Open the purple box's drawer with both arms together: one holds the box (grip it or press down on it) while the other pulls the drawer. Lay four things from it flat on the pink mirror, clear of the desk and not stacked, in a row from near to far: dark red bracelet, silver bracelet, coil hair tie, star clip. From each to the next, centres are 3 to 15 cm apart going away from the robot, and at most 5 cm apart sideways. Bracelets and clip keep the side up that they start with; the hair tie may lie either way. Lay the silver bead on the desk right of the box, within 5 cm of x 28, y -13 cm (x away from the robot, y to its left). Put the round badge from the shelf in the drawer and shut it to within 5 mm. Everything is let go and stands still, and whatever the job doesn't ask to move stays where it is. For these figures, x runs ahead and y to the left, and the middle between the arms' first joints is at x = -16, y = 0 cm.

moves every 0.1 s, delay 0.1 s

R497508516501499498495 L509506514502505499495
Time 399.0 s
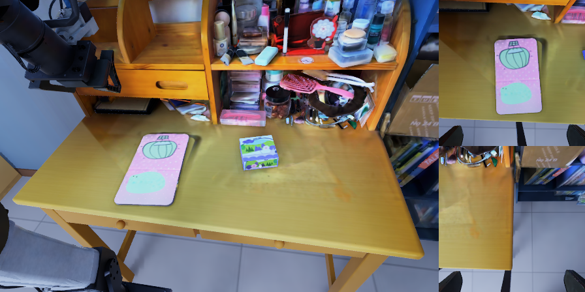C545 R601561323506587548599501485092 L441561350508587549599499486092

R494515532503497497495 L518512529505509497495
R485526549504496496492 L532521545507516495492
R479535556504497496492 L544528551508522494492
R470540555504498496492 L554533548508526493492
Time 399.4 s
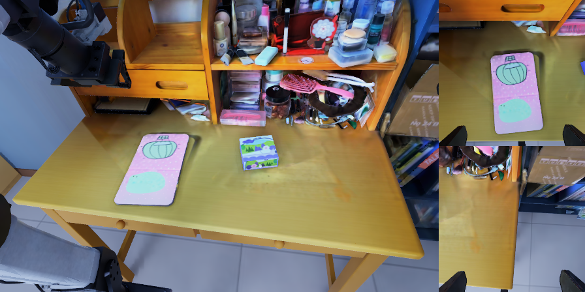C545 R596566335506584554600498492083 L445565361513582555598499478084

R466541551505500496492 L559535543509527492492
R460540545506500497492 L565536535510529492492
R456541540506501498492 L568537530510530492492
R451542532507501499492 L571539519510531492492
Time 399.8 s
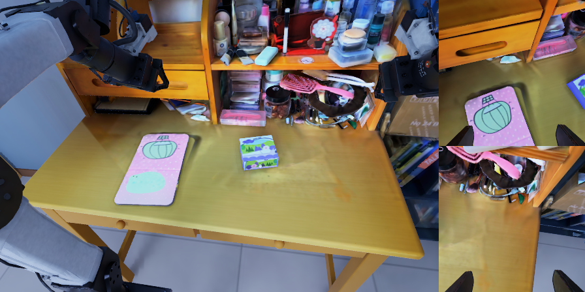C545 R582579354505578562600494500071 L462577379533573560589498454072

R447542527508501499492 L572541513511532491492
R444542518508501500492 L574542500511533491492
R442541513508501501492 L575543491511534491492
R442541503508501503492 L574543477512535492492
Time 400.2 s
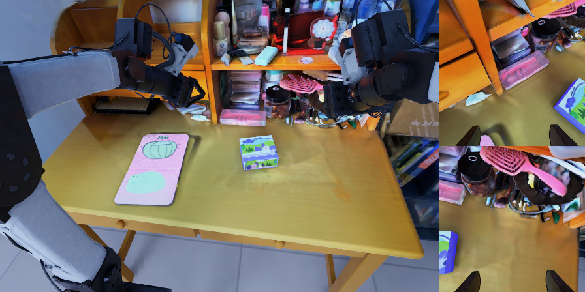C545 R558594364500569572600494506057 L487592386560558555568501426059

R441540497509501504492 L571543469513535491492
R442539487509500505492 L561545461509532493492
R442538481509500506492 L553547458504530494492
R450542475507501505492 L539544463498523497492
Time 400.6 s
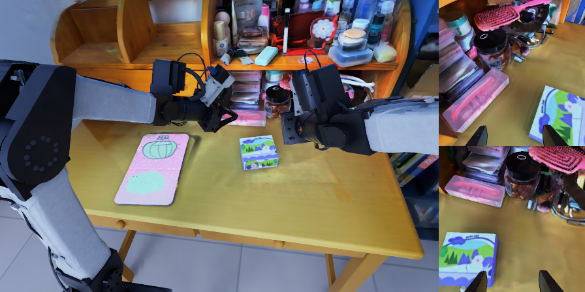C545 R537604362492560580599498512046 L505605379577547542545507411048

R457545474505501504492 L529539470495518498492
R475547479500503499492 L517522481497512498492
R488546486497504496492 L511508489500508498492
R499528495498505497492 L507499493501506498492
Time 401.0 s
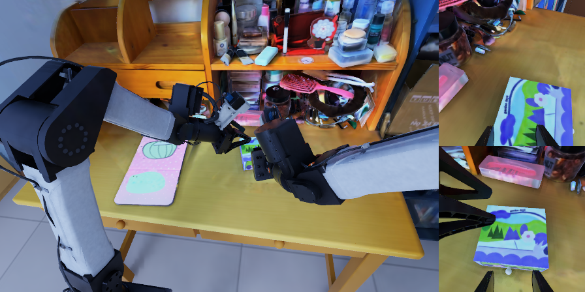C545 R522619353486557581599500517034 L513618372583548528531501405037

R503511499500505499492 L507497494502505498492
R503500502502504500494 L507497495501504498492
R502499502502503501500 L506498495501504498492
L506498495501504498492
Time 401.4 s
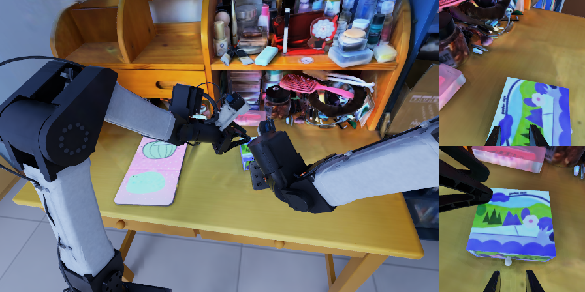C545 R522624352490558581599498514024 L513618371583548527530502405025

L506498495501504498492
L506498496501504498492
L506498496501504498492
L505499496501503499494
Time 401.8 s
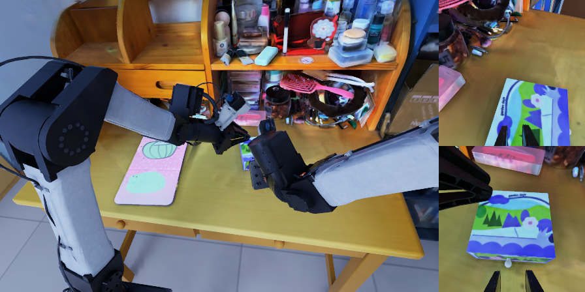C545 R522624352490558581599498514024 L513617371584547527529502404013

L505499497501503499495
L504499497501503499495
L504499497501502499495
L504499497
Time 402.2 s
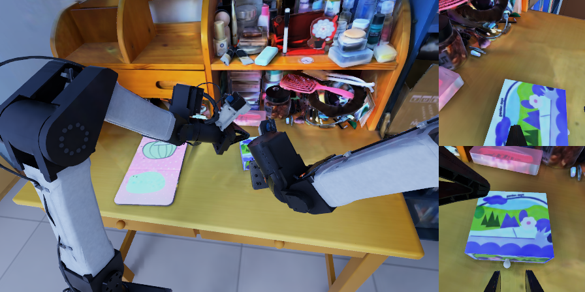C545 R522624352491557582599499512024 L513617371584547526529502404000

L504500498
L503500498
L503500498500502499506
L503500498
L503500498
L503500498
L503500498
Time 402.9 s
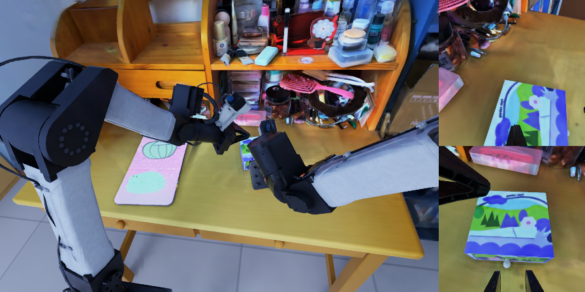C545 R522624352491557582599499512024 L514617371585547526528502404000

L503500498
L502499499
L502499499
hold
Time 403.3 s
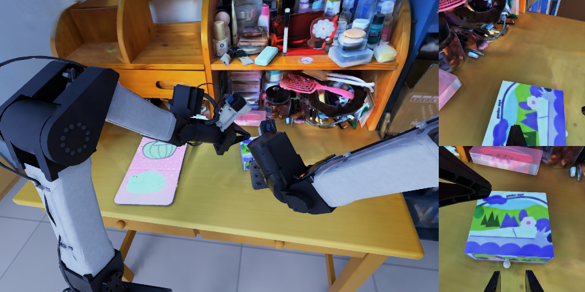C545 R522624352491557582599499512024 L514617370585546525528501404000

hold
R498507503501501501500 L501506496499502501500
R496514506 L500512493497503502500
R497520506501502501500 L500515492496503503500
R497520506501502501500 L500515492496503503500
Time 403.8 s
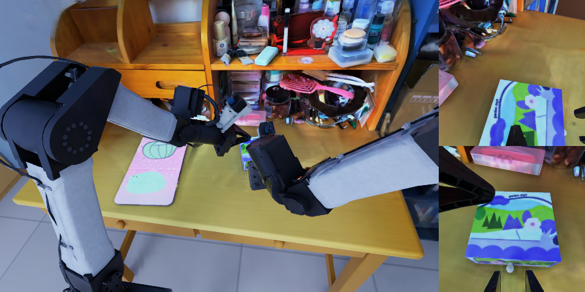C545 R521627354490556582599500512024 L514619369585547523526500403000

R498515505 L500511494497502502500
R499512504501502501500 L499509496497502501500
R499507503 L499507496497501501500
R499504503 L499506497
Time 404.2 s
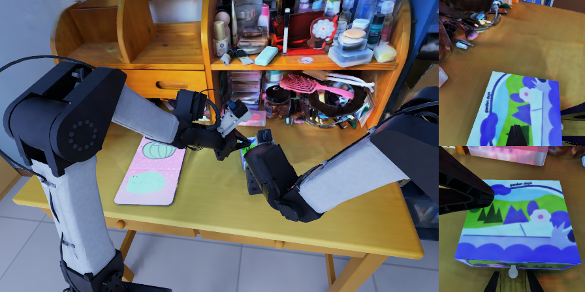C545 R520633355491555583599500511024 L514622368585549520524498403000

R500501502 L499503498
R500499502 L499503498
R499498502 L500501500500500501500
R499498502 L500500501501500500500
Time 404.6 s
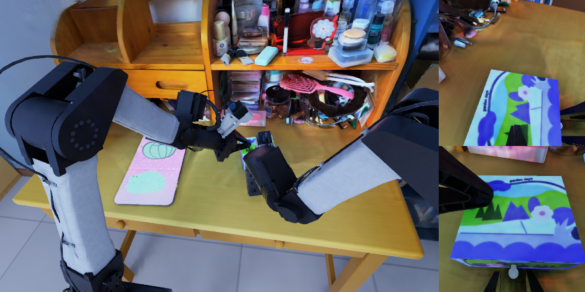C545 R520634355491555583599500511024 L514623368585549520524497403000

R499498502
R500497502
R500497502
R499497502
R499497502
R499497502
R499497502
R499497502
R499497502
R499498502
R499497502
R499498502
R499498502
R499498503502500501495 L498505503500499502509
R498499505503501502495 L496510505501497504500
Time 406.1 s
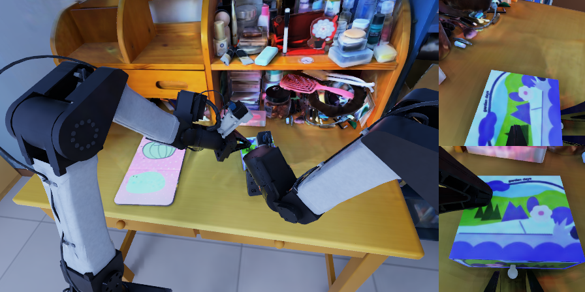C545 R520634355491554583600501510023 L514623368585549520524498403000

R499500504502501501495 L496513505500497505500
R501502502 L495513504500497505500
R500499501500500500495 L496511501498498503500
R500499501500500500495 L497511498497499503500
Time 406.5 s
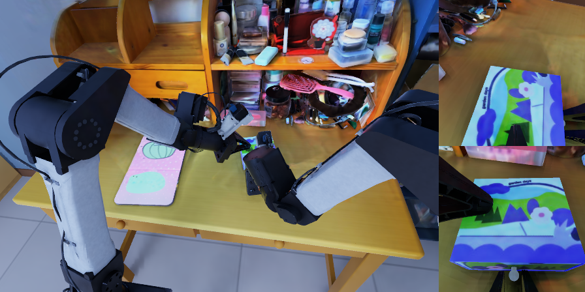C545 R520634356491553584600502509016 L514624368584550520524499403000

R500499502500500500495 L497512498497499503500
R500498502500500500495 L497512498497499503500
R500498502500500500495 L497513498497498503500
R500499502500500500495 L496513498496498503500
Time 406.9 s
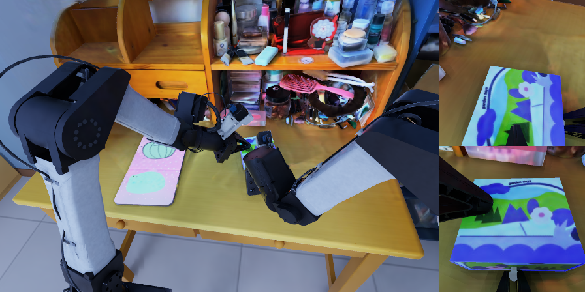C545 R520634356491553584600502509008 L514624368584550520524499403000

R499491495502500502495 L496514498496498503500
R499484489503500503495 L496514498496498503500
R500485481503500503495 L496515498496498504500
R500485477503500503509 L495515498496498504500
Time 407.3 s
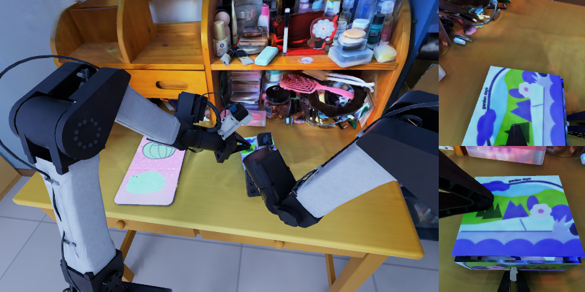C545 R520634354491553585600501509007 L514624368584550520524499403000

R500486478503500503500 L495515498496498504500
R501487479503500503500 L495516498496497504500
R501487479503500503500 L495516498495497504500
R501487478503500503500 L495517498495497504500
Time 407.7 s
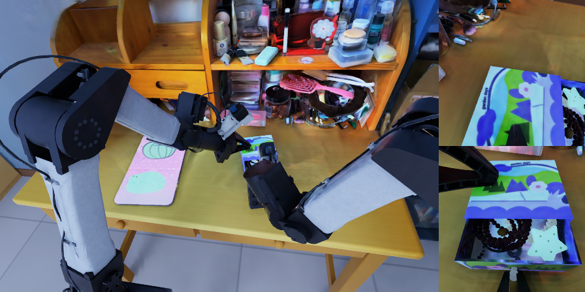C545 R520634346491553584599501510008 L514624368584550520524499403000

R502488478502501503500 L494517498495497504500
R503490477502501502500 L494518498495497505500
R503490486 L494518498495497505500
R504490493 L494518498495497505500
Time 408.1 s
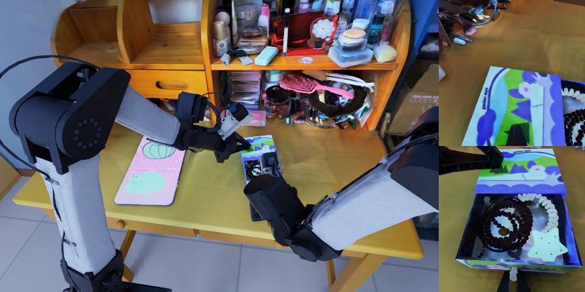C545 R520634338490553585599501511008 L514624368584550520524499403000

R504495498501502501500 L493519498495497505500
R504501499500501500500 L493519498495497505500
R504500499 L498490501502498500500
R504500499 L502461504509500495500
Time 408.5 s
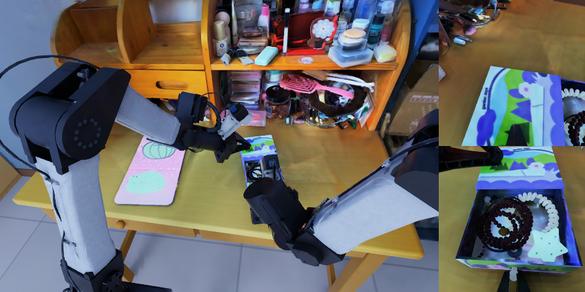C545 R520634338490552585599502510008 L514624368584550520524499403000

R504500499 L502451504511500494500
R504500499 L502443504513500493500
R504500499 L502450503511500494500
R504500499 L501461501508500495500
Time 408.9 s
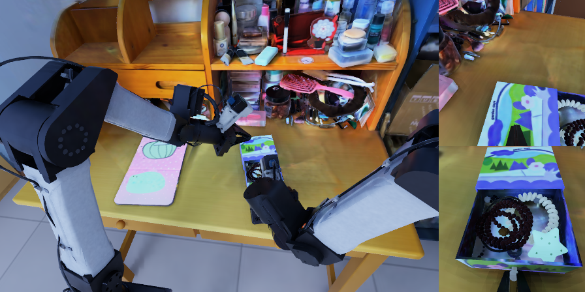C545 R520634338490552585599502510008 L514614369586545524524507403000

R504500499 L501472500506500497500
R504500499 L500477500504500497500
R503500499 L500490500501500499500
R503500499 L501502500498500500500
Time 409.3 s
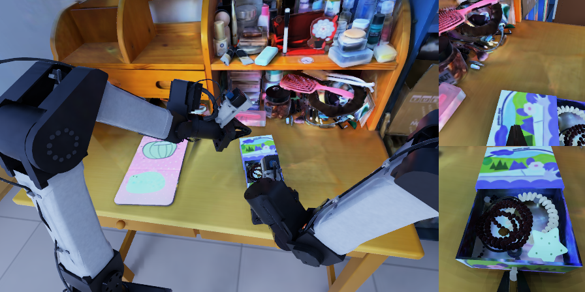C545 R521634338490552585599502510008 L514612369586544525524508403000

L500502500
hold
hold
hold
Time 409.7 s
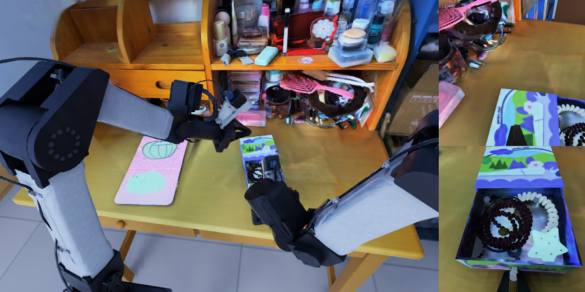C545 R521634337491552585599502510008 L514613369586544525524508403000

hold
R500499500500500500528 L500499500499500500507
R500499500500500500528
R499498501500500500514
R498497501 L501498501
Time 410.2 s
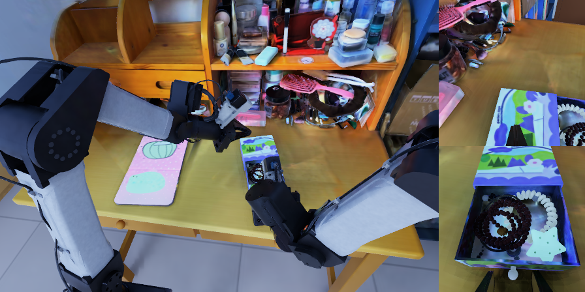C545 R521634337491553584600501510035 L514613369586544525524508403000

R498497501
R498496501 L501497501
R498497502 L501497501
R498496502 L501497501
R497487498502500502500 L501497502
R497478494503500504500 L501497501
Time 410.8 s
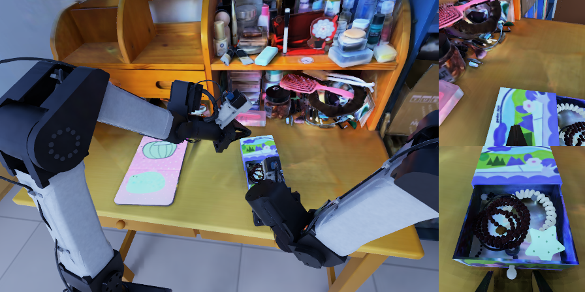C545 R522634337492553584600500510035 L514613369586545524524507403000

R497477491503500504500 L501497502
R496482490502500503500 L501497502
R498462500502500504500 L501497502
R500437512502501505500 L501497502
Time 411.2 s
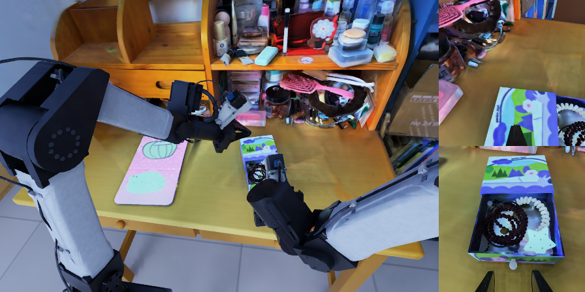C545 R523629333492553584599500510035 L514613369586545524524507403000

R516418523504505507500 L501497502
R529413531504509508500 L501497502
R546424527502511505506 L501497502
R550431523500511504506 L501497502
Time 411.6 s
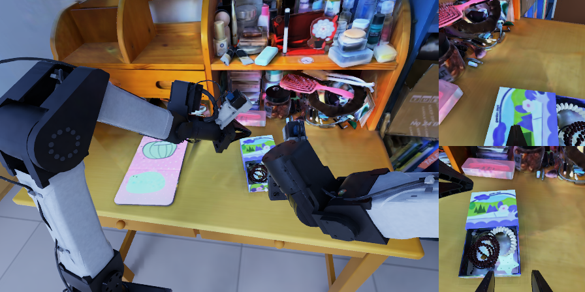C545 R536607339502554584600502497038 L514613369586545524524507403000

R542437529498509502500 L501497502
R531440538496506501500 L501497502
R515438551498502502500 L509476505504496508514
R503439560500498503500 L516457507507492516513
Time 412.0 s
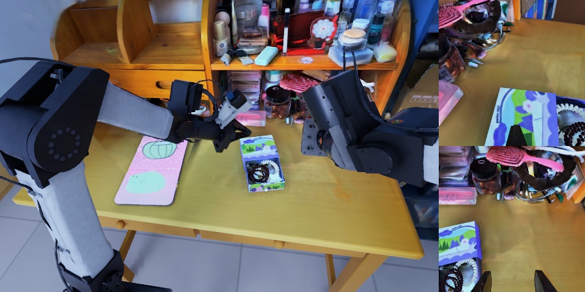C545 R550591347513558581599501483040 L514613368585546523524505403003

R496443567501495503500 L516454499511491526524
R496446570502494502500 L509456493515492532517
R500451572502493502500 L496486487511494539526
R505454572502493501500 L487512486508496543518
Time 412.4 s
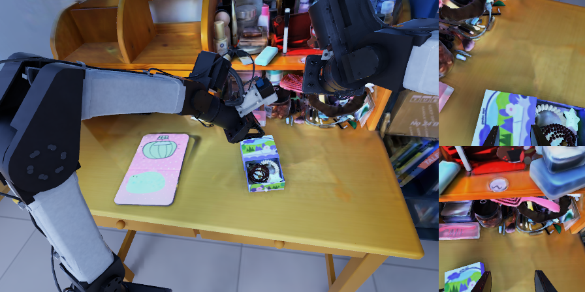C545 R553571371514557581598504481040 L521606360564574522523509403038

R505467572503493500500 L483521488507499540520
R503480573504492500500 L484523490507502535512
R496501560503494498500 L491527494504503526507
R491516549503496497500 L500530496502504517500
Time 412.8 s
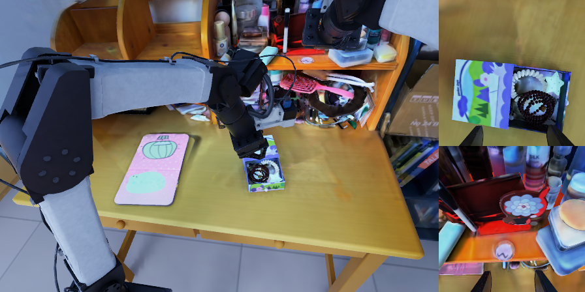C545 R556564391513555583598505482040 L518612353535592519515514402057

R483512529503496497500 L503521498500504509500
R481501515502495498500 L502511497499503504500
R486503505500496499500 L498508496500502502500
R490510502498498500500 L494512494499502502500
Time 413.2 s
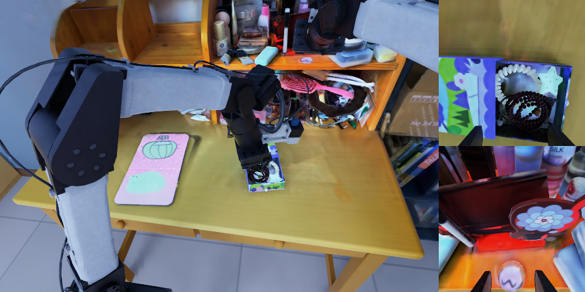C545 R553570399512555583599503484040 L519619351526595516511513401058

R494513502 L494512494
R495512502 L494512494
R495510503 L494511494
R495509503 L494511495
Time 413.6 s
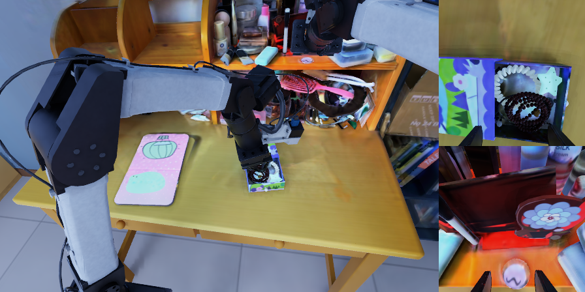C545 R553571399512556582599503484040 L519620351526595515510513401058

R495509503 L494511495
R495509503 L494510495
R495509503 L494510495
R495509503 L494510495
R496509503 L494510495
R497507503 L494510495
R498503502 L495508496
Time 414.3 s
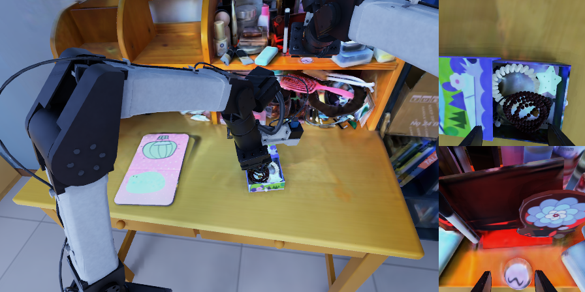C545 R552573399512557581599502484040 L518621350525596514510512401058

R498500501 L497504498
R498499501 L499502499
R498499501
hold
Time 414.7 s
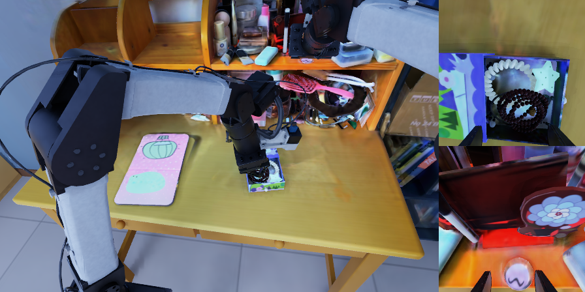C545 R552574399512557581599502484040 L517623349524596514509512401058

hold
hold
hold
R499498501
R499497501
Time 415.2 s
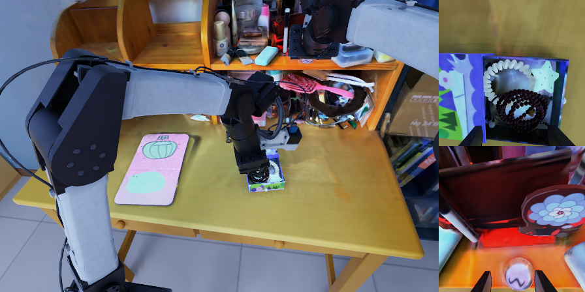C545 R552574399512557581599502484040 L517623349524596513509512401058

R499497500
R499497500
R501501502501501500500 L501504500499500500500
R503505503500502499500 L502509499498500500500
R505508504500504499500 L502514498496500500500
R507510504499505498500 L502518496495500501500
R506509504500505498500 L501518495495501502500
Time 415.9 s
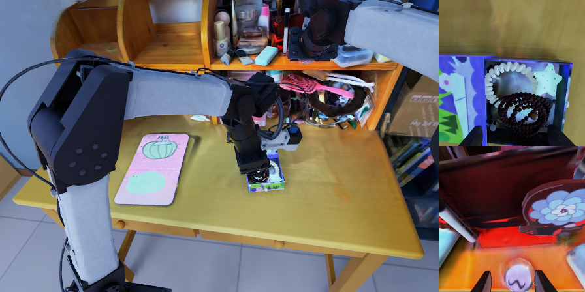C545 R552577400513558580599500483040 L518625349524596513509512401058

R505506503500504499500 L501515496496500501500
R504504503500503499500 L502511497496500500500
R503503503 L501511496496500501500
R503502502 L501511496496500501500
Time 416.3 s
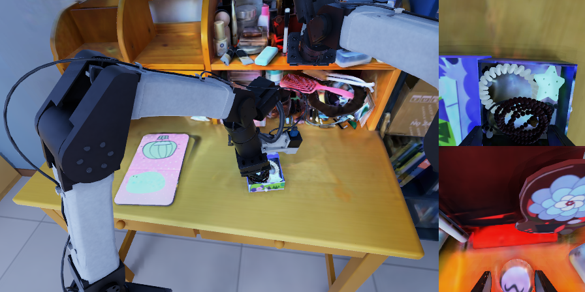C545 R553580401516559579598499481040 L518626349524596513509511401058

R503500502 L501511496496500501500
R503499502 L501511496496500501500
R503500501 L501511496496500501500
R503501501 L501511496496500501495
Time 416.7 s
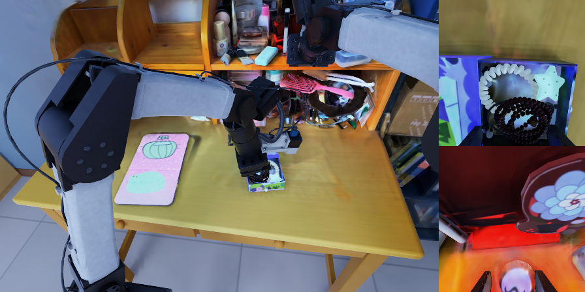C545 R553580401516559579598499481040 L518626349524596513509511401058

R503501501 L501511496496500501495
R503501500 L501510496496501501494
R503501500 L501510495495501501494
R503501500 L501510494495501501494
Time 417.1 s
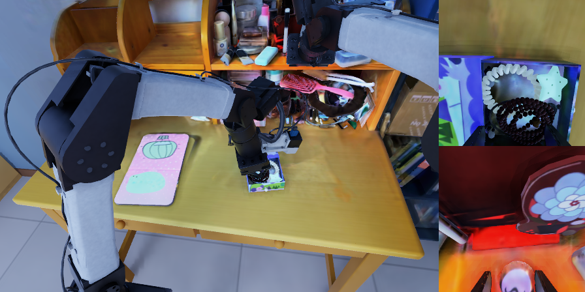C545 R553580401516559579598499481040 L518626350523596514509512401050

R503501500 L501510494495501500494
R503501500 L501510493495501500494
R503502500 L501511493494501500494
R502503500 L500511492494501500494
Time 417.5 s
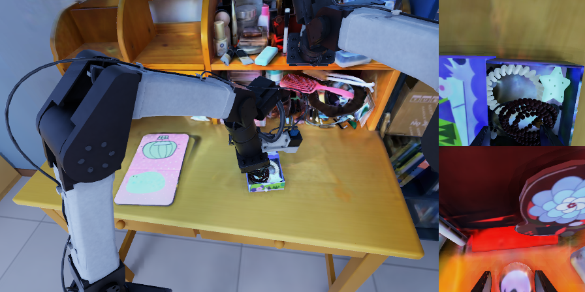C545 R553579401516558580598499481040 L518626350523596515509513401043

R501503499 L500511492494501500494
R501502499 L500511492494501501494
R501502499 L499508494496500501494
L499500496498500500494
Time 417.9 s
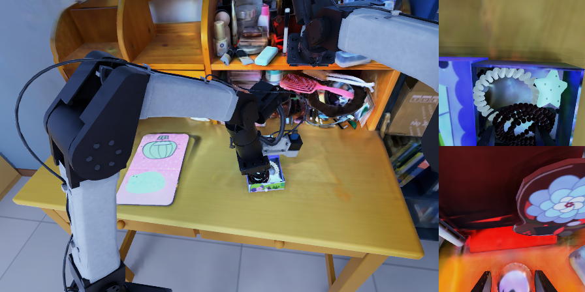C545 R553580401517558580598499480040 L518629349523597511508509401035

L499500496498500500494
L499500496498500500494
L499500497498500500494
L499500496498500500494
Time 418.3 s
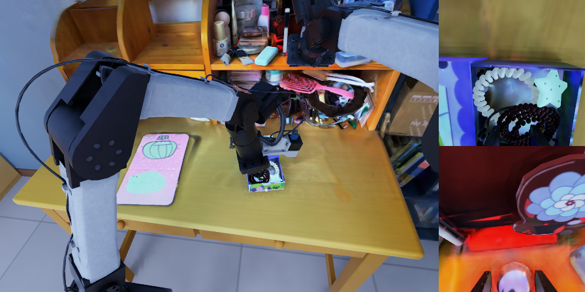C545 R553580401517558579598499480040 L518629349523597511508509401026

L499500497498500500494
L499500497498500500494
L499500497499500500494
L499500497499500500494
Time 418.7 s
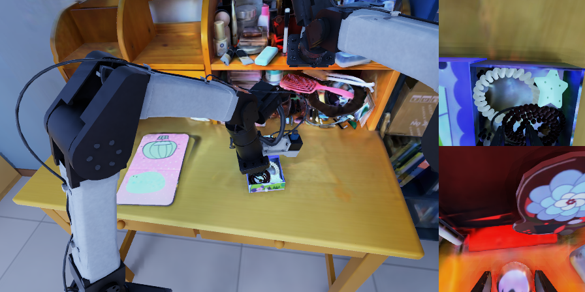C545 R553580401517558579598499480040 L518629349523597511508509401019

L499500497499500500494
L499500497499500500494
L499500497499500500495
L499500497499500500495
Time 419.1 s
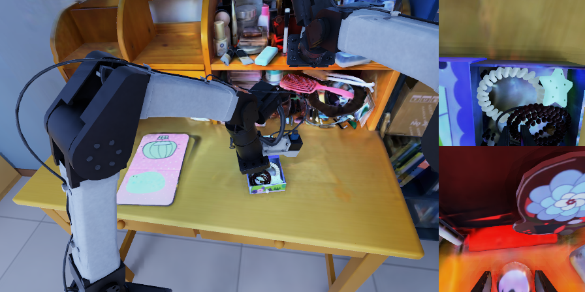C545 R553580401517558579598499480040 L518629349523597511508509401010

L499499497499500500495
L499499498499500500495
L499499498499500500495
hold
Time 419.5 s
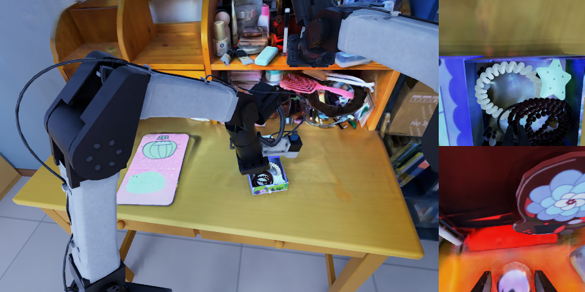C545 R553580401517558579598499480040 L518629349523597510508508401005

hold
hold
L500498499500500500507
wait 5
L502485502503500497500
L504471504505500494500
L504465504506500493500
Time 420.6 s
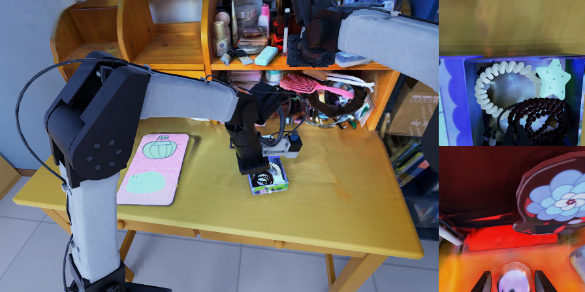C545 R553580401517558579598499480040 L518629348523597509508508401005

L505461506508500491500
L505459508509500491500
L504459507509499491500
L504461508509499492500
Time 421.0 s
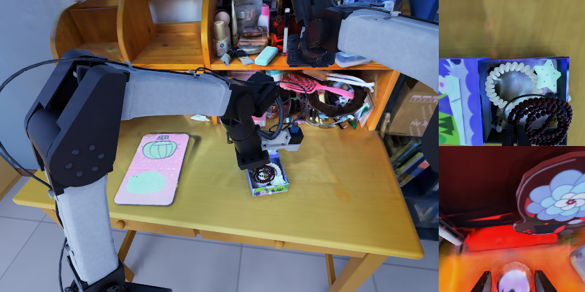C545 R553580401517558579598499480040 L519622348528595513508511401005

L503461507509499492500
L502467507508499493500
L502471507507499494500
L501477506506499495500
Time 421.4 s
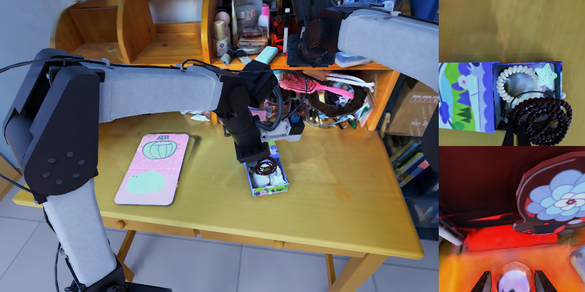C545 R553580401517558579598499480040 L519615348533593517509515402005

L501481506505499496500
L501493506503499498500
L501503506501499501500
L500503506
L501502506
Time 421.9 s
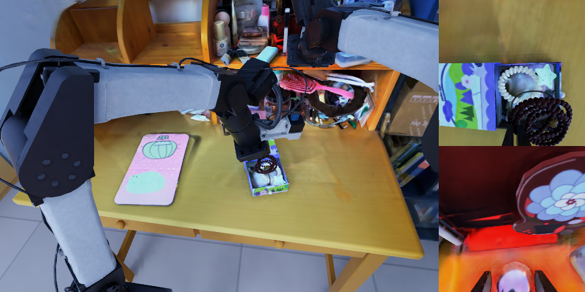C545 R553580401517558579598499480040 L519614348533593517509515402005

L501500506
L501499506
L501499507
L500499507
L500498507
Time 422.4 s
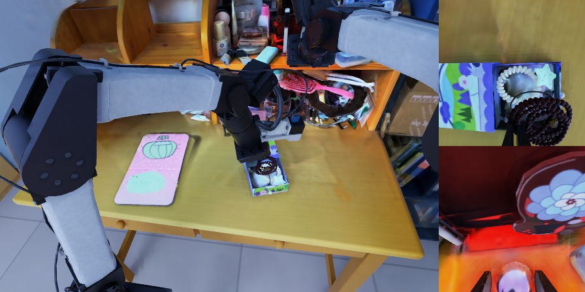C545 R553580401517558579598499480040 L519615348533593517508515401005

L501498507
L500498507
L500498507
L501497507
L500498507
L500497507
R500505499498500500500 L477489517504493501500
R501510497496501500500 L454481528507487502500
R500511497495501499500 L432483533507482504500
R500512498495500499500 L421481535508479505500
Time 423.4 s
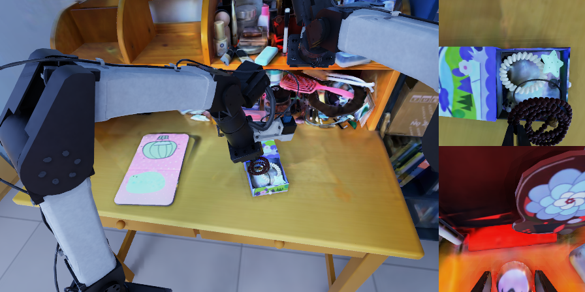C545 R553580401517559579598499480040 L512616351529594518514514402005

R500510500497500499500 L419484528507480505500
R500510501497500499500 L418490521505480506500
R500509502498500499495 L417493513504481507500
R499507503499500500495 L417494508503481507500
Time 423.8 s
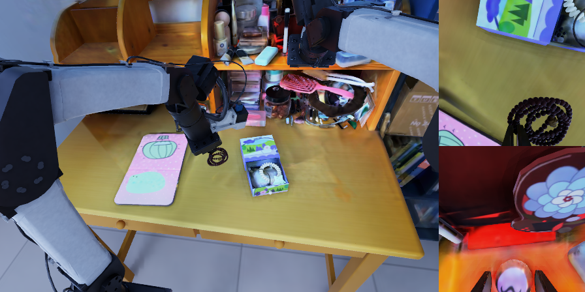C545 R553580401517559579598499479039 L483615357517596524539516409005

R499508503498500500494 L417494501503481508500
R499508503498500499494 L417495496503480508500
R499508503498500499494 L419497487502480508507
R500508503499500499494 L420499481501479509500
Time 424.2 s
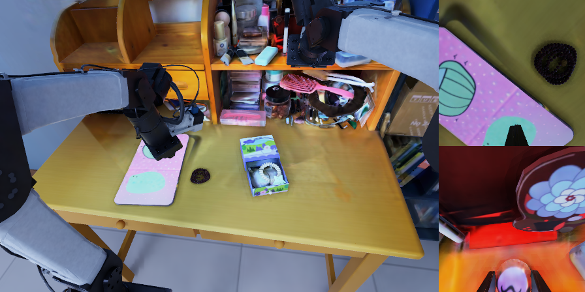C545 R553580400517559579598499480033 L460616355507597524556516419001

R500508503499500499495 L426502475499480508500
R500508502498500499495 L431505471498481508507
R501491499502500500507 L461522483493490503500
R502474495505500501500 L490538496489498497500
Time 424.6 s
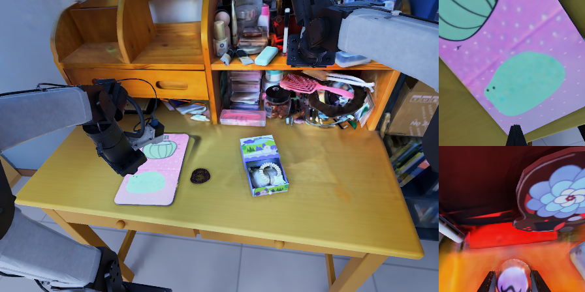C545 R553580400517559579598499480032 L438620346497598518573515433000

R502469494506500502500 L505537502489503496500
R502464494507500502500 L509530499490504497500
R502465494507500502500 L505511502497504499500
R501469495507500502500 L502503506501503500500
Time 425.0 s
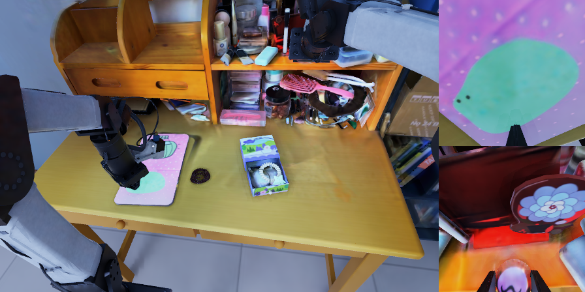C545 R554575399516557581598501480033 L439631343500600504574502432000

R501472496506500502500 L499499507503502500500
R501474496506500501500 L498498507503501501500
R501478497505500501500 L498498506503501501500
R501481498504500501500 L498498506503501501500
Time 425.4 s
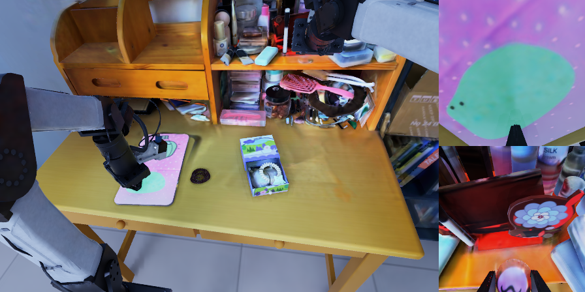C545 R554569397516554583598503480033 L439632343501600503573502432000

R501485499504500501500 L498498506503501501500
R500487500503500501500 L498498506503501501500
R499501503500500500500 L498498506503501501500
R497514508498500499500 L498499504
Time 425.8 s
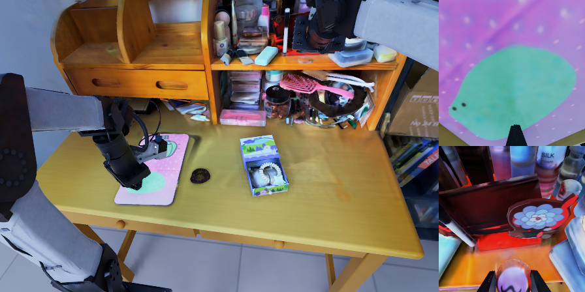C545 R554569397516554583598503480033 L439632344500600504573502432000

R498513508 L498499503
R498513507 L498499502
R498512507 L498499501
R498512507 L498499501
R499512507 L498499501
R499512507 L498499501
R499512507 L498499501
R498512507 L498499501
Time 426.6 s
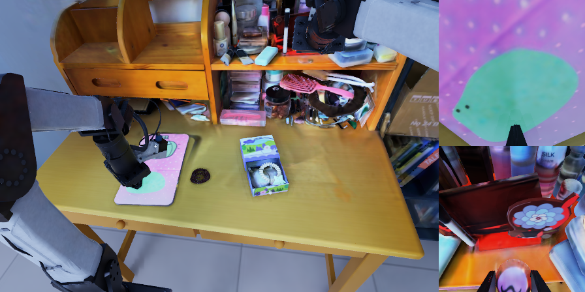C545 R554569397516554583598503480033 L439632345500600505572503431000

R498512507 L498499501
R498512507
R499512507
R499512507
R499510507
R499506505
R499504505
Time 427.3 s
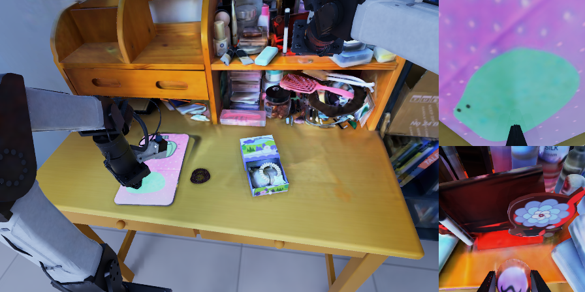C545 R554571398516555582598502480033 L439632345500600505572504431000

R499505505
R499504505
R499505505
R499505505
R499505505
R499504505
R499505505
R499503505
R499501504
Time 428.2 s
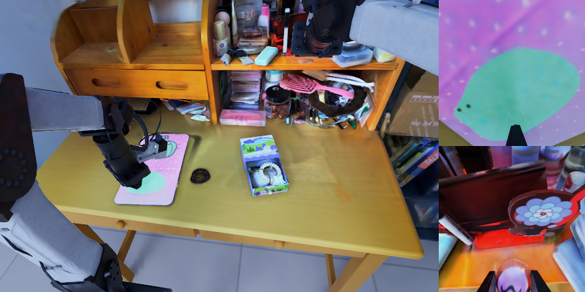C545 R554572398516555582598502480033 L439632345500600505572504431000

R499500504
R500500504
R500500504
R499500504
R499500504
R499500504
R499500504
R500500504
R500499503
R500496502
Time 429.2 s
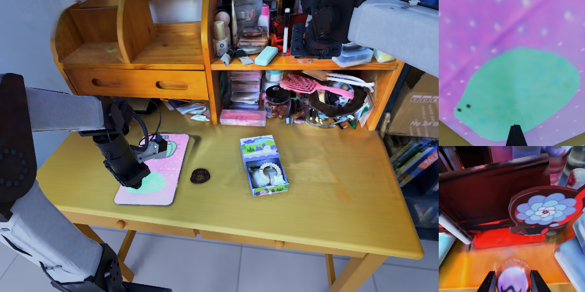C545 R554573398516556581598501480033 L439632345500600505572504431000

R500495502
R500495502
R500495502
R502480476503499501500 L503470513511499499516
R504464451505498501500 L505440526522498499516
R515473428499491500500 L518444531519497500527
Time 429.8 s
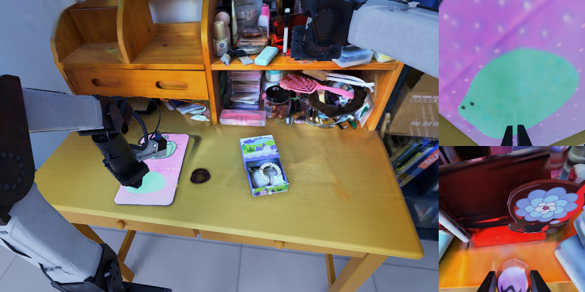C545 R554575396516557580598501480033 L439628346500599510572507431011

R522477419497483499500 L532465528509496501518
R522498419493476499500 L554495517496495499526
R521519423489471497500 L566507513490493499518
R509537428488468498500 L573510509490492499525
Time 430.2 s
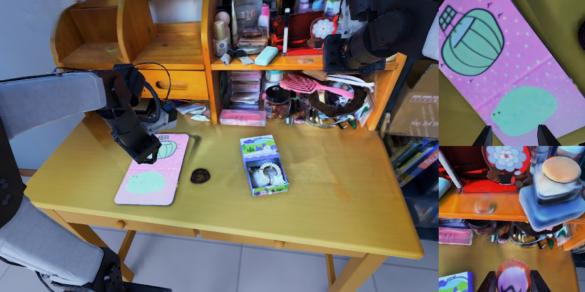C545 R563572370507562579600499492033 L452615356500597523570516431045

R499542430489465499500 L575511506491491499517
R491546437492465500500 L560521497489493498510
R486547445495466500500 L547530491487495497500
R483544457497470500500 L526525493490495498500
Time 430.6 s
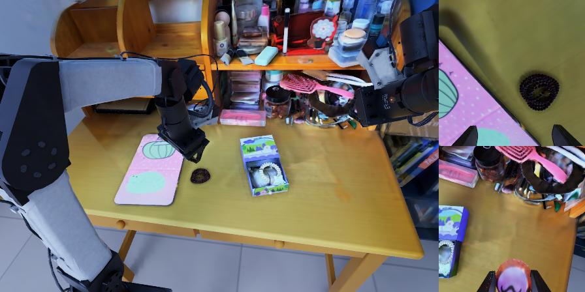C545 R567588348487573567598499520033 L475618358502599515571509430067

R484539466498475500500 L516515499495496497500
R488520480501483501500 L505513495496498499500
R492504489502489501500 L499518488494500501500
R494502497501494501500 L498518486493501502500
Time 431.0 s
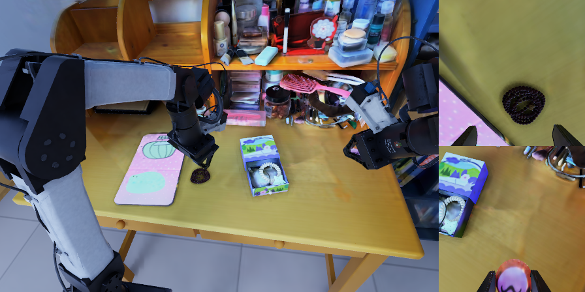C545 R565602338474577559592500540033 L479623357503599510572505431067

R496509499497498500500 L497517486493501502500
R497509499497499500500 L498515488494500502500
R497507498 L499515488494500502500
R498501498 L499515488494500502500
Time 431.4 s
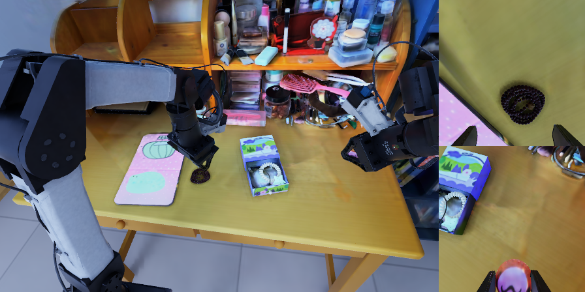C545 R564604338473578556591501542033 L479623356503600509572505431067

R498500498 L499515489494500502500
R498500498 L499515489494500502500
R498500498 L499514489494500502500
R498500498 L499514489494500502500
R499500498 L499514489494500502500
R499500498 L499515489494500502500
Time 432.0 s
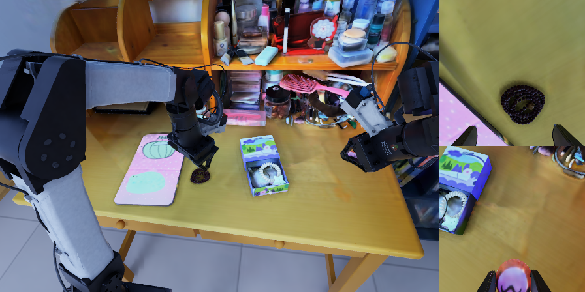C545 R564604338473578556591501542033 L479623356503600509572505431067

L499514489494500502500
R499498499 L499513489494500502500
L499512490495500501500
L499512491495500501500
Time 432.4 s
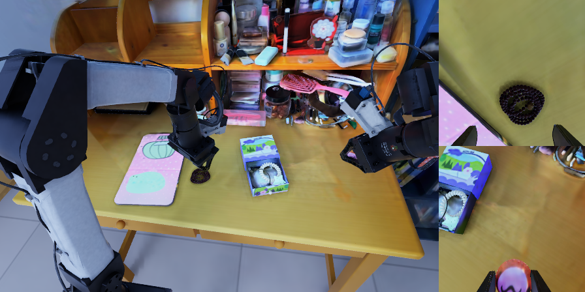C545 R564605338473578556591501542033 L479624355502600509572504431067

L498512490495500502500
L499511492495500501500
L499511492495500501500
L499511492495500502500
L498511492495500502500
L498510492496500502500
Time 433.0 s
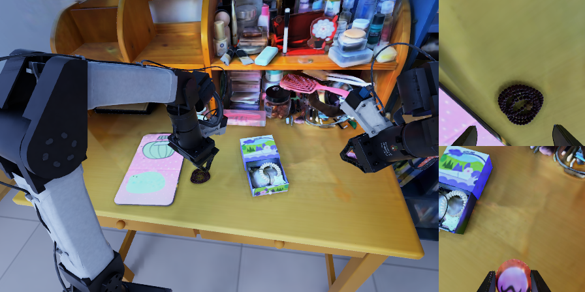C545 R564604338473578556591501542033 L479625355502600508572504431067

L499510492496500501500
L498510492496500502500
L498510492496500502500
L499510492496500501500
L499510492496500502500
L498510492496500502500
L499510492496500501500
L498510492496500501500
L498510492496500502500
L499509493496500501500
L499509493496500501500
L499509493496500501500
L499509493496500501500
L499509493496500501500
L499508494496500501500
L499507495497500501500
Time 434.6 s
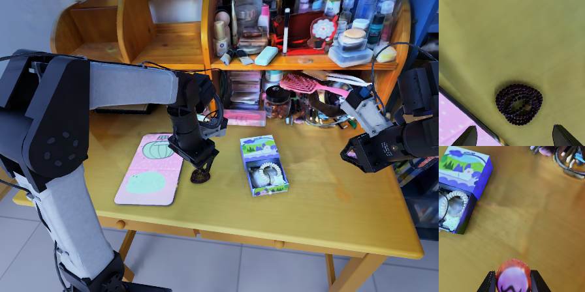C545 R564604338473578557591501542033 L479626354502600506572503431067

L499503496
L499502497
L499501497
L500501498
L500501498
L501507498498500501500
L503513499497500500500
L503518500496500500500
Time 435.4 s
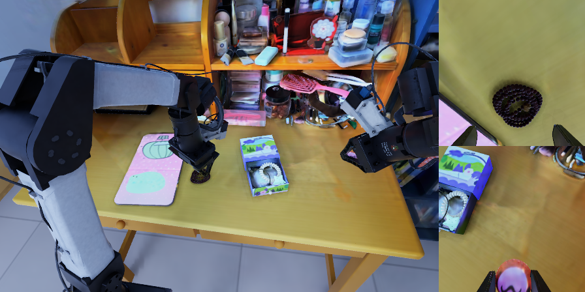C545 R564604338473578557591501542033 L479628353501600504572502431067

L504518501497500500500
L503514501
L502511501498500500500
L501508500
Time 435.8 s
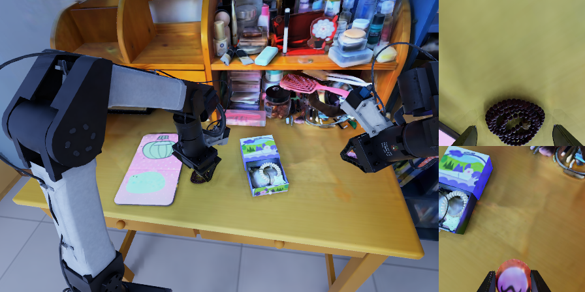C545 R564604338473578557591501542033 L479633354501600500572500431067

L501506501
L501503502
L501502502
L501502502
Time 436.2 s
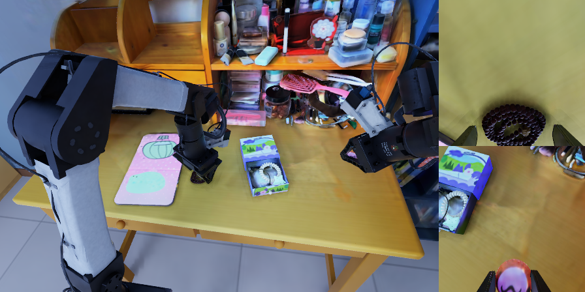C545 R564604338473578557591501542033 L479634353501600499572499431067

L501502502
L501502502
L501501502
L501501502
L501501502
L501501502
L501501502
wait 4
L500500500500500500495
L500500500500500500495
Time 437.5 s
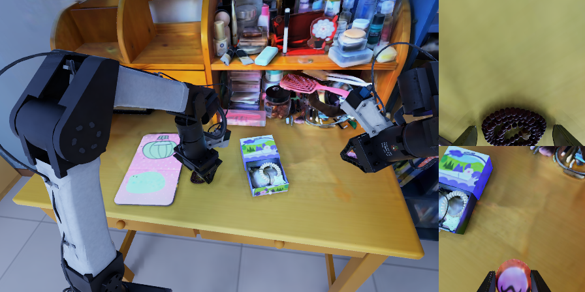C545 R564604338473578557591501542033 L480635354501600499572499431067

L500500500500500500494
L500500501500500500494
L500500500500500500494
L500500500501500500494
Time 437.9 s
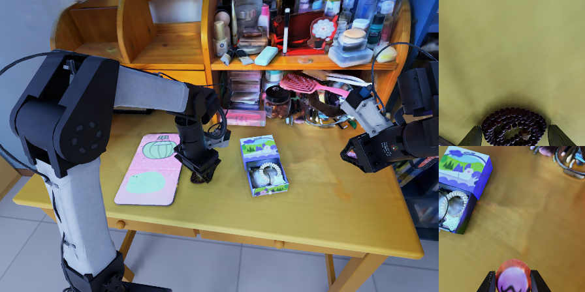C545 R564604338473578557591501542033 L480635354501600499572499431058

L500499501501500500494
L499499500500500501494
L499499499500500501494
L499499499500500501495
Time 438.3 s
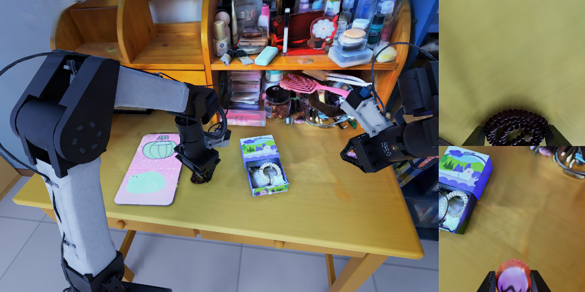C545 R564604338473578557591501542033 L480635354501600500572499431054

L499499499500500501495
L499499499500500501507
hold
hold
hold
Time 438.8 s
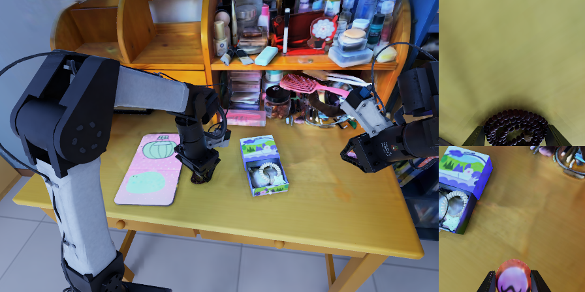C545 R564604338473578557591501542033 L480635354501600500572499431054

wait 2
L501488503504500498500
L503477506507500496500
L503472507508500496500
L503469507509500495500
L503470507509500495500
L503471507509500495500
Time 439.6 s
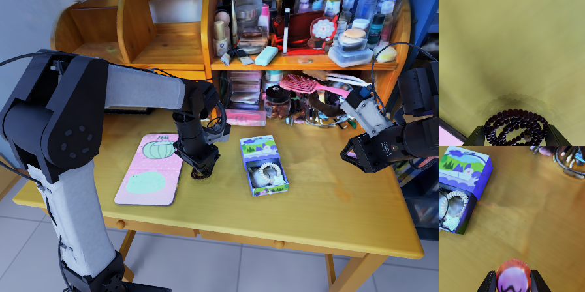C545 R564604338473578556591501542033 L480630355503600505572501430054

L502473506508500496500
L502474504508500496500
L501479503506500497500
L501483503505500497500
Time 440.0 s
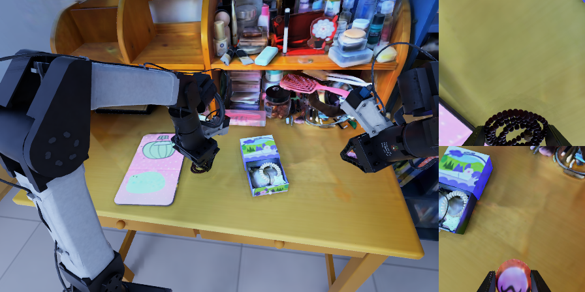C545 R564604338473578556591501542033 L481625356506599510572502430054

L499496501501500499500
L499506499498500501500
L499505499
L499505500
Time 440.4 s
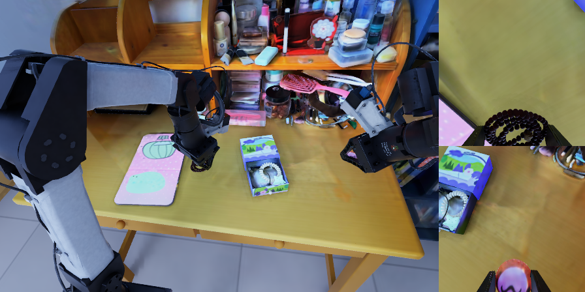C545 R564604338473578556591501542033 L481625356506599510572503430054

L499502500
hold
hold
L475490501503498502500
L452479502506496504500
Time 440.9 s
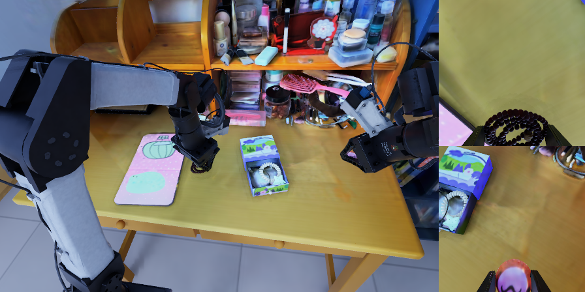C545 R564604338473578556591501542033 L481626356506599509572502430054

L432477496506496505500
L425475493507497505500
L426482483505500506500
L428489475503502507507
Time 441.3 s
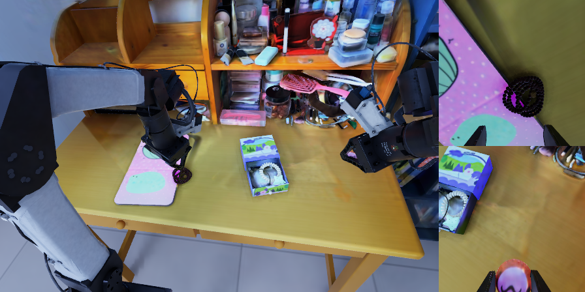C545 R564604338473578556591501542033 L461621354500599512577508436051

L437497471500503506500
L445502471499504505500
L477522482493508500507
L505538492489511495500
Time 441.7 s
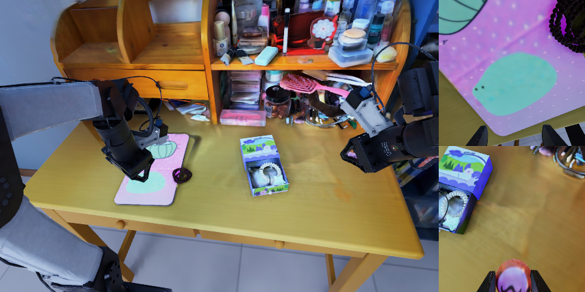C545 R564604338473578556591501542033 L440622344495599509577510437048

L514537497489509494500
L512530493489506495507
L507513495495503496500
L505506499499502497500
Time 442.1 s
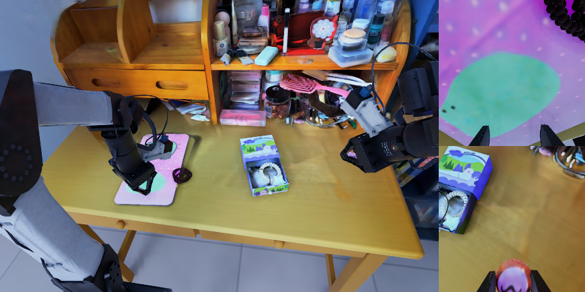C545 R564604338473578556591501542033 L442631343498600498573500432045

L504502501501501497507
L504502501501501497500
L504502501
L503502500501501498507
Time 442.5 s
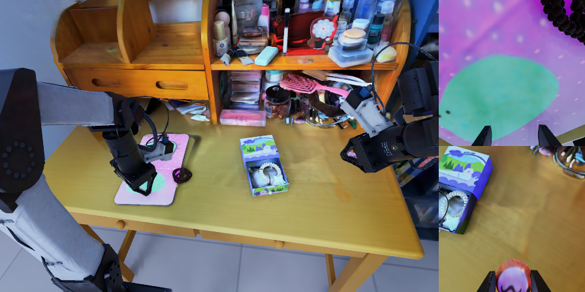C545 R564604338473578556591501542033 L442632343498600497573499432042

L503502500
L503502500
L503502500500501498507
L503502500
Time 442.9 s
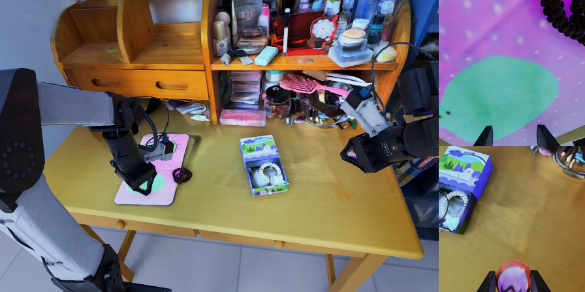C545 R564604338473578556591501542033 L442632343498600497573499432039

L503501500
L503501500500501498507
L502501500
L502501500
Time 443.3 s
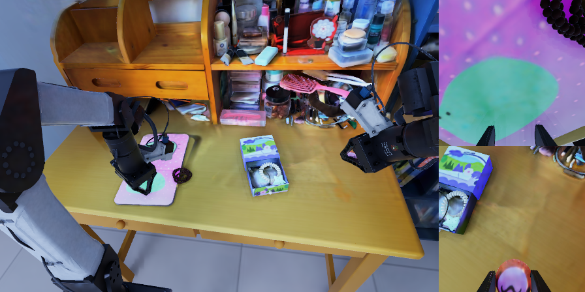C545 R564604338473578556591501542033 L443632343499600497573499431036

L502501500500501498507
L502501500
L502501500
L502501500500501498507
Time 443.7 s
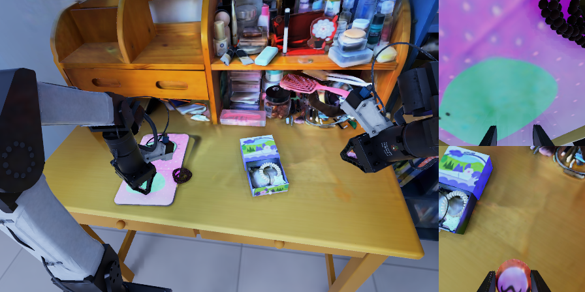C545 R564604338473578556591501542033 L443632343499600497573499431033

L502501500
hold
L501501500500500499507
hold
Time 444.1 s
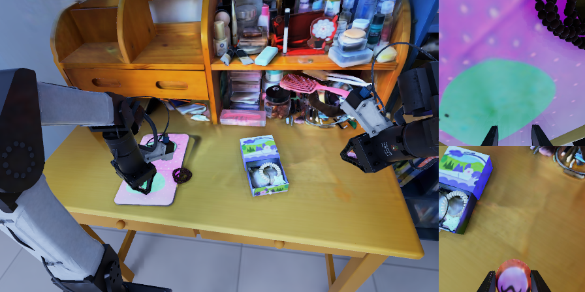C545 R564604338473578556591501542033 L443632343500600497572498431030

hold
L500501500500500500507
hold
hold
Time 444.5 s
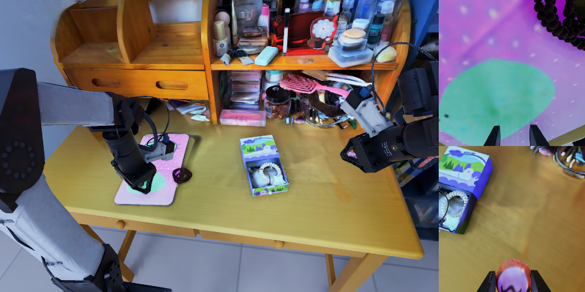C545 R564604338473578556591501542033 L443632343500600497572498431027

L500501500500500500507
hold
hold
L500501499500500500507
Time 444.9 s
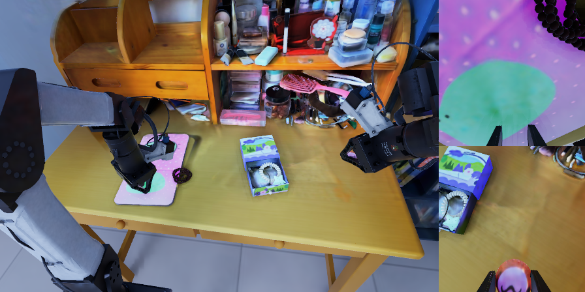C545 R564604338473578556591501542033 L443632343500600498572498431024

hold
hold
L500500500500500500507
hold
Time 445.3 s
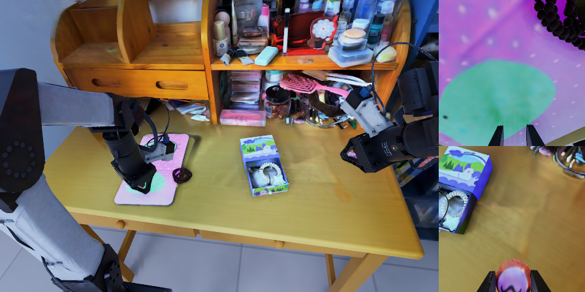C545 R564604338473578556591501542033 L443632343500600497572498431021

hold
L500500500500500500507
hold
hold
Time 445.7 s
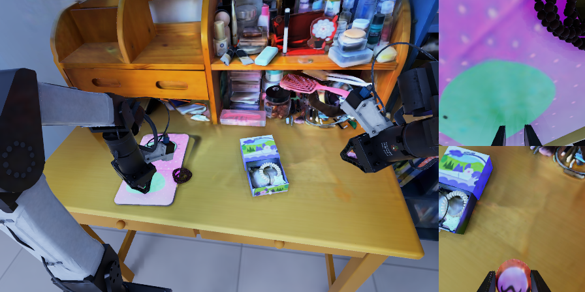C545 R564604338473578556591501542033 L443632343500600497572498431018

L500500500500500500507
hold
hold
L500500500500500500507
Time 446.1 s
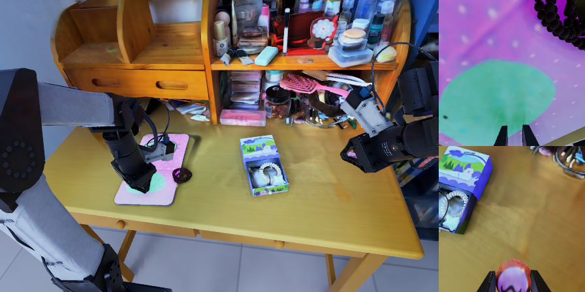C545 R564604338473578556591501542033 L443632343500600497572498431015

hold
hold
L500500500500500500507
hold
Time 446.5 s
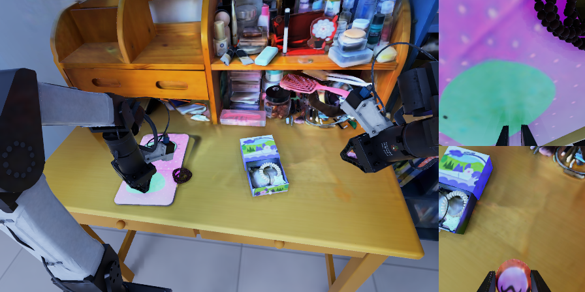C545 R564604338473578556591501542033 L443632343500600497572498431012

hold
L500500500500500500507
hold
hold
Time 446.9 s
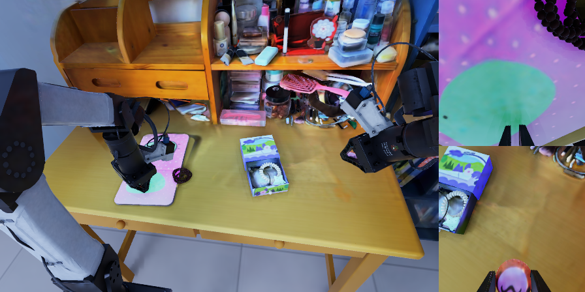C545 R564604338473578556591501542033 L443632343500600497572498431008

L500500500500500500507
hold
hold
L500500500500500500507
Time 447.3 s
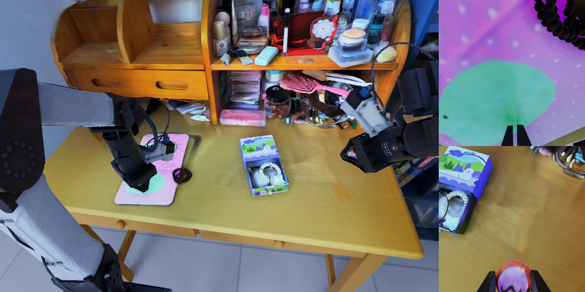C545 R564604338473578556591501542033 L443632343500600497572498431006

hold
hold
L500500500500500500507
hold
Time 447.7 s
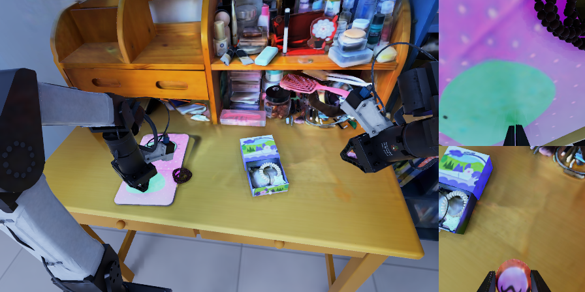C545 R564604338473578556591501542033 L443632343500600497572498431003

hold
L500500500500500500507
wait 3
L500472514511503502518
L500444527522506504518
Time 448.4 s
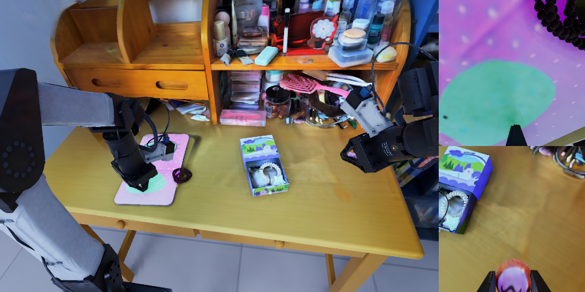C545 R564604338473578556591501542033 L443632343500600498572498431004

L509446532520518507527
L517458533513528510518
L525478526503537514523
L527487521498541516515
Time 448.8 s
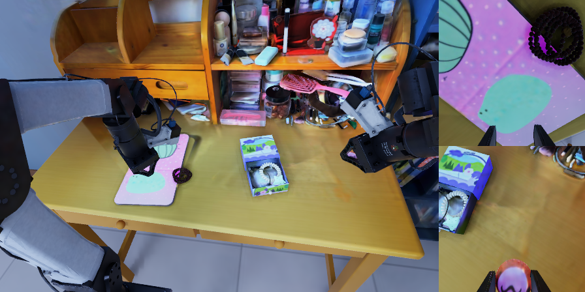C545 R564604338473578556591501542033 L448621350496599513557513419038

L530489520498543517523
L533487521499544517516
L532497516498537513511
L530506512496530509500
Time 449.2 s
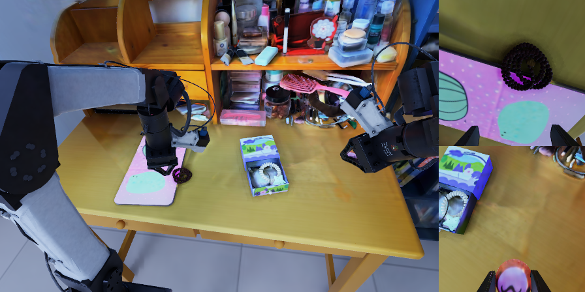C545 R564604338473578556591501542033 L460621354488599510513512402065

L521505509498518504500
L515498511501510499500
L505497503501504499500
L500503496498502500500
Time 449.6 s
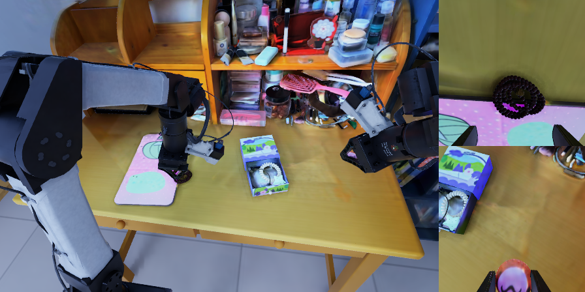C545 R564604338473578556591501542033 L466625354485599507493506400067

L499503496
L499503496
L500501498
hold
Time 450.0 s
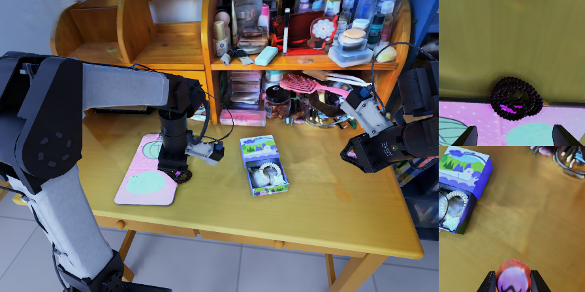C545 R564604338473578556591501542033 L466626354485599506492505400067

hold
L501507499498500500500
L503514499496500500500
L503519499496500500500
L503519500496500500500
L502515499497500500500
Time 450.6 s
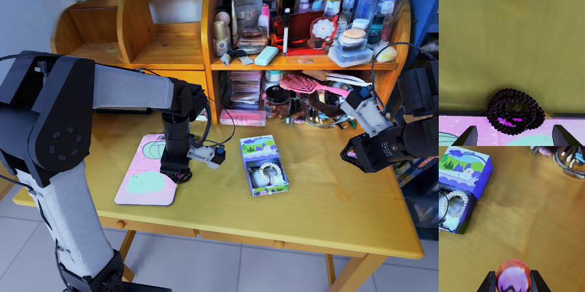C545 R564604338473578556591501542033 L467631354485599502492501400067

L501512499497500500500
L501508499
L501506500
L500503500
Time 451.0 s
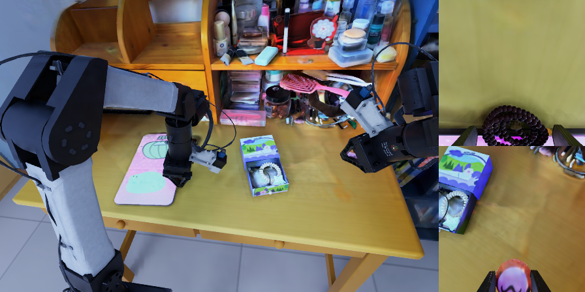C545 R564604338473578556591501542033 L467634353484599500492499400067

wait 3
L496501501500500503500
L492501503501500506500
L492500503501500506500
L493499503501500505500
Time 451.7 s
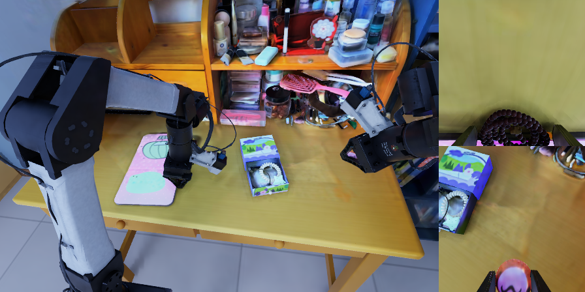C545 R564604338473578556591501542033 L467635353483599500492498400067

L498499501500500502495
L501500500499500500495
L501500500499500500494
L500500500500500500494
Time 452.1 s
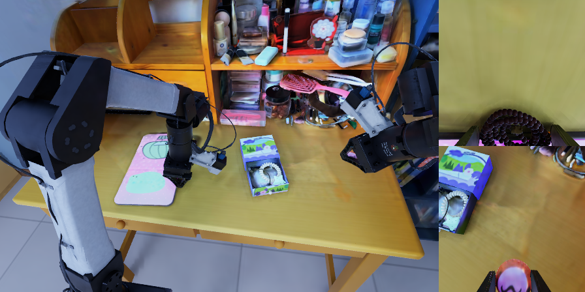C545 R564604338473578556591501542033 L466635354483599500492499400063

L500500500500500500494
L500500500499500500494
L500500500499500500494
L500500500499500500494
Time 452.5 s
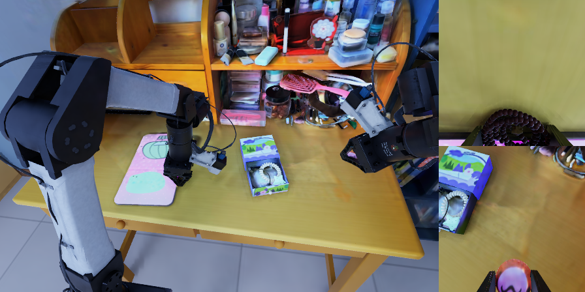C545 R564604338473578556591501542033 L466635354483599500492499400055

L501490503503500499495
L503479506506500497495
L503476507507500497507
L503474508509500496500
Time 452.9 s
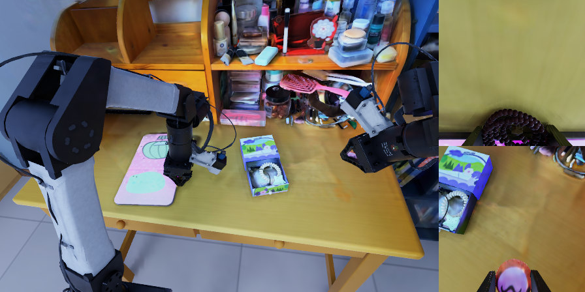C545 R564604338473578556591501542033 L467634354483599501492499400055

L503473508509500496500
L503475506508500496500
L502480505506500497500
L501484504505500498500
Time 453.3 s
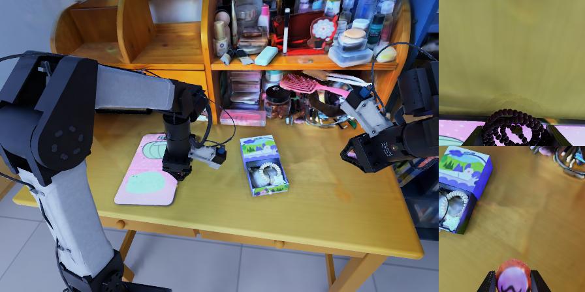C545 R564604338473578556591501542033 L467630355486599505491504400055

L500494501502500500500
L499502499499499501500
hold
hold
hold
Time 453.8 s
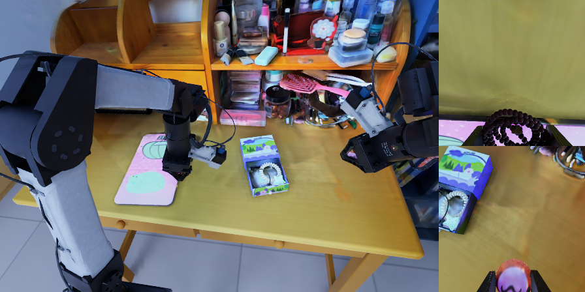C545 R564604338473578556591501542033 L467631355485599505491504400055

L499498500
L499498500
L500498501
L500498501
L500498501
L500498501
L500498501
L500498502
L500498501
L500498502
L485489502503496498500
L470481502505491495500
L460481496505489494500
L459482493505489494500
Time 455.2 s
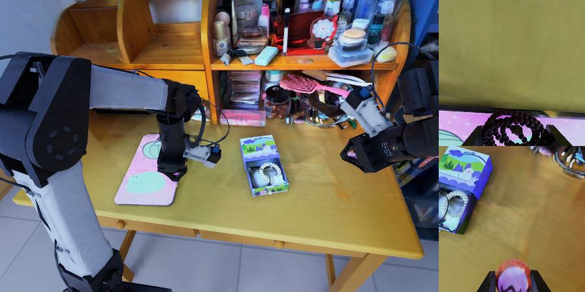C545 R564604338473578556591501542033 L460629354487599505501505400055

L465488487503491494500
L466493485502491493500
L467494483503491493500
L469494483504491493500
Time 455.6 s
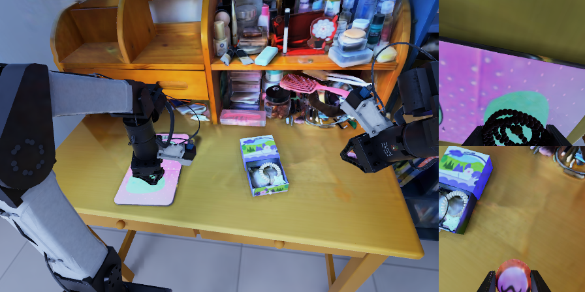C545 R564604338473578556591501542033 L448627349490599503513505401055

L481498487503494493500
L491503491502497492500
L500513493498500493500
L504521492493501495500
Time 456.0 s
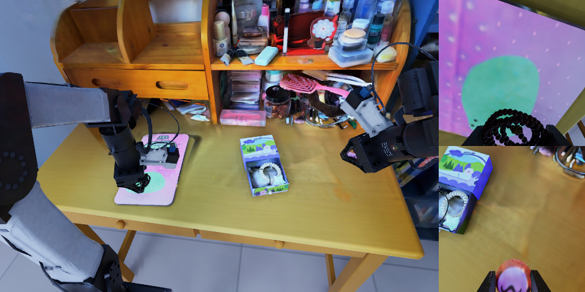C545 R564604338473578556591501542033 L441629344497600502522503403055

L507516495494503496500
L508511496496504498500
L506503500500503498500
L505501500501503498500
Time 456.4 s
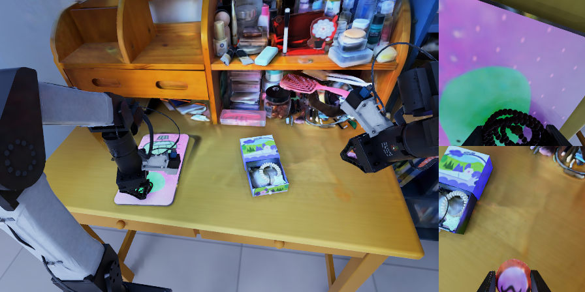C545 R564604338473578556591501542033 L442632343499600496522497402055

L503501500
L503501500
L503501500
L503501500
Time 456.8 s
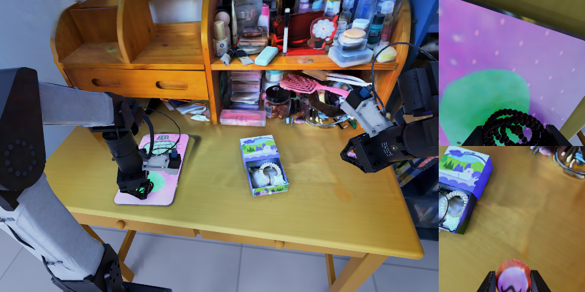C545 R564604338473578556591501542033 L443632343499600496521497402055

L503501500
L503501500
L502501500
hold
hold
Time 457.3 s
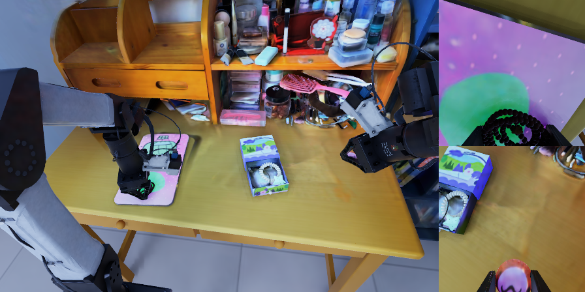C545 R564604338473578556591501542033 L443633343500600497520497402055

hold
L501500500501500500514
L501500500501500500512
L500500501501500500507
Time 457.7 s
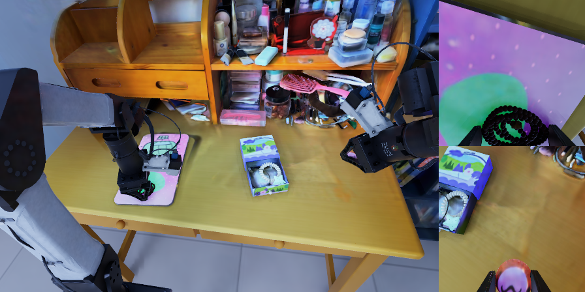C545 R564604338473578556591501542033 L443633343500600497519497402062

L500500502
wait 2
L500500502
hold
L503465516514497499500
L507431530528494497500
L528431534524480494495
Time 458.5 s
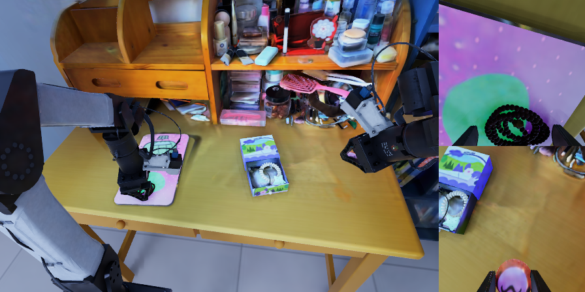C545 R564604338473578556591501542033 L444627345501600507520506402066

L549448532513467490495
L562474521500455488494
L564486513495447489494
L568487508494442489494
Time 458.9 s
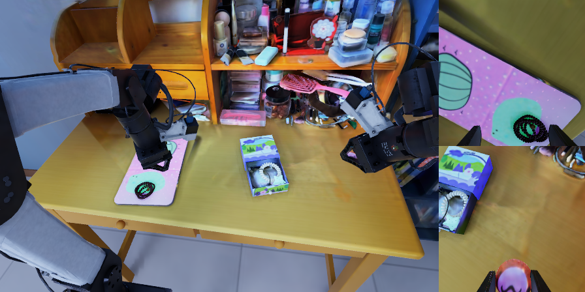C545 R564604338473578556591501542033 L461615353505598518541514410059

L571485506496439489494
L573486497495438489494
L575488491494438490494
L574490483494438491494
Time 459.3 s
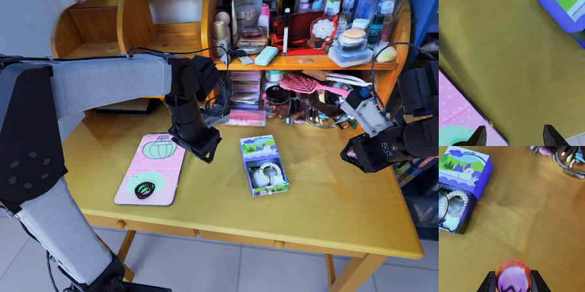C545 R564604338473578556591501542033 L487613351508599513579502439050

L573491478494438492494
L566498473494443494494
L559504472494448496494
L544520477491462499494
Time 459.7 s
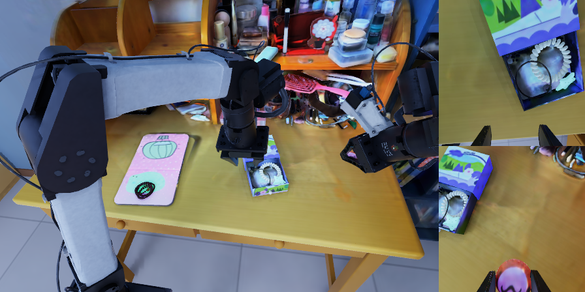C545 R564604338473578556591501542033 L515614339509599509599492489041

L534532483489475500494
L518532492490485503494
L511527498493491503494
L501517497496496504494
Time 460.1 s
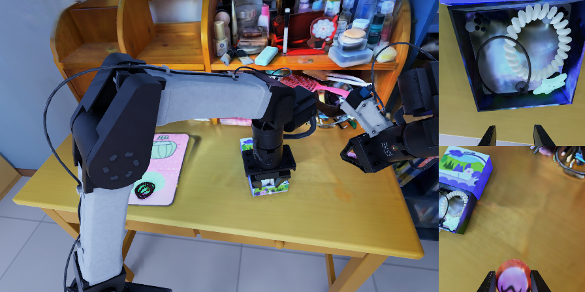C545 R564604338473578556591501542033 L522625333505600499600496507033

L493513495497499505494
L493509497499499505494
L492508498499499505494
L494506500500499504494
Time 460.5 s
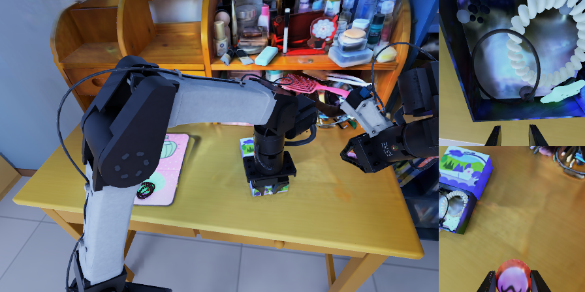C545 R564604338473578556591501542033 L522628332503600496600498509025

L494506500500499504494
L494506500500499504494
L495506500500499504494
L495505500500499504494
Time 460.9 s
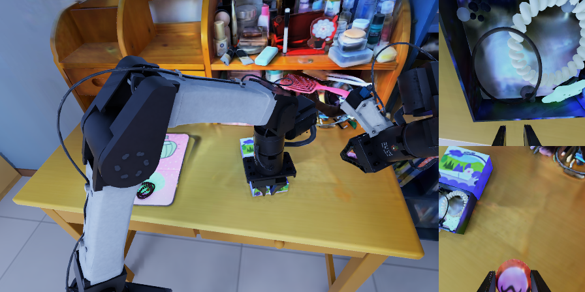C545 R564604338473578556591501542033 L521628331502600496600498508015

L495505500500499504494
L495505501500499504495
L495505501500498503495
L495505501500498503495
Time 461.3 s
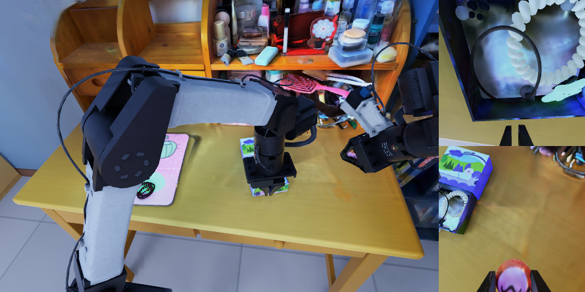C545 R564604338473578556591501542033 L521628331502600496600498508006

L495505501499499504500
L494505501500499504500
L495505501500499504500
L495504501500499504500
L495504501500498503500
L495504501500498503500
L495504501500499504500
L495504501500499504500
L495504502500499504500
L495504501500499503500
L495504501500499503500
L495504501500498504500
L495504501500498504500
L495504502500499503500
L495504502500499503500
L495504501500499504500
L494504501500499504500
L495504502500499504500
L495504501500498503500
L495504501500499503500
L495504501500499504500
L495504501500499504500
L495504502500498504500
L495504502500498503500
L495504502500499503500
L495504501500499504500
L495504502500499504500
L495504502500498504500
L495504501500499503500
L495504501500499503500
L495504501500499504500
L495504502500498504500
L495504502500498504500
L495504502500499503500
L495504502500499503500
L495504501500499504500
L495504502500499504500
L495504502500498503500
L495504501500499503500
L495504501500499504500
L493505507503499505500
L491505512506498506500
L491505513507498506500
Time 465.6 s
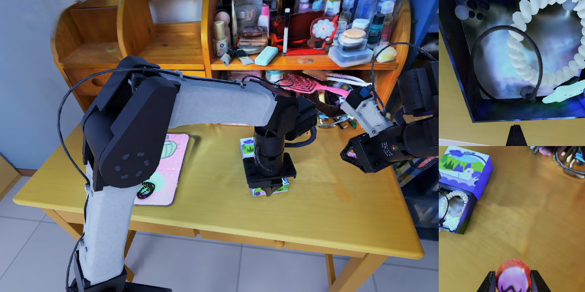C545 R564604338473578556591501542033 L521628331502600496600498508000

L491505513507498507500
L490505511506499507500
L490505510505499507500
L490505510505499507500
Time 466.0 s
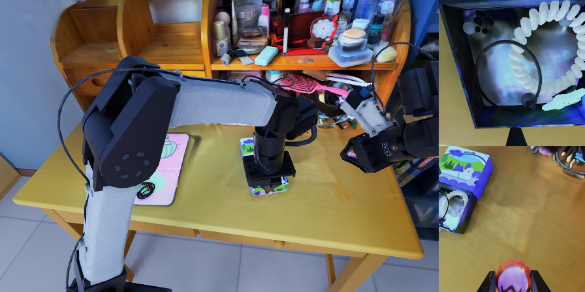C545 R564604338473578556591501542033 L521628334500600501600499508000

L490505511505498507500
L491504511506498506500
L492504511506498506500
L492504510505498506500
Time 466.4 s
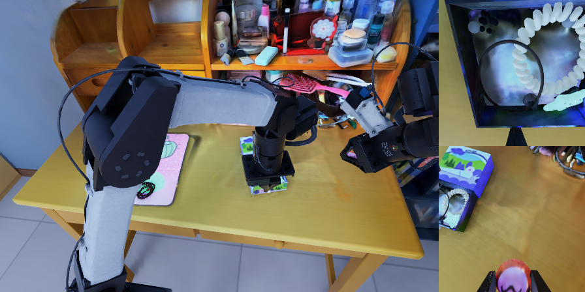C545 R564604338473578556591501542033 L520628335499600504600501508000

L492504508504499505500
L494492502502499502500
L495480496500499498500
L495472496501499497500
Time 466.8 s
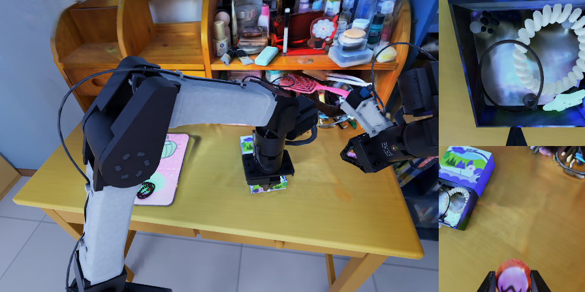C545 R564604338473578556591501542033 L520628335499600504600501508000

L495464497502498495500
L497466517506491489507
L499472536508483484507
L497475551509477481509
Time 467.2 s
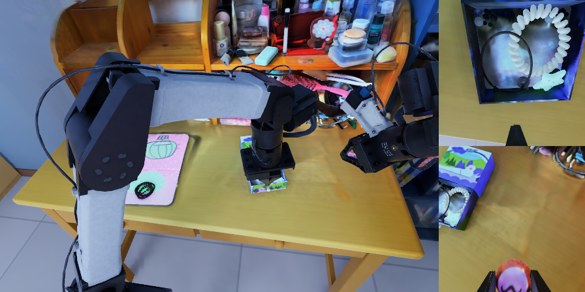C545 R564604338473578556591501542033 L523620338511599508599488512003

L491476557509474480507
L496496534502481487505
L501517510495489495500
L504519495494495500500
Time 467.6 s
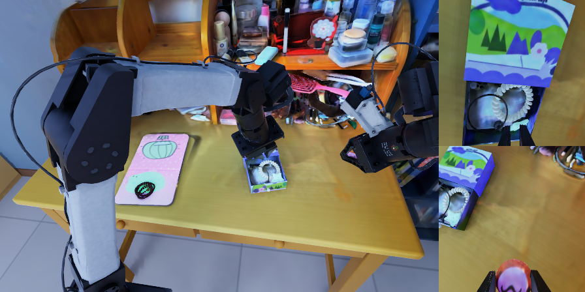C545 R564604338473578556591501542033 L522618352524595519591471529010

L505517491495499502500
L502511492497500503500
L500507496499501502500
L497506500
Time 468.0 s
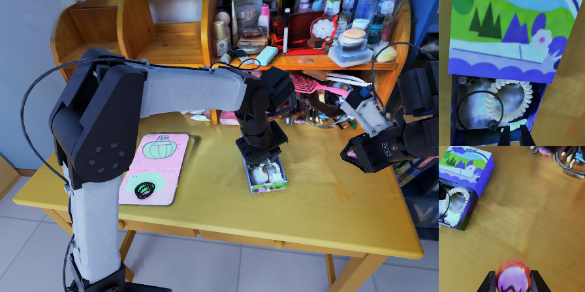C545 R564604338473578556591501542033 L525621349526595515591471530010

L495506501499499503500
L495505501499499503500
L495505501499499503500
L495506501499499503500
L495505501500499503500
L495506501500499504500
L495506502500499504500
L495505501499499503500
L495505501499499503500
L495505501499499503500
L495505502500499503500
L495505502500499503500
L484498517503501510514
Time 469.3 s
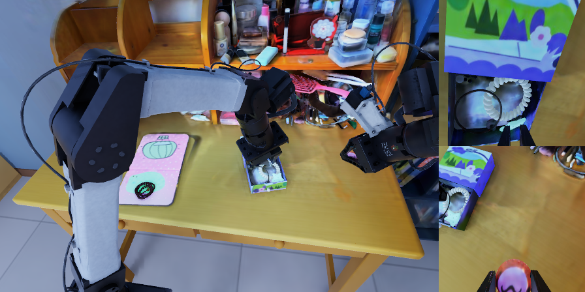C545 R564604338473578556591501542032 L525621349527595514591470530010

L474490533506503516514
L470488538506507520520
L468487542508509520513
L472495531505511519514
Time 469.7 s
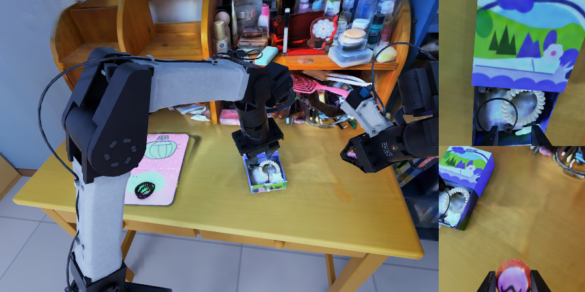C545 R564604338473578556591501542032 L518619354512599512596485524036

L479501523503511516508
L492507512500509510500
L502509505497506504500
L501517497496504504500
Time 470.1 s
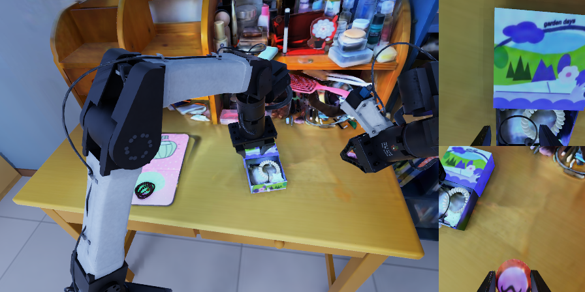C545 R564604338473578556591501542032 L515622357504599511599495514043

L499523491495503505500
L496519493496502505500
L495515494497501505500
L495509498499500504500
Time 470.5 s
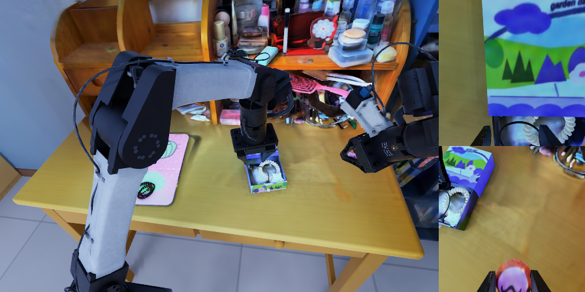C545 R564604338473578556591501542032 L516626355502600506599497511043

L495506500499500504500
L495506500499500504500
L495506500500500504500
L495506500500500504500
L495506500499500504500
L495506501499500504500
L495506501500500504500
L495505501500500504500
L495505501500500503500
L495505501500499503500
L494506500499499504500
L494508500499499504500
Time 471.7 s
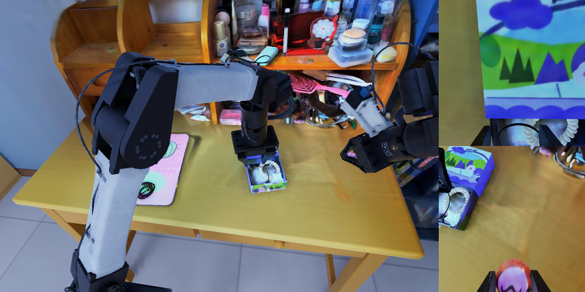C545 R564604338473578556591501542032 L516627354502600506599498511043

L494509500499500504500
L494510500498500505500
L494510500498499505500
L494509500499499504500
L495505501500499504500
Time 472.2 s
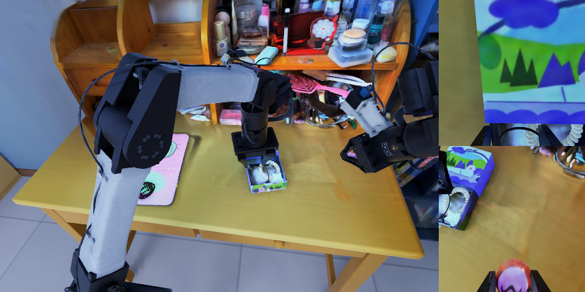C545 R564604338473578556591501542032 L516628354501600505599499511043

L495503501500499503500
L495504501500499503500
L495503501500499503500
L495504501500499503500
L495504501500499503495
L494504501500499503495
L494504501500499504500
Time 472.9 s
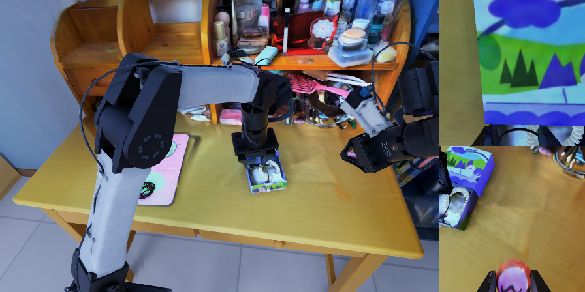C545 R564604338473578556591501542032 L516628354501600505599499511039

L495503500500499504500
L495503501500499503500
L495503501500499503500
L495503501500499503500
L494503501500499503500
L494503501500499503500
L495503501500499503500
L495503501500499503500
L495503501500499503500
L495503501500499503500
L495503501500499503500
L495503501500499503500
L495503501
L497502501
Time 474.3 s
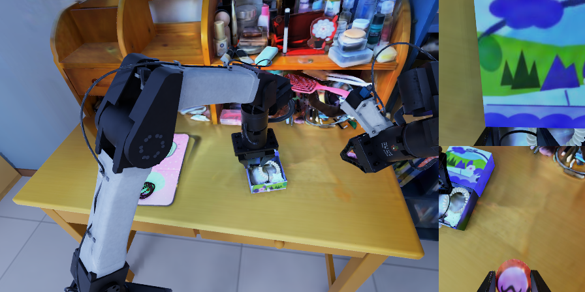C545 R564604338473578556591501542032 L515629354500600505599499510039

L497501501
L498501501
L498501501
L498501501
L498500501
hold
L498500501
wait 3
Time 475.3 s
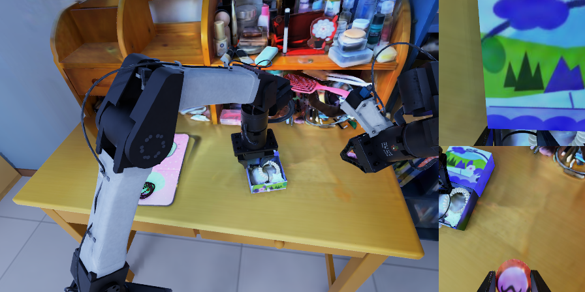C545 R564604338473578556591501542032 L515629354499600505599501510039

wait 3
L502488502502500498500
L504476504505500495500
L504476504505500495500
L505475504505500495500
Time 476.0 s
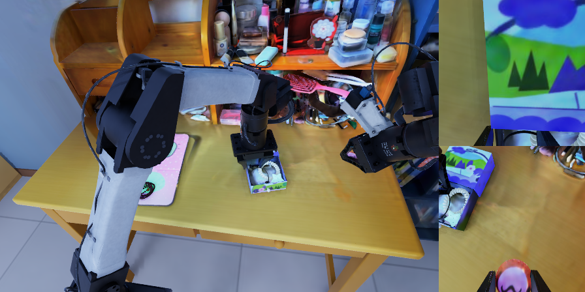C545 R564604338473578556591501542032 L514629354498600505599502511039

L505475504505500495500
L505475505505500495500
L503486504503500496500
L503496502501500498500
L503496502
L503495501
L503495502
L503495502
L503495502
L504495502
L504495502
L503495501
L503495502
L503495501
L503495501
L503495501
L503495501
L503495501
L502496501
L502496502
L502496501
L503495501
L503496501
L503495501
L503495502
L504495503502500498500
L506495504502500497500
L506495505502500497500
L506495505502500497500
L506495505502500497500
L506495505502500497500
L506495505502500497500
L506496504502500497500
L504497502
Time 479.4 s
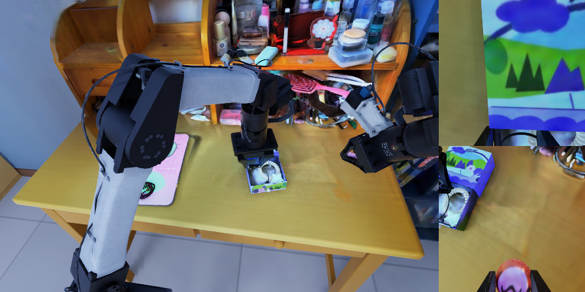C545 R564604338473578556591501542032 L515629355499600506599501511039

L502497500
L502497500
L501498500
L501498500
L501498500
L502498499
L502497499
L501498500
L501498500
L501498500
L502498500
L502497501
L503497501501500498500
L503497502
L502498501
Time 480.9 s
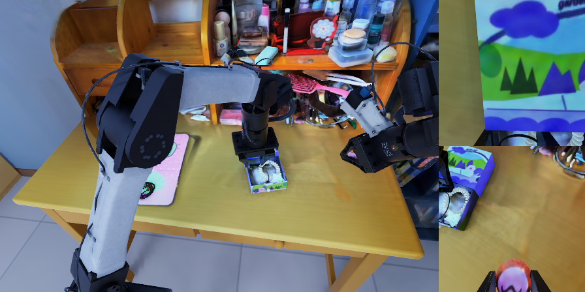C545 R564604338473578556591501542032 L516629356500600507599499511039

L501498500
L502498500
L502498499
L501498500
L501498500
L501498500
L501498499
L502498499
L501498499
L501498499
L501498500
L501498499
L501498500
L501498499
L502498500
L502498500
L502498501501500499500
L503498502
L503498501
L502498501
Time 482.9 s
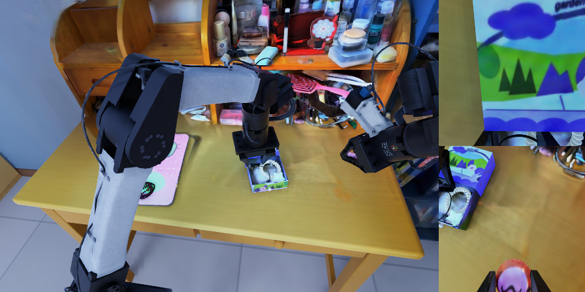C545 R564604338473578556591501542032 L516629356500600508599499511039

L502498501
L502498501
L502498501
L501498501
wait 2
L501499500500500499514
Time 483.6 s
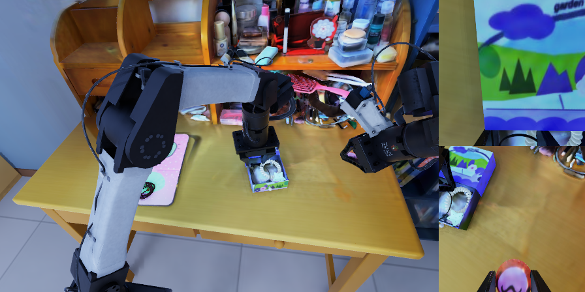C545 R564604338473578556591501542032 L516628356501600508599498511039

L501499500500500499514
L500499500500500499507
hold
hold
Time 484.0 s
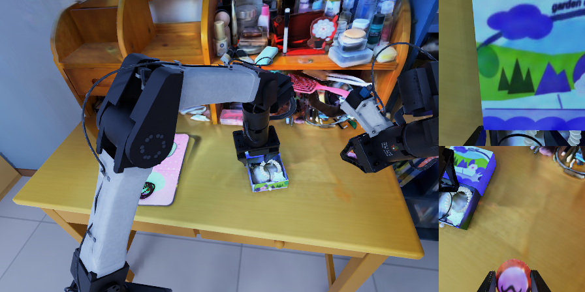C545 R564604338473578556591501542032 L517628357501600508599498511052

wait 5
L498486497501501499500
L496472495502501497500
L496467494503500496500
L496467494503500496500
L496475492500501497500
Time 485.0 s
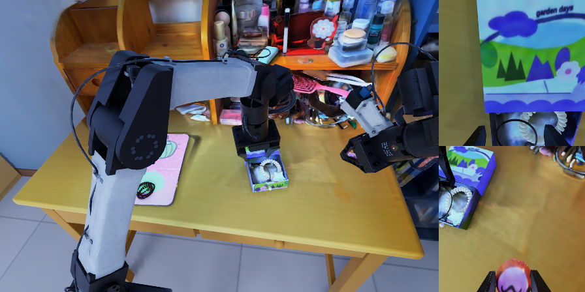C545 R564604338473578556591501542032 L517622357506599511599493511052

L495484489
L498491480497499500495
L500492473497497500495
L500494464496497501494
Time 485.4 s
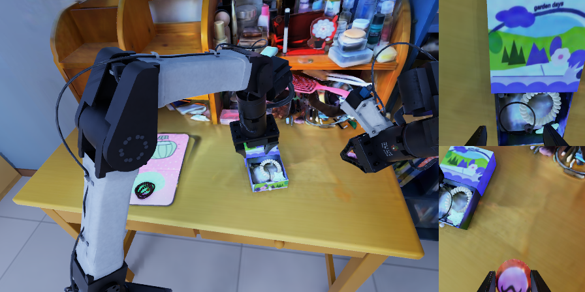C545 R564604338473578556591501542032 L517618354507599511599492511050

L499499459495498502494
L498505460494499503494
L497508462494499503494
L502523468492500505494
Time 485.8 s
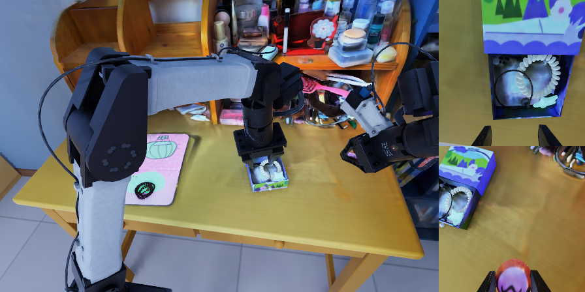C545 R564604338473578556591501542032 L519617344507599507599492512041

L506538472490501506494
L505540479490501506494
L499544482490501508494
L494533486492502508494
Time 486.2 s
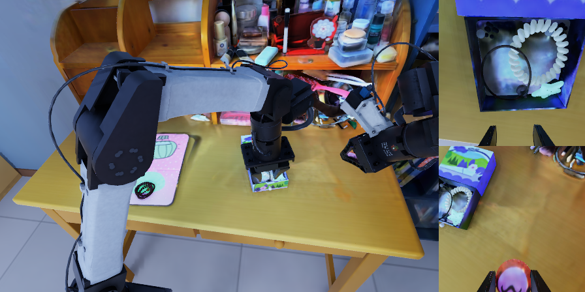C545 R564604338473578556591501542032 L522623338505600501599495511033

L495521490495503506494
L495515492496503504494
L495514492496502504494
L495514492497502504494
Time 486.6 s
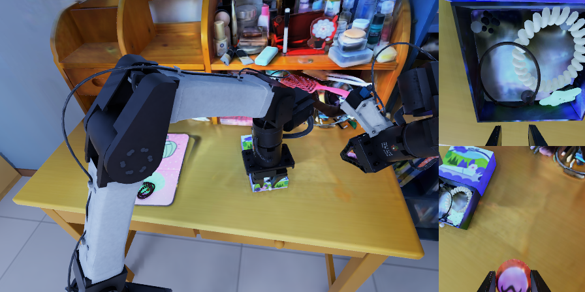C545 R564604338473578556591501542032 L521627337503600499599497511024

L495514493497502505494
L495514493497502505494
L495514493497502504494
L495514492497502504494
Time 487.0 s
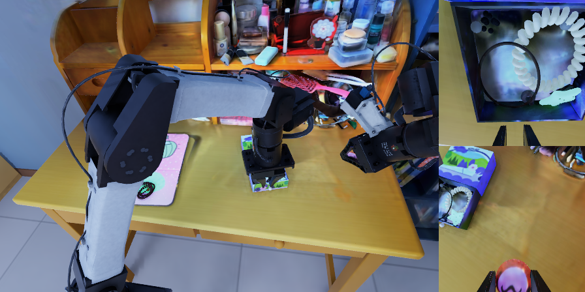C545 R564604338473578556591501542032 L521627337503600499599497511015

L495514492497502504495
L495514492497502505495
L495514492497502505495
L495514492497502504495
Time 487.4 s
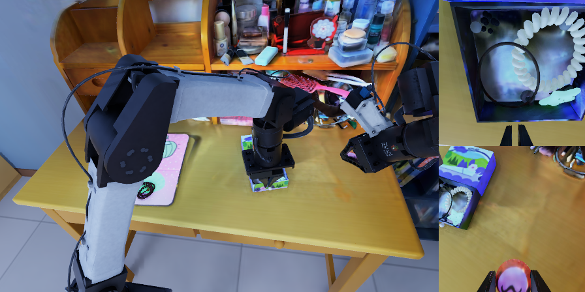C545 R564604338473578556591501542032 L522627337503600499599497511003

L495514492496502504500
L494514492496502504500
L494514493497502505500
L494515493497502505500
L494517493496502505500
L494518492496502506500
L493519492496502506500
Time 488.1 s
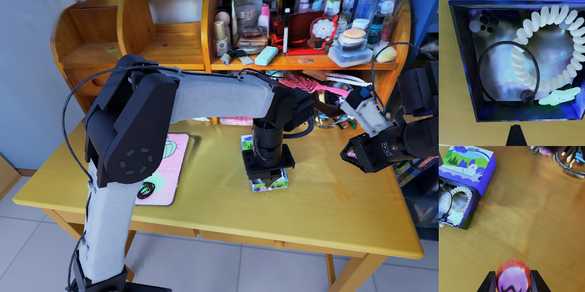C545 R564604338473578556591501542032 L522627336503600498599497511000

L493518493496502506500
L494515493496502505500
L494515492496502505500
L494514493497502505500
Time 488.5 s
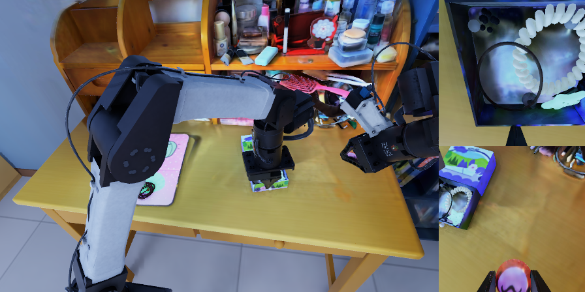C545 R564604338473578556591501542032 L521628336502600498599498511000

L494514493497502505500
L494514493497502505500
L494514493496502504500
L494514492496502504500
L495513493497502504500
L495511494497502504500
L494511494497501504500
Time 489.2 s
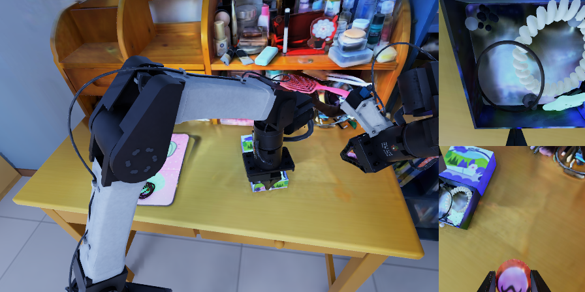C545 R564604338473578556591501542032 L521629336502600497599498510000

L495511494497501504500
L495510494498501504500
L495510494498501504500
L495510494498501504500
L494510494498501504500
L494510495498501504500
L494509495498501503500
L495508496498501503500
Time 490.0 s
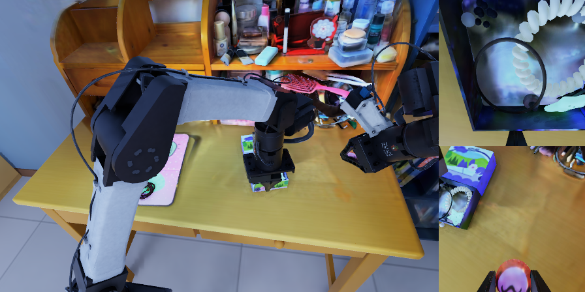C545 R564604338473578556591501542032 L521630335501600496599499510000

L495507496498501503500
L495507496498501503500
L496507496498501503500
L496506497499501503500
L497506497
L497506497
L496506497
L496505497
L495506497
L496506497
L496506497
L495506497
L494505501501501504500
L492506506504501505500
L492506507505501505500
L492505507505501505500
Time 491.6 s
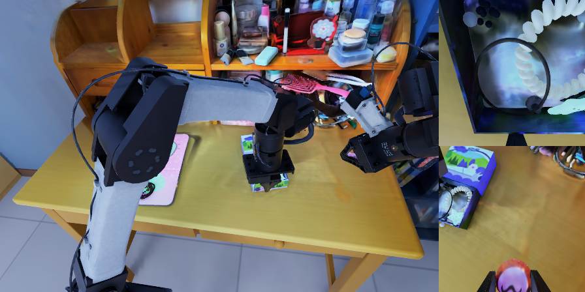C545 R564604338473578556591501542032 L521630336500600497600501510000

L493505507504501504500
L494505506504501504500
L494505505504501504500
L495505505503501504500
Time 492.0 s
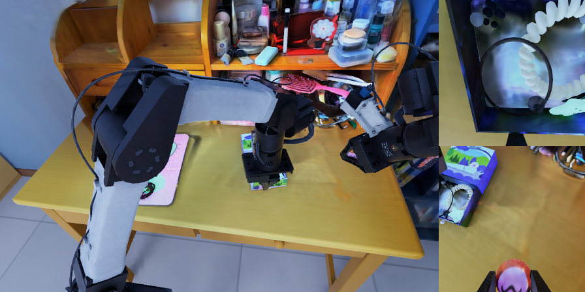C545 R564604338473578556591501542032 L520630337498600500600502510000

L495505505503501503500
L495505505503501503500
L496505504503501503500
L495505503502501503500
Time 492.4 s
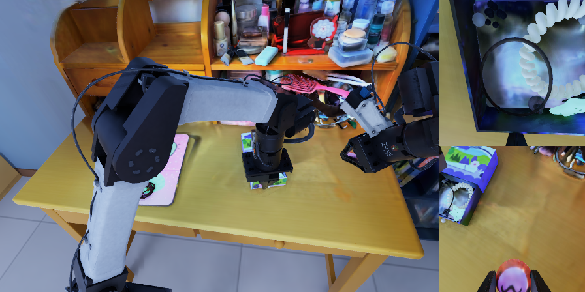C545 R564604338473578556591501542032 L520630338497600502600503510000

L497505500500501502500
L499506497498501500500
L499506497
L499506497
L498505497
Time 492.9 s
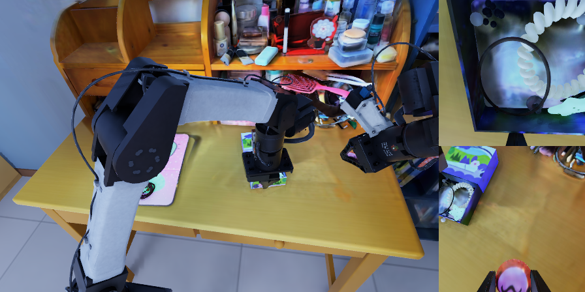C545 R564604338473578556591501542032 L520630338498600502600502510000

L498505498
L497505498
L497505498
L497505498
L497505498
L497505498
L498505499
L499504500
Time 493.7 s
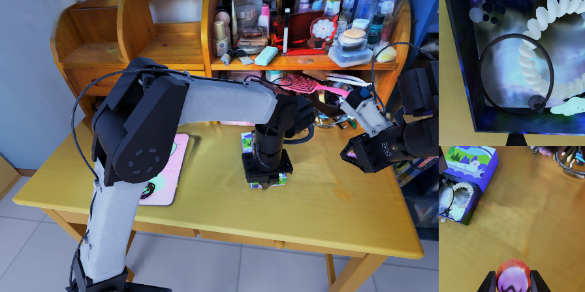C545 R564604338473578556591501542032 L520631337498600501600502509000

L499503500
L499503500
L499503500
L499503500
L499503500
L499502500
hold
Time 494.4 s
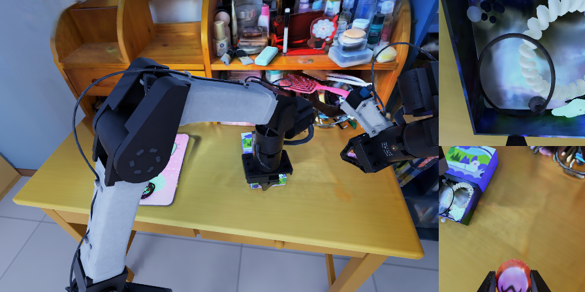C545 R564604338473578556591501542032 L520631337497600500600503509000

hold
hold
R487486519505491502500
R474472539509481505500
R463472553510474507500
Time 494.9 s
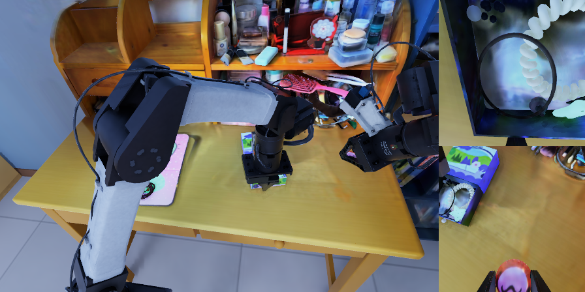C545 R562603340470577556589502545032 L520631337497600500600503509000

R457479555510470508500
R454493550509469508500
R453499548509468508500
R453503545511468509500
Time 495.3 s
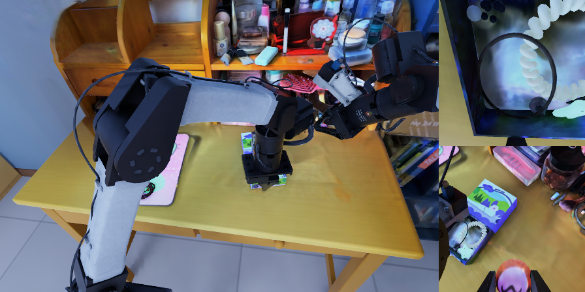C545 R552600359451570552575504566032 L520631337497600500600503509000

R454506545512468510500
R455512537512470510500
R456516531511473509500
R459517519509478507500
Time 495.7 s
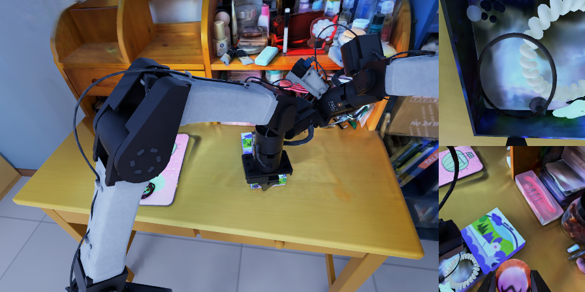C545 R539605374432561541554502584032 L520631337497600500600503509000

R462516512508482505500
R467517508507488501500
R471520509507492499500
R483524500500496498500
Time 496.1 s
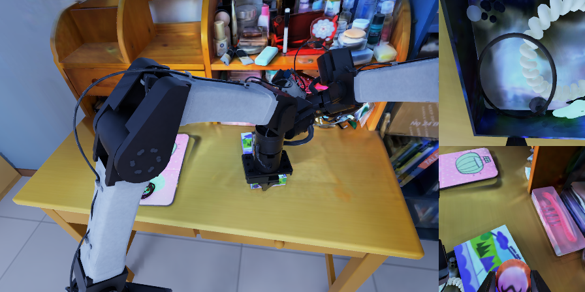C545 R527613379424555534538496592032 L520631337497600500600503509000

R494529491494499498500
R501523492494501499500
R502520493495501499500
R501515496496501499500
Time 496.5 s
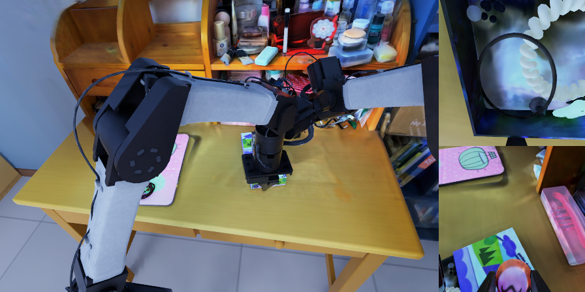C545 R525616377424556532537498593032 L520631337497600500600503509000

R501513497497501499500
R501513497497500499500
R501513497496500499500
R501513497496500499500
R501512497497500500500
R501512498
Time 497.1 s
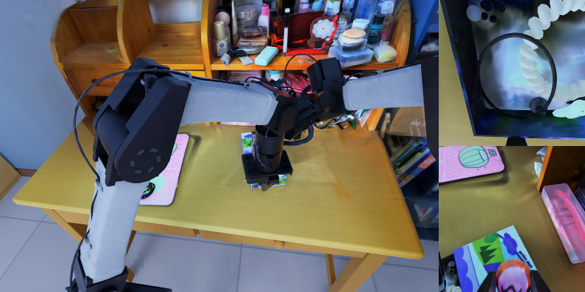C545 R525617377424557532537498593032 L520631337497600500600503509000

R500512498
R500512497497500500500
R501512497497500499500
R501512497497500500500
R501517497496500499500
R501523496494500499500
R501527496494500499500
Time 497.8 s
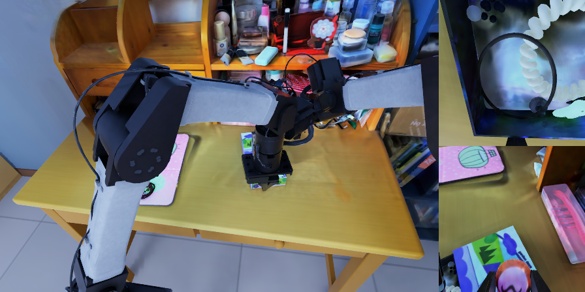C545 R525617377424557532537498593032 L520631337497600500600503509000

R501528496493500499500
R501525495494500499500
R501522496495500499500
R501521496495500499500
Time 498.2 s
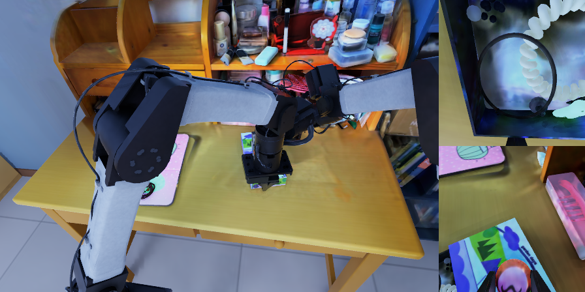C545 R525622377424559529537501593032 L520631337497600500600503509000

R501521495495500499500
R501521495495500499500
R501520495495500499500
R501520495495500499500 L499500502502500501500
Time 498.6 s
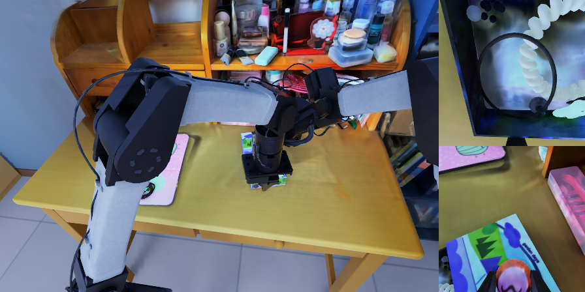C545 R525624376425559529537503593032 L520631337497600500600503509000

R501521495495500499500 L498500505503500502500
R501519495495500499500 L498500507504499502500
R501519495495500499500 L499499508505499502500
R501519496495500499500 L499499509505500501500
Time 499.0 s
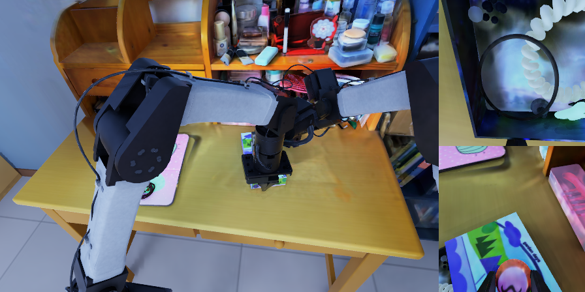C545 R525624376425559528537503593032 L520632337497600501600503509000

R501519496495500499500 L499499510506500502500
R501519496495500499500 L499498511507499502500
R501519496495500499500 L498498512507499502500
R501519496495500499500 L498498513507499502500
R501518495496500499500 L498498513508499502500
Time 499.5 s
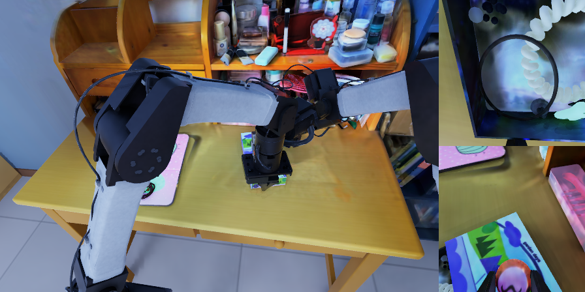C545 R525624376424559528537503593032 L519632338496600502600504508000

R502518495496501499500 L499498513508500502500
R502518495496501498500 L498498513508499502500
R502518494495501498500 L497498512507499502500
R503518494495501498500 L497498510506499502500
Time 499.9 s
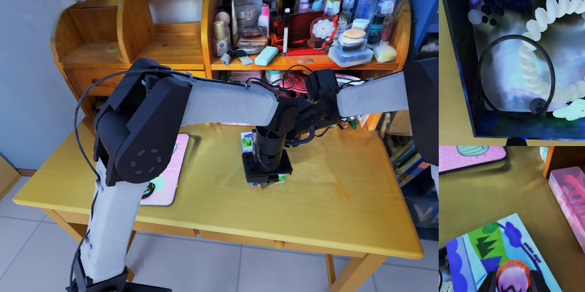C545 R525624377424558528536503593032 L520632340495600506600504508000

R503518494495501498500 L498498507504499502500
R502518494495501498500 L499498506504499501500
R502517494495501498500 L500498504503499501500
R503518494495501498500 L500498503502499500500
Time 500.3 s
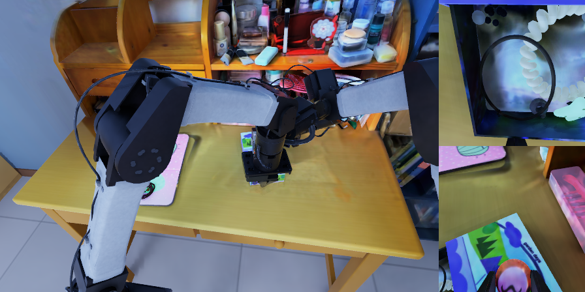C545 R525625377424558528536503593032 L519632341495600508600505508000

R502517494495501498500 L500498503
R502517494495501498500 L500498503
R502517494495501498500 L500498503
R502518494495501498500 L500498503
R503517494495501498500 L500498503
R502517495496501498500 L500498503
R502517495496501498500 L500498502
R502517494495501497500 L500499502
R503517494495501497500 L500499502
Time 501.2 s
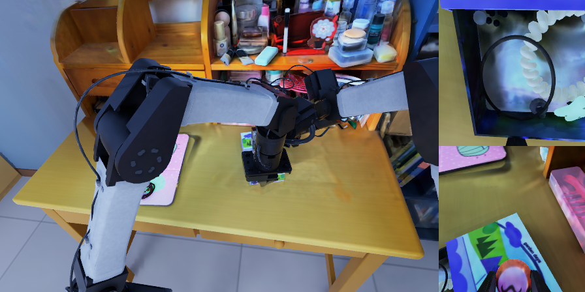C545 R525625377423558528536504593032 L519632341494599509600505509000

R502517495496501497500 L501499501
R502516495496501497500 L500499501
R502516495496501497500 L500499501
R502516495496501497500
R502516495496501497500
R502516495496501497500
R502516495496501497500
R502499497500501498500
R502482500504501499500
R501474500506502499500 L500485498500500498500
R501467501507502499500 L499472496501500496500
R501459500509501500500 L500463496502500494500
R501451502511501501500 L501455497503501491500
R518443492510501502500 L504458517505493485507
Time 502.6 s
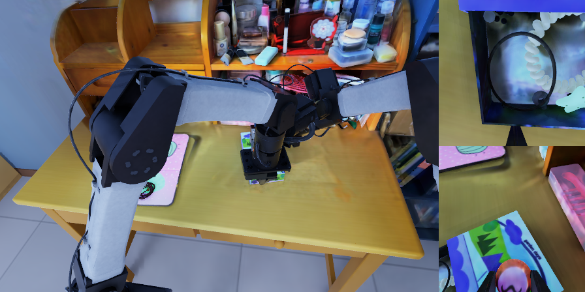C545 R526624376425559529538503593032 L519626341496599511600503509000

R537439482508501503500 L504466535506486480507
R553438474504512498500 L502470550506481476510
R561439471502523494500 L499469554505480474507
R556445465499531490500 L505489528499488481505
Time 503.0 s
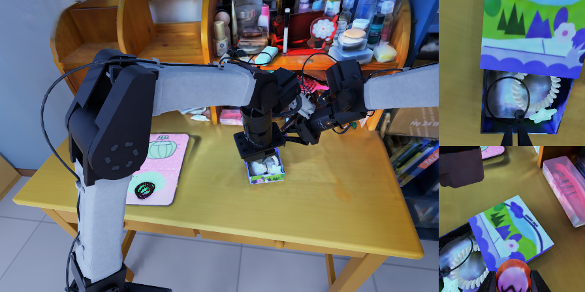C545 R537616369429563531545506589032 L519621354511598519596484523008

R553452463497537490500 L513511504493496489500
R554463461496542490500 L516515487491502494500
R558472460496546491500 L518512483493504497500
R552478466499541493500 L514507485495505498500
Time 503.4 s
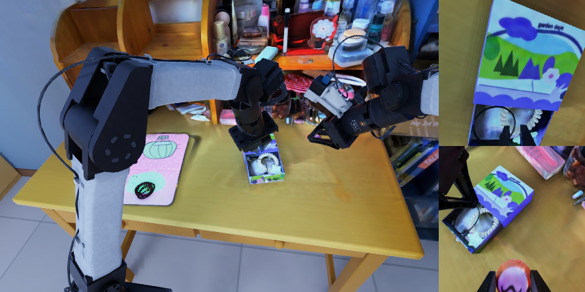C545 R552606354450574546572505569032 L520622360520596519591474532011

R546480473501536495500 L511502489498506498500
R531483485503525497500 L507502493498505498500
R519484494504515499500 L506502494498504499500
R507491502504507500500 L505502494498504499500
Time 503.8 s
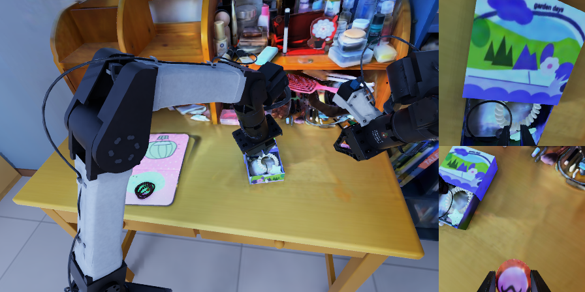C545 R564605345472579554590502543032 L522623358521596518592474531011

R500497505503503500500 L505501494498504499500
R499496504503502500500 L505501494498504499500
R500494503503502500500 L505501494498504499500
R499489502505501501500 L505501494498504499500
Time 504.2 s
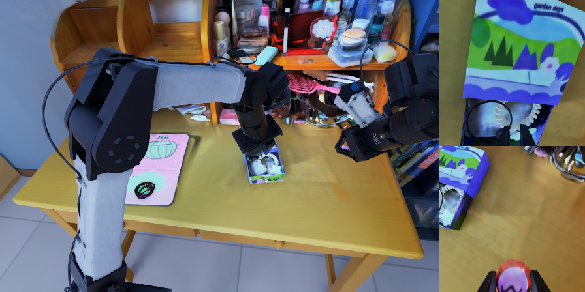C545 R564607345474581553591502541032 L522623358521596518592474530011

R499487502505501501500 L505501494498504499500
R499487502505501501500 L505501495498503499500
R499487502505501501500 L504501496
R499487502505501501500 L502501498
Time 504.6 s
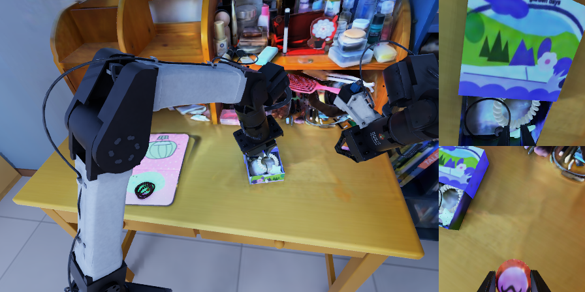C545 R564608345474581553591502541032 L523623357522596516592474529011

R499487502505501501500
R499487502505501501500
R499487502505501501500
R500488501505500500500
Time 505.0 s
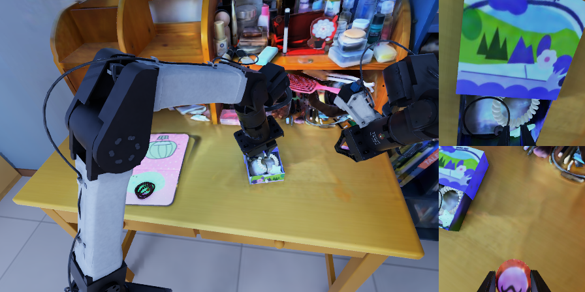C545 R564607346474580554592502540032 L523623357523596516592474528011

R500491500504500500500
R500494500
R500494499
R500493500
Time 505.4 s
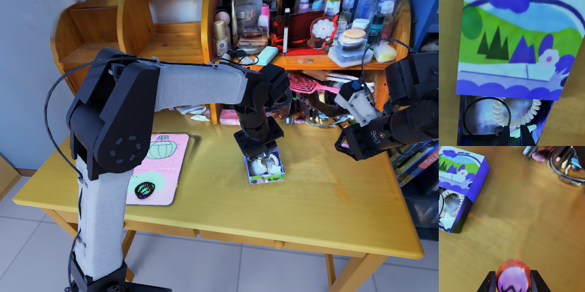C545 R564606346474579555592502540032 L523623357522596515592474528011

R500494500
R500493500
R500493500 L501498501
R500493500 L501499501
R500493500 L501499501
R500493500 L501499501
R500495500 L501499501
R500497500 L501499501
L501499501
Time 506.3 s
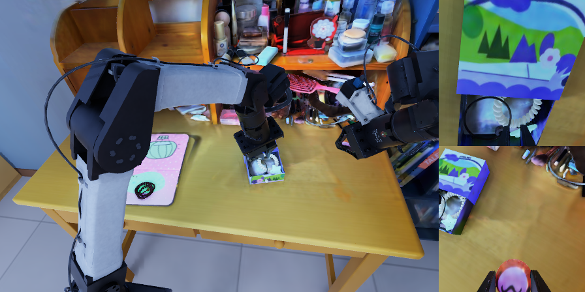C545 R564604346474578557592501540032 L523623356522596515592474528011

L501499501
L501498501
L502504500499500500500
L504509499498501499500
L505513498497501500500
L505514498497501499500
L504511500
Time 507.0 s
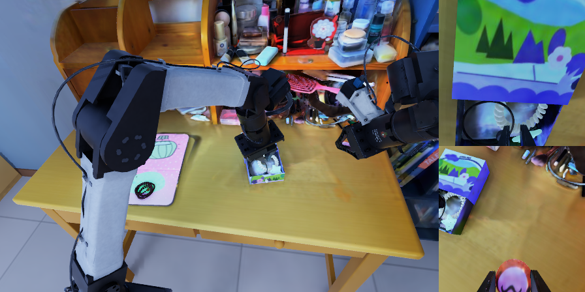C545 R564605346474578557592501540032 L523627356521597512593476528011

L503507501499500499500
L501506500
L500506501
L500505501
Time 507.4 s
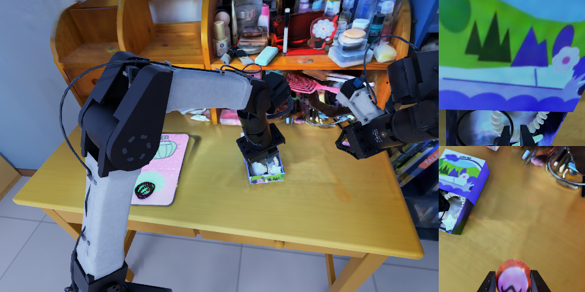C545 R564604346474578557592501540032 L524629356522597511593476528011

L501504501
L501504501
L501504501
L500504501
L500503501
L500503501
L501503501
L500503501
L501503501
L501503501
L501503501
L500503501
L500505501
L500506500499500501500
L500506500
L500507500
L500503500
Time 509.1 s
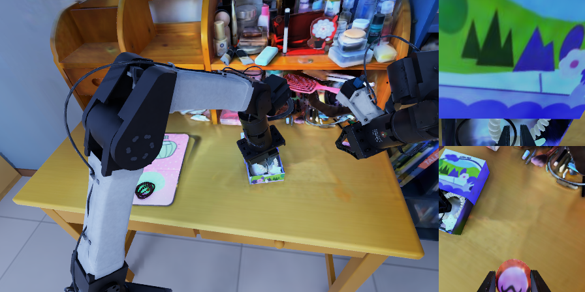C545 R564604346474578557592501540032 L524631355521597509593478529011

hold
hold
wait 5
L500499501500500500495
L500499500500500500495
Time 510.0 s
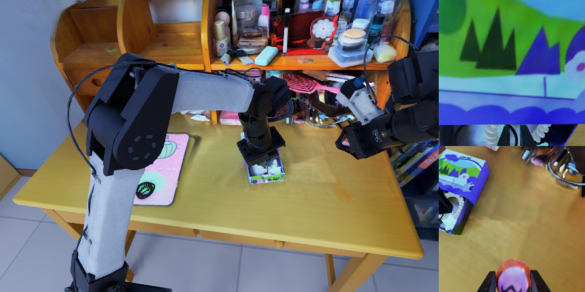C545 R564604346474578557592501540032 L524631356521597510593477529009

L500499500500500500495
hold
hold
hold
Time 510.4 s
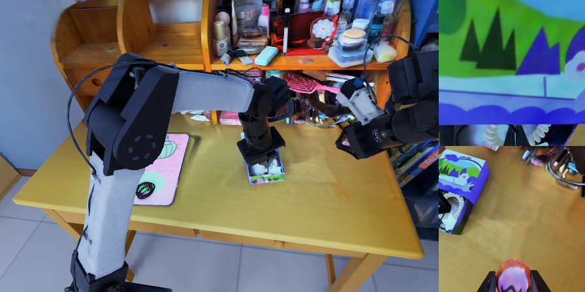C545 R564604346474578557592501540032 L524631356521597510593477529003

hold
L499485499501500498507
L499471497502500496500
L499465497503500495500
L500460497504500494500
L501458499505500493500
L501459500505500493500
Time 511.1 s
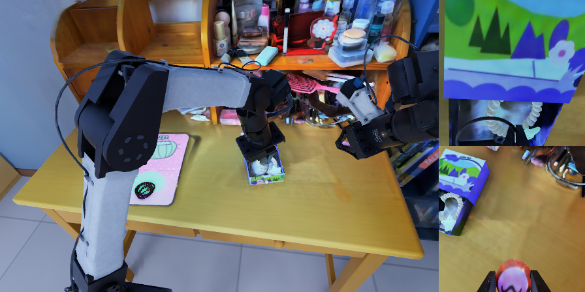C545 R564604346474578557592501540032 L524624355524597511592474528003

L503460502507500492500
L504459504508500491500
L503463504507500492500
L502470502506500494500
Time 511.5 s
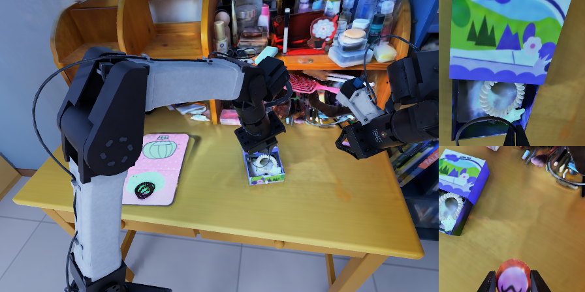C545 R564604346474578557592501540032 L525618355528595515591468527003

L501478501504500496500
L501482501503500496500
L500494501501500498500
L500505501499500501500
L500504501
L500504501
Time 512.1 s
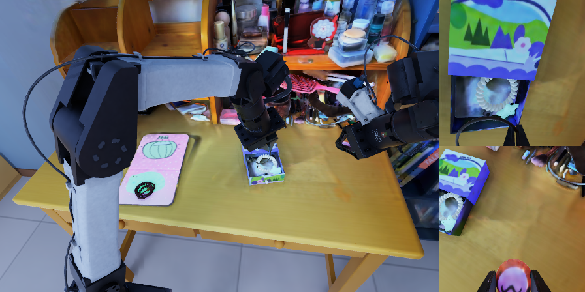C545 R564604346474578557592501540032 L525616355530594516591467526003

L500503501
hold
hold
hold
L478493513502494502500
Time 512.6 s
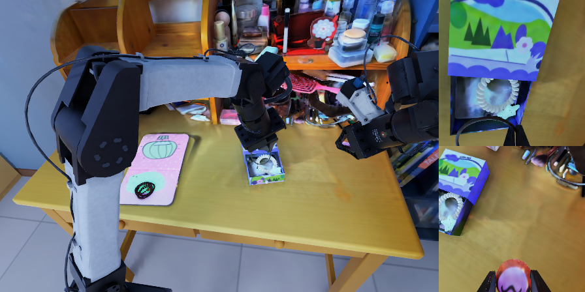C545 R564604346474578557592501540032 L525616355530594516591467526003

L456483525504488503500
L436486532503483505500
L422488534503480506500
L417492526501480507500
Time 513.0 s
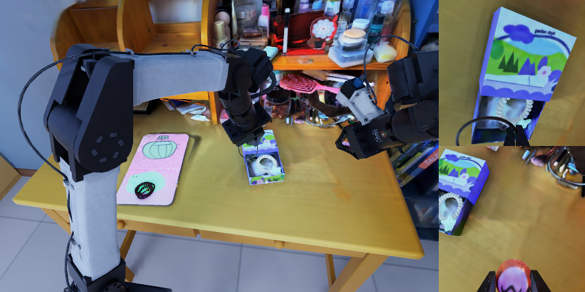C545 R564604346474578557592501540032 L511615365524595520587470539003

L416498517499481508500
L416500511498481509500
L416500506498481509500
L416499500498481508500
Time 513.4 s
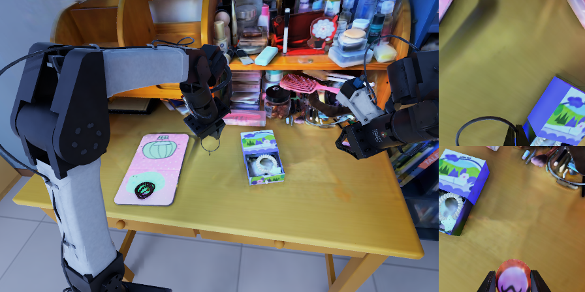C545 R564604346474578557592501540032 L489616370514597520580477556003

L415499496497481508500
L416499489496480508500
L417500484496480508500
L423503478495481507500
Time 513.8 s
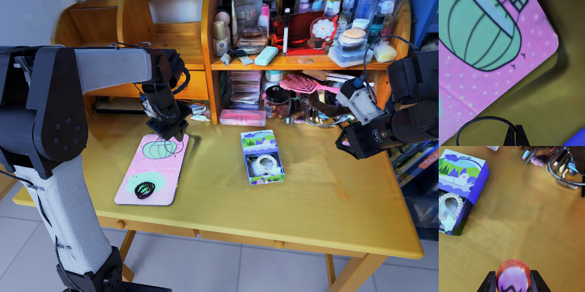C545 R564604346474578557592501540032 L463618371503598517567485573003

L429506475494482507500
L466525480490491502500
L500543486487500497500
L512545487487503496500
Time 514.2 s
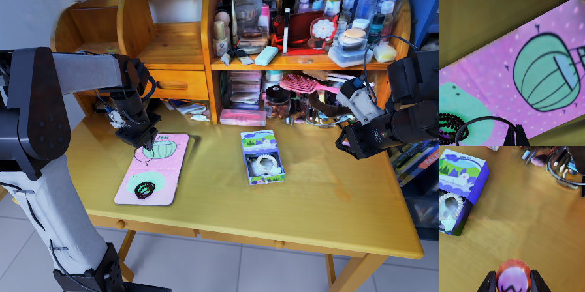C545 R564604346474578557592501540032 L445622368497599511554493584003

L511540486488503497500
L505520486493501498500
L501509490496500500500
L500506491
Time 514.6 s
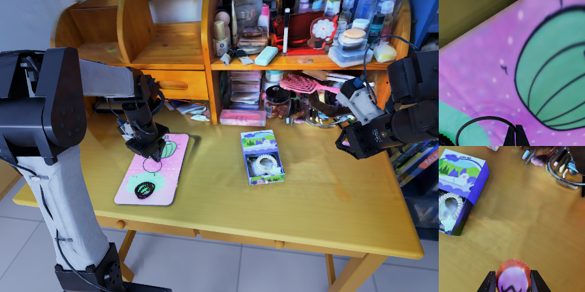C545 R564604346474578557592501540032 L448631366500600501556499583003

L500506491
L500506491
L500506491
L499506491
L499506491
L499506491
L499506491
L499506491
L499506491
L499504493
L500502497
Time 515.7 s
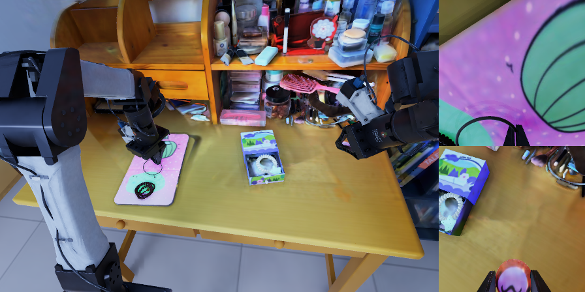C545 R564604346474578557592501540032 L448633365500600499556501583003

hold
hold
L500501499500500500514
L500501499500500500513
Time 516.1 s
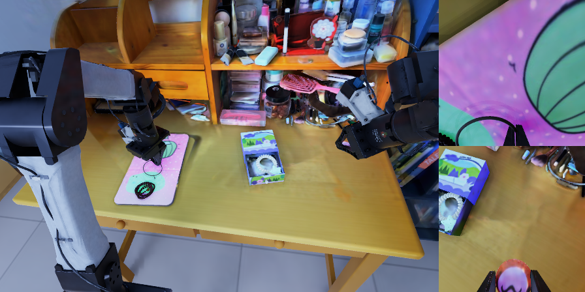C545 R564604346474578557592501540032 L448633364500600499556501583005

L499501498500500500508
L500501499
L503466514512500499500
L506431529524501497500
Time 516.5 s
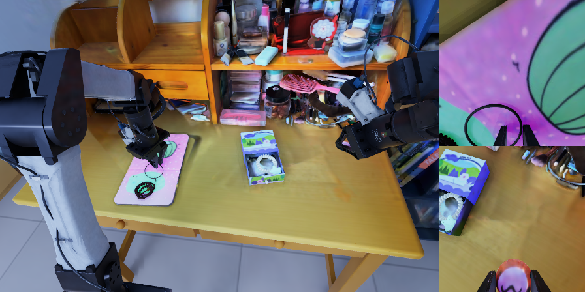C545 R564604346474578557592501540032 L448633364500600498556501583015

L523422531526509500500
L539422531524516502500
L557454521513523505500
L564483513504526506500
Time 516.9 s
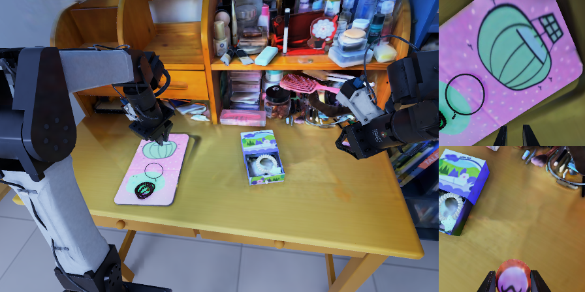C545 R564604346474578557592501540032 L458616371502599517565486575015

L567491509502526507500
L568492506503526506500
L568484501506526505500
L569479499508526504500
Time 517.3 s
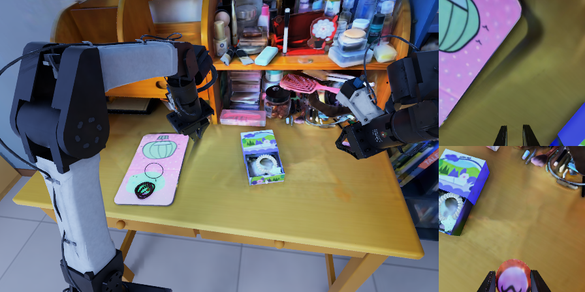C545 R564604346474578557592501540032 L482616370501599515585491552015

L568480493507525503505
L567484488506525503505
L559496485504522504500
L554505484502520504500
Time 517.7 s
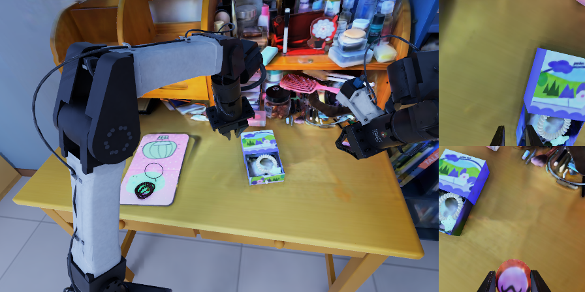C545 R564604346474578557592501540032 L506613365503598518597492525020

L540516485498514503500
L529523487495510501500
L518512497497505498500
L513500505500503496500
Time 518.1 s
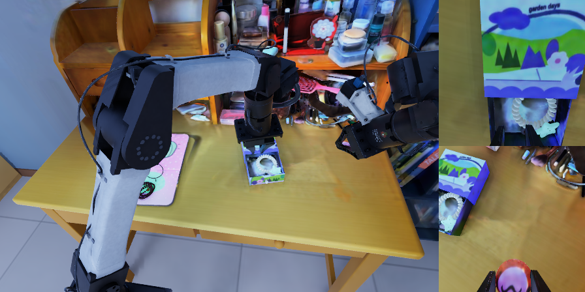C545 R564604346474578557592501540032 L518621358501599512600498509020

L505498504501501497500
L499503499500501500500
L498504499
L498503499
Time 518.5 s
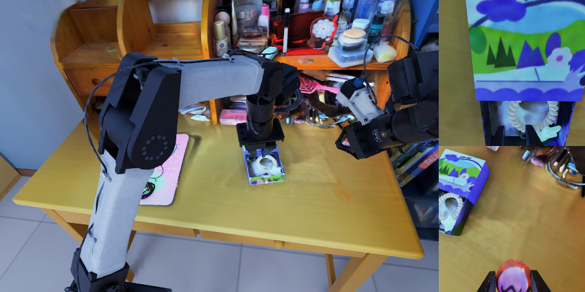C545 R564604346474578557592501540032 L519623357501599510600498508020

hold
hold
hold
L501505501499501500500
L501510500498501501500
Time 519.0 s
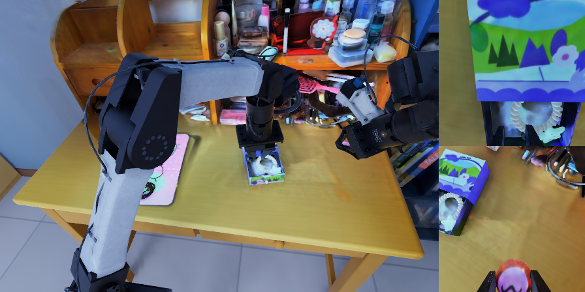C545 R564604346474578557592501540032 L518624357501600510600498508020

L501515499497500501500
L501517500497500501500
L501514500
L500512499498500501500
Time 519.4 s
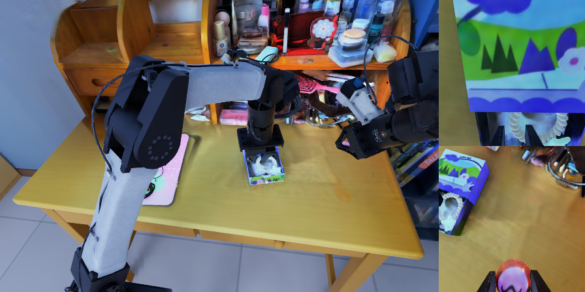C545 R564604346474578557592501540032 L519628357500600508600500507020

L499508499
L499507500
L500505500
L500504500
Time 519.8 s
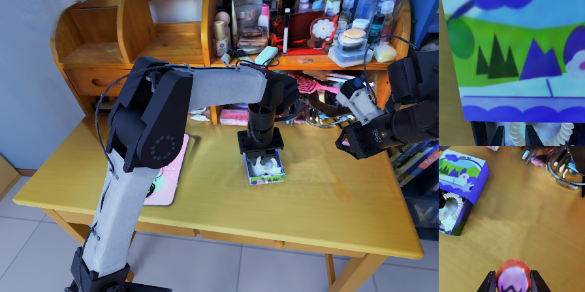C545 R564604346474578557592501540032 L519630357499600507600500507020

L499503500
L500503500
L500503500
L500503500
L500503500
L500503500
L500502500
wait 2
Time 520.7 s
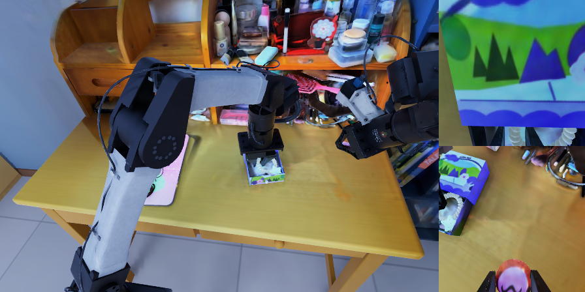C545 R564604346474578557592501540032 L519631356499600506600501507020

hold
L500500501500500500495
L500500501500500500495
L500499501500500500494
L500499501500500500494
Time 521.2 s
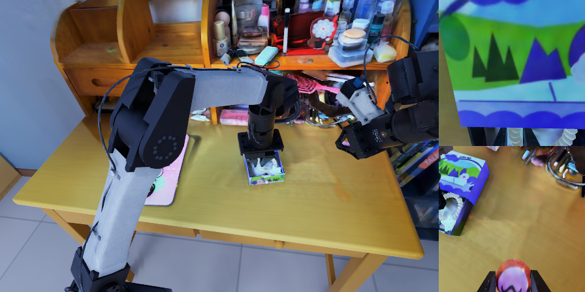C545 R564604346474578557592501540032 L519631356499600506600501507015

L500499501500500500495
L500499501500500500495
L500499501500500500495
L500498501500500500495
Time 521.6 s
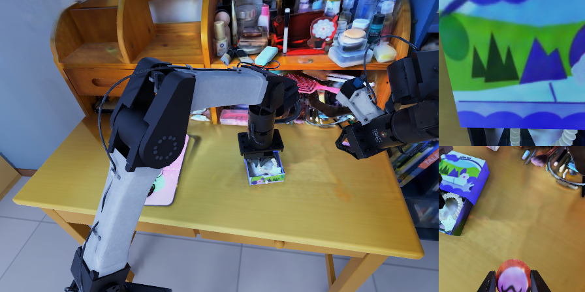C545 R564604346474578557592501540032 L519631356499600506600501507010

L500498501500500500495
L500498501500500500507
L502486503502499497500
L503474504504499495500
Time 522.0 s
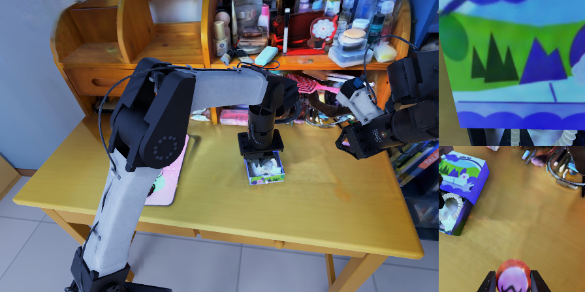C545 R564604346474578557592501540032 L519631356499600506600501507009

L504473504505500495500
L505472504505500494500
L504472505505500494500
L503472504505499495500
L496483502503499500500
L489494501502499506500
L488494502503499506500
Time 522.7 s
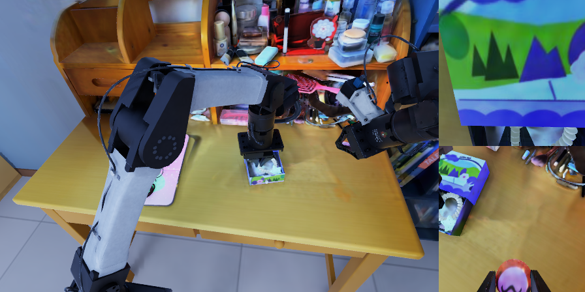C545 R564604346474578557592501540032 L518631356497600505600503507009

L490493505503499505500
L491493504503499505500
L491493504503499504500
L495493505503499503500
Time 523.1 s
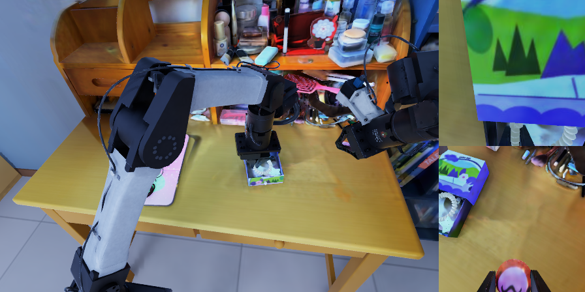C545 R564604346474578557592501540032 L515631355493600505600507507009

L496493505503499502500
L501494504503499499500
L506494504502499496500
L505494504502499497500
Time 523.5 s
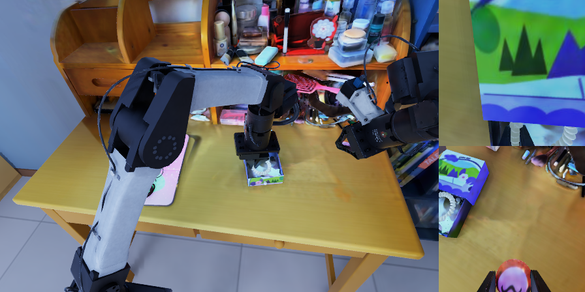C545 R564604346474578557592501540032 L515631355492600505599508507009

L505494503502499497500
L504494503502499497500
L504494504502499497500
L503494503
L503494503
L503494503
L503494503
L503494503
L502494503
L503494503
L503494503
L503494503
L504482504504499496500
L505471506506499494500
L503471502504499495500
L501471499503499496500
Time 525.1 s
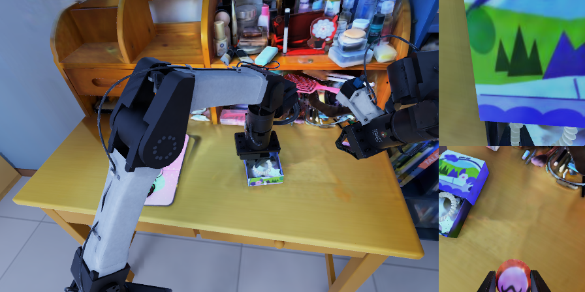C545 R564604346474578557592501540032 L515630355493600505600507507009

L501472499502499495500
L502473499502499495500
L503473499502499495500
L503472499503499494500
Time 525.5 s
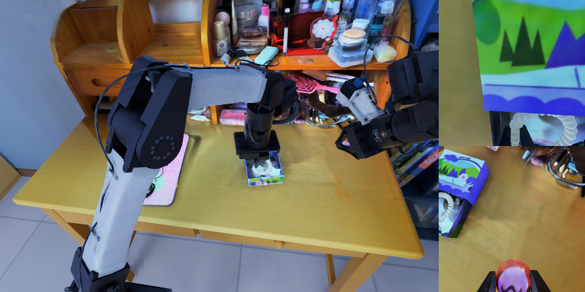C545 R564604346474578557592501540032 L515629354493600503600507506009

L503469500503499494500
L503467500504499493500
L503465500504499493500
L503464500505499493500
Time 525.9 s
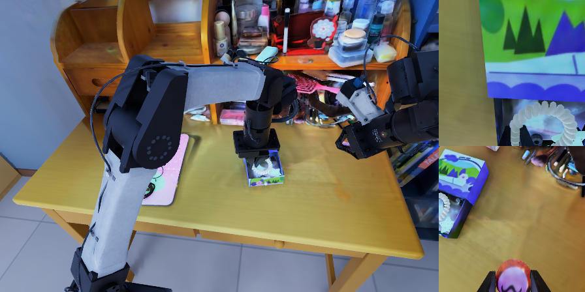C545 R564604346474578557592501540032 L515627353495600503600505506009

L502463500505499493500
L501462500506499493500
L501467501505499494500
L500473501504499495500
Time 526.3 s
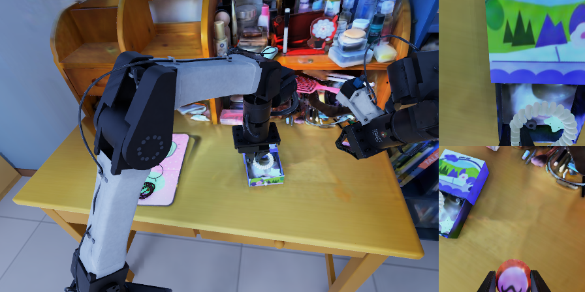C545 R564604346474578557592501540032 L515622353498600505600501507009

L501489502502499498500
L503500503501499499500
L503500503
L501499502
L501499502
L501499502
L501499502
L501499502
L501499502
L501499502
L501499502
L501499502
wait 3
L493472509506498495500
L485444517511496489500
R483494516502502501500 L461447532513493492500
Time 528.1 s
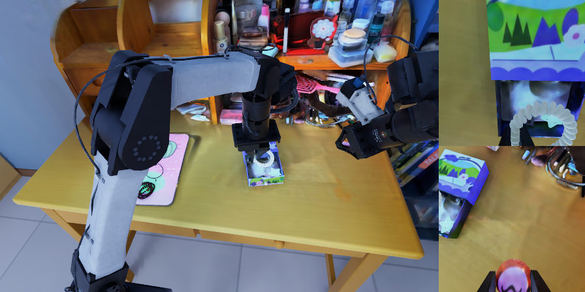C545 R564604346474578557592501540032 L515620354500600506600500508009

R466488533505504502500 L439456543513490496500
R445496540505507503500 L424481540508490502500
R438507539503511504500 L419503531502491507500
R434518528500514506500 L420508521500492507500
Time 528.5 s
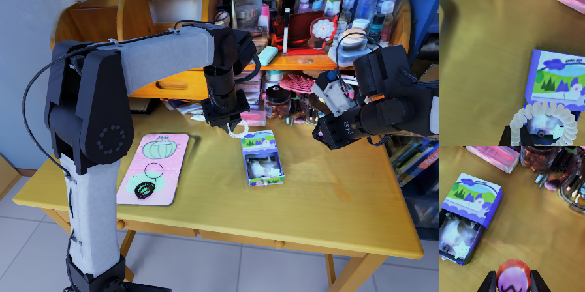C545 R549603354472574561591500542032 L498609368504598518597492522009

R435521523500516507500 L421504517501493506500
R439521517501516507500 L419500511501493505500
R442521513502516506500 L418497508501493505500
R462530510500514501500 L418497501501493505500
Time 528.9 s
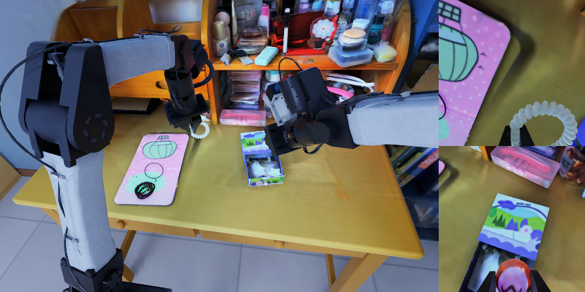C545 R524611358471572563593504537032 L472615376497599515593497536009

R479537509498512497500 L419499496501493505500
R495533508497510496500 L423502489499494505500
R502524509498508497500 L427504486498495504500
R506520502498505497500 L462524486493500499500
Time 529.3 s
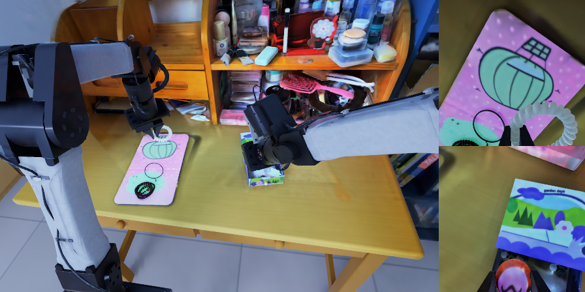C545 R516624358478575562595503530032 L445618376493599512588501548009

R509523494497504496500 L495543488489505495500
R508521494496503496500 L516544489488508494500
R508520493496503496500 L521542485487508495500
R506515496497502497500 L516523486491506497500
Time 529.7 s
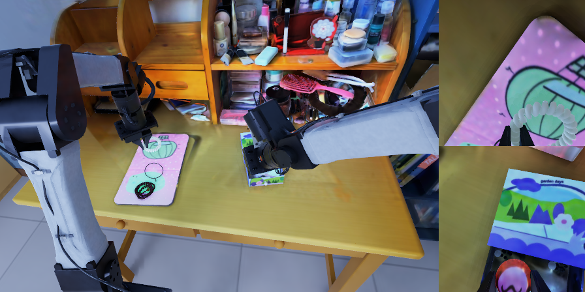C545 R517626357480576562596502528032 L439628375495600504587503548009

R506514497497502497500 L510509490496505498500
R505514497497502497500 L505504492498504499500
R505514497497502497500 L504504492498503500500
R505514497497502497500 L504504492497503500500
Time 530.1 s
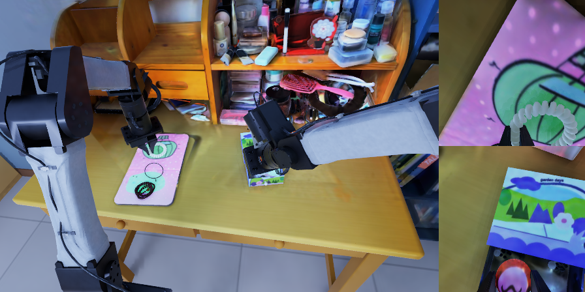C545 R517626357481576562596501528032 L441631375496600501589503546009

R505514497497502497500 L504504491497503500500
R505514497497502497500 L504504491497503499500
R504511497498502498500 L503504491497503499500
R503506498 L503504491497503500500
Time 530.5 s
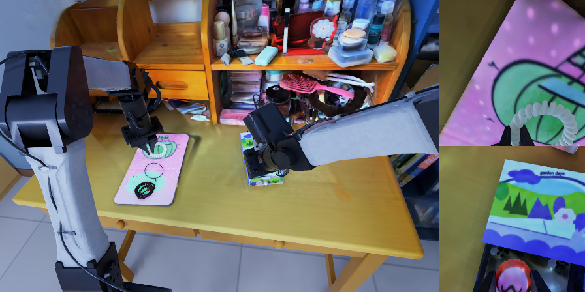C545 R518629357482578561596500527032 L441631375497600501589503546009

R502503499 L503504491497502500500
R501502499 L503504491497502500500
R501502499 L503504491497502500500
R501502499 L503504491497502500500
R501502499 L503504491497502500500
L503504491497502499500
L503504491497502499500
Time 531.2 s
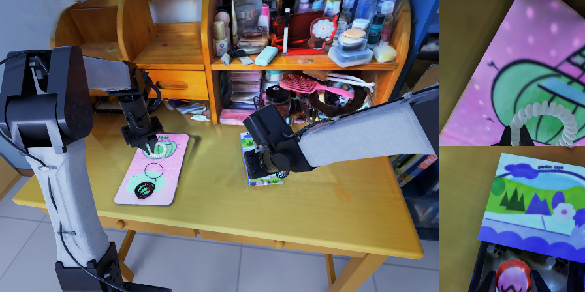C545 R519630356484578560596500526032 L442631375497600501589502546009

L503504491497502500500
L503504492498502500500
L502504492498502500500
L502503492498502500500
L502502493
L502502493
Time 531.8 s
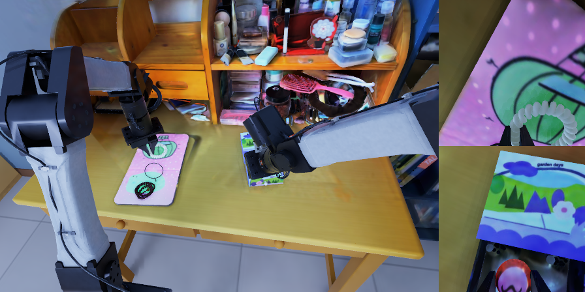C545 R519630356484578560596500526032 L442632374497600500589503546009

L502502494
L502502494
L502501494
R500501500500500500514 L502504494498502500514
R500502500499500500508 L502506493497502500511
R500503500 L502506493497502500506
L502506493497502500500
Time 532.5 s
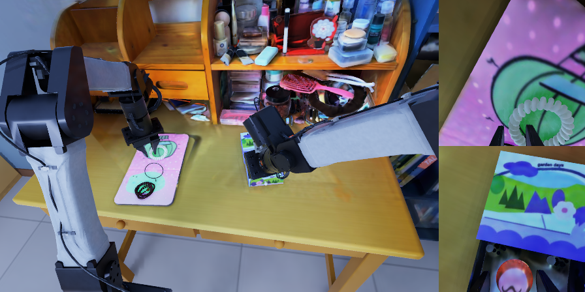C545 R519630356484578560596500526042 L442632374497600500589503546020

R503469503505499504500 L505469507509500499500
R506437506510497508500 L508433521521499498500
R528426503509496507495 L527425521523493498500
R550424503508494505495 L545425519522487498500
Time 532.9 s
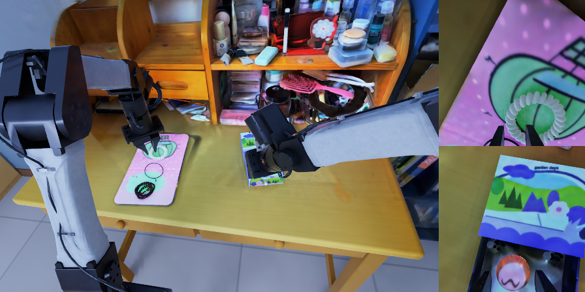C545 R520624356482577562596501527039 L443627376497600506589500546020

R569446494503492500494 L564456509512483497500
R572465484499489497494 L570487502503479496500
R567473472499486497494 L570494497501476494500
R562471466500484499494 L570495496502474494500
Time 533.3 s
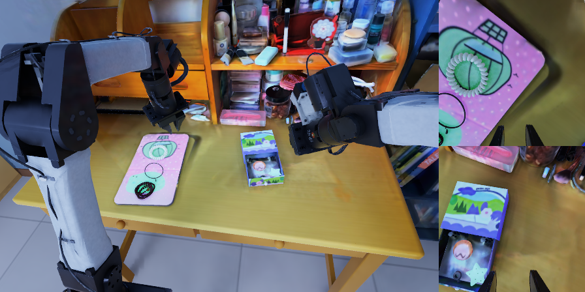C545 R545609354483576562597501525030 L466615378499598517584491554020

R547472466502484500494 L569489490503473493505
R533474470504485501495 L570484487504473492505
R512483481504486501500 L568484482503474492505
R501489489504489501500 L567486478502474492500
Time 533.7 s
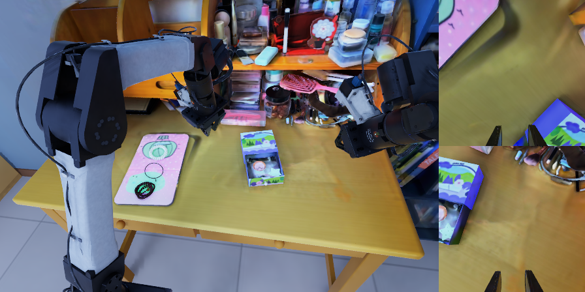C545 R564603344479578559594501533023 L494613372504598518570485570025

R494499497501492501500 L565488473502474492500
R495506501499496500500 L563488469501474492500
R496504502 L556498467499477494500
R497503501 L551507469497480496500
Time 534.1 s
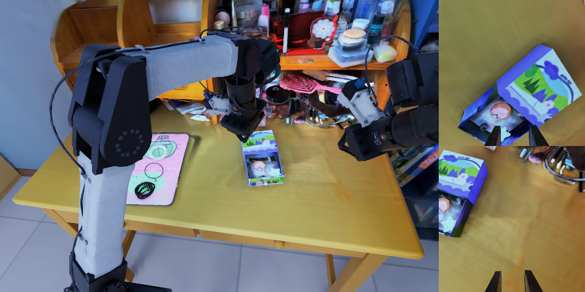C545 R563605344477579557593501536023 L517612361507598518554480582026

R498498500 L536521474494486498500
R498497500 L526528478491491500500
R498497500 L515517490494494498500
R498497500 L512505499498496496500
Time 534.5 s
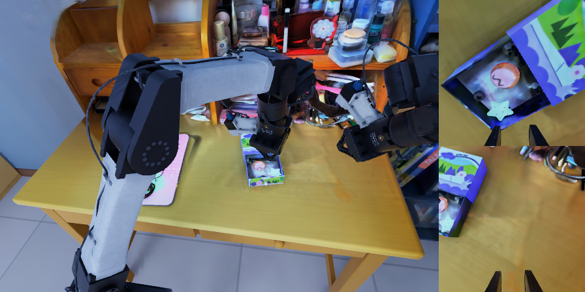C545 R563605344477579557593501536023 L526620353505599512547488587026

R498497500 L503501498499498498500
R498497500 L495507494498501502500
R498497500 L494507494498501502500
R498497500 L495506494
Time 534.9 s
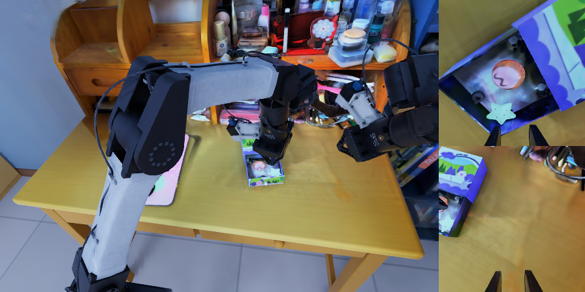C545 R563605344477579557593501537023 L527623352505599510546489588026

R498497500 L497503496
R499497500 L498501497
R499497500 L498501497
R499497500 L498500497
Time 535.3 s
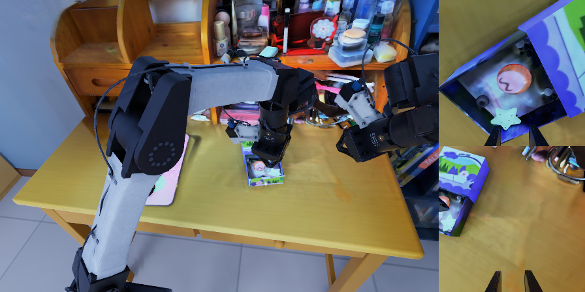C545 R563605344476578557593501538023 L527624351504600509546490588026

R500497500 L498500497
R500497500 L498500497
R500497500 L498500497
R500497500 L498500497
R500497500 L499499498
R500497500 L500498499
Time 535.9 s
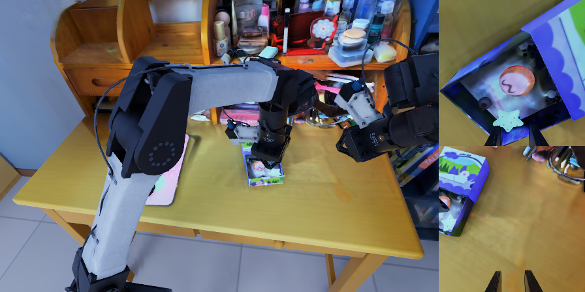C545 R563605344476578557593501538023 L526624351503600508546491588026

R500497500 L500497499
R500498500 L500497499
R500498500 L501501498499502500505
R500498500 L502504497498504500505
L502507497498504501500
L502511497498504501500
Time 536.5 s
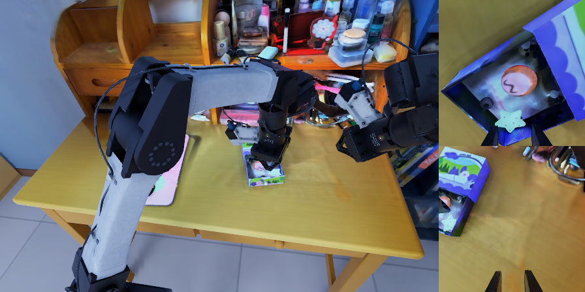C545 R563605344476578557593501538023 L526625350504600507547492588031

L501512498498503502500
L500512498498502502500
L500510498498501502500
L500507499
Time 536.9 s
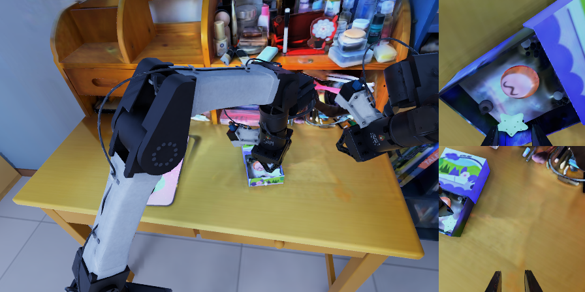C545 R563605344476578558593501538023 L527626350503600506549493587031

L500506499
L500505499
L500504499
L500504499
L500504499
L500504499
L500504499
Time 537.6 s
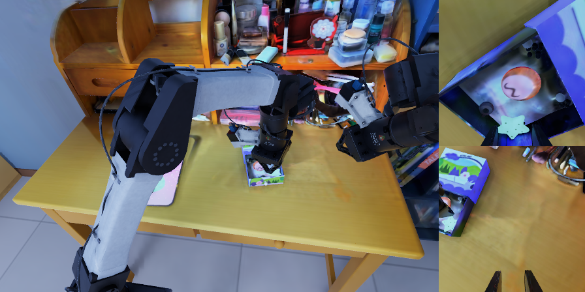C545 R563605344476578558593501538022 L526627350503600505549494587031

L500502500
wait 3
L501503500
L501506501499500501500
L501507500
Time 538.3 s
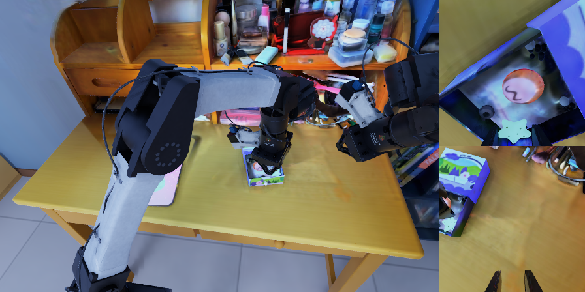C545 R563605344476578558592501538022 L526629350502600505549495587031

L501507501
L502502502
L502500502
L502500502
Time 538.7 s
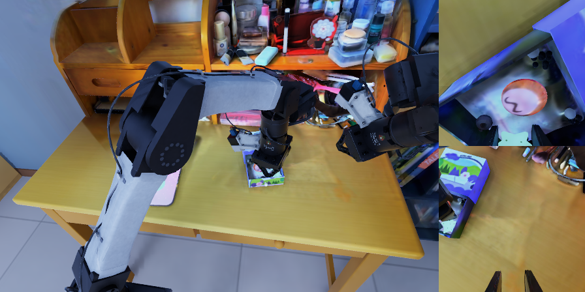C545 R563605344476578558592501538022 L526631349500600503550497587031

L502500502
hold
hold
hold
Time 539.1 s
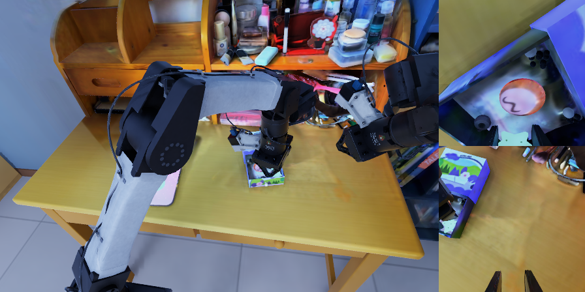C545 R563605344476578558592501538022 L526631350501600504550496587031

L501500501500500500495
L501500501500500500495
L501499501500500500495
L501498501500500500495
L501498501500500499495
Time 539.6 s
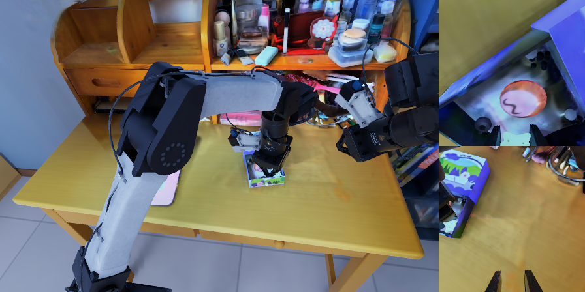C545 R563605344476578558592501538022 L526631350501600503550497587027

L501498501500500499495
L503485502502500497509
L504473504505500495500
L504472504505500494500
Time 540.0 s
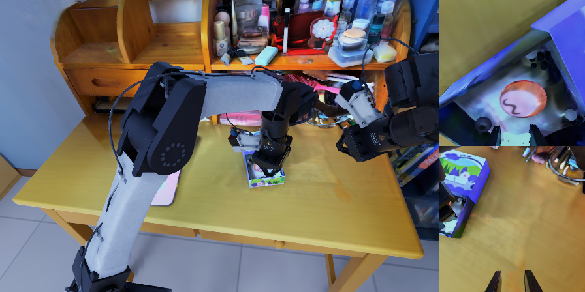C545 R563605344476578558592501538022 L526631349501600503550497587027

L505471504505500494500
L499469505506500497500
L493467505507500499500
L493464506508500499500
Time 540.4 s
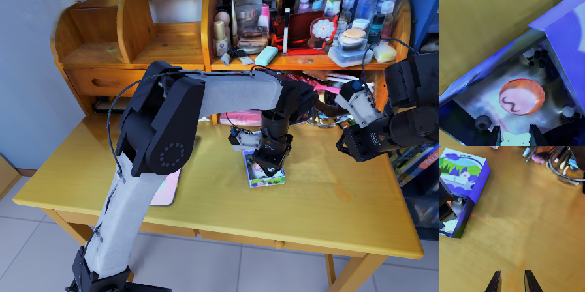C545 R563605344476578558592501538022 L526630350501600504550496587027

L493460506509499498500
L496457506509499496500
L497454505509499495500
L501455503507500492500
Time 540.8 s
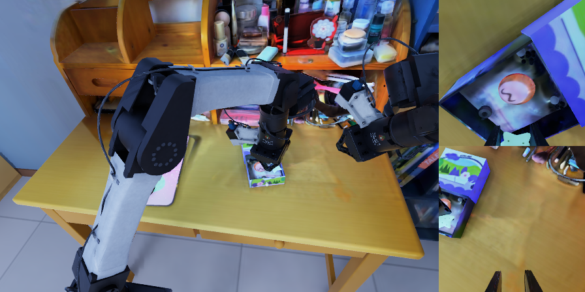C545 R563605344476578558592501538022 L526625351502600508550492586027

L506456502507500489500
L506460502506500490500
L503466501505500492500
L501473500504500495500
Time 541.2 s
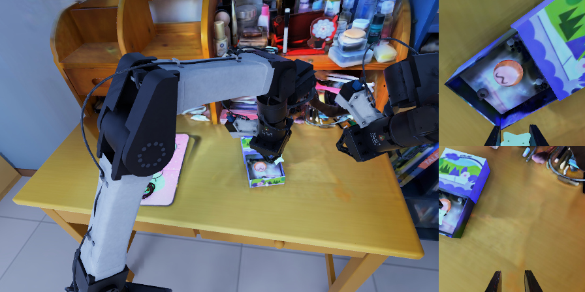C545 R563605344476578558592501538022 L527618351508599512549486586027

L501476500503500496500
L500488500501500498500
L500499500500500500500
hold
L499498500
L499498500
L499498500
L499498500
L499498500
L499498500
L500498500
L499498500
L500498500
L499498500
L500498500
L500498500
L484487519503499498500
L468477538506498496500
R485492511493502503500 L449479553507498497500
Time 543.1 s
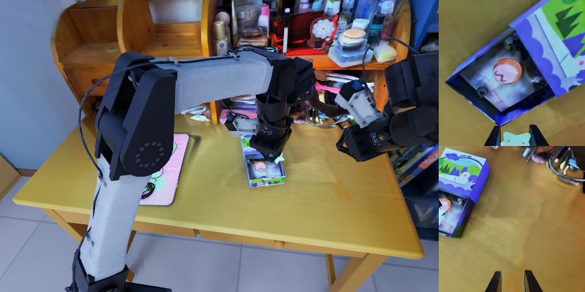C545 R563605344476578558592501538022 L526618353508599512549485586027

R469483522485505506500 L436480561509499498500
R450490530475509506500 L430483555508502500500
R441504529469514505500 L430486548508504501500
R436521518465519500500 L427487542508505502500
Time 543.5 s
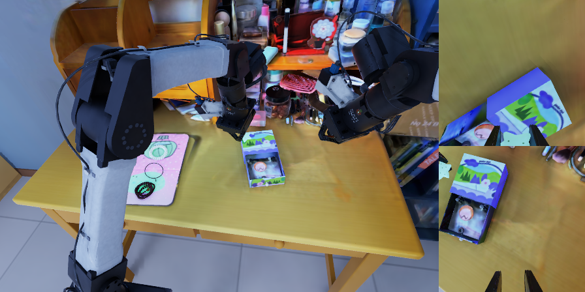C545 R550600348472587540592512537022 L506617372508598518545480587027

R435529511464522496500 L425487538508505503500
R441536502469522490500 L422486533508505503500
R447542498474521486500 L421485529508505504500
R465546496482516485500 L418486522508505505500
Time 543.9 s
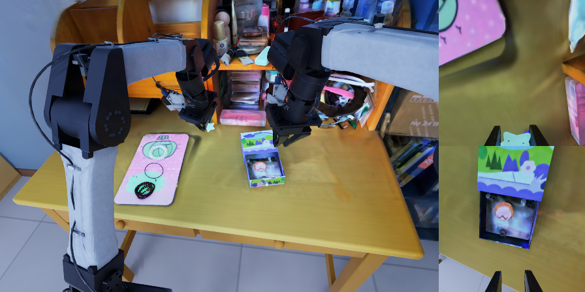C545 R525609348484599500597516516022 L477618387505597523546477586027

R480547499489511486500 L418485519508505505500
R495533502494507490500 L418486512507505506500
R504519504497506493500 L418487509506505506500
R508516501498504494500 L450513502500507503500
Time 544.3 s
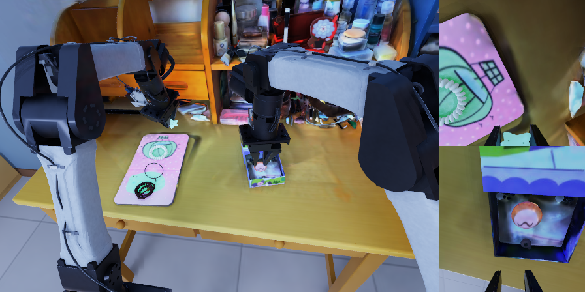C545 R518619346492599492599509509022 L453619393501596526547476585027

R509520497497503494500 L481537499494509500500
R510521496496502494500 L507542495491510498500
R510520496496502494500 L518541492490509498500
R509517497497502495500 L515523493495506498500
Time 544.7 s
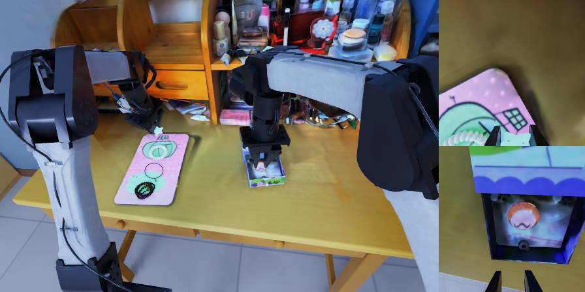C545 R518620346493599491599508508022 L444630393502598520553482583027

R508517497497502495500 L509507496499504499500
R508516497497502495500 L503502497
R508515498497502495500 L500501497
R508515498497502495500 L500501497
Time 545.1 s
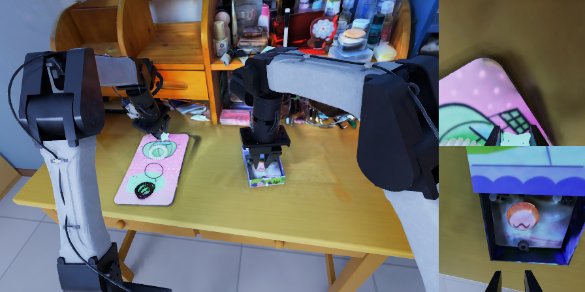C545 R519620346493599491599508508022 L447631393504598520555482581027

R508515498497502495500 L500501497
R508515498497502495500 L500501497
R508515498498501495500 L500501497
R507514498497501495500 L500500498
R505512498498501496500
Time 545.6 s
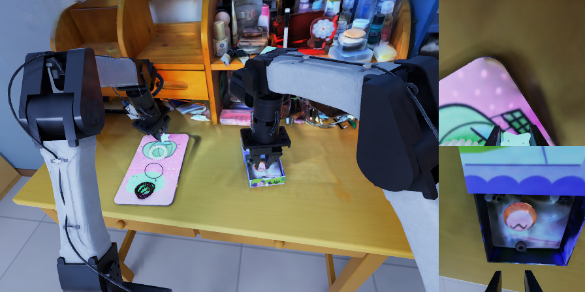C545 R519622346495599490600506507022 L447632392504598519556482581027

R504509499499501497500 L500498500
R503506499 L500498500
R503506499 L500498500
R503505500 L500497500
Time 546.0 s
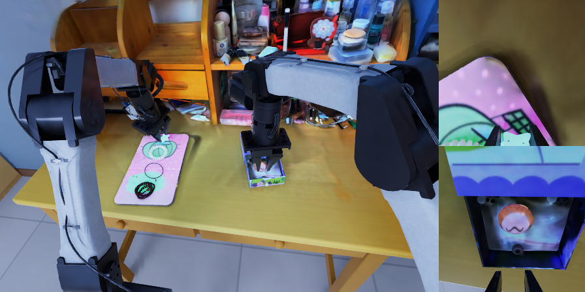C545 R520623346496599490600504506022 L447632392504598518556483581027

R503505499 L500497500
R502505499 L500497500
R502506499 L500497500
R502506499 L500497500
R503505499 L500497500
R503505499 L500497500
R502505499 L500497501
R503512499498500498500 L500498500500499500514
R504518499497500497500 L500500500500499500509
R504524499496500496500
R505527498495500495500 L499500498
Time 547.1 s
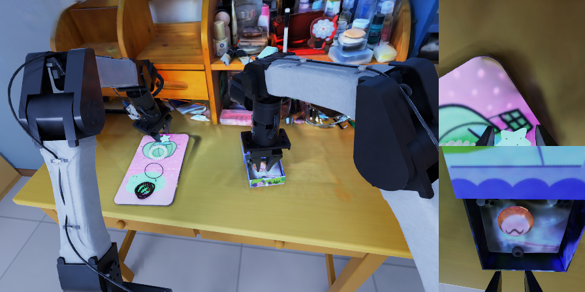C545 R520624346497599489600504506022 L447632393504598520556481581037

R504523498495500496500 L499475501505499500500
R504518498497500497500 L500450505511499500500
R503512499 L502436495513498501500
R503510500 L504429484513496502500
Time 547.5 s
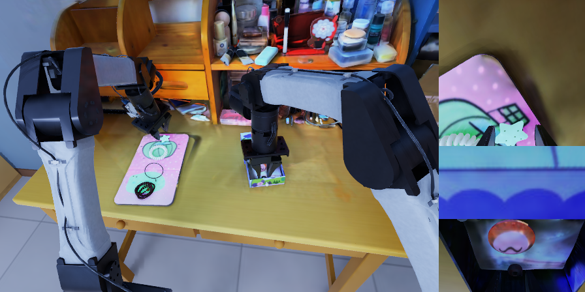C545 R520630345500599486600501506022 L447625393505597525556476580036

R503509499 L507446475508496503500
R503508499 L508467473504496502500
R503507498498500498500 L504486481500496502500
R503507499 L499494489499496502500
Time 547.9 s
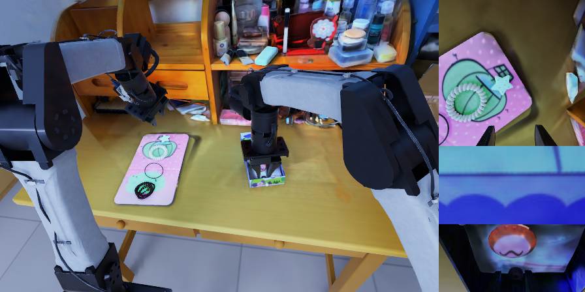C545 R520630345499599486600501506022 L451611387504594533556471578036

R503507499 L500504498499498500500
R502507500 L503513501497500499500
R502506500 L503512501497500499500
R502505500 L503510501
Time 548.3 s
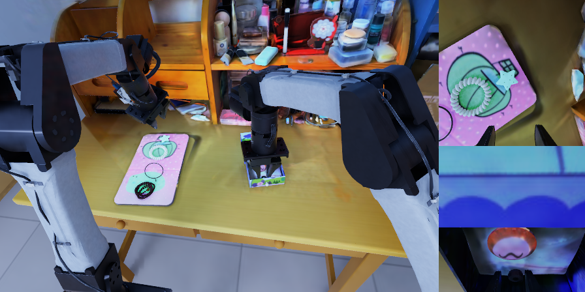C545 R520631345500599485600501506022 L451612386503595531555472579036

R502505500 L502507501
R503505500 L502505501
R502505500 L501505501
R502505500 L501505501
R502505500 L501505501
R503505500 L501505501
R502505500 L501505501
R502505500 L501505501
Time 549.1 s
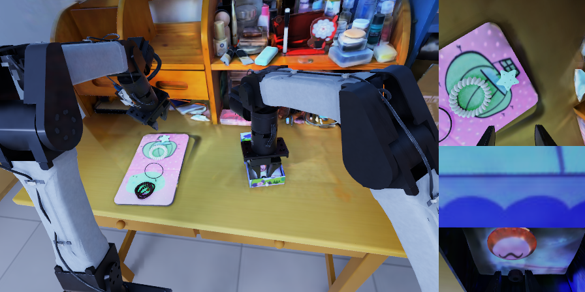C545 R520631345500599485600501506022 L452614386504595530555473579036

R502505500 L501503501
R502505500
R502505500
R502504500
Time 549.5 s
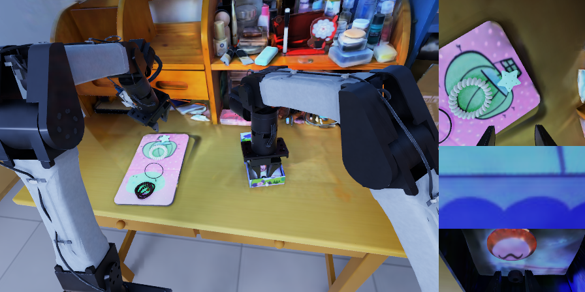C545 R521631345500599485600501506022 L452615386504596529555474579036

R502504500
R502504500
R502504500
R502504500
R502504500
R502504500
R502504500
R502504500
R502504500
R502503500
R502503500
R502503500
R502503500
R502504500
R502504500
R502504499
R502503499499500499495
R502503499499500499495
R502503500499500499495
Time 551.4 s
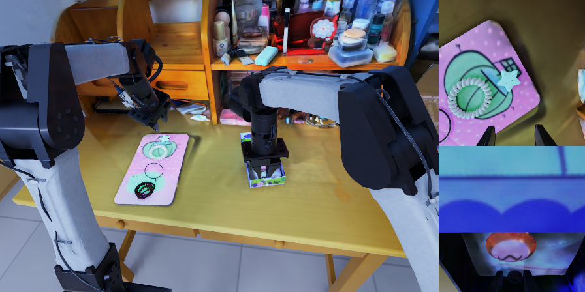C545 R521631345500599485600500506019 L452615386504596529555474579036

R501503500499500499495
R501503501499500499495
R501502501500500500495
R501501501500500500495
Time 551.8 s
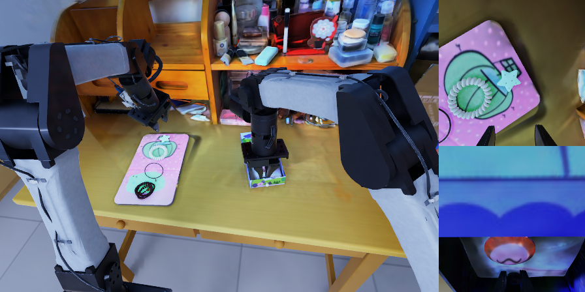C545 R521632345501599485600500506013 L452615386504596529555474579036

R501501501500500500495
R501501500500500500495
R501501500500500500508
hold
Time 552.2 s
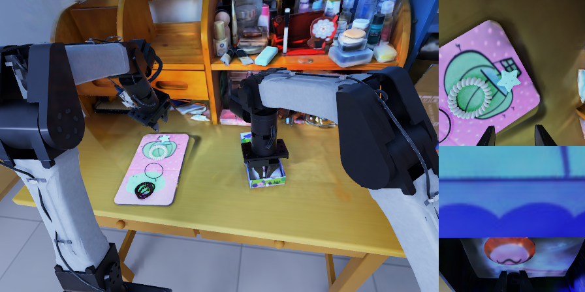C545 R521632345501599485600500506013 L452615386504596529555474579036

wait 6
R500487502503500501500
R498473504506500503500
R498467505507500504500
R497461507509500505500
R496455508511500506500
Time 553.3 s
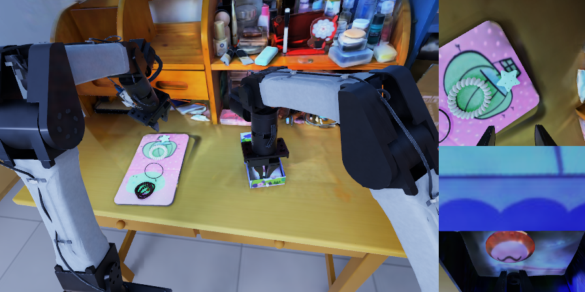C545 R521630345500599486600501506013 L452615386504596529555474579036

R496453507511500506500
R497454506511500506500
R497456505510500506500
R498462504509500505500
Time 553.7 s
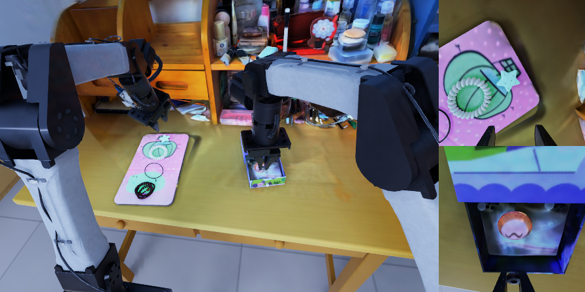C545 R520621347496600494600505506013 L452615386504596529555474579036

R499467503507500505500
R499474502506500504500
R499478502505500503500
R500490500502500501500
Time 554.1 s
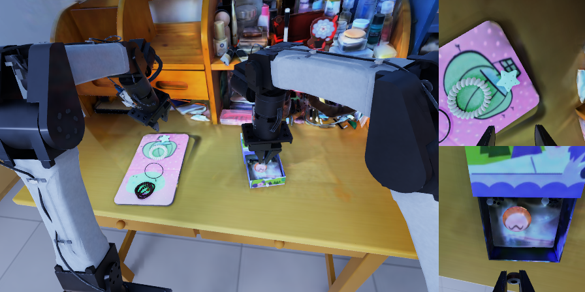C545 R520618347494600496600506506013 L452615386504596529555474579036

R500501500499500500500
hold
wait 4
R499498501
R499497501
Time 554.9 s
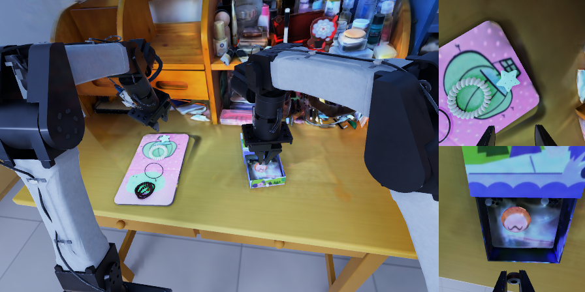C545 R520619347494600496600506506013 L452615386504596529555474579036

R499497501
R498497501
R498497501
R498497501
R498497501
R498497501
R519490516507497503500 L511488500507510499500
R539482532512494505500 L522477500513520497500
R562485539515491504500 L534477493516533498495
R572485540518488503500 L540480484517541499495
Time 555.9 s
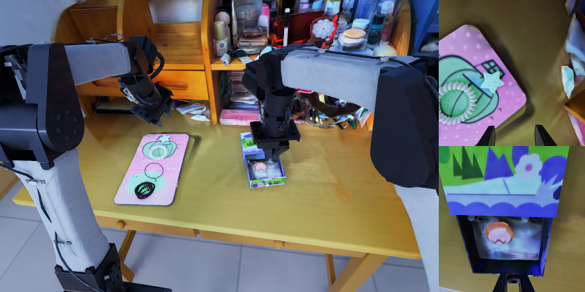C545 R528620353493600500600507506013 L456612389508592537562466571035

R573487532518484500500 L543486479518545500495
R573492525517482497500 L543491476518546502495
R552516514508483494500 L542493474519546503495
R532537506500484491500 L542492475521546504495
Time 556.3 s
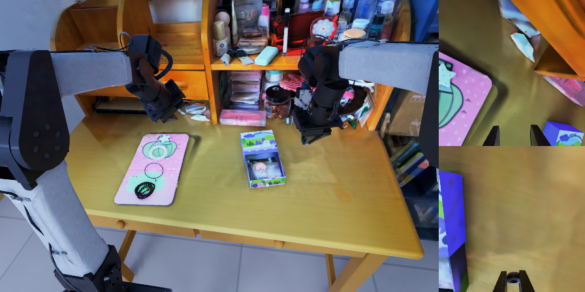C545 R556623367491598516599507515013 L471607387530581550585453525027

R510538499496487492500 L541492476523546504495
R499537494494490494500 L541493477524545505495
R493522493496494497500 L540507478523544505495
R487507497500495498500 L541518479521544506495
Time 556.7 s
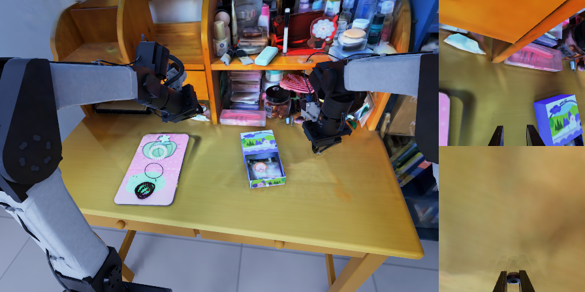C545 R560634366495599510597502523013 L484606385550569552586456475020

R487501498501496499500 L540519479522543506495
R490501498501497499500 L540520480524543506495
R494501499 L539520478526542506495
R495501499 L538518478528541505495
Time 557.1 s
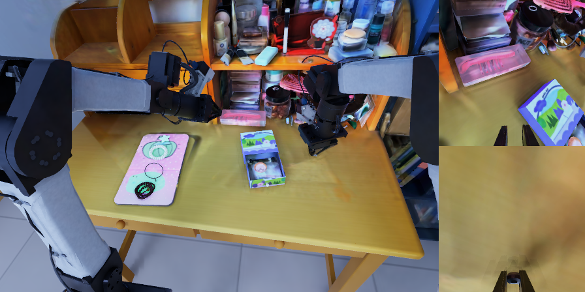C545 R558634366496599510597502525013 L496607385566559547572470437014

R495501499 L539522474528540504495
R495501499 L539528470527540503495
R495501499 L533538466517534503495
R495501498 L526545464508528502495
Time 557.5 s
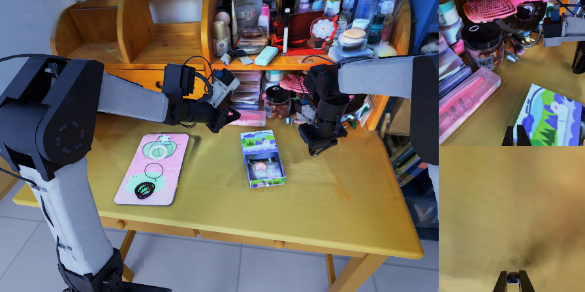C545 R558634366496599510597501525013 L510610382580547536543496410003

R495501499 L514534471502518501500
R496500498 L505521478500511501500
R497500499 L499510484500506500500
R497500499 L498507487499504500509
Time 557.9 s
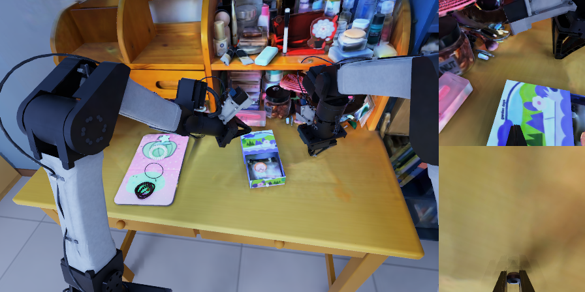C545 R557634366496599511597501526013 L515618377585547524527501404000

R497500499 L497508487498503500500
R497500499 L497508487498503501500
R497500499 L497509487498503501500
R497499499 L497509487498503501500
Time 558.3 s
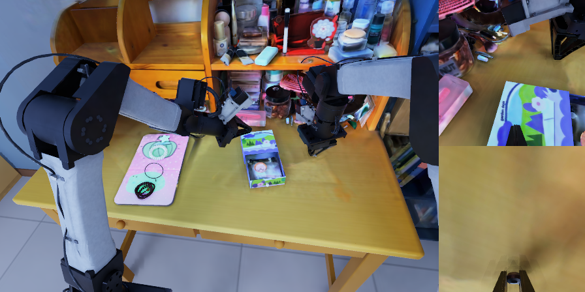C545 R557634366496599511597501526013 L515618377585547524526503403000

R498499499 L497508487498503500500
L497508487498502500500
L497509487497502501500
R500498500 L497509487497502501500
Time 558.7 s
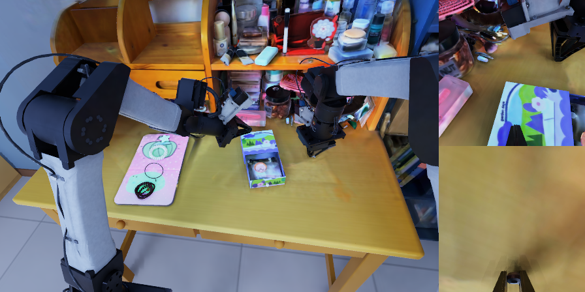C545 R557635366496599510596501527013 L515618377585546524526503403000

R499498501 L497508488497502501500
R499498500 L497508488497502501500
R499497500 L497508488497502501500
R500498500 L497508488497502501500
R500498501 L497508488497502501500
R499497500 L497507489498502500500
R499498500 L498503492
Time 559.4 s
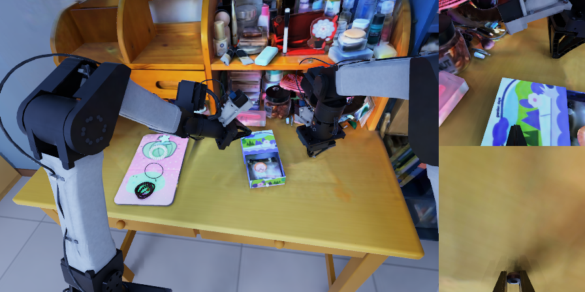C545 R557635366496599510596501527013 L515620376585548523525501403000

R500498501 L500499496
R500498500 L500497499
R499497501 L500496499
R499497500 L500496499
R500498500 L500497499
R499498500 L500496500
R500498500 L500496500
R500498500 L500496500
R499498500 L500496500
R499498500 L500496500
R499498500500500501514 L500496500
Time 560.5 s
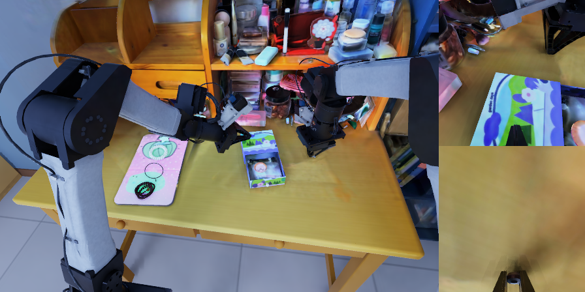C545 R557635366496599511596501527013 L515621374585548521524500403000

R499498500500500501511 L500497500
R499497500501500501505 L500497500
R499497500 L500497500
R499497500 L500497500
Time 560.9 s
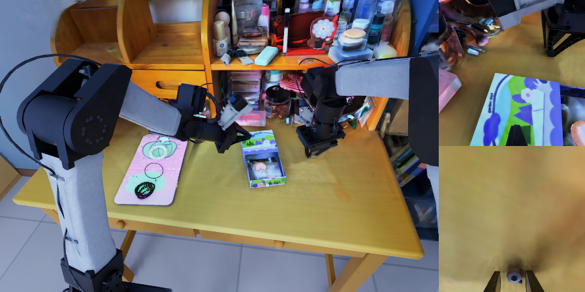C545 R557635366496599510596501527024 L515621374585547521524500403000

R499496501 L500497500
R499496501 L500497501
R499496501 L500497501
R498465506509500502500 L500497501
R496434511517500504500 L500497501
R478421512530499503500 L500497501
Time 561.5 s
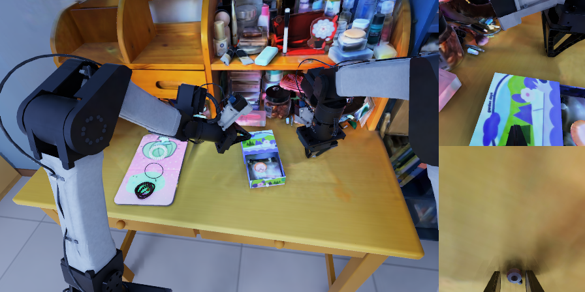C545 R557632366496599513596500527024 L515621374585547521524500403000

R460418511541498502500 L500497501
R444441491541499503500 L500497501
R441465475538502504500 L500497500
R451487458533506509500 L500497501
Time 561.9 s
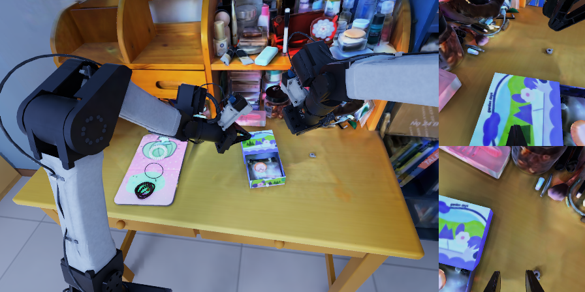C545 R537611368487579560594491532024 L515621374585547521524500403000

R459495448531509513500 L500497500
R474502438527510517500 L500498500
R484507434523510519500
R500529437514510514500
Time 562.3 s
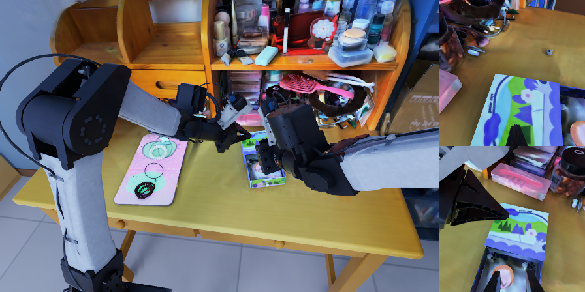C545 R522612351476552582595496530024 L515621374586547521524500403000

R508546444506509509500
R512551464500509502500
R512552478496508496500
R509528493498507497500
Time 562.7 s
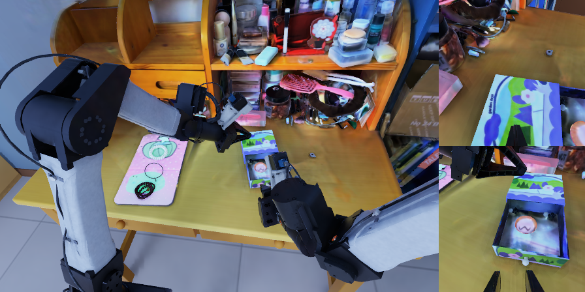C545 R521626333475543587596501527024 L515620374586547521524501403000

R506509499500505500500
R504498502501504502500
R502498502501503502500
R502499501
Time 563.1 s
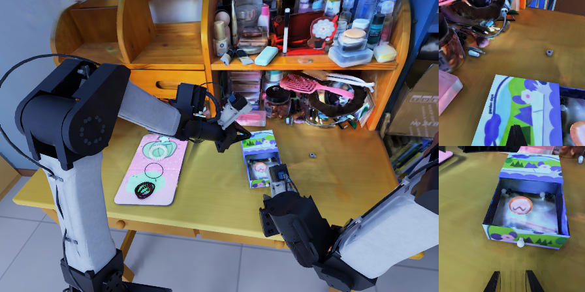C545 R523631332479544587597499524024 L515620374586547522524501403000

R502499501
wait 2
L500506499498501501500
L500511499
R498495512502503503500 L501515499497501501500
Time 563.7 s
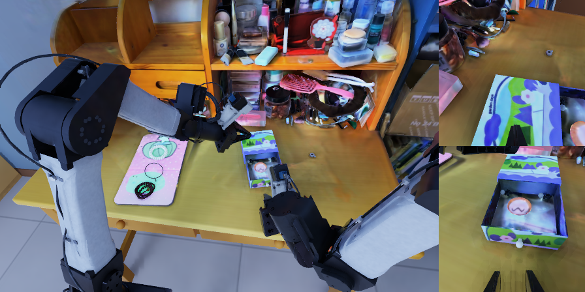C545 R523630332480544588597499523024 L515620374586547521524501403000

R494490522503505504500 L500518499496501501500
R493491525503505504500 L499523498495500502500
R494491526503505504500 L498527498494499504500
R498496522501504502500 L496529498493499505500
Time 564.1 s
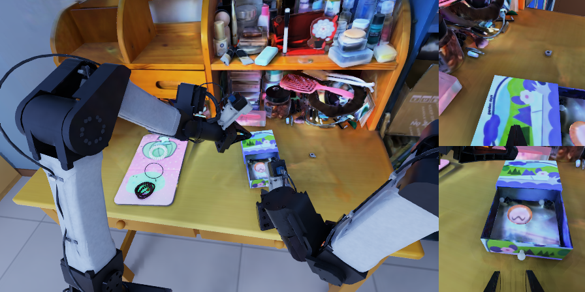C545 R521630336481542589598501520024 L515620374586547521523501403000

R498497521501504501500 L495530498493498505500
R497495521502504502500 L495528498494498505500
R497496520502504502500 L496527499495498505500
R498495520502504502500 L496526499495498504500
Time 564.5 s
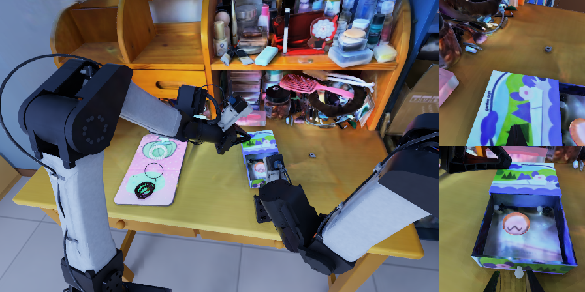C545 R521631340484542589599501517024 L515622374585548520523500403000

R497492521502504503500 L496526499494498504500
R496491520503503503500 L496525498494499504500
R497492518502503503500 L497523499495499504500
R497494514502502502500 L497522499495499504500
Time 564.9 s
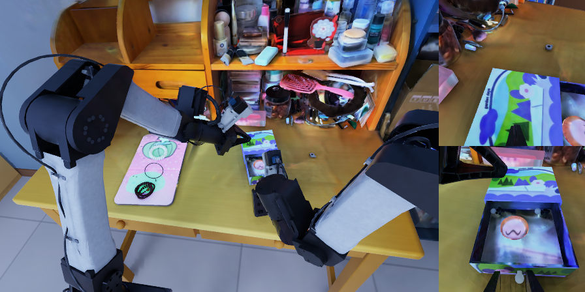C545 R521631344487542590599502514024 L514623373585549520524499403000

R497492512502501502500 L497521499495499503500
R499492500501499501500 L497520500496499503500
R500490490501498501500 L498520500496499503500
R500489486501497501500 L498520500496499503500
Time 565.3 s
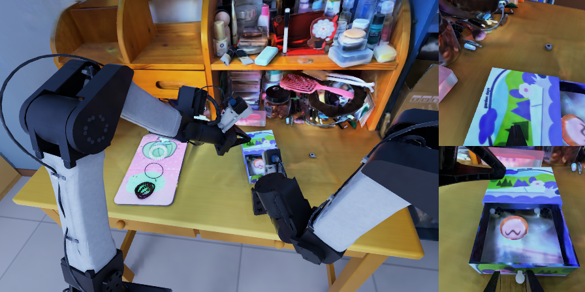C545 R521632344487542590599502514024 L514623373585549520524499403000

R500486485502497502500 L498519500496499503500
R498485489502497502500 L501494502502500499500
R499486490502497502500 L504470505508501496500
R498487495502498502500 L503467504508501495500
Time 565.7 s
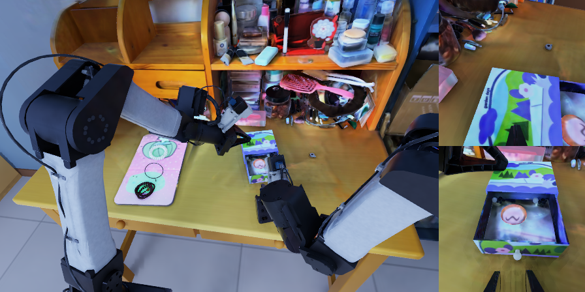C545 R522631339484542589599501517024 L515622373585549520524500403000

R498489498502499502500 L503469504507501496500
R498497499500499500500 L502484502503501498500
R500506498498499498500 L501497502
R500505499 L501511501497500501500
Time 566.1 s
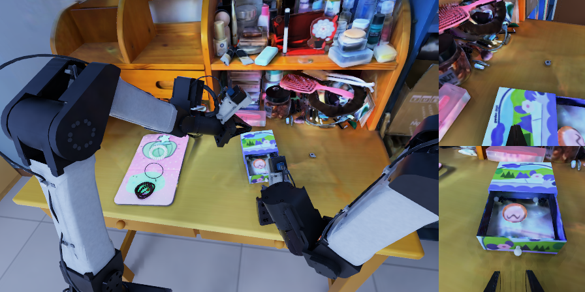C545 R522630338484542589598501517024 L515614374587544523523506403000

R500505499 L500522501495500502500
R500504499 L500522501495500502500
R500503499 L500521501495500502500
R499503499 L500519501495500502500
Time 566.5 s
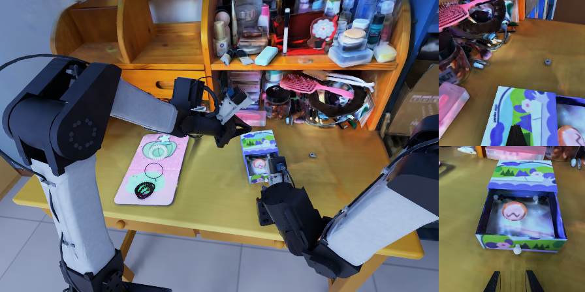C545 R522631338484543589598501517024 L515615374587544523523505403000

R499503499 L500517501496500502500
R500503499 L500517501496500502500
R499502499 L500517501496500502500
R499502499 L500517501496500502500
R500502499 L500517501496500502500
R499502499 L500514501497500501500
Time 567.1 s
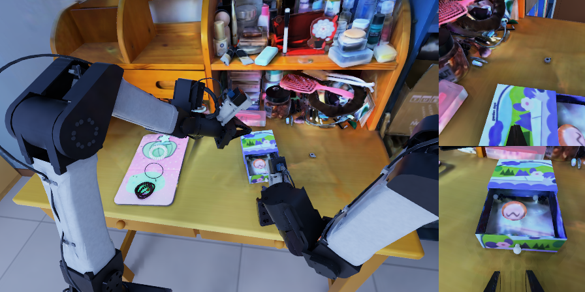C545 R522631338484543589598501517024 L515617374586545522523504403000

R499502499 L501507502
R499502499 L501501502
R499502499 L501499502
R499502499 L501499502
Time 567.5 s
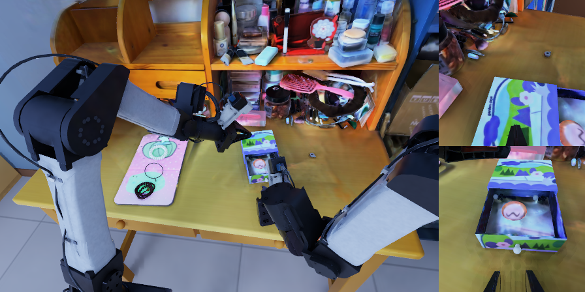C545 R523631338484543589598501517024 L515619374586546521523502403000

L501499502
L501499502
L501499502
L501499502
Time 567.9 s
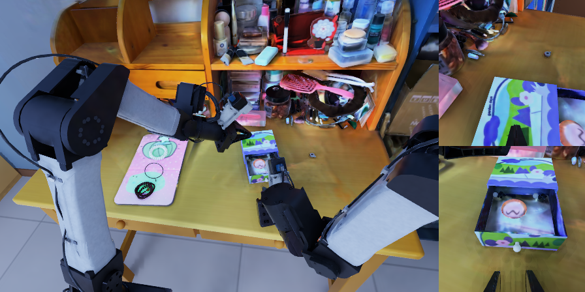C545 R523632337484544589598500518024 L515619374586546521523502403000

L501499502
L501498502
L501497502
L501497502
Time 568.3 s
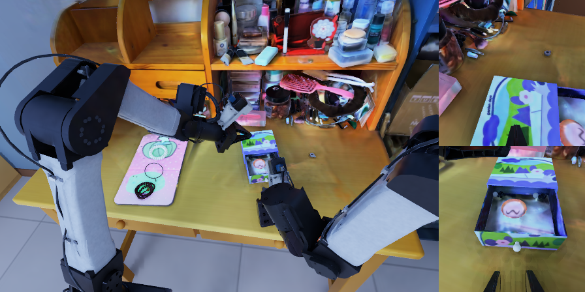C545 R523632337484544588598500518024 L515620374586546521523502403000

L501497502
L501504502499500500500
L501510502498500501500
R497494514502502502500 L501513502497500501500
R494489528504505504500 L501511502
R494490532504505504500 L500509502499499501500
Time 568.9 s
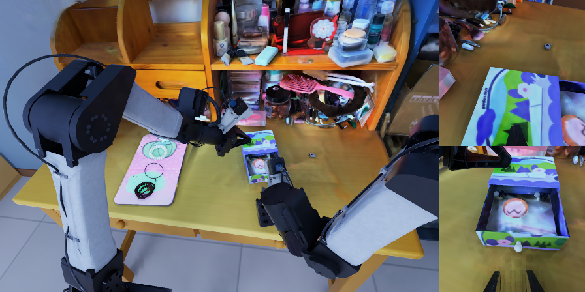C545 R521631339484543589598501517024 L515624373586548519522499403000

R498492530504506504500 L497512502498498503500
R501496525503505502500 L496515501496497504500
R500495525503505502500 L494518501496497505500
R499492526504505503500 L494518500496496505500
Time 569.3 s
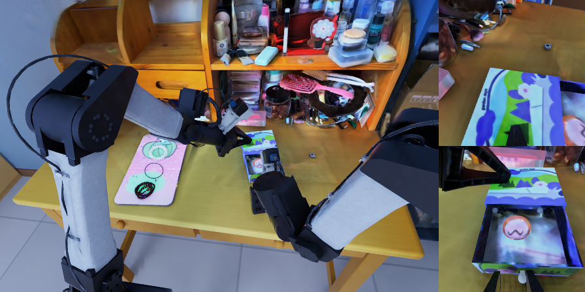C545 R520631346487542590599502514024 L515624373586548519522499402000

R499491526504505504500 L494519500496496505500
R500492526504505503500 L493519500496496506500
R501492526504505503500 L493520500495496506500
R502492526504505503500 L493520500495496506500
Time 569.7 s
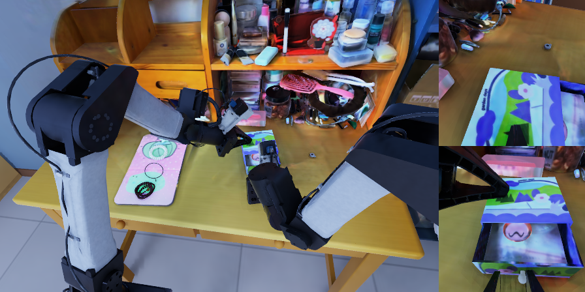C545 R519631352489540591599504510024 L515624373586548519522499402000

R502492526504505503500 L493520500495496506500
R502492526504505503500 L493520500496496506500
R502492526504505503500 L493519500496496505500
R502493523504504503500 L494519500496496505500
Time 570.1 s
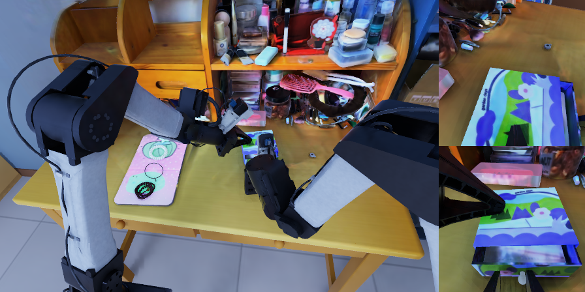C545 R519631358492538592600506507024 L515624373586548519522498402000

R502493521504504503500 L494518500496496505500
R502493515503503502500 L494518500496496505500
R502493512503502502500 L494517500496496505500
R503500503501501500500 L494517500497497505500
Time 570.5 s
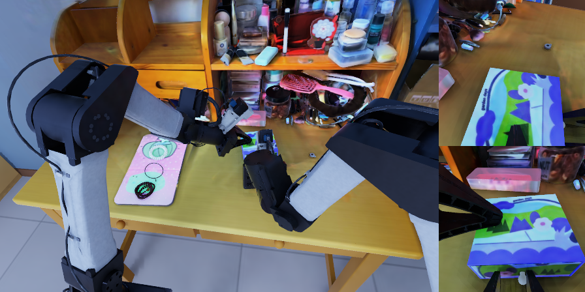C545 R518631362493537593600506505024 L515624374586548519522499402000

R504508495498500498500 L495516500497497504500
R504495486499500499500 L495515500497497504500
R504483477501500500500 L495515500497497504500
R504467467 L498490503503498500500
R502451464505502504500 L501464505509499496500
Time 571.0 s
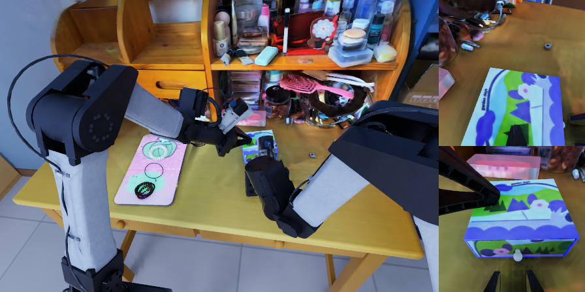C545 R519632356492540591600503507024 L515624374586548519522499402000

R506451466505504505500 L501461505509499496500
R510458469504505505500 L501459504510499496500
R512473482503506504500 L500467503508499497500
R511482492504506503500 L500477503505499498500
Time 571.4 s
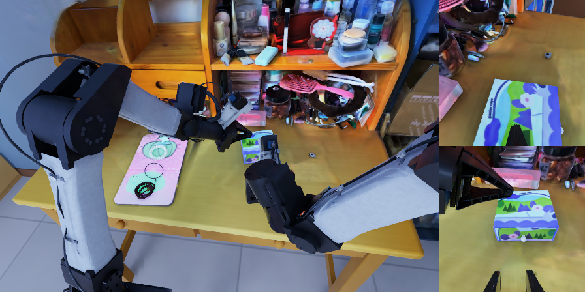C545 R518620345490539592600504509024 L516619374587545521522503403000

R510497499502505501500 L499494501501499500500
R509506499500504499500 L499505501499499501500
R507505500500504500500 L499505501
R507505500501504500500 L499504501
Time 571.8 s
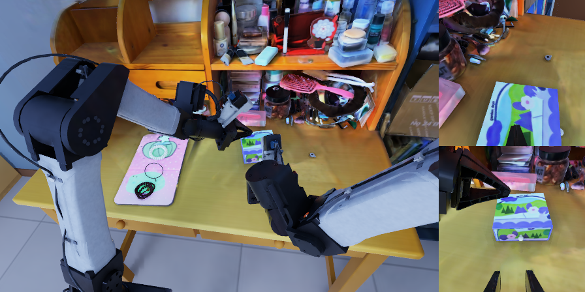C545 R519619344491538592600505507024 L516618374587545521522503403000

R507502500501503500500 L499503501
R507501500501503500500
R507500499501503500500
R507500499501503500500
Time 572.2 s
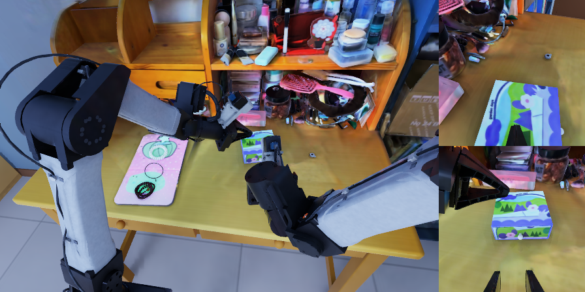C545 R519620344492538592600505507024 L516619374587545521522503403000

R507500499501503500500
R507500499501503500500
R507500500501503500500
R505499500
R503499501
R502499501
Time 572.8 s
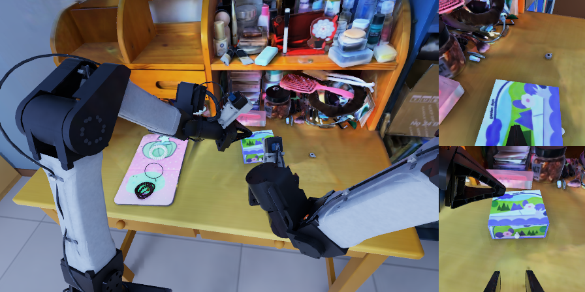C545 R520620344493538592600504505024 L515619375587545521522503403000

R502499500
R502499500
R502499500
R502499500
R502499500
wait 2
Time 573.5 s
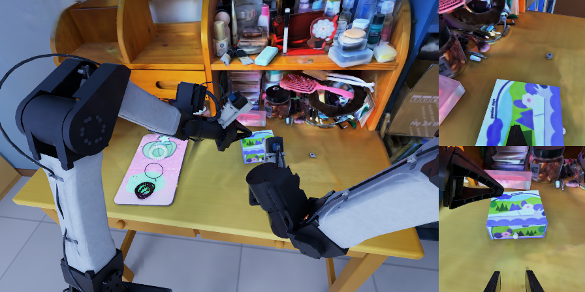C545 R521620343494538592600505505024 L515619375586545522523503403000

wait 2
L504494519501498503500
L508487539503497506500
L510485550504497508500
L509484550505498509500
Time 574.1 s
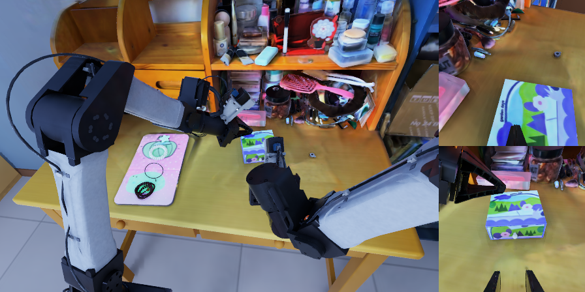C545 R521620343494538592600505504024 L517619380584550522524501403000

L508494538503500509500
L509502531503501508500
L512505516502504503500
L516505504502507498500
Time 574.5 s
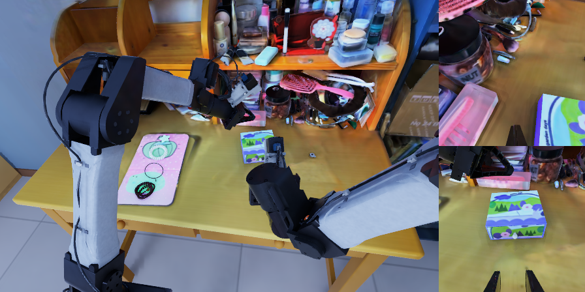C545 R521620344494538592600505504024 L519619392579557522525503403000

L514506497501507497500
L513505495500506497500
L507509491498505499500
L502513486496504500500
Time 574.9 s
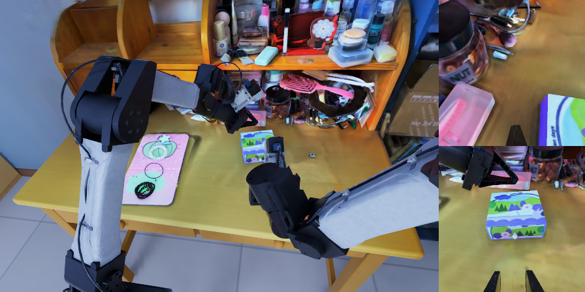C545 R521620344494538592600505504024 L521625392579558518522500402000

L501510487496503500500
L501509487497503500500
L502506490498503500500
L502505491498503500500
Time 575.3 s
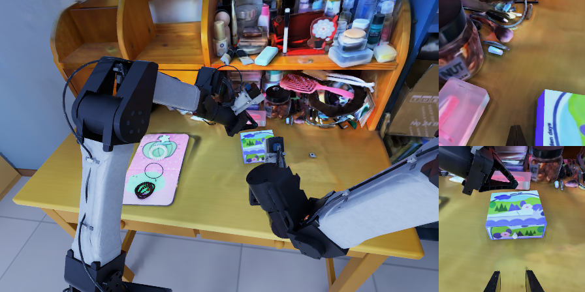C545 R521620343494538592600505504024 L521626391579559517521499402000

L503503492498503499500
L503503492498503499500
L503503492498503500500
L503504492498503500500
L503503492498503500500
L503503492498503500500
L503503492498503500500
L503503493499503499500
L503503493499503499500
L502503493
L502503494
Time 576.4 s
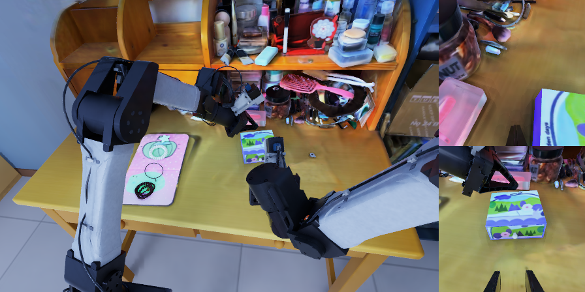C545 R521620343494538592600505504024 L521627390579559516520499402000

L502503494
L502503494
L502503494
L502503494
L501503495
L500503496
L500503497
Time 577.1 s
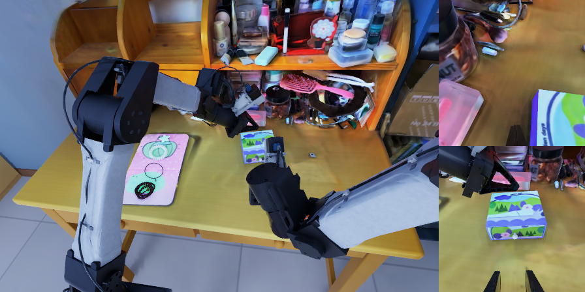C545 R521620344494538592600505504024 L522627389580558515519498402000

L500503497
L500503497
L500503497
L500503498
L500503498
L500503498
L500503498
L500503498
L500503498
L504495497500498501500
L508487496502497501500
L507488492502497501500
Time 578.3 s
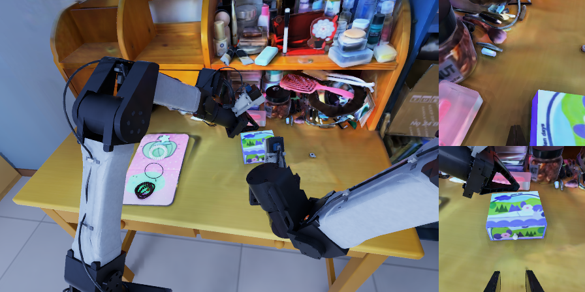C545 R521620344494538592600505504024 L522627389580558514518499402000

L504488489501497501500
L500488489501497501500
L497489490501496501500
L496489490501496501500
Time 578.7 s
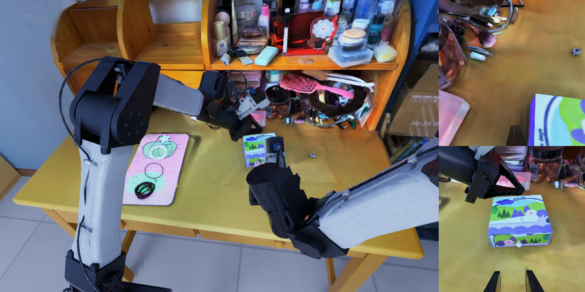C545 R521620344494538592600505504024 L524626385580558514518500402000

L496490490501497501500
L496490495501497501500
L497490499501497501500
L497485503503497500500
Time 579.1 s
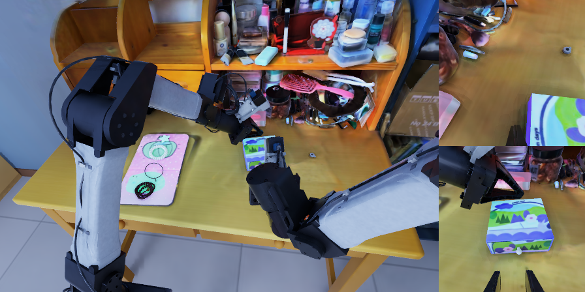C545 R521620344494538592600505504024 L524626382580558515518500402000

L498480505505497500500
L497470504507497500500
L497459503508497499500
L483447497507497498500
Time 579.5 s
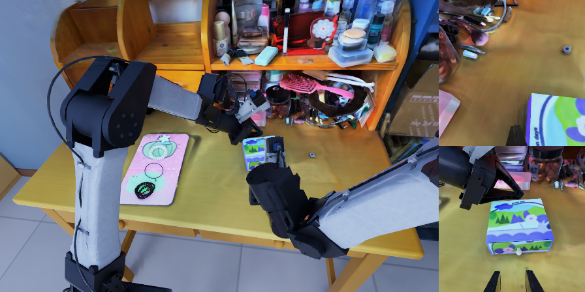C545 R521620344494538592600505504024 L524625381580558515519500402000

L471437491506498496500
L467437488507498496500
L467442489507498496500
L478458494506499497500
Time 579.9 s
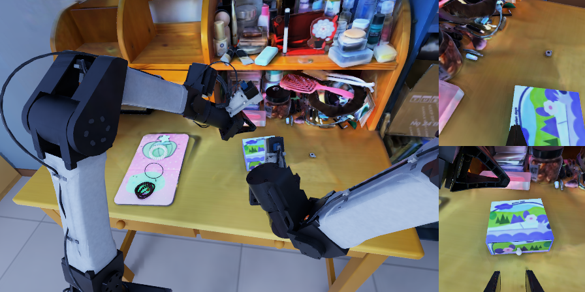C545 R521620344494538592600505504024 L517614376580558516519501402000

L488471499506499497500
L496485502504500498500
L500494502502500499500
L501491504503500499500
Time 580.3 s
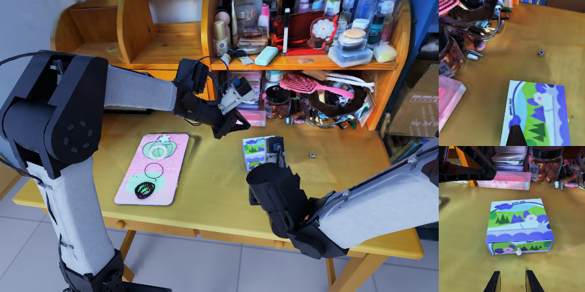C545 R521620344494538592600505504024 L514611373581557516519501402000

L499490505503499499500
L498490506503499499500
L498490506503499499500
L498491506503499499500
L498490506503499499500
L498490506503499499500
L498490506503499499500
L498490506503499499500
L498490506503499499500
L498491506503499499500
L499491505503499499500
L500491504
L500491504
L500491503
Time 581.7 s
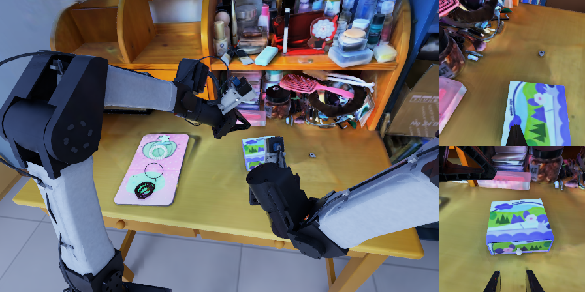C545 R521620344494538592600505504024 L514611373581557516518502402000

L500491503
L500491504
L500491504
L500491504
L500491504
L499491504
L500492504
L500492503
L500492503
L500492503
L500492503
L500492503
L500492503
L500492503
L500492503
L500493503
L500493502
L500493502
L500494502
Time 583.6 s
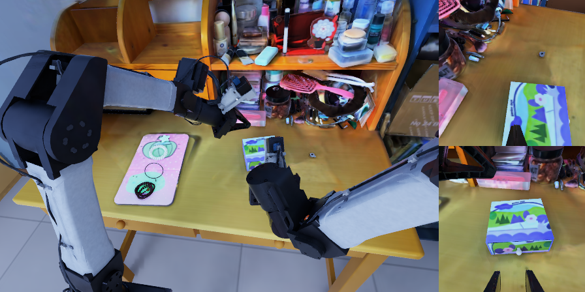C545 R521620344494538592600505504024 L514610374581556517518503402000

L500495502
L500495502
L500496502
L500496502
L500497502
L500497502
R503488498501500501515 L492485501502499499519
R506476496502500502515 L484473500503497498519
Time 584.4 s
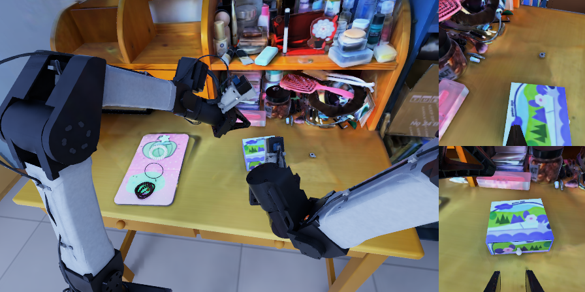C545 R521619343494538593600505504031 L514609374581556517519503402009

R509475495501499503525 L483474497503498498528
R510482496500499503518 L485483493502499499519
R511492495498498499526 L489498489498501500528
R511496494498498497518 L489506486496501501520
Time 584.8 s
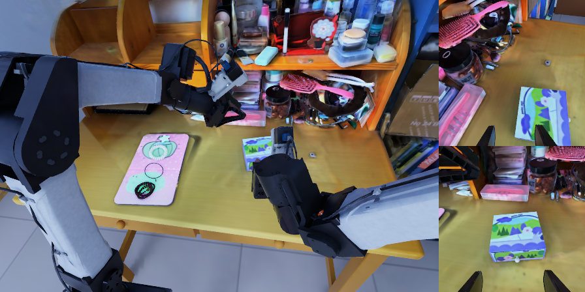C545 R523611342493535593600509505061 L510599375582553524522509403041

R507497496498498497509 L488508484496501501529
R504500499499498498500 L488508483496502501520
R501510499498500497500 L491510485495502501509
R499518498497501496500 L494513488495502501500
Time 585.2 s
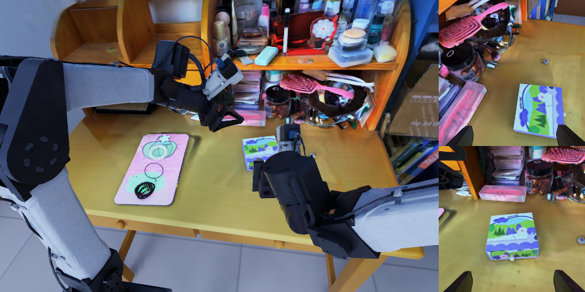C545 R525609341492535593600508505074 L507597373582553524523510403074

R499517499498501497500 L501524488494503502500
R500515499498501497500 L506533488492504502500
R501510499498501497500 L505533488492504502500
R501510498498501497500 L503532490492503502500
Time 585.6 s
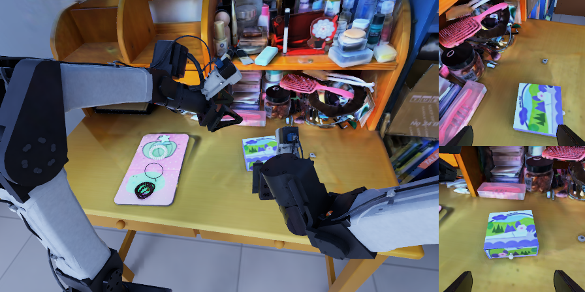C545 R525611341493536593600507505074 L507597373582553524522510403075

R501509499498501497500 L503530489492503502500
R501509499498501497500 L503529489492503502500
R501509499498501498500 L503529489492503502500
R500509499 L503528489492503502500
R500509499498501498500 L502528489492503502500
R500509499 L503528489492503502500
R500509499498501498500 L503528489492503502500
R500509499498501498500 L503528489492503502500
R500509499498501497500 L503528489492503502500
R500509499498500497500 L502528489492503502500
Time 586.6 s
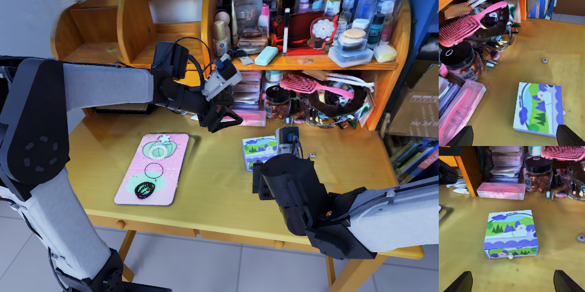C545 R525611341493536593600507505074 L507598373582553523522509403075

R500509499 L502525490493502502500
R500509499 L501514493496501501500
R500509499 L501508495
R500509499 L500507496
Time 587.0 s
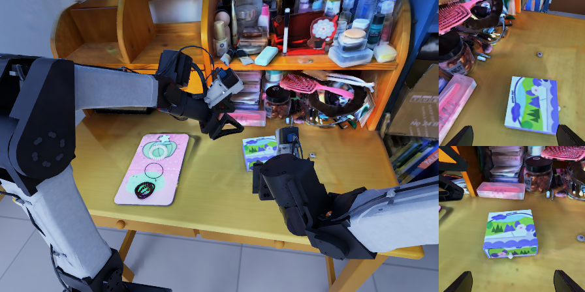C545 R525611341493536593600507505074 L507603371581555520520505402075

R500509499 L500506496
R500508499 L500506496
R500506499 L501506496
R500503499 L501506496
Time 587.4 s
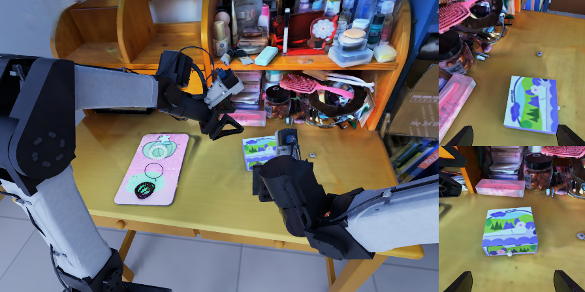C545 R525613341494537592600506505074 L507603371581555520520505402075

L501505497
L501505497
L500505497
L501505497
L501505497
L500505497
L500505497
L501505497
L501505497
L500505497
L500505497
L501505497
L501505497
L501505497
L501505497
L501505497
L500505497
L500504498
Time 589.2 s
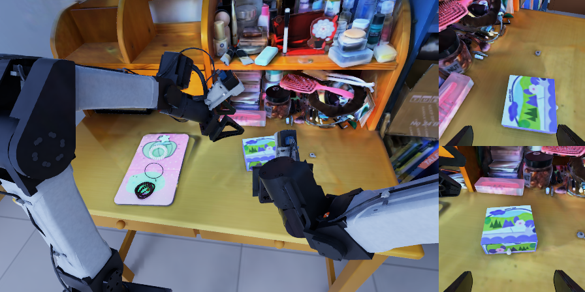C545 R525613340494538592600505504074 L507604370581555519520504402075

done
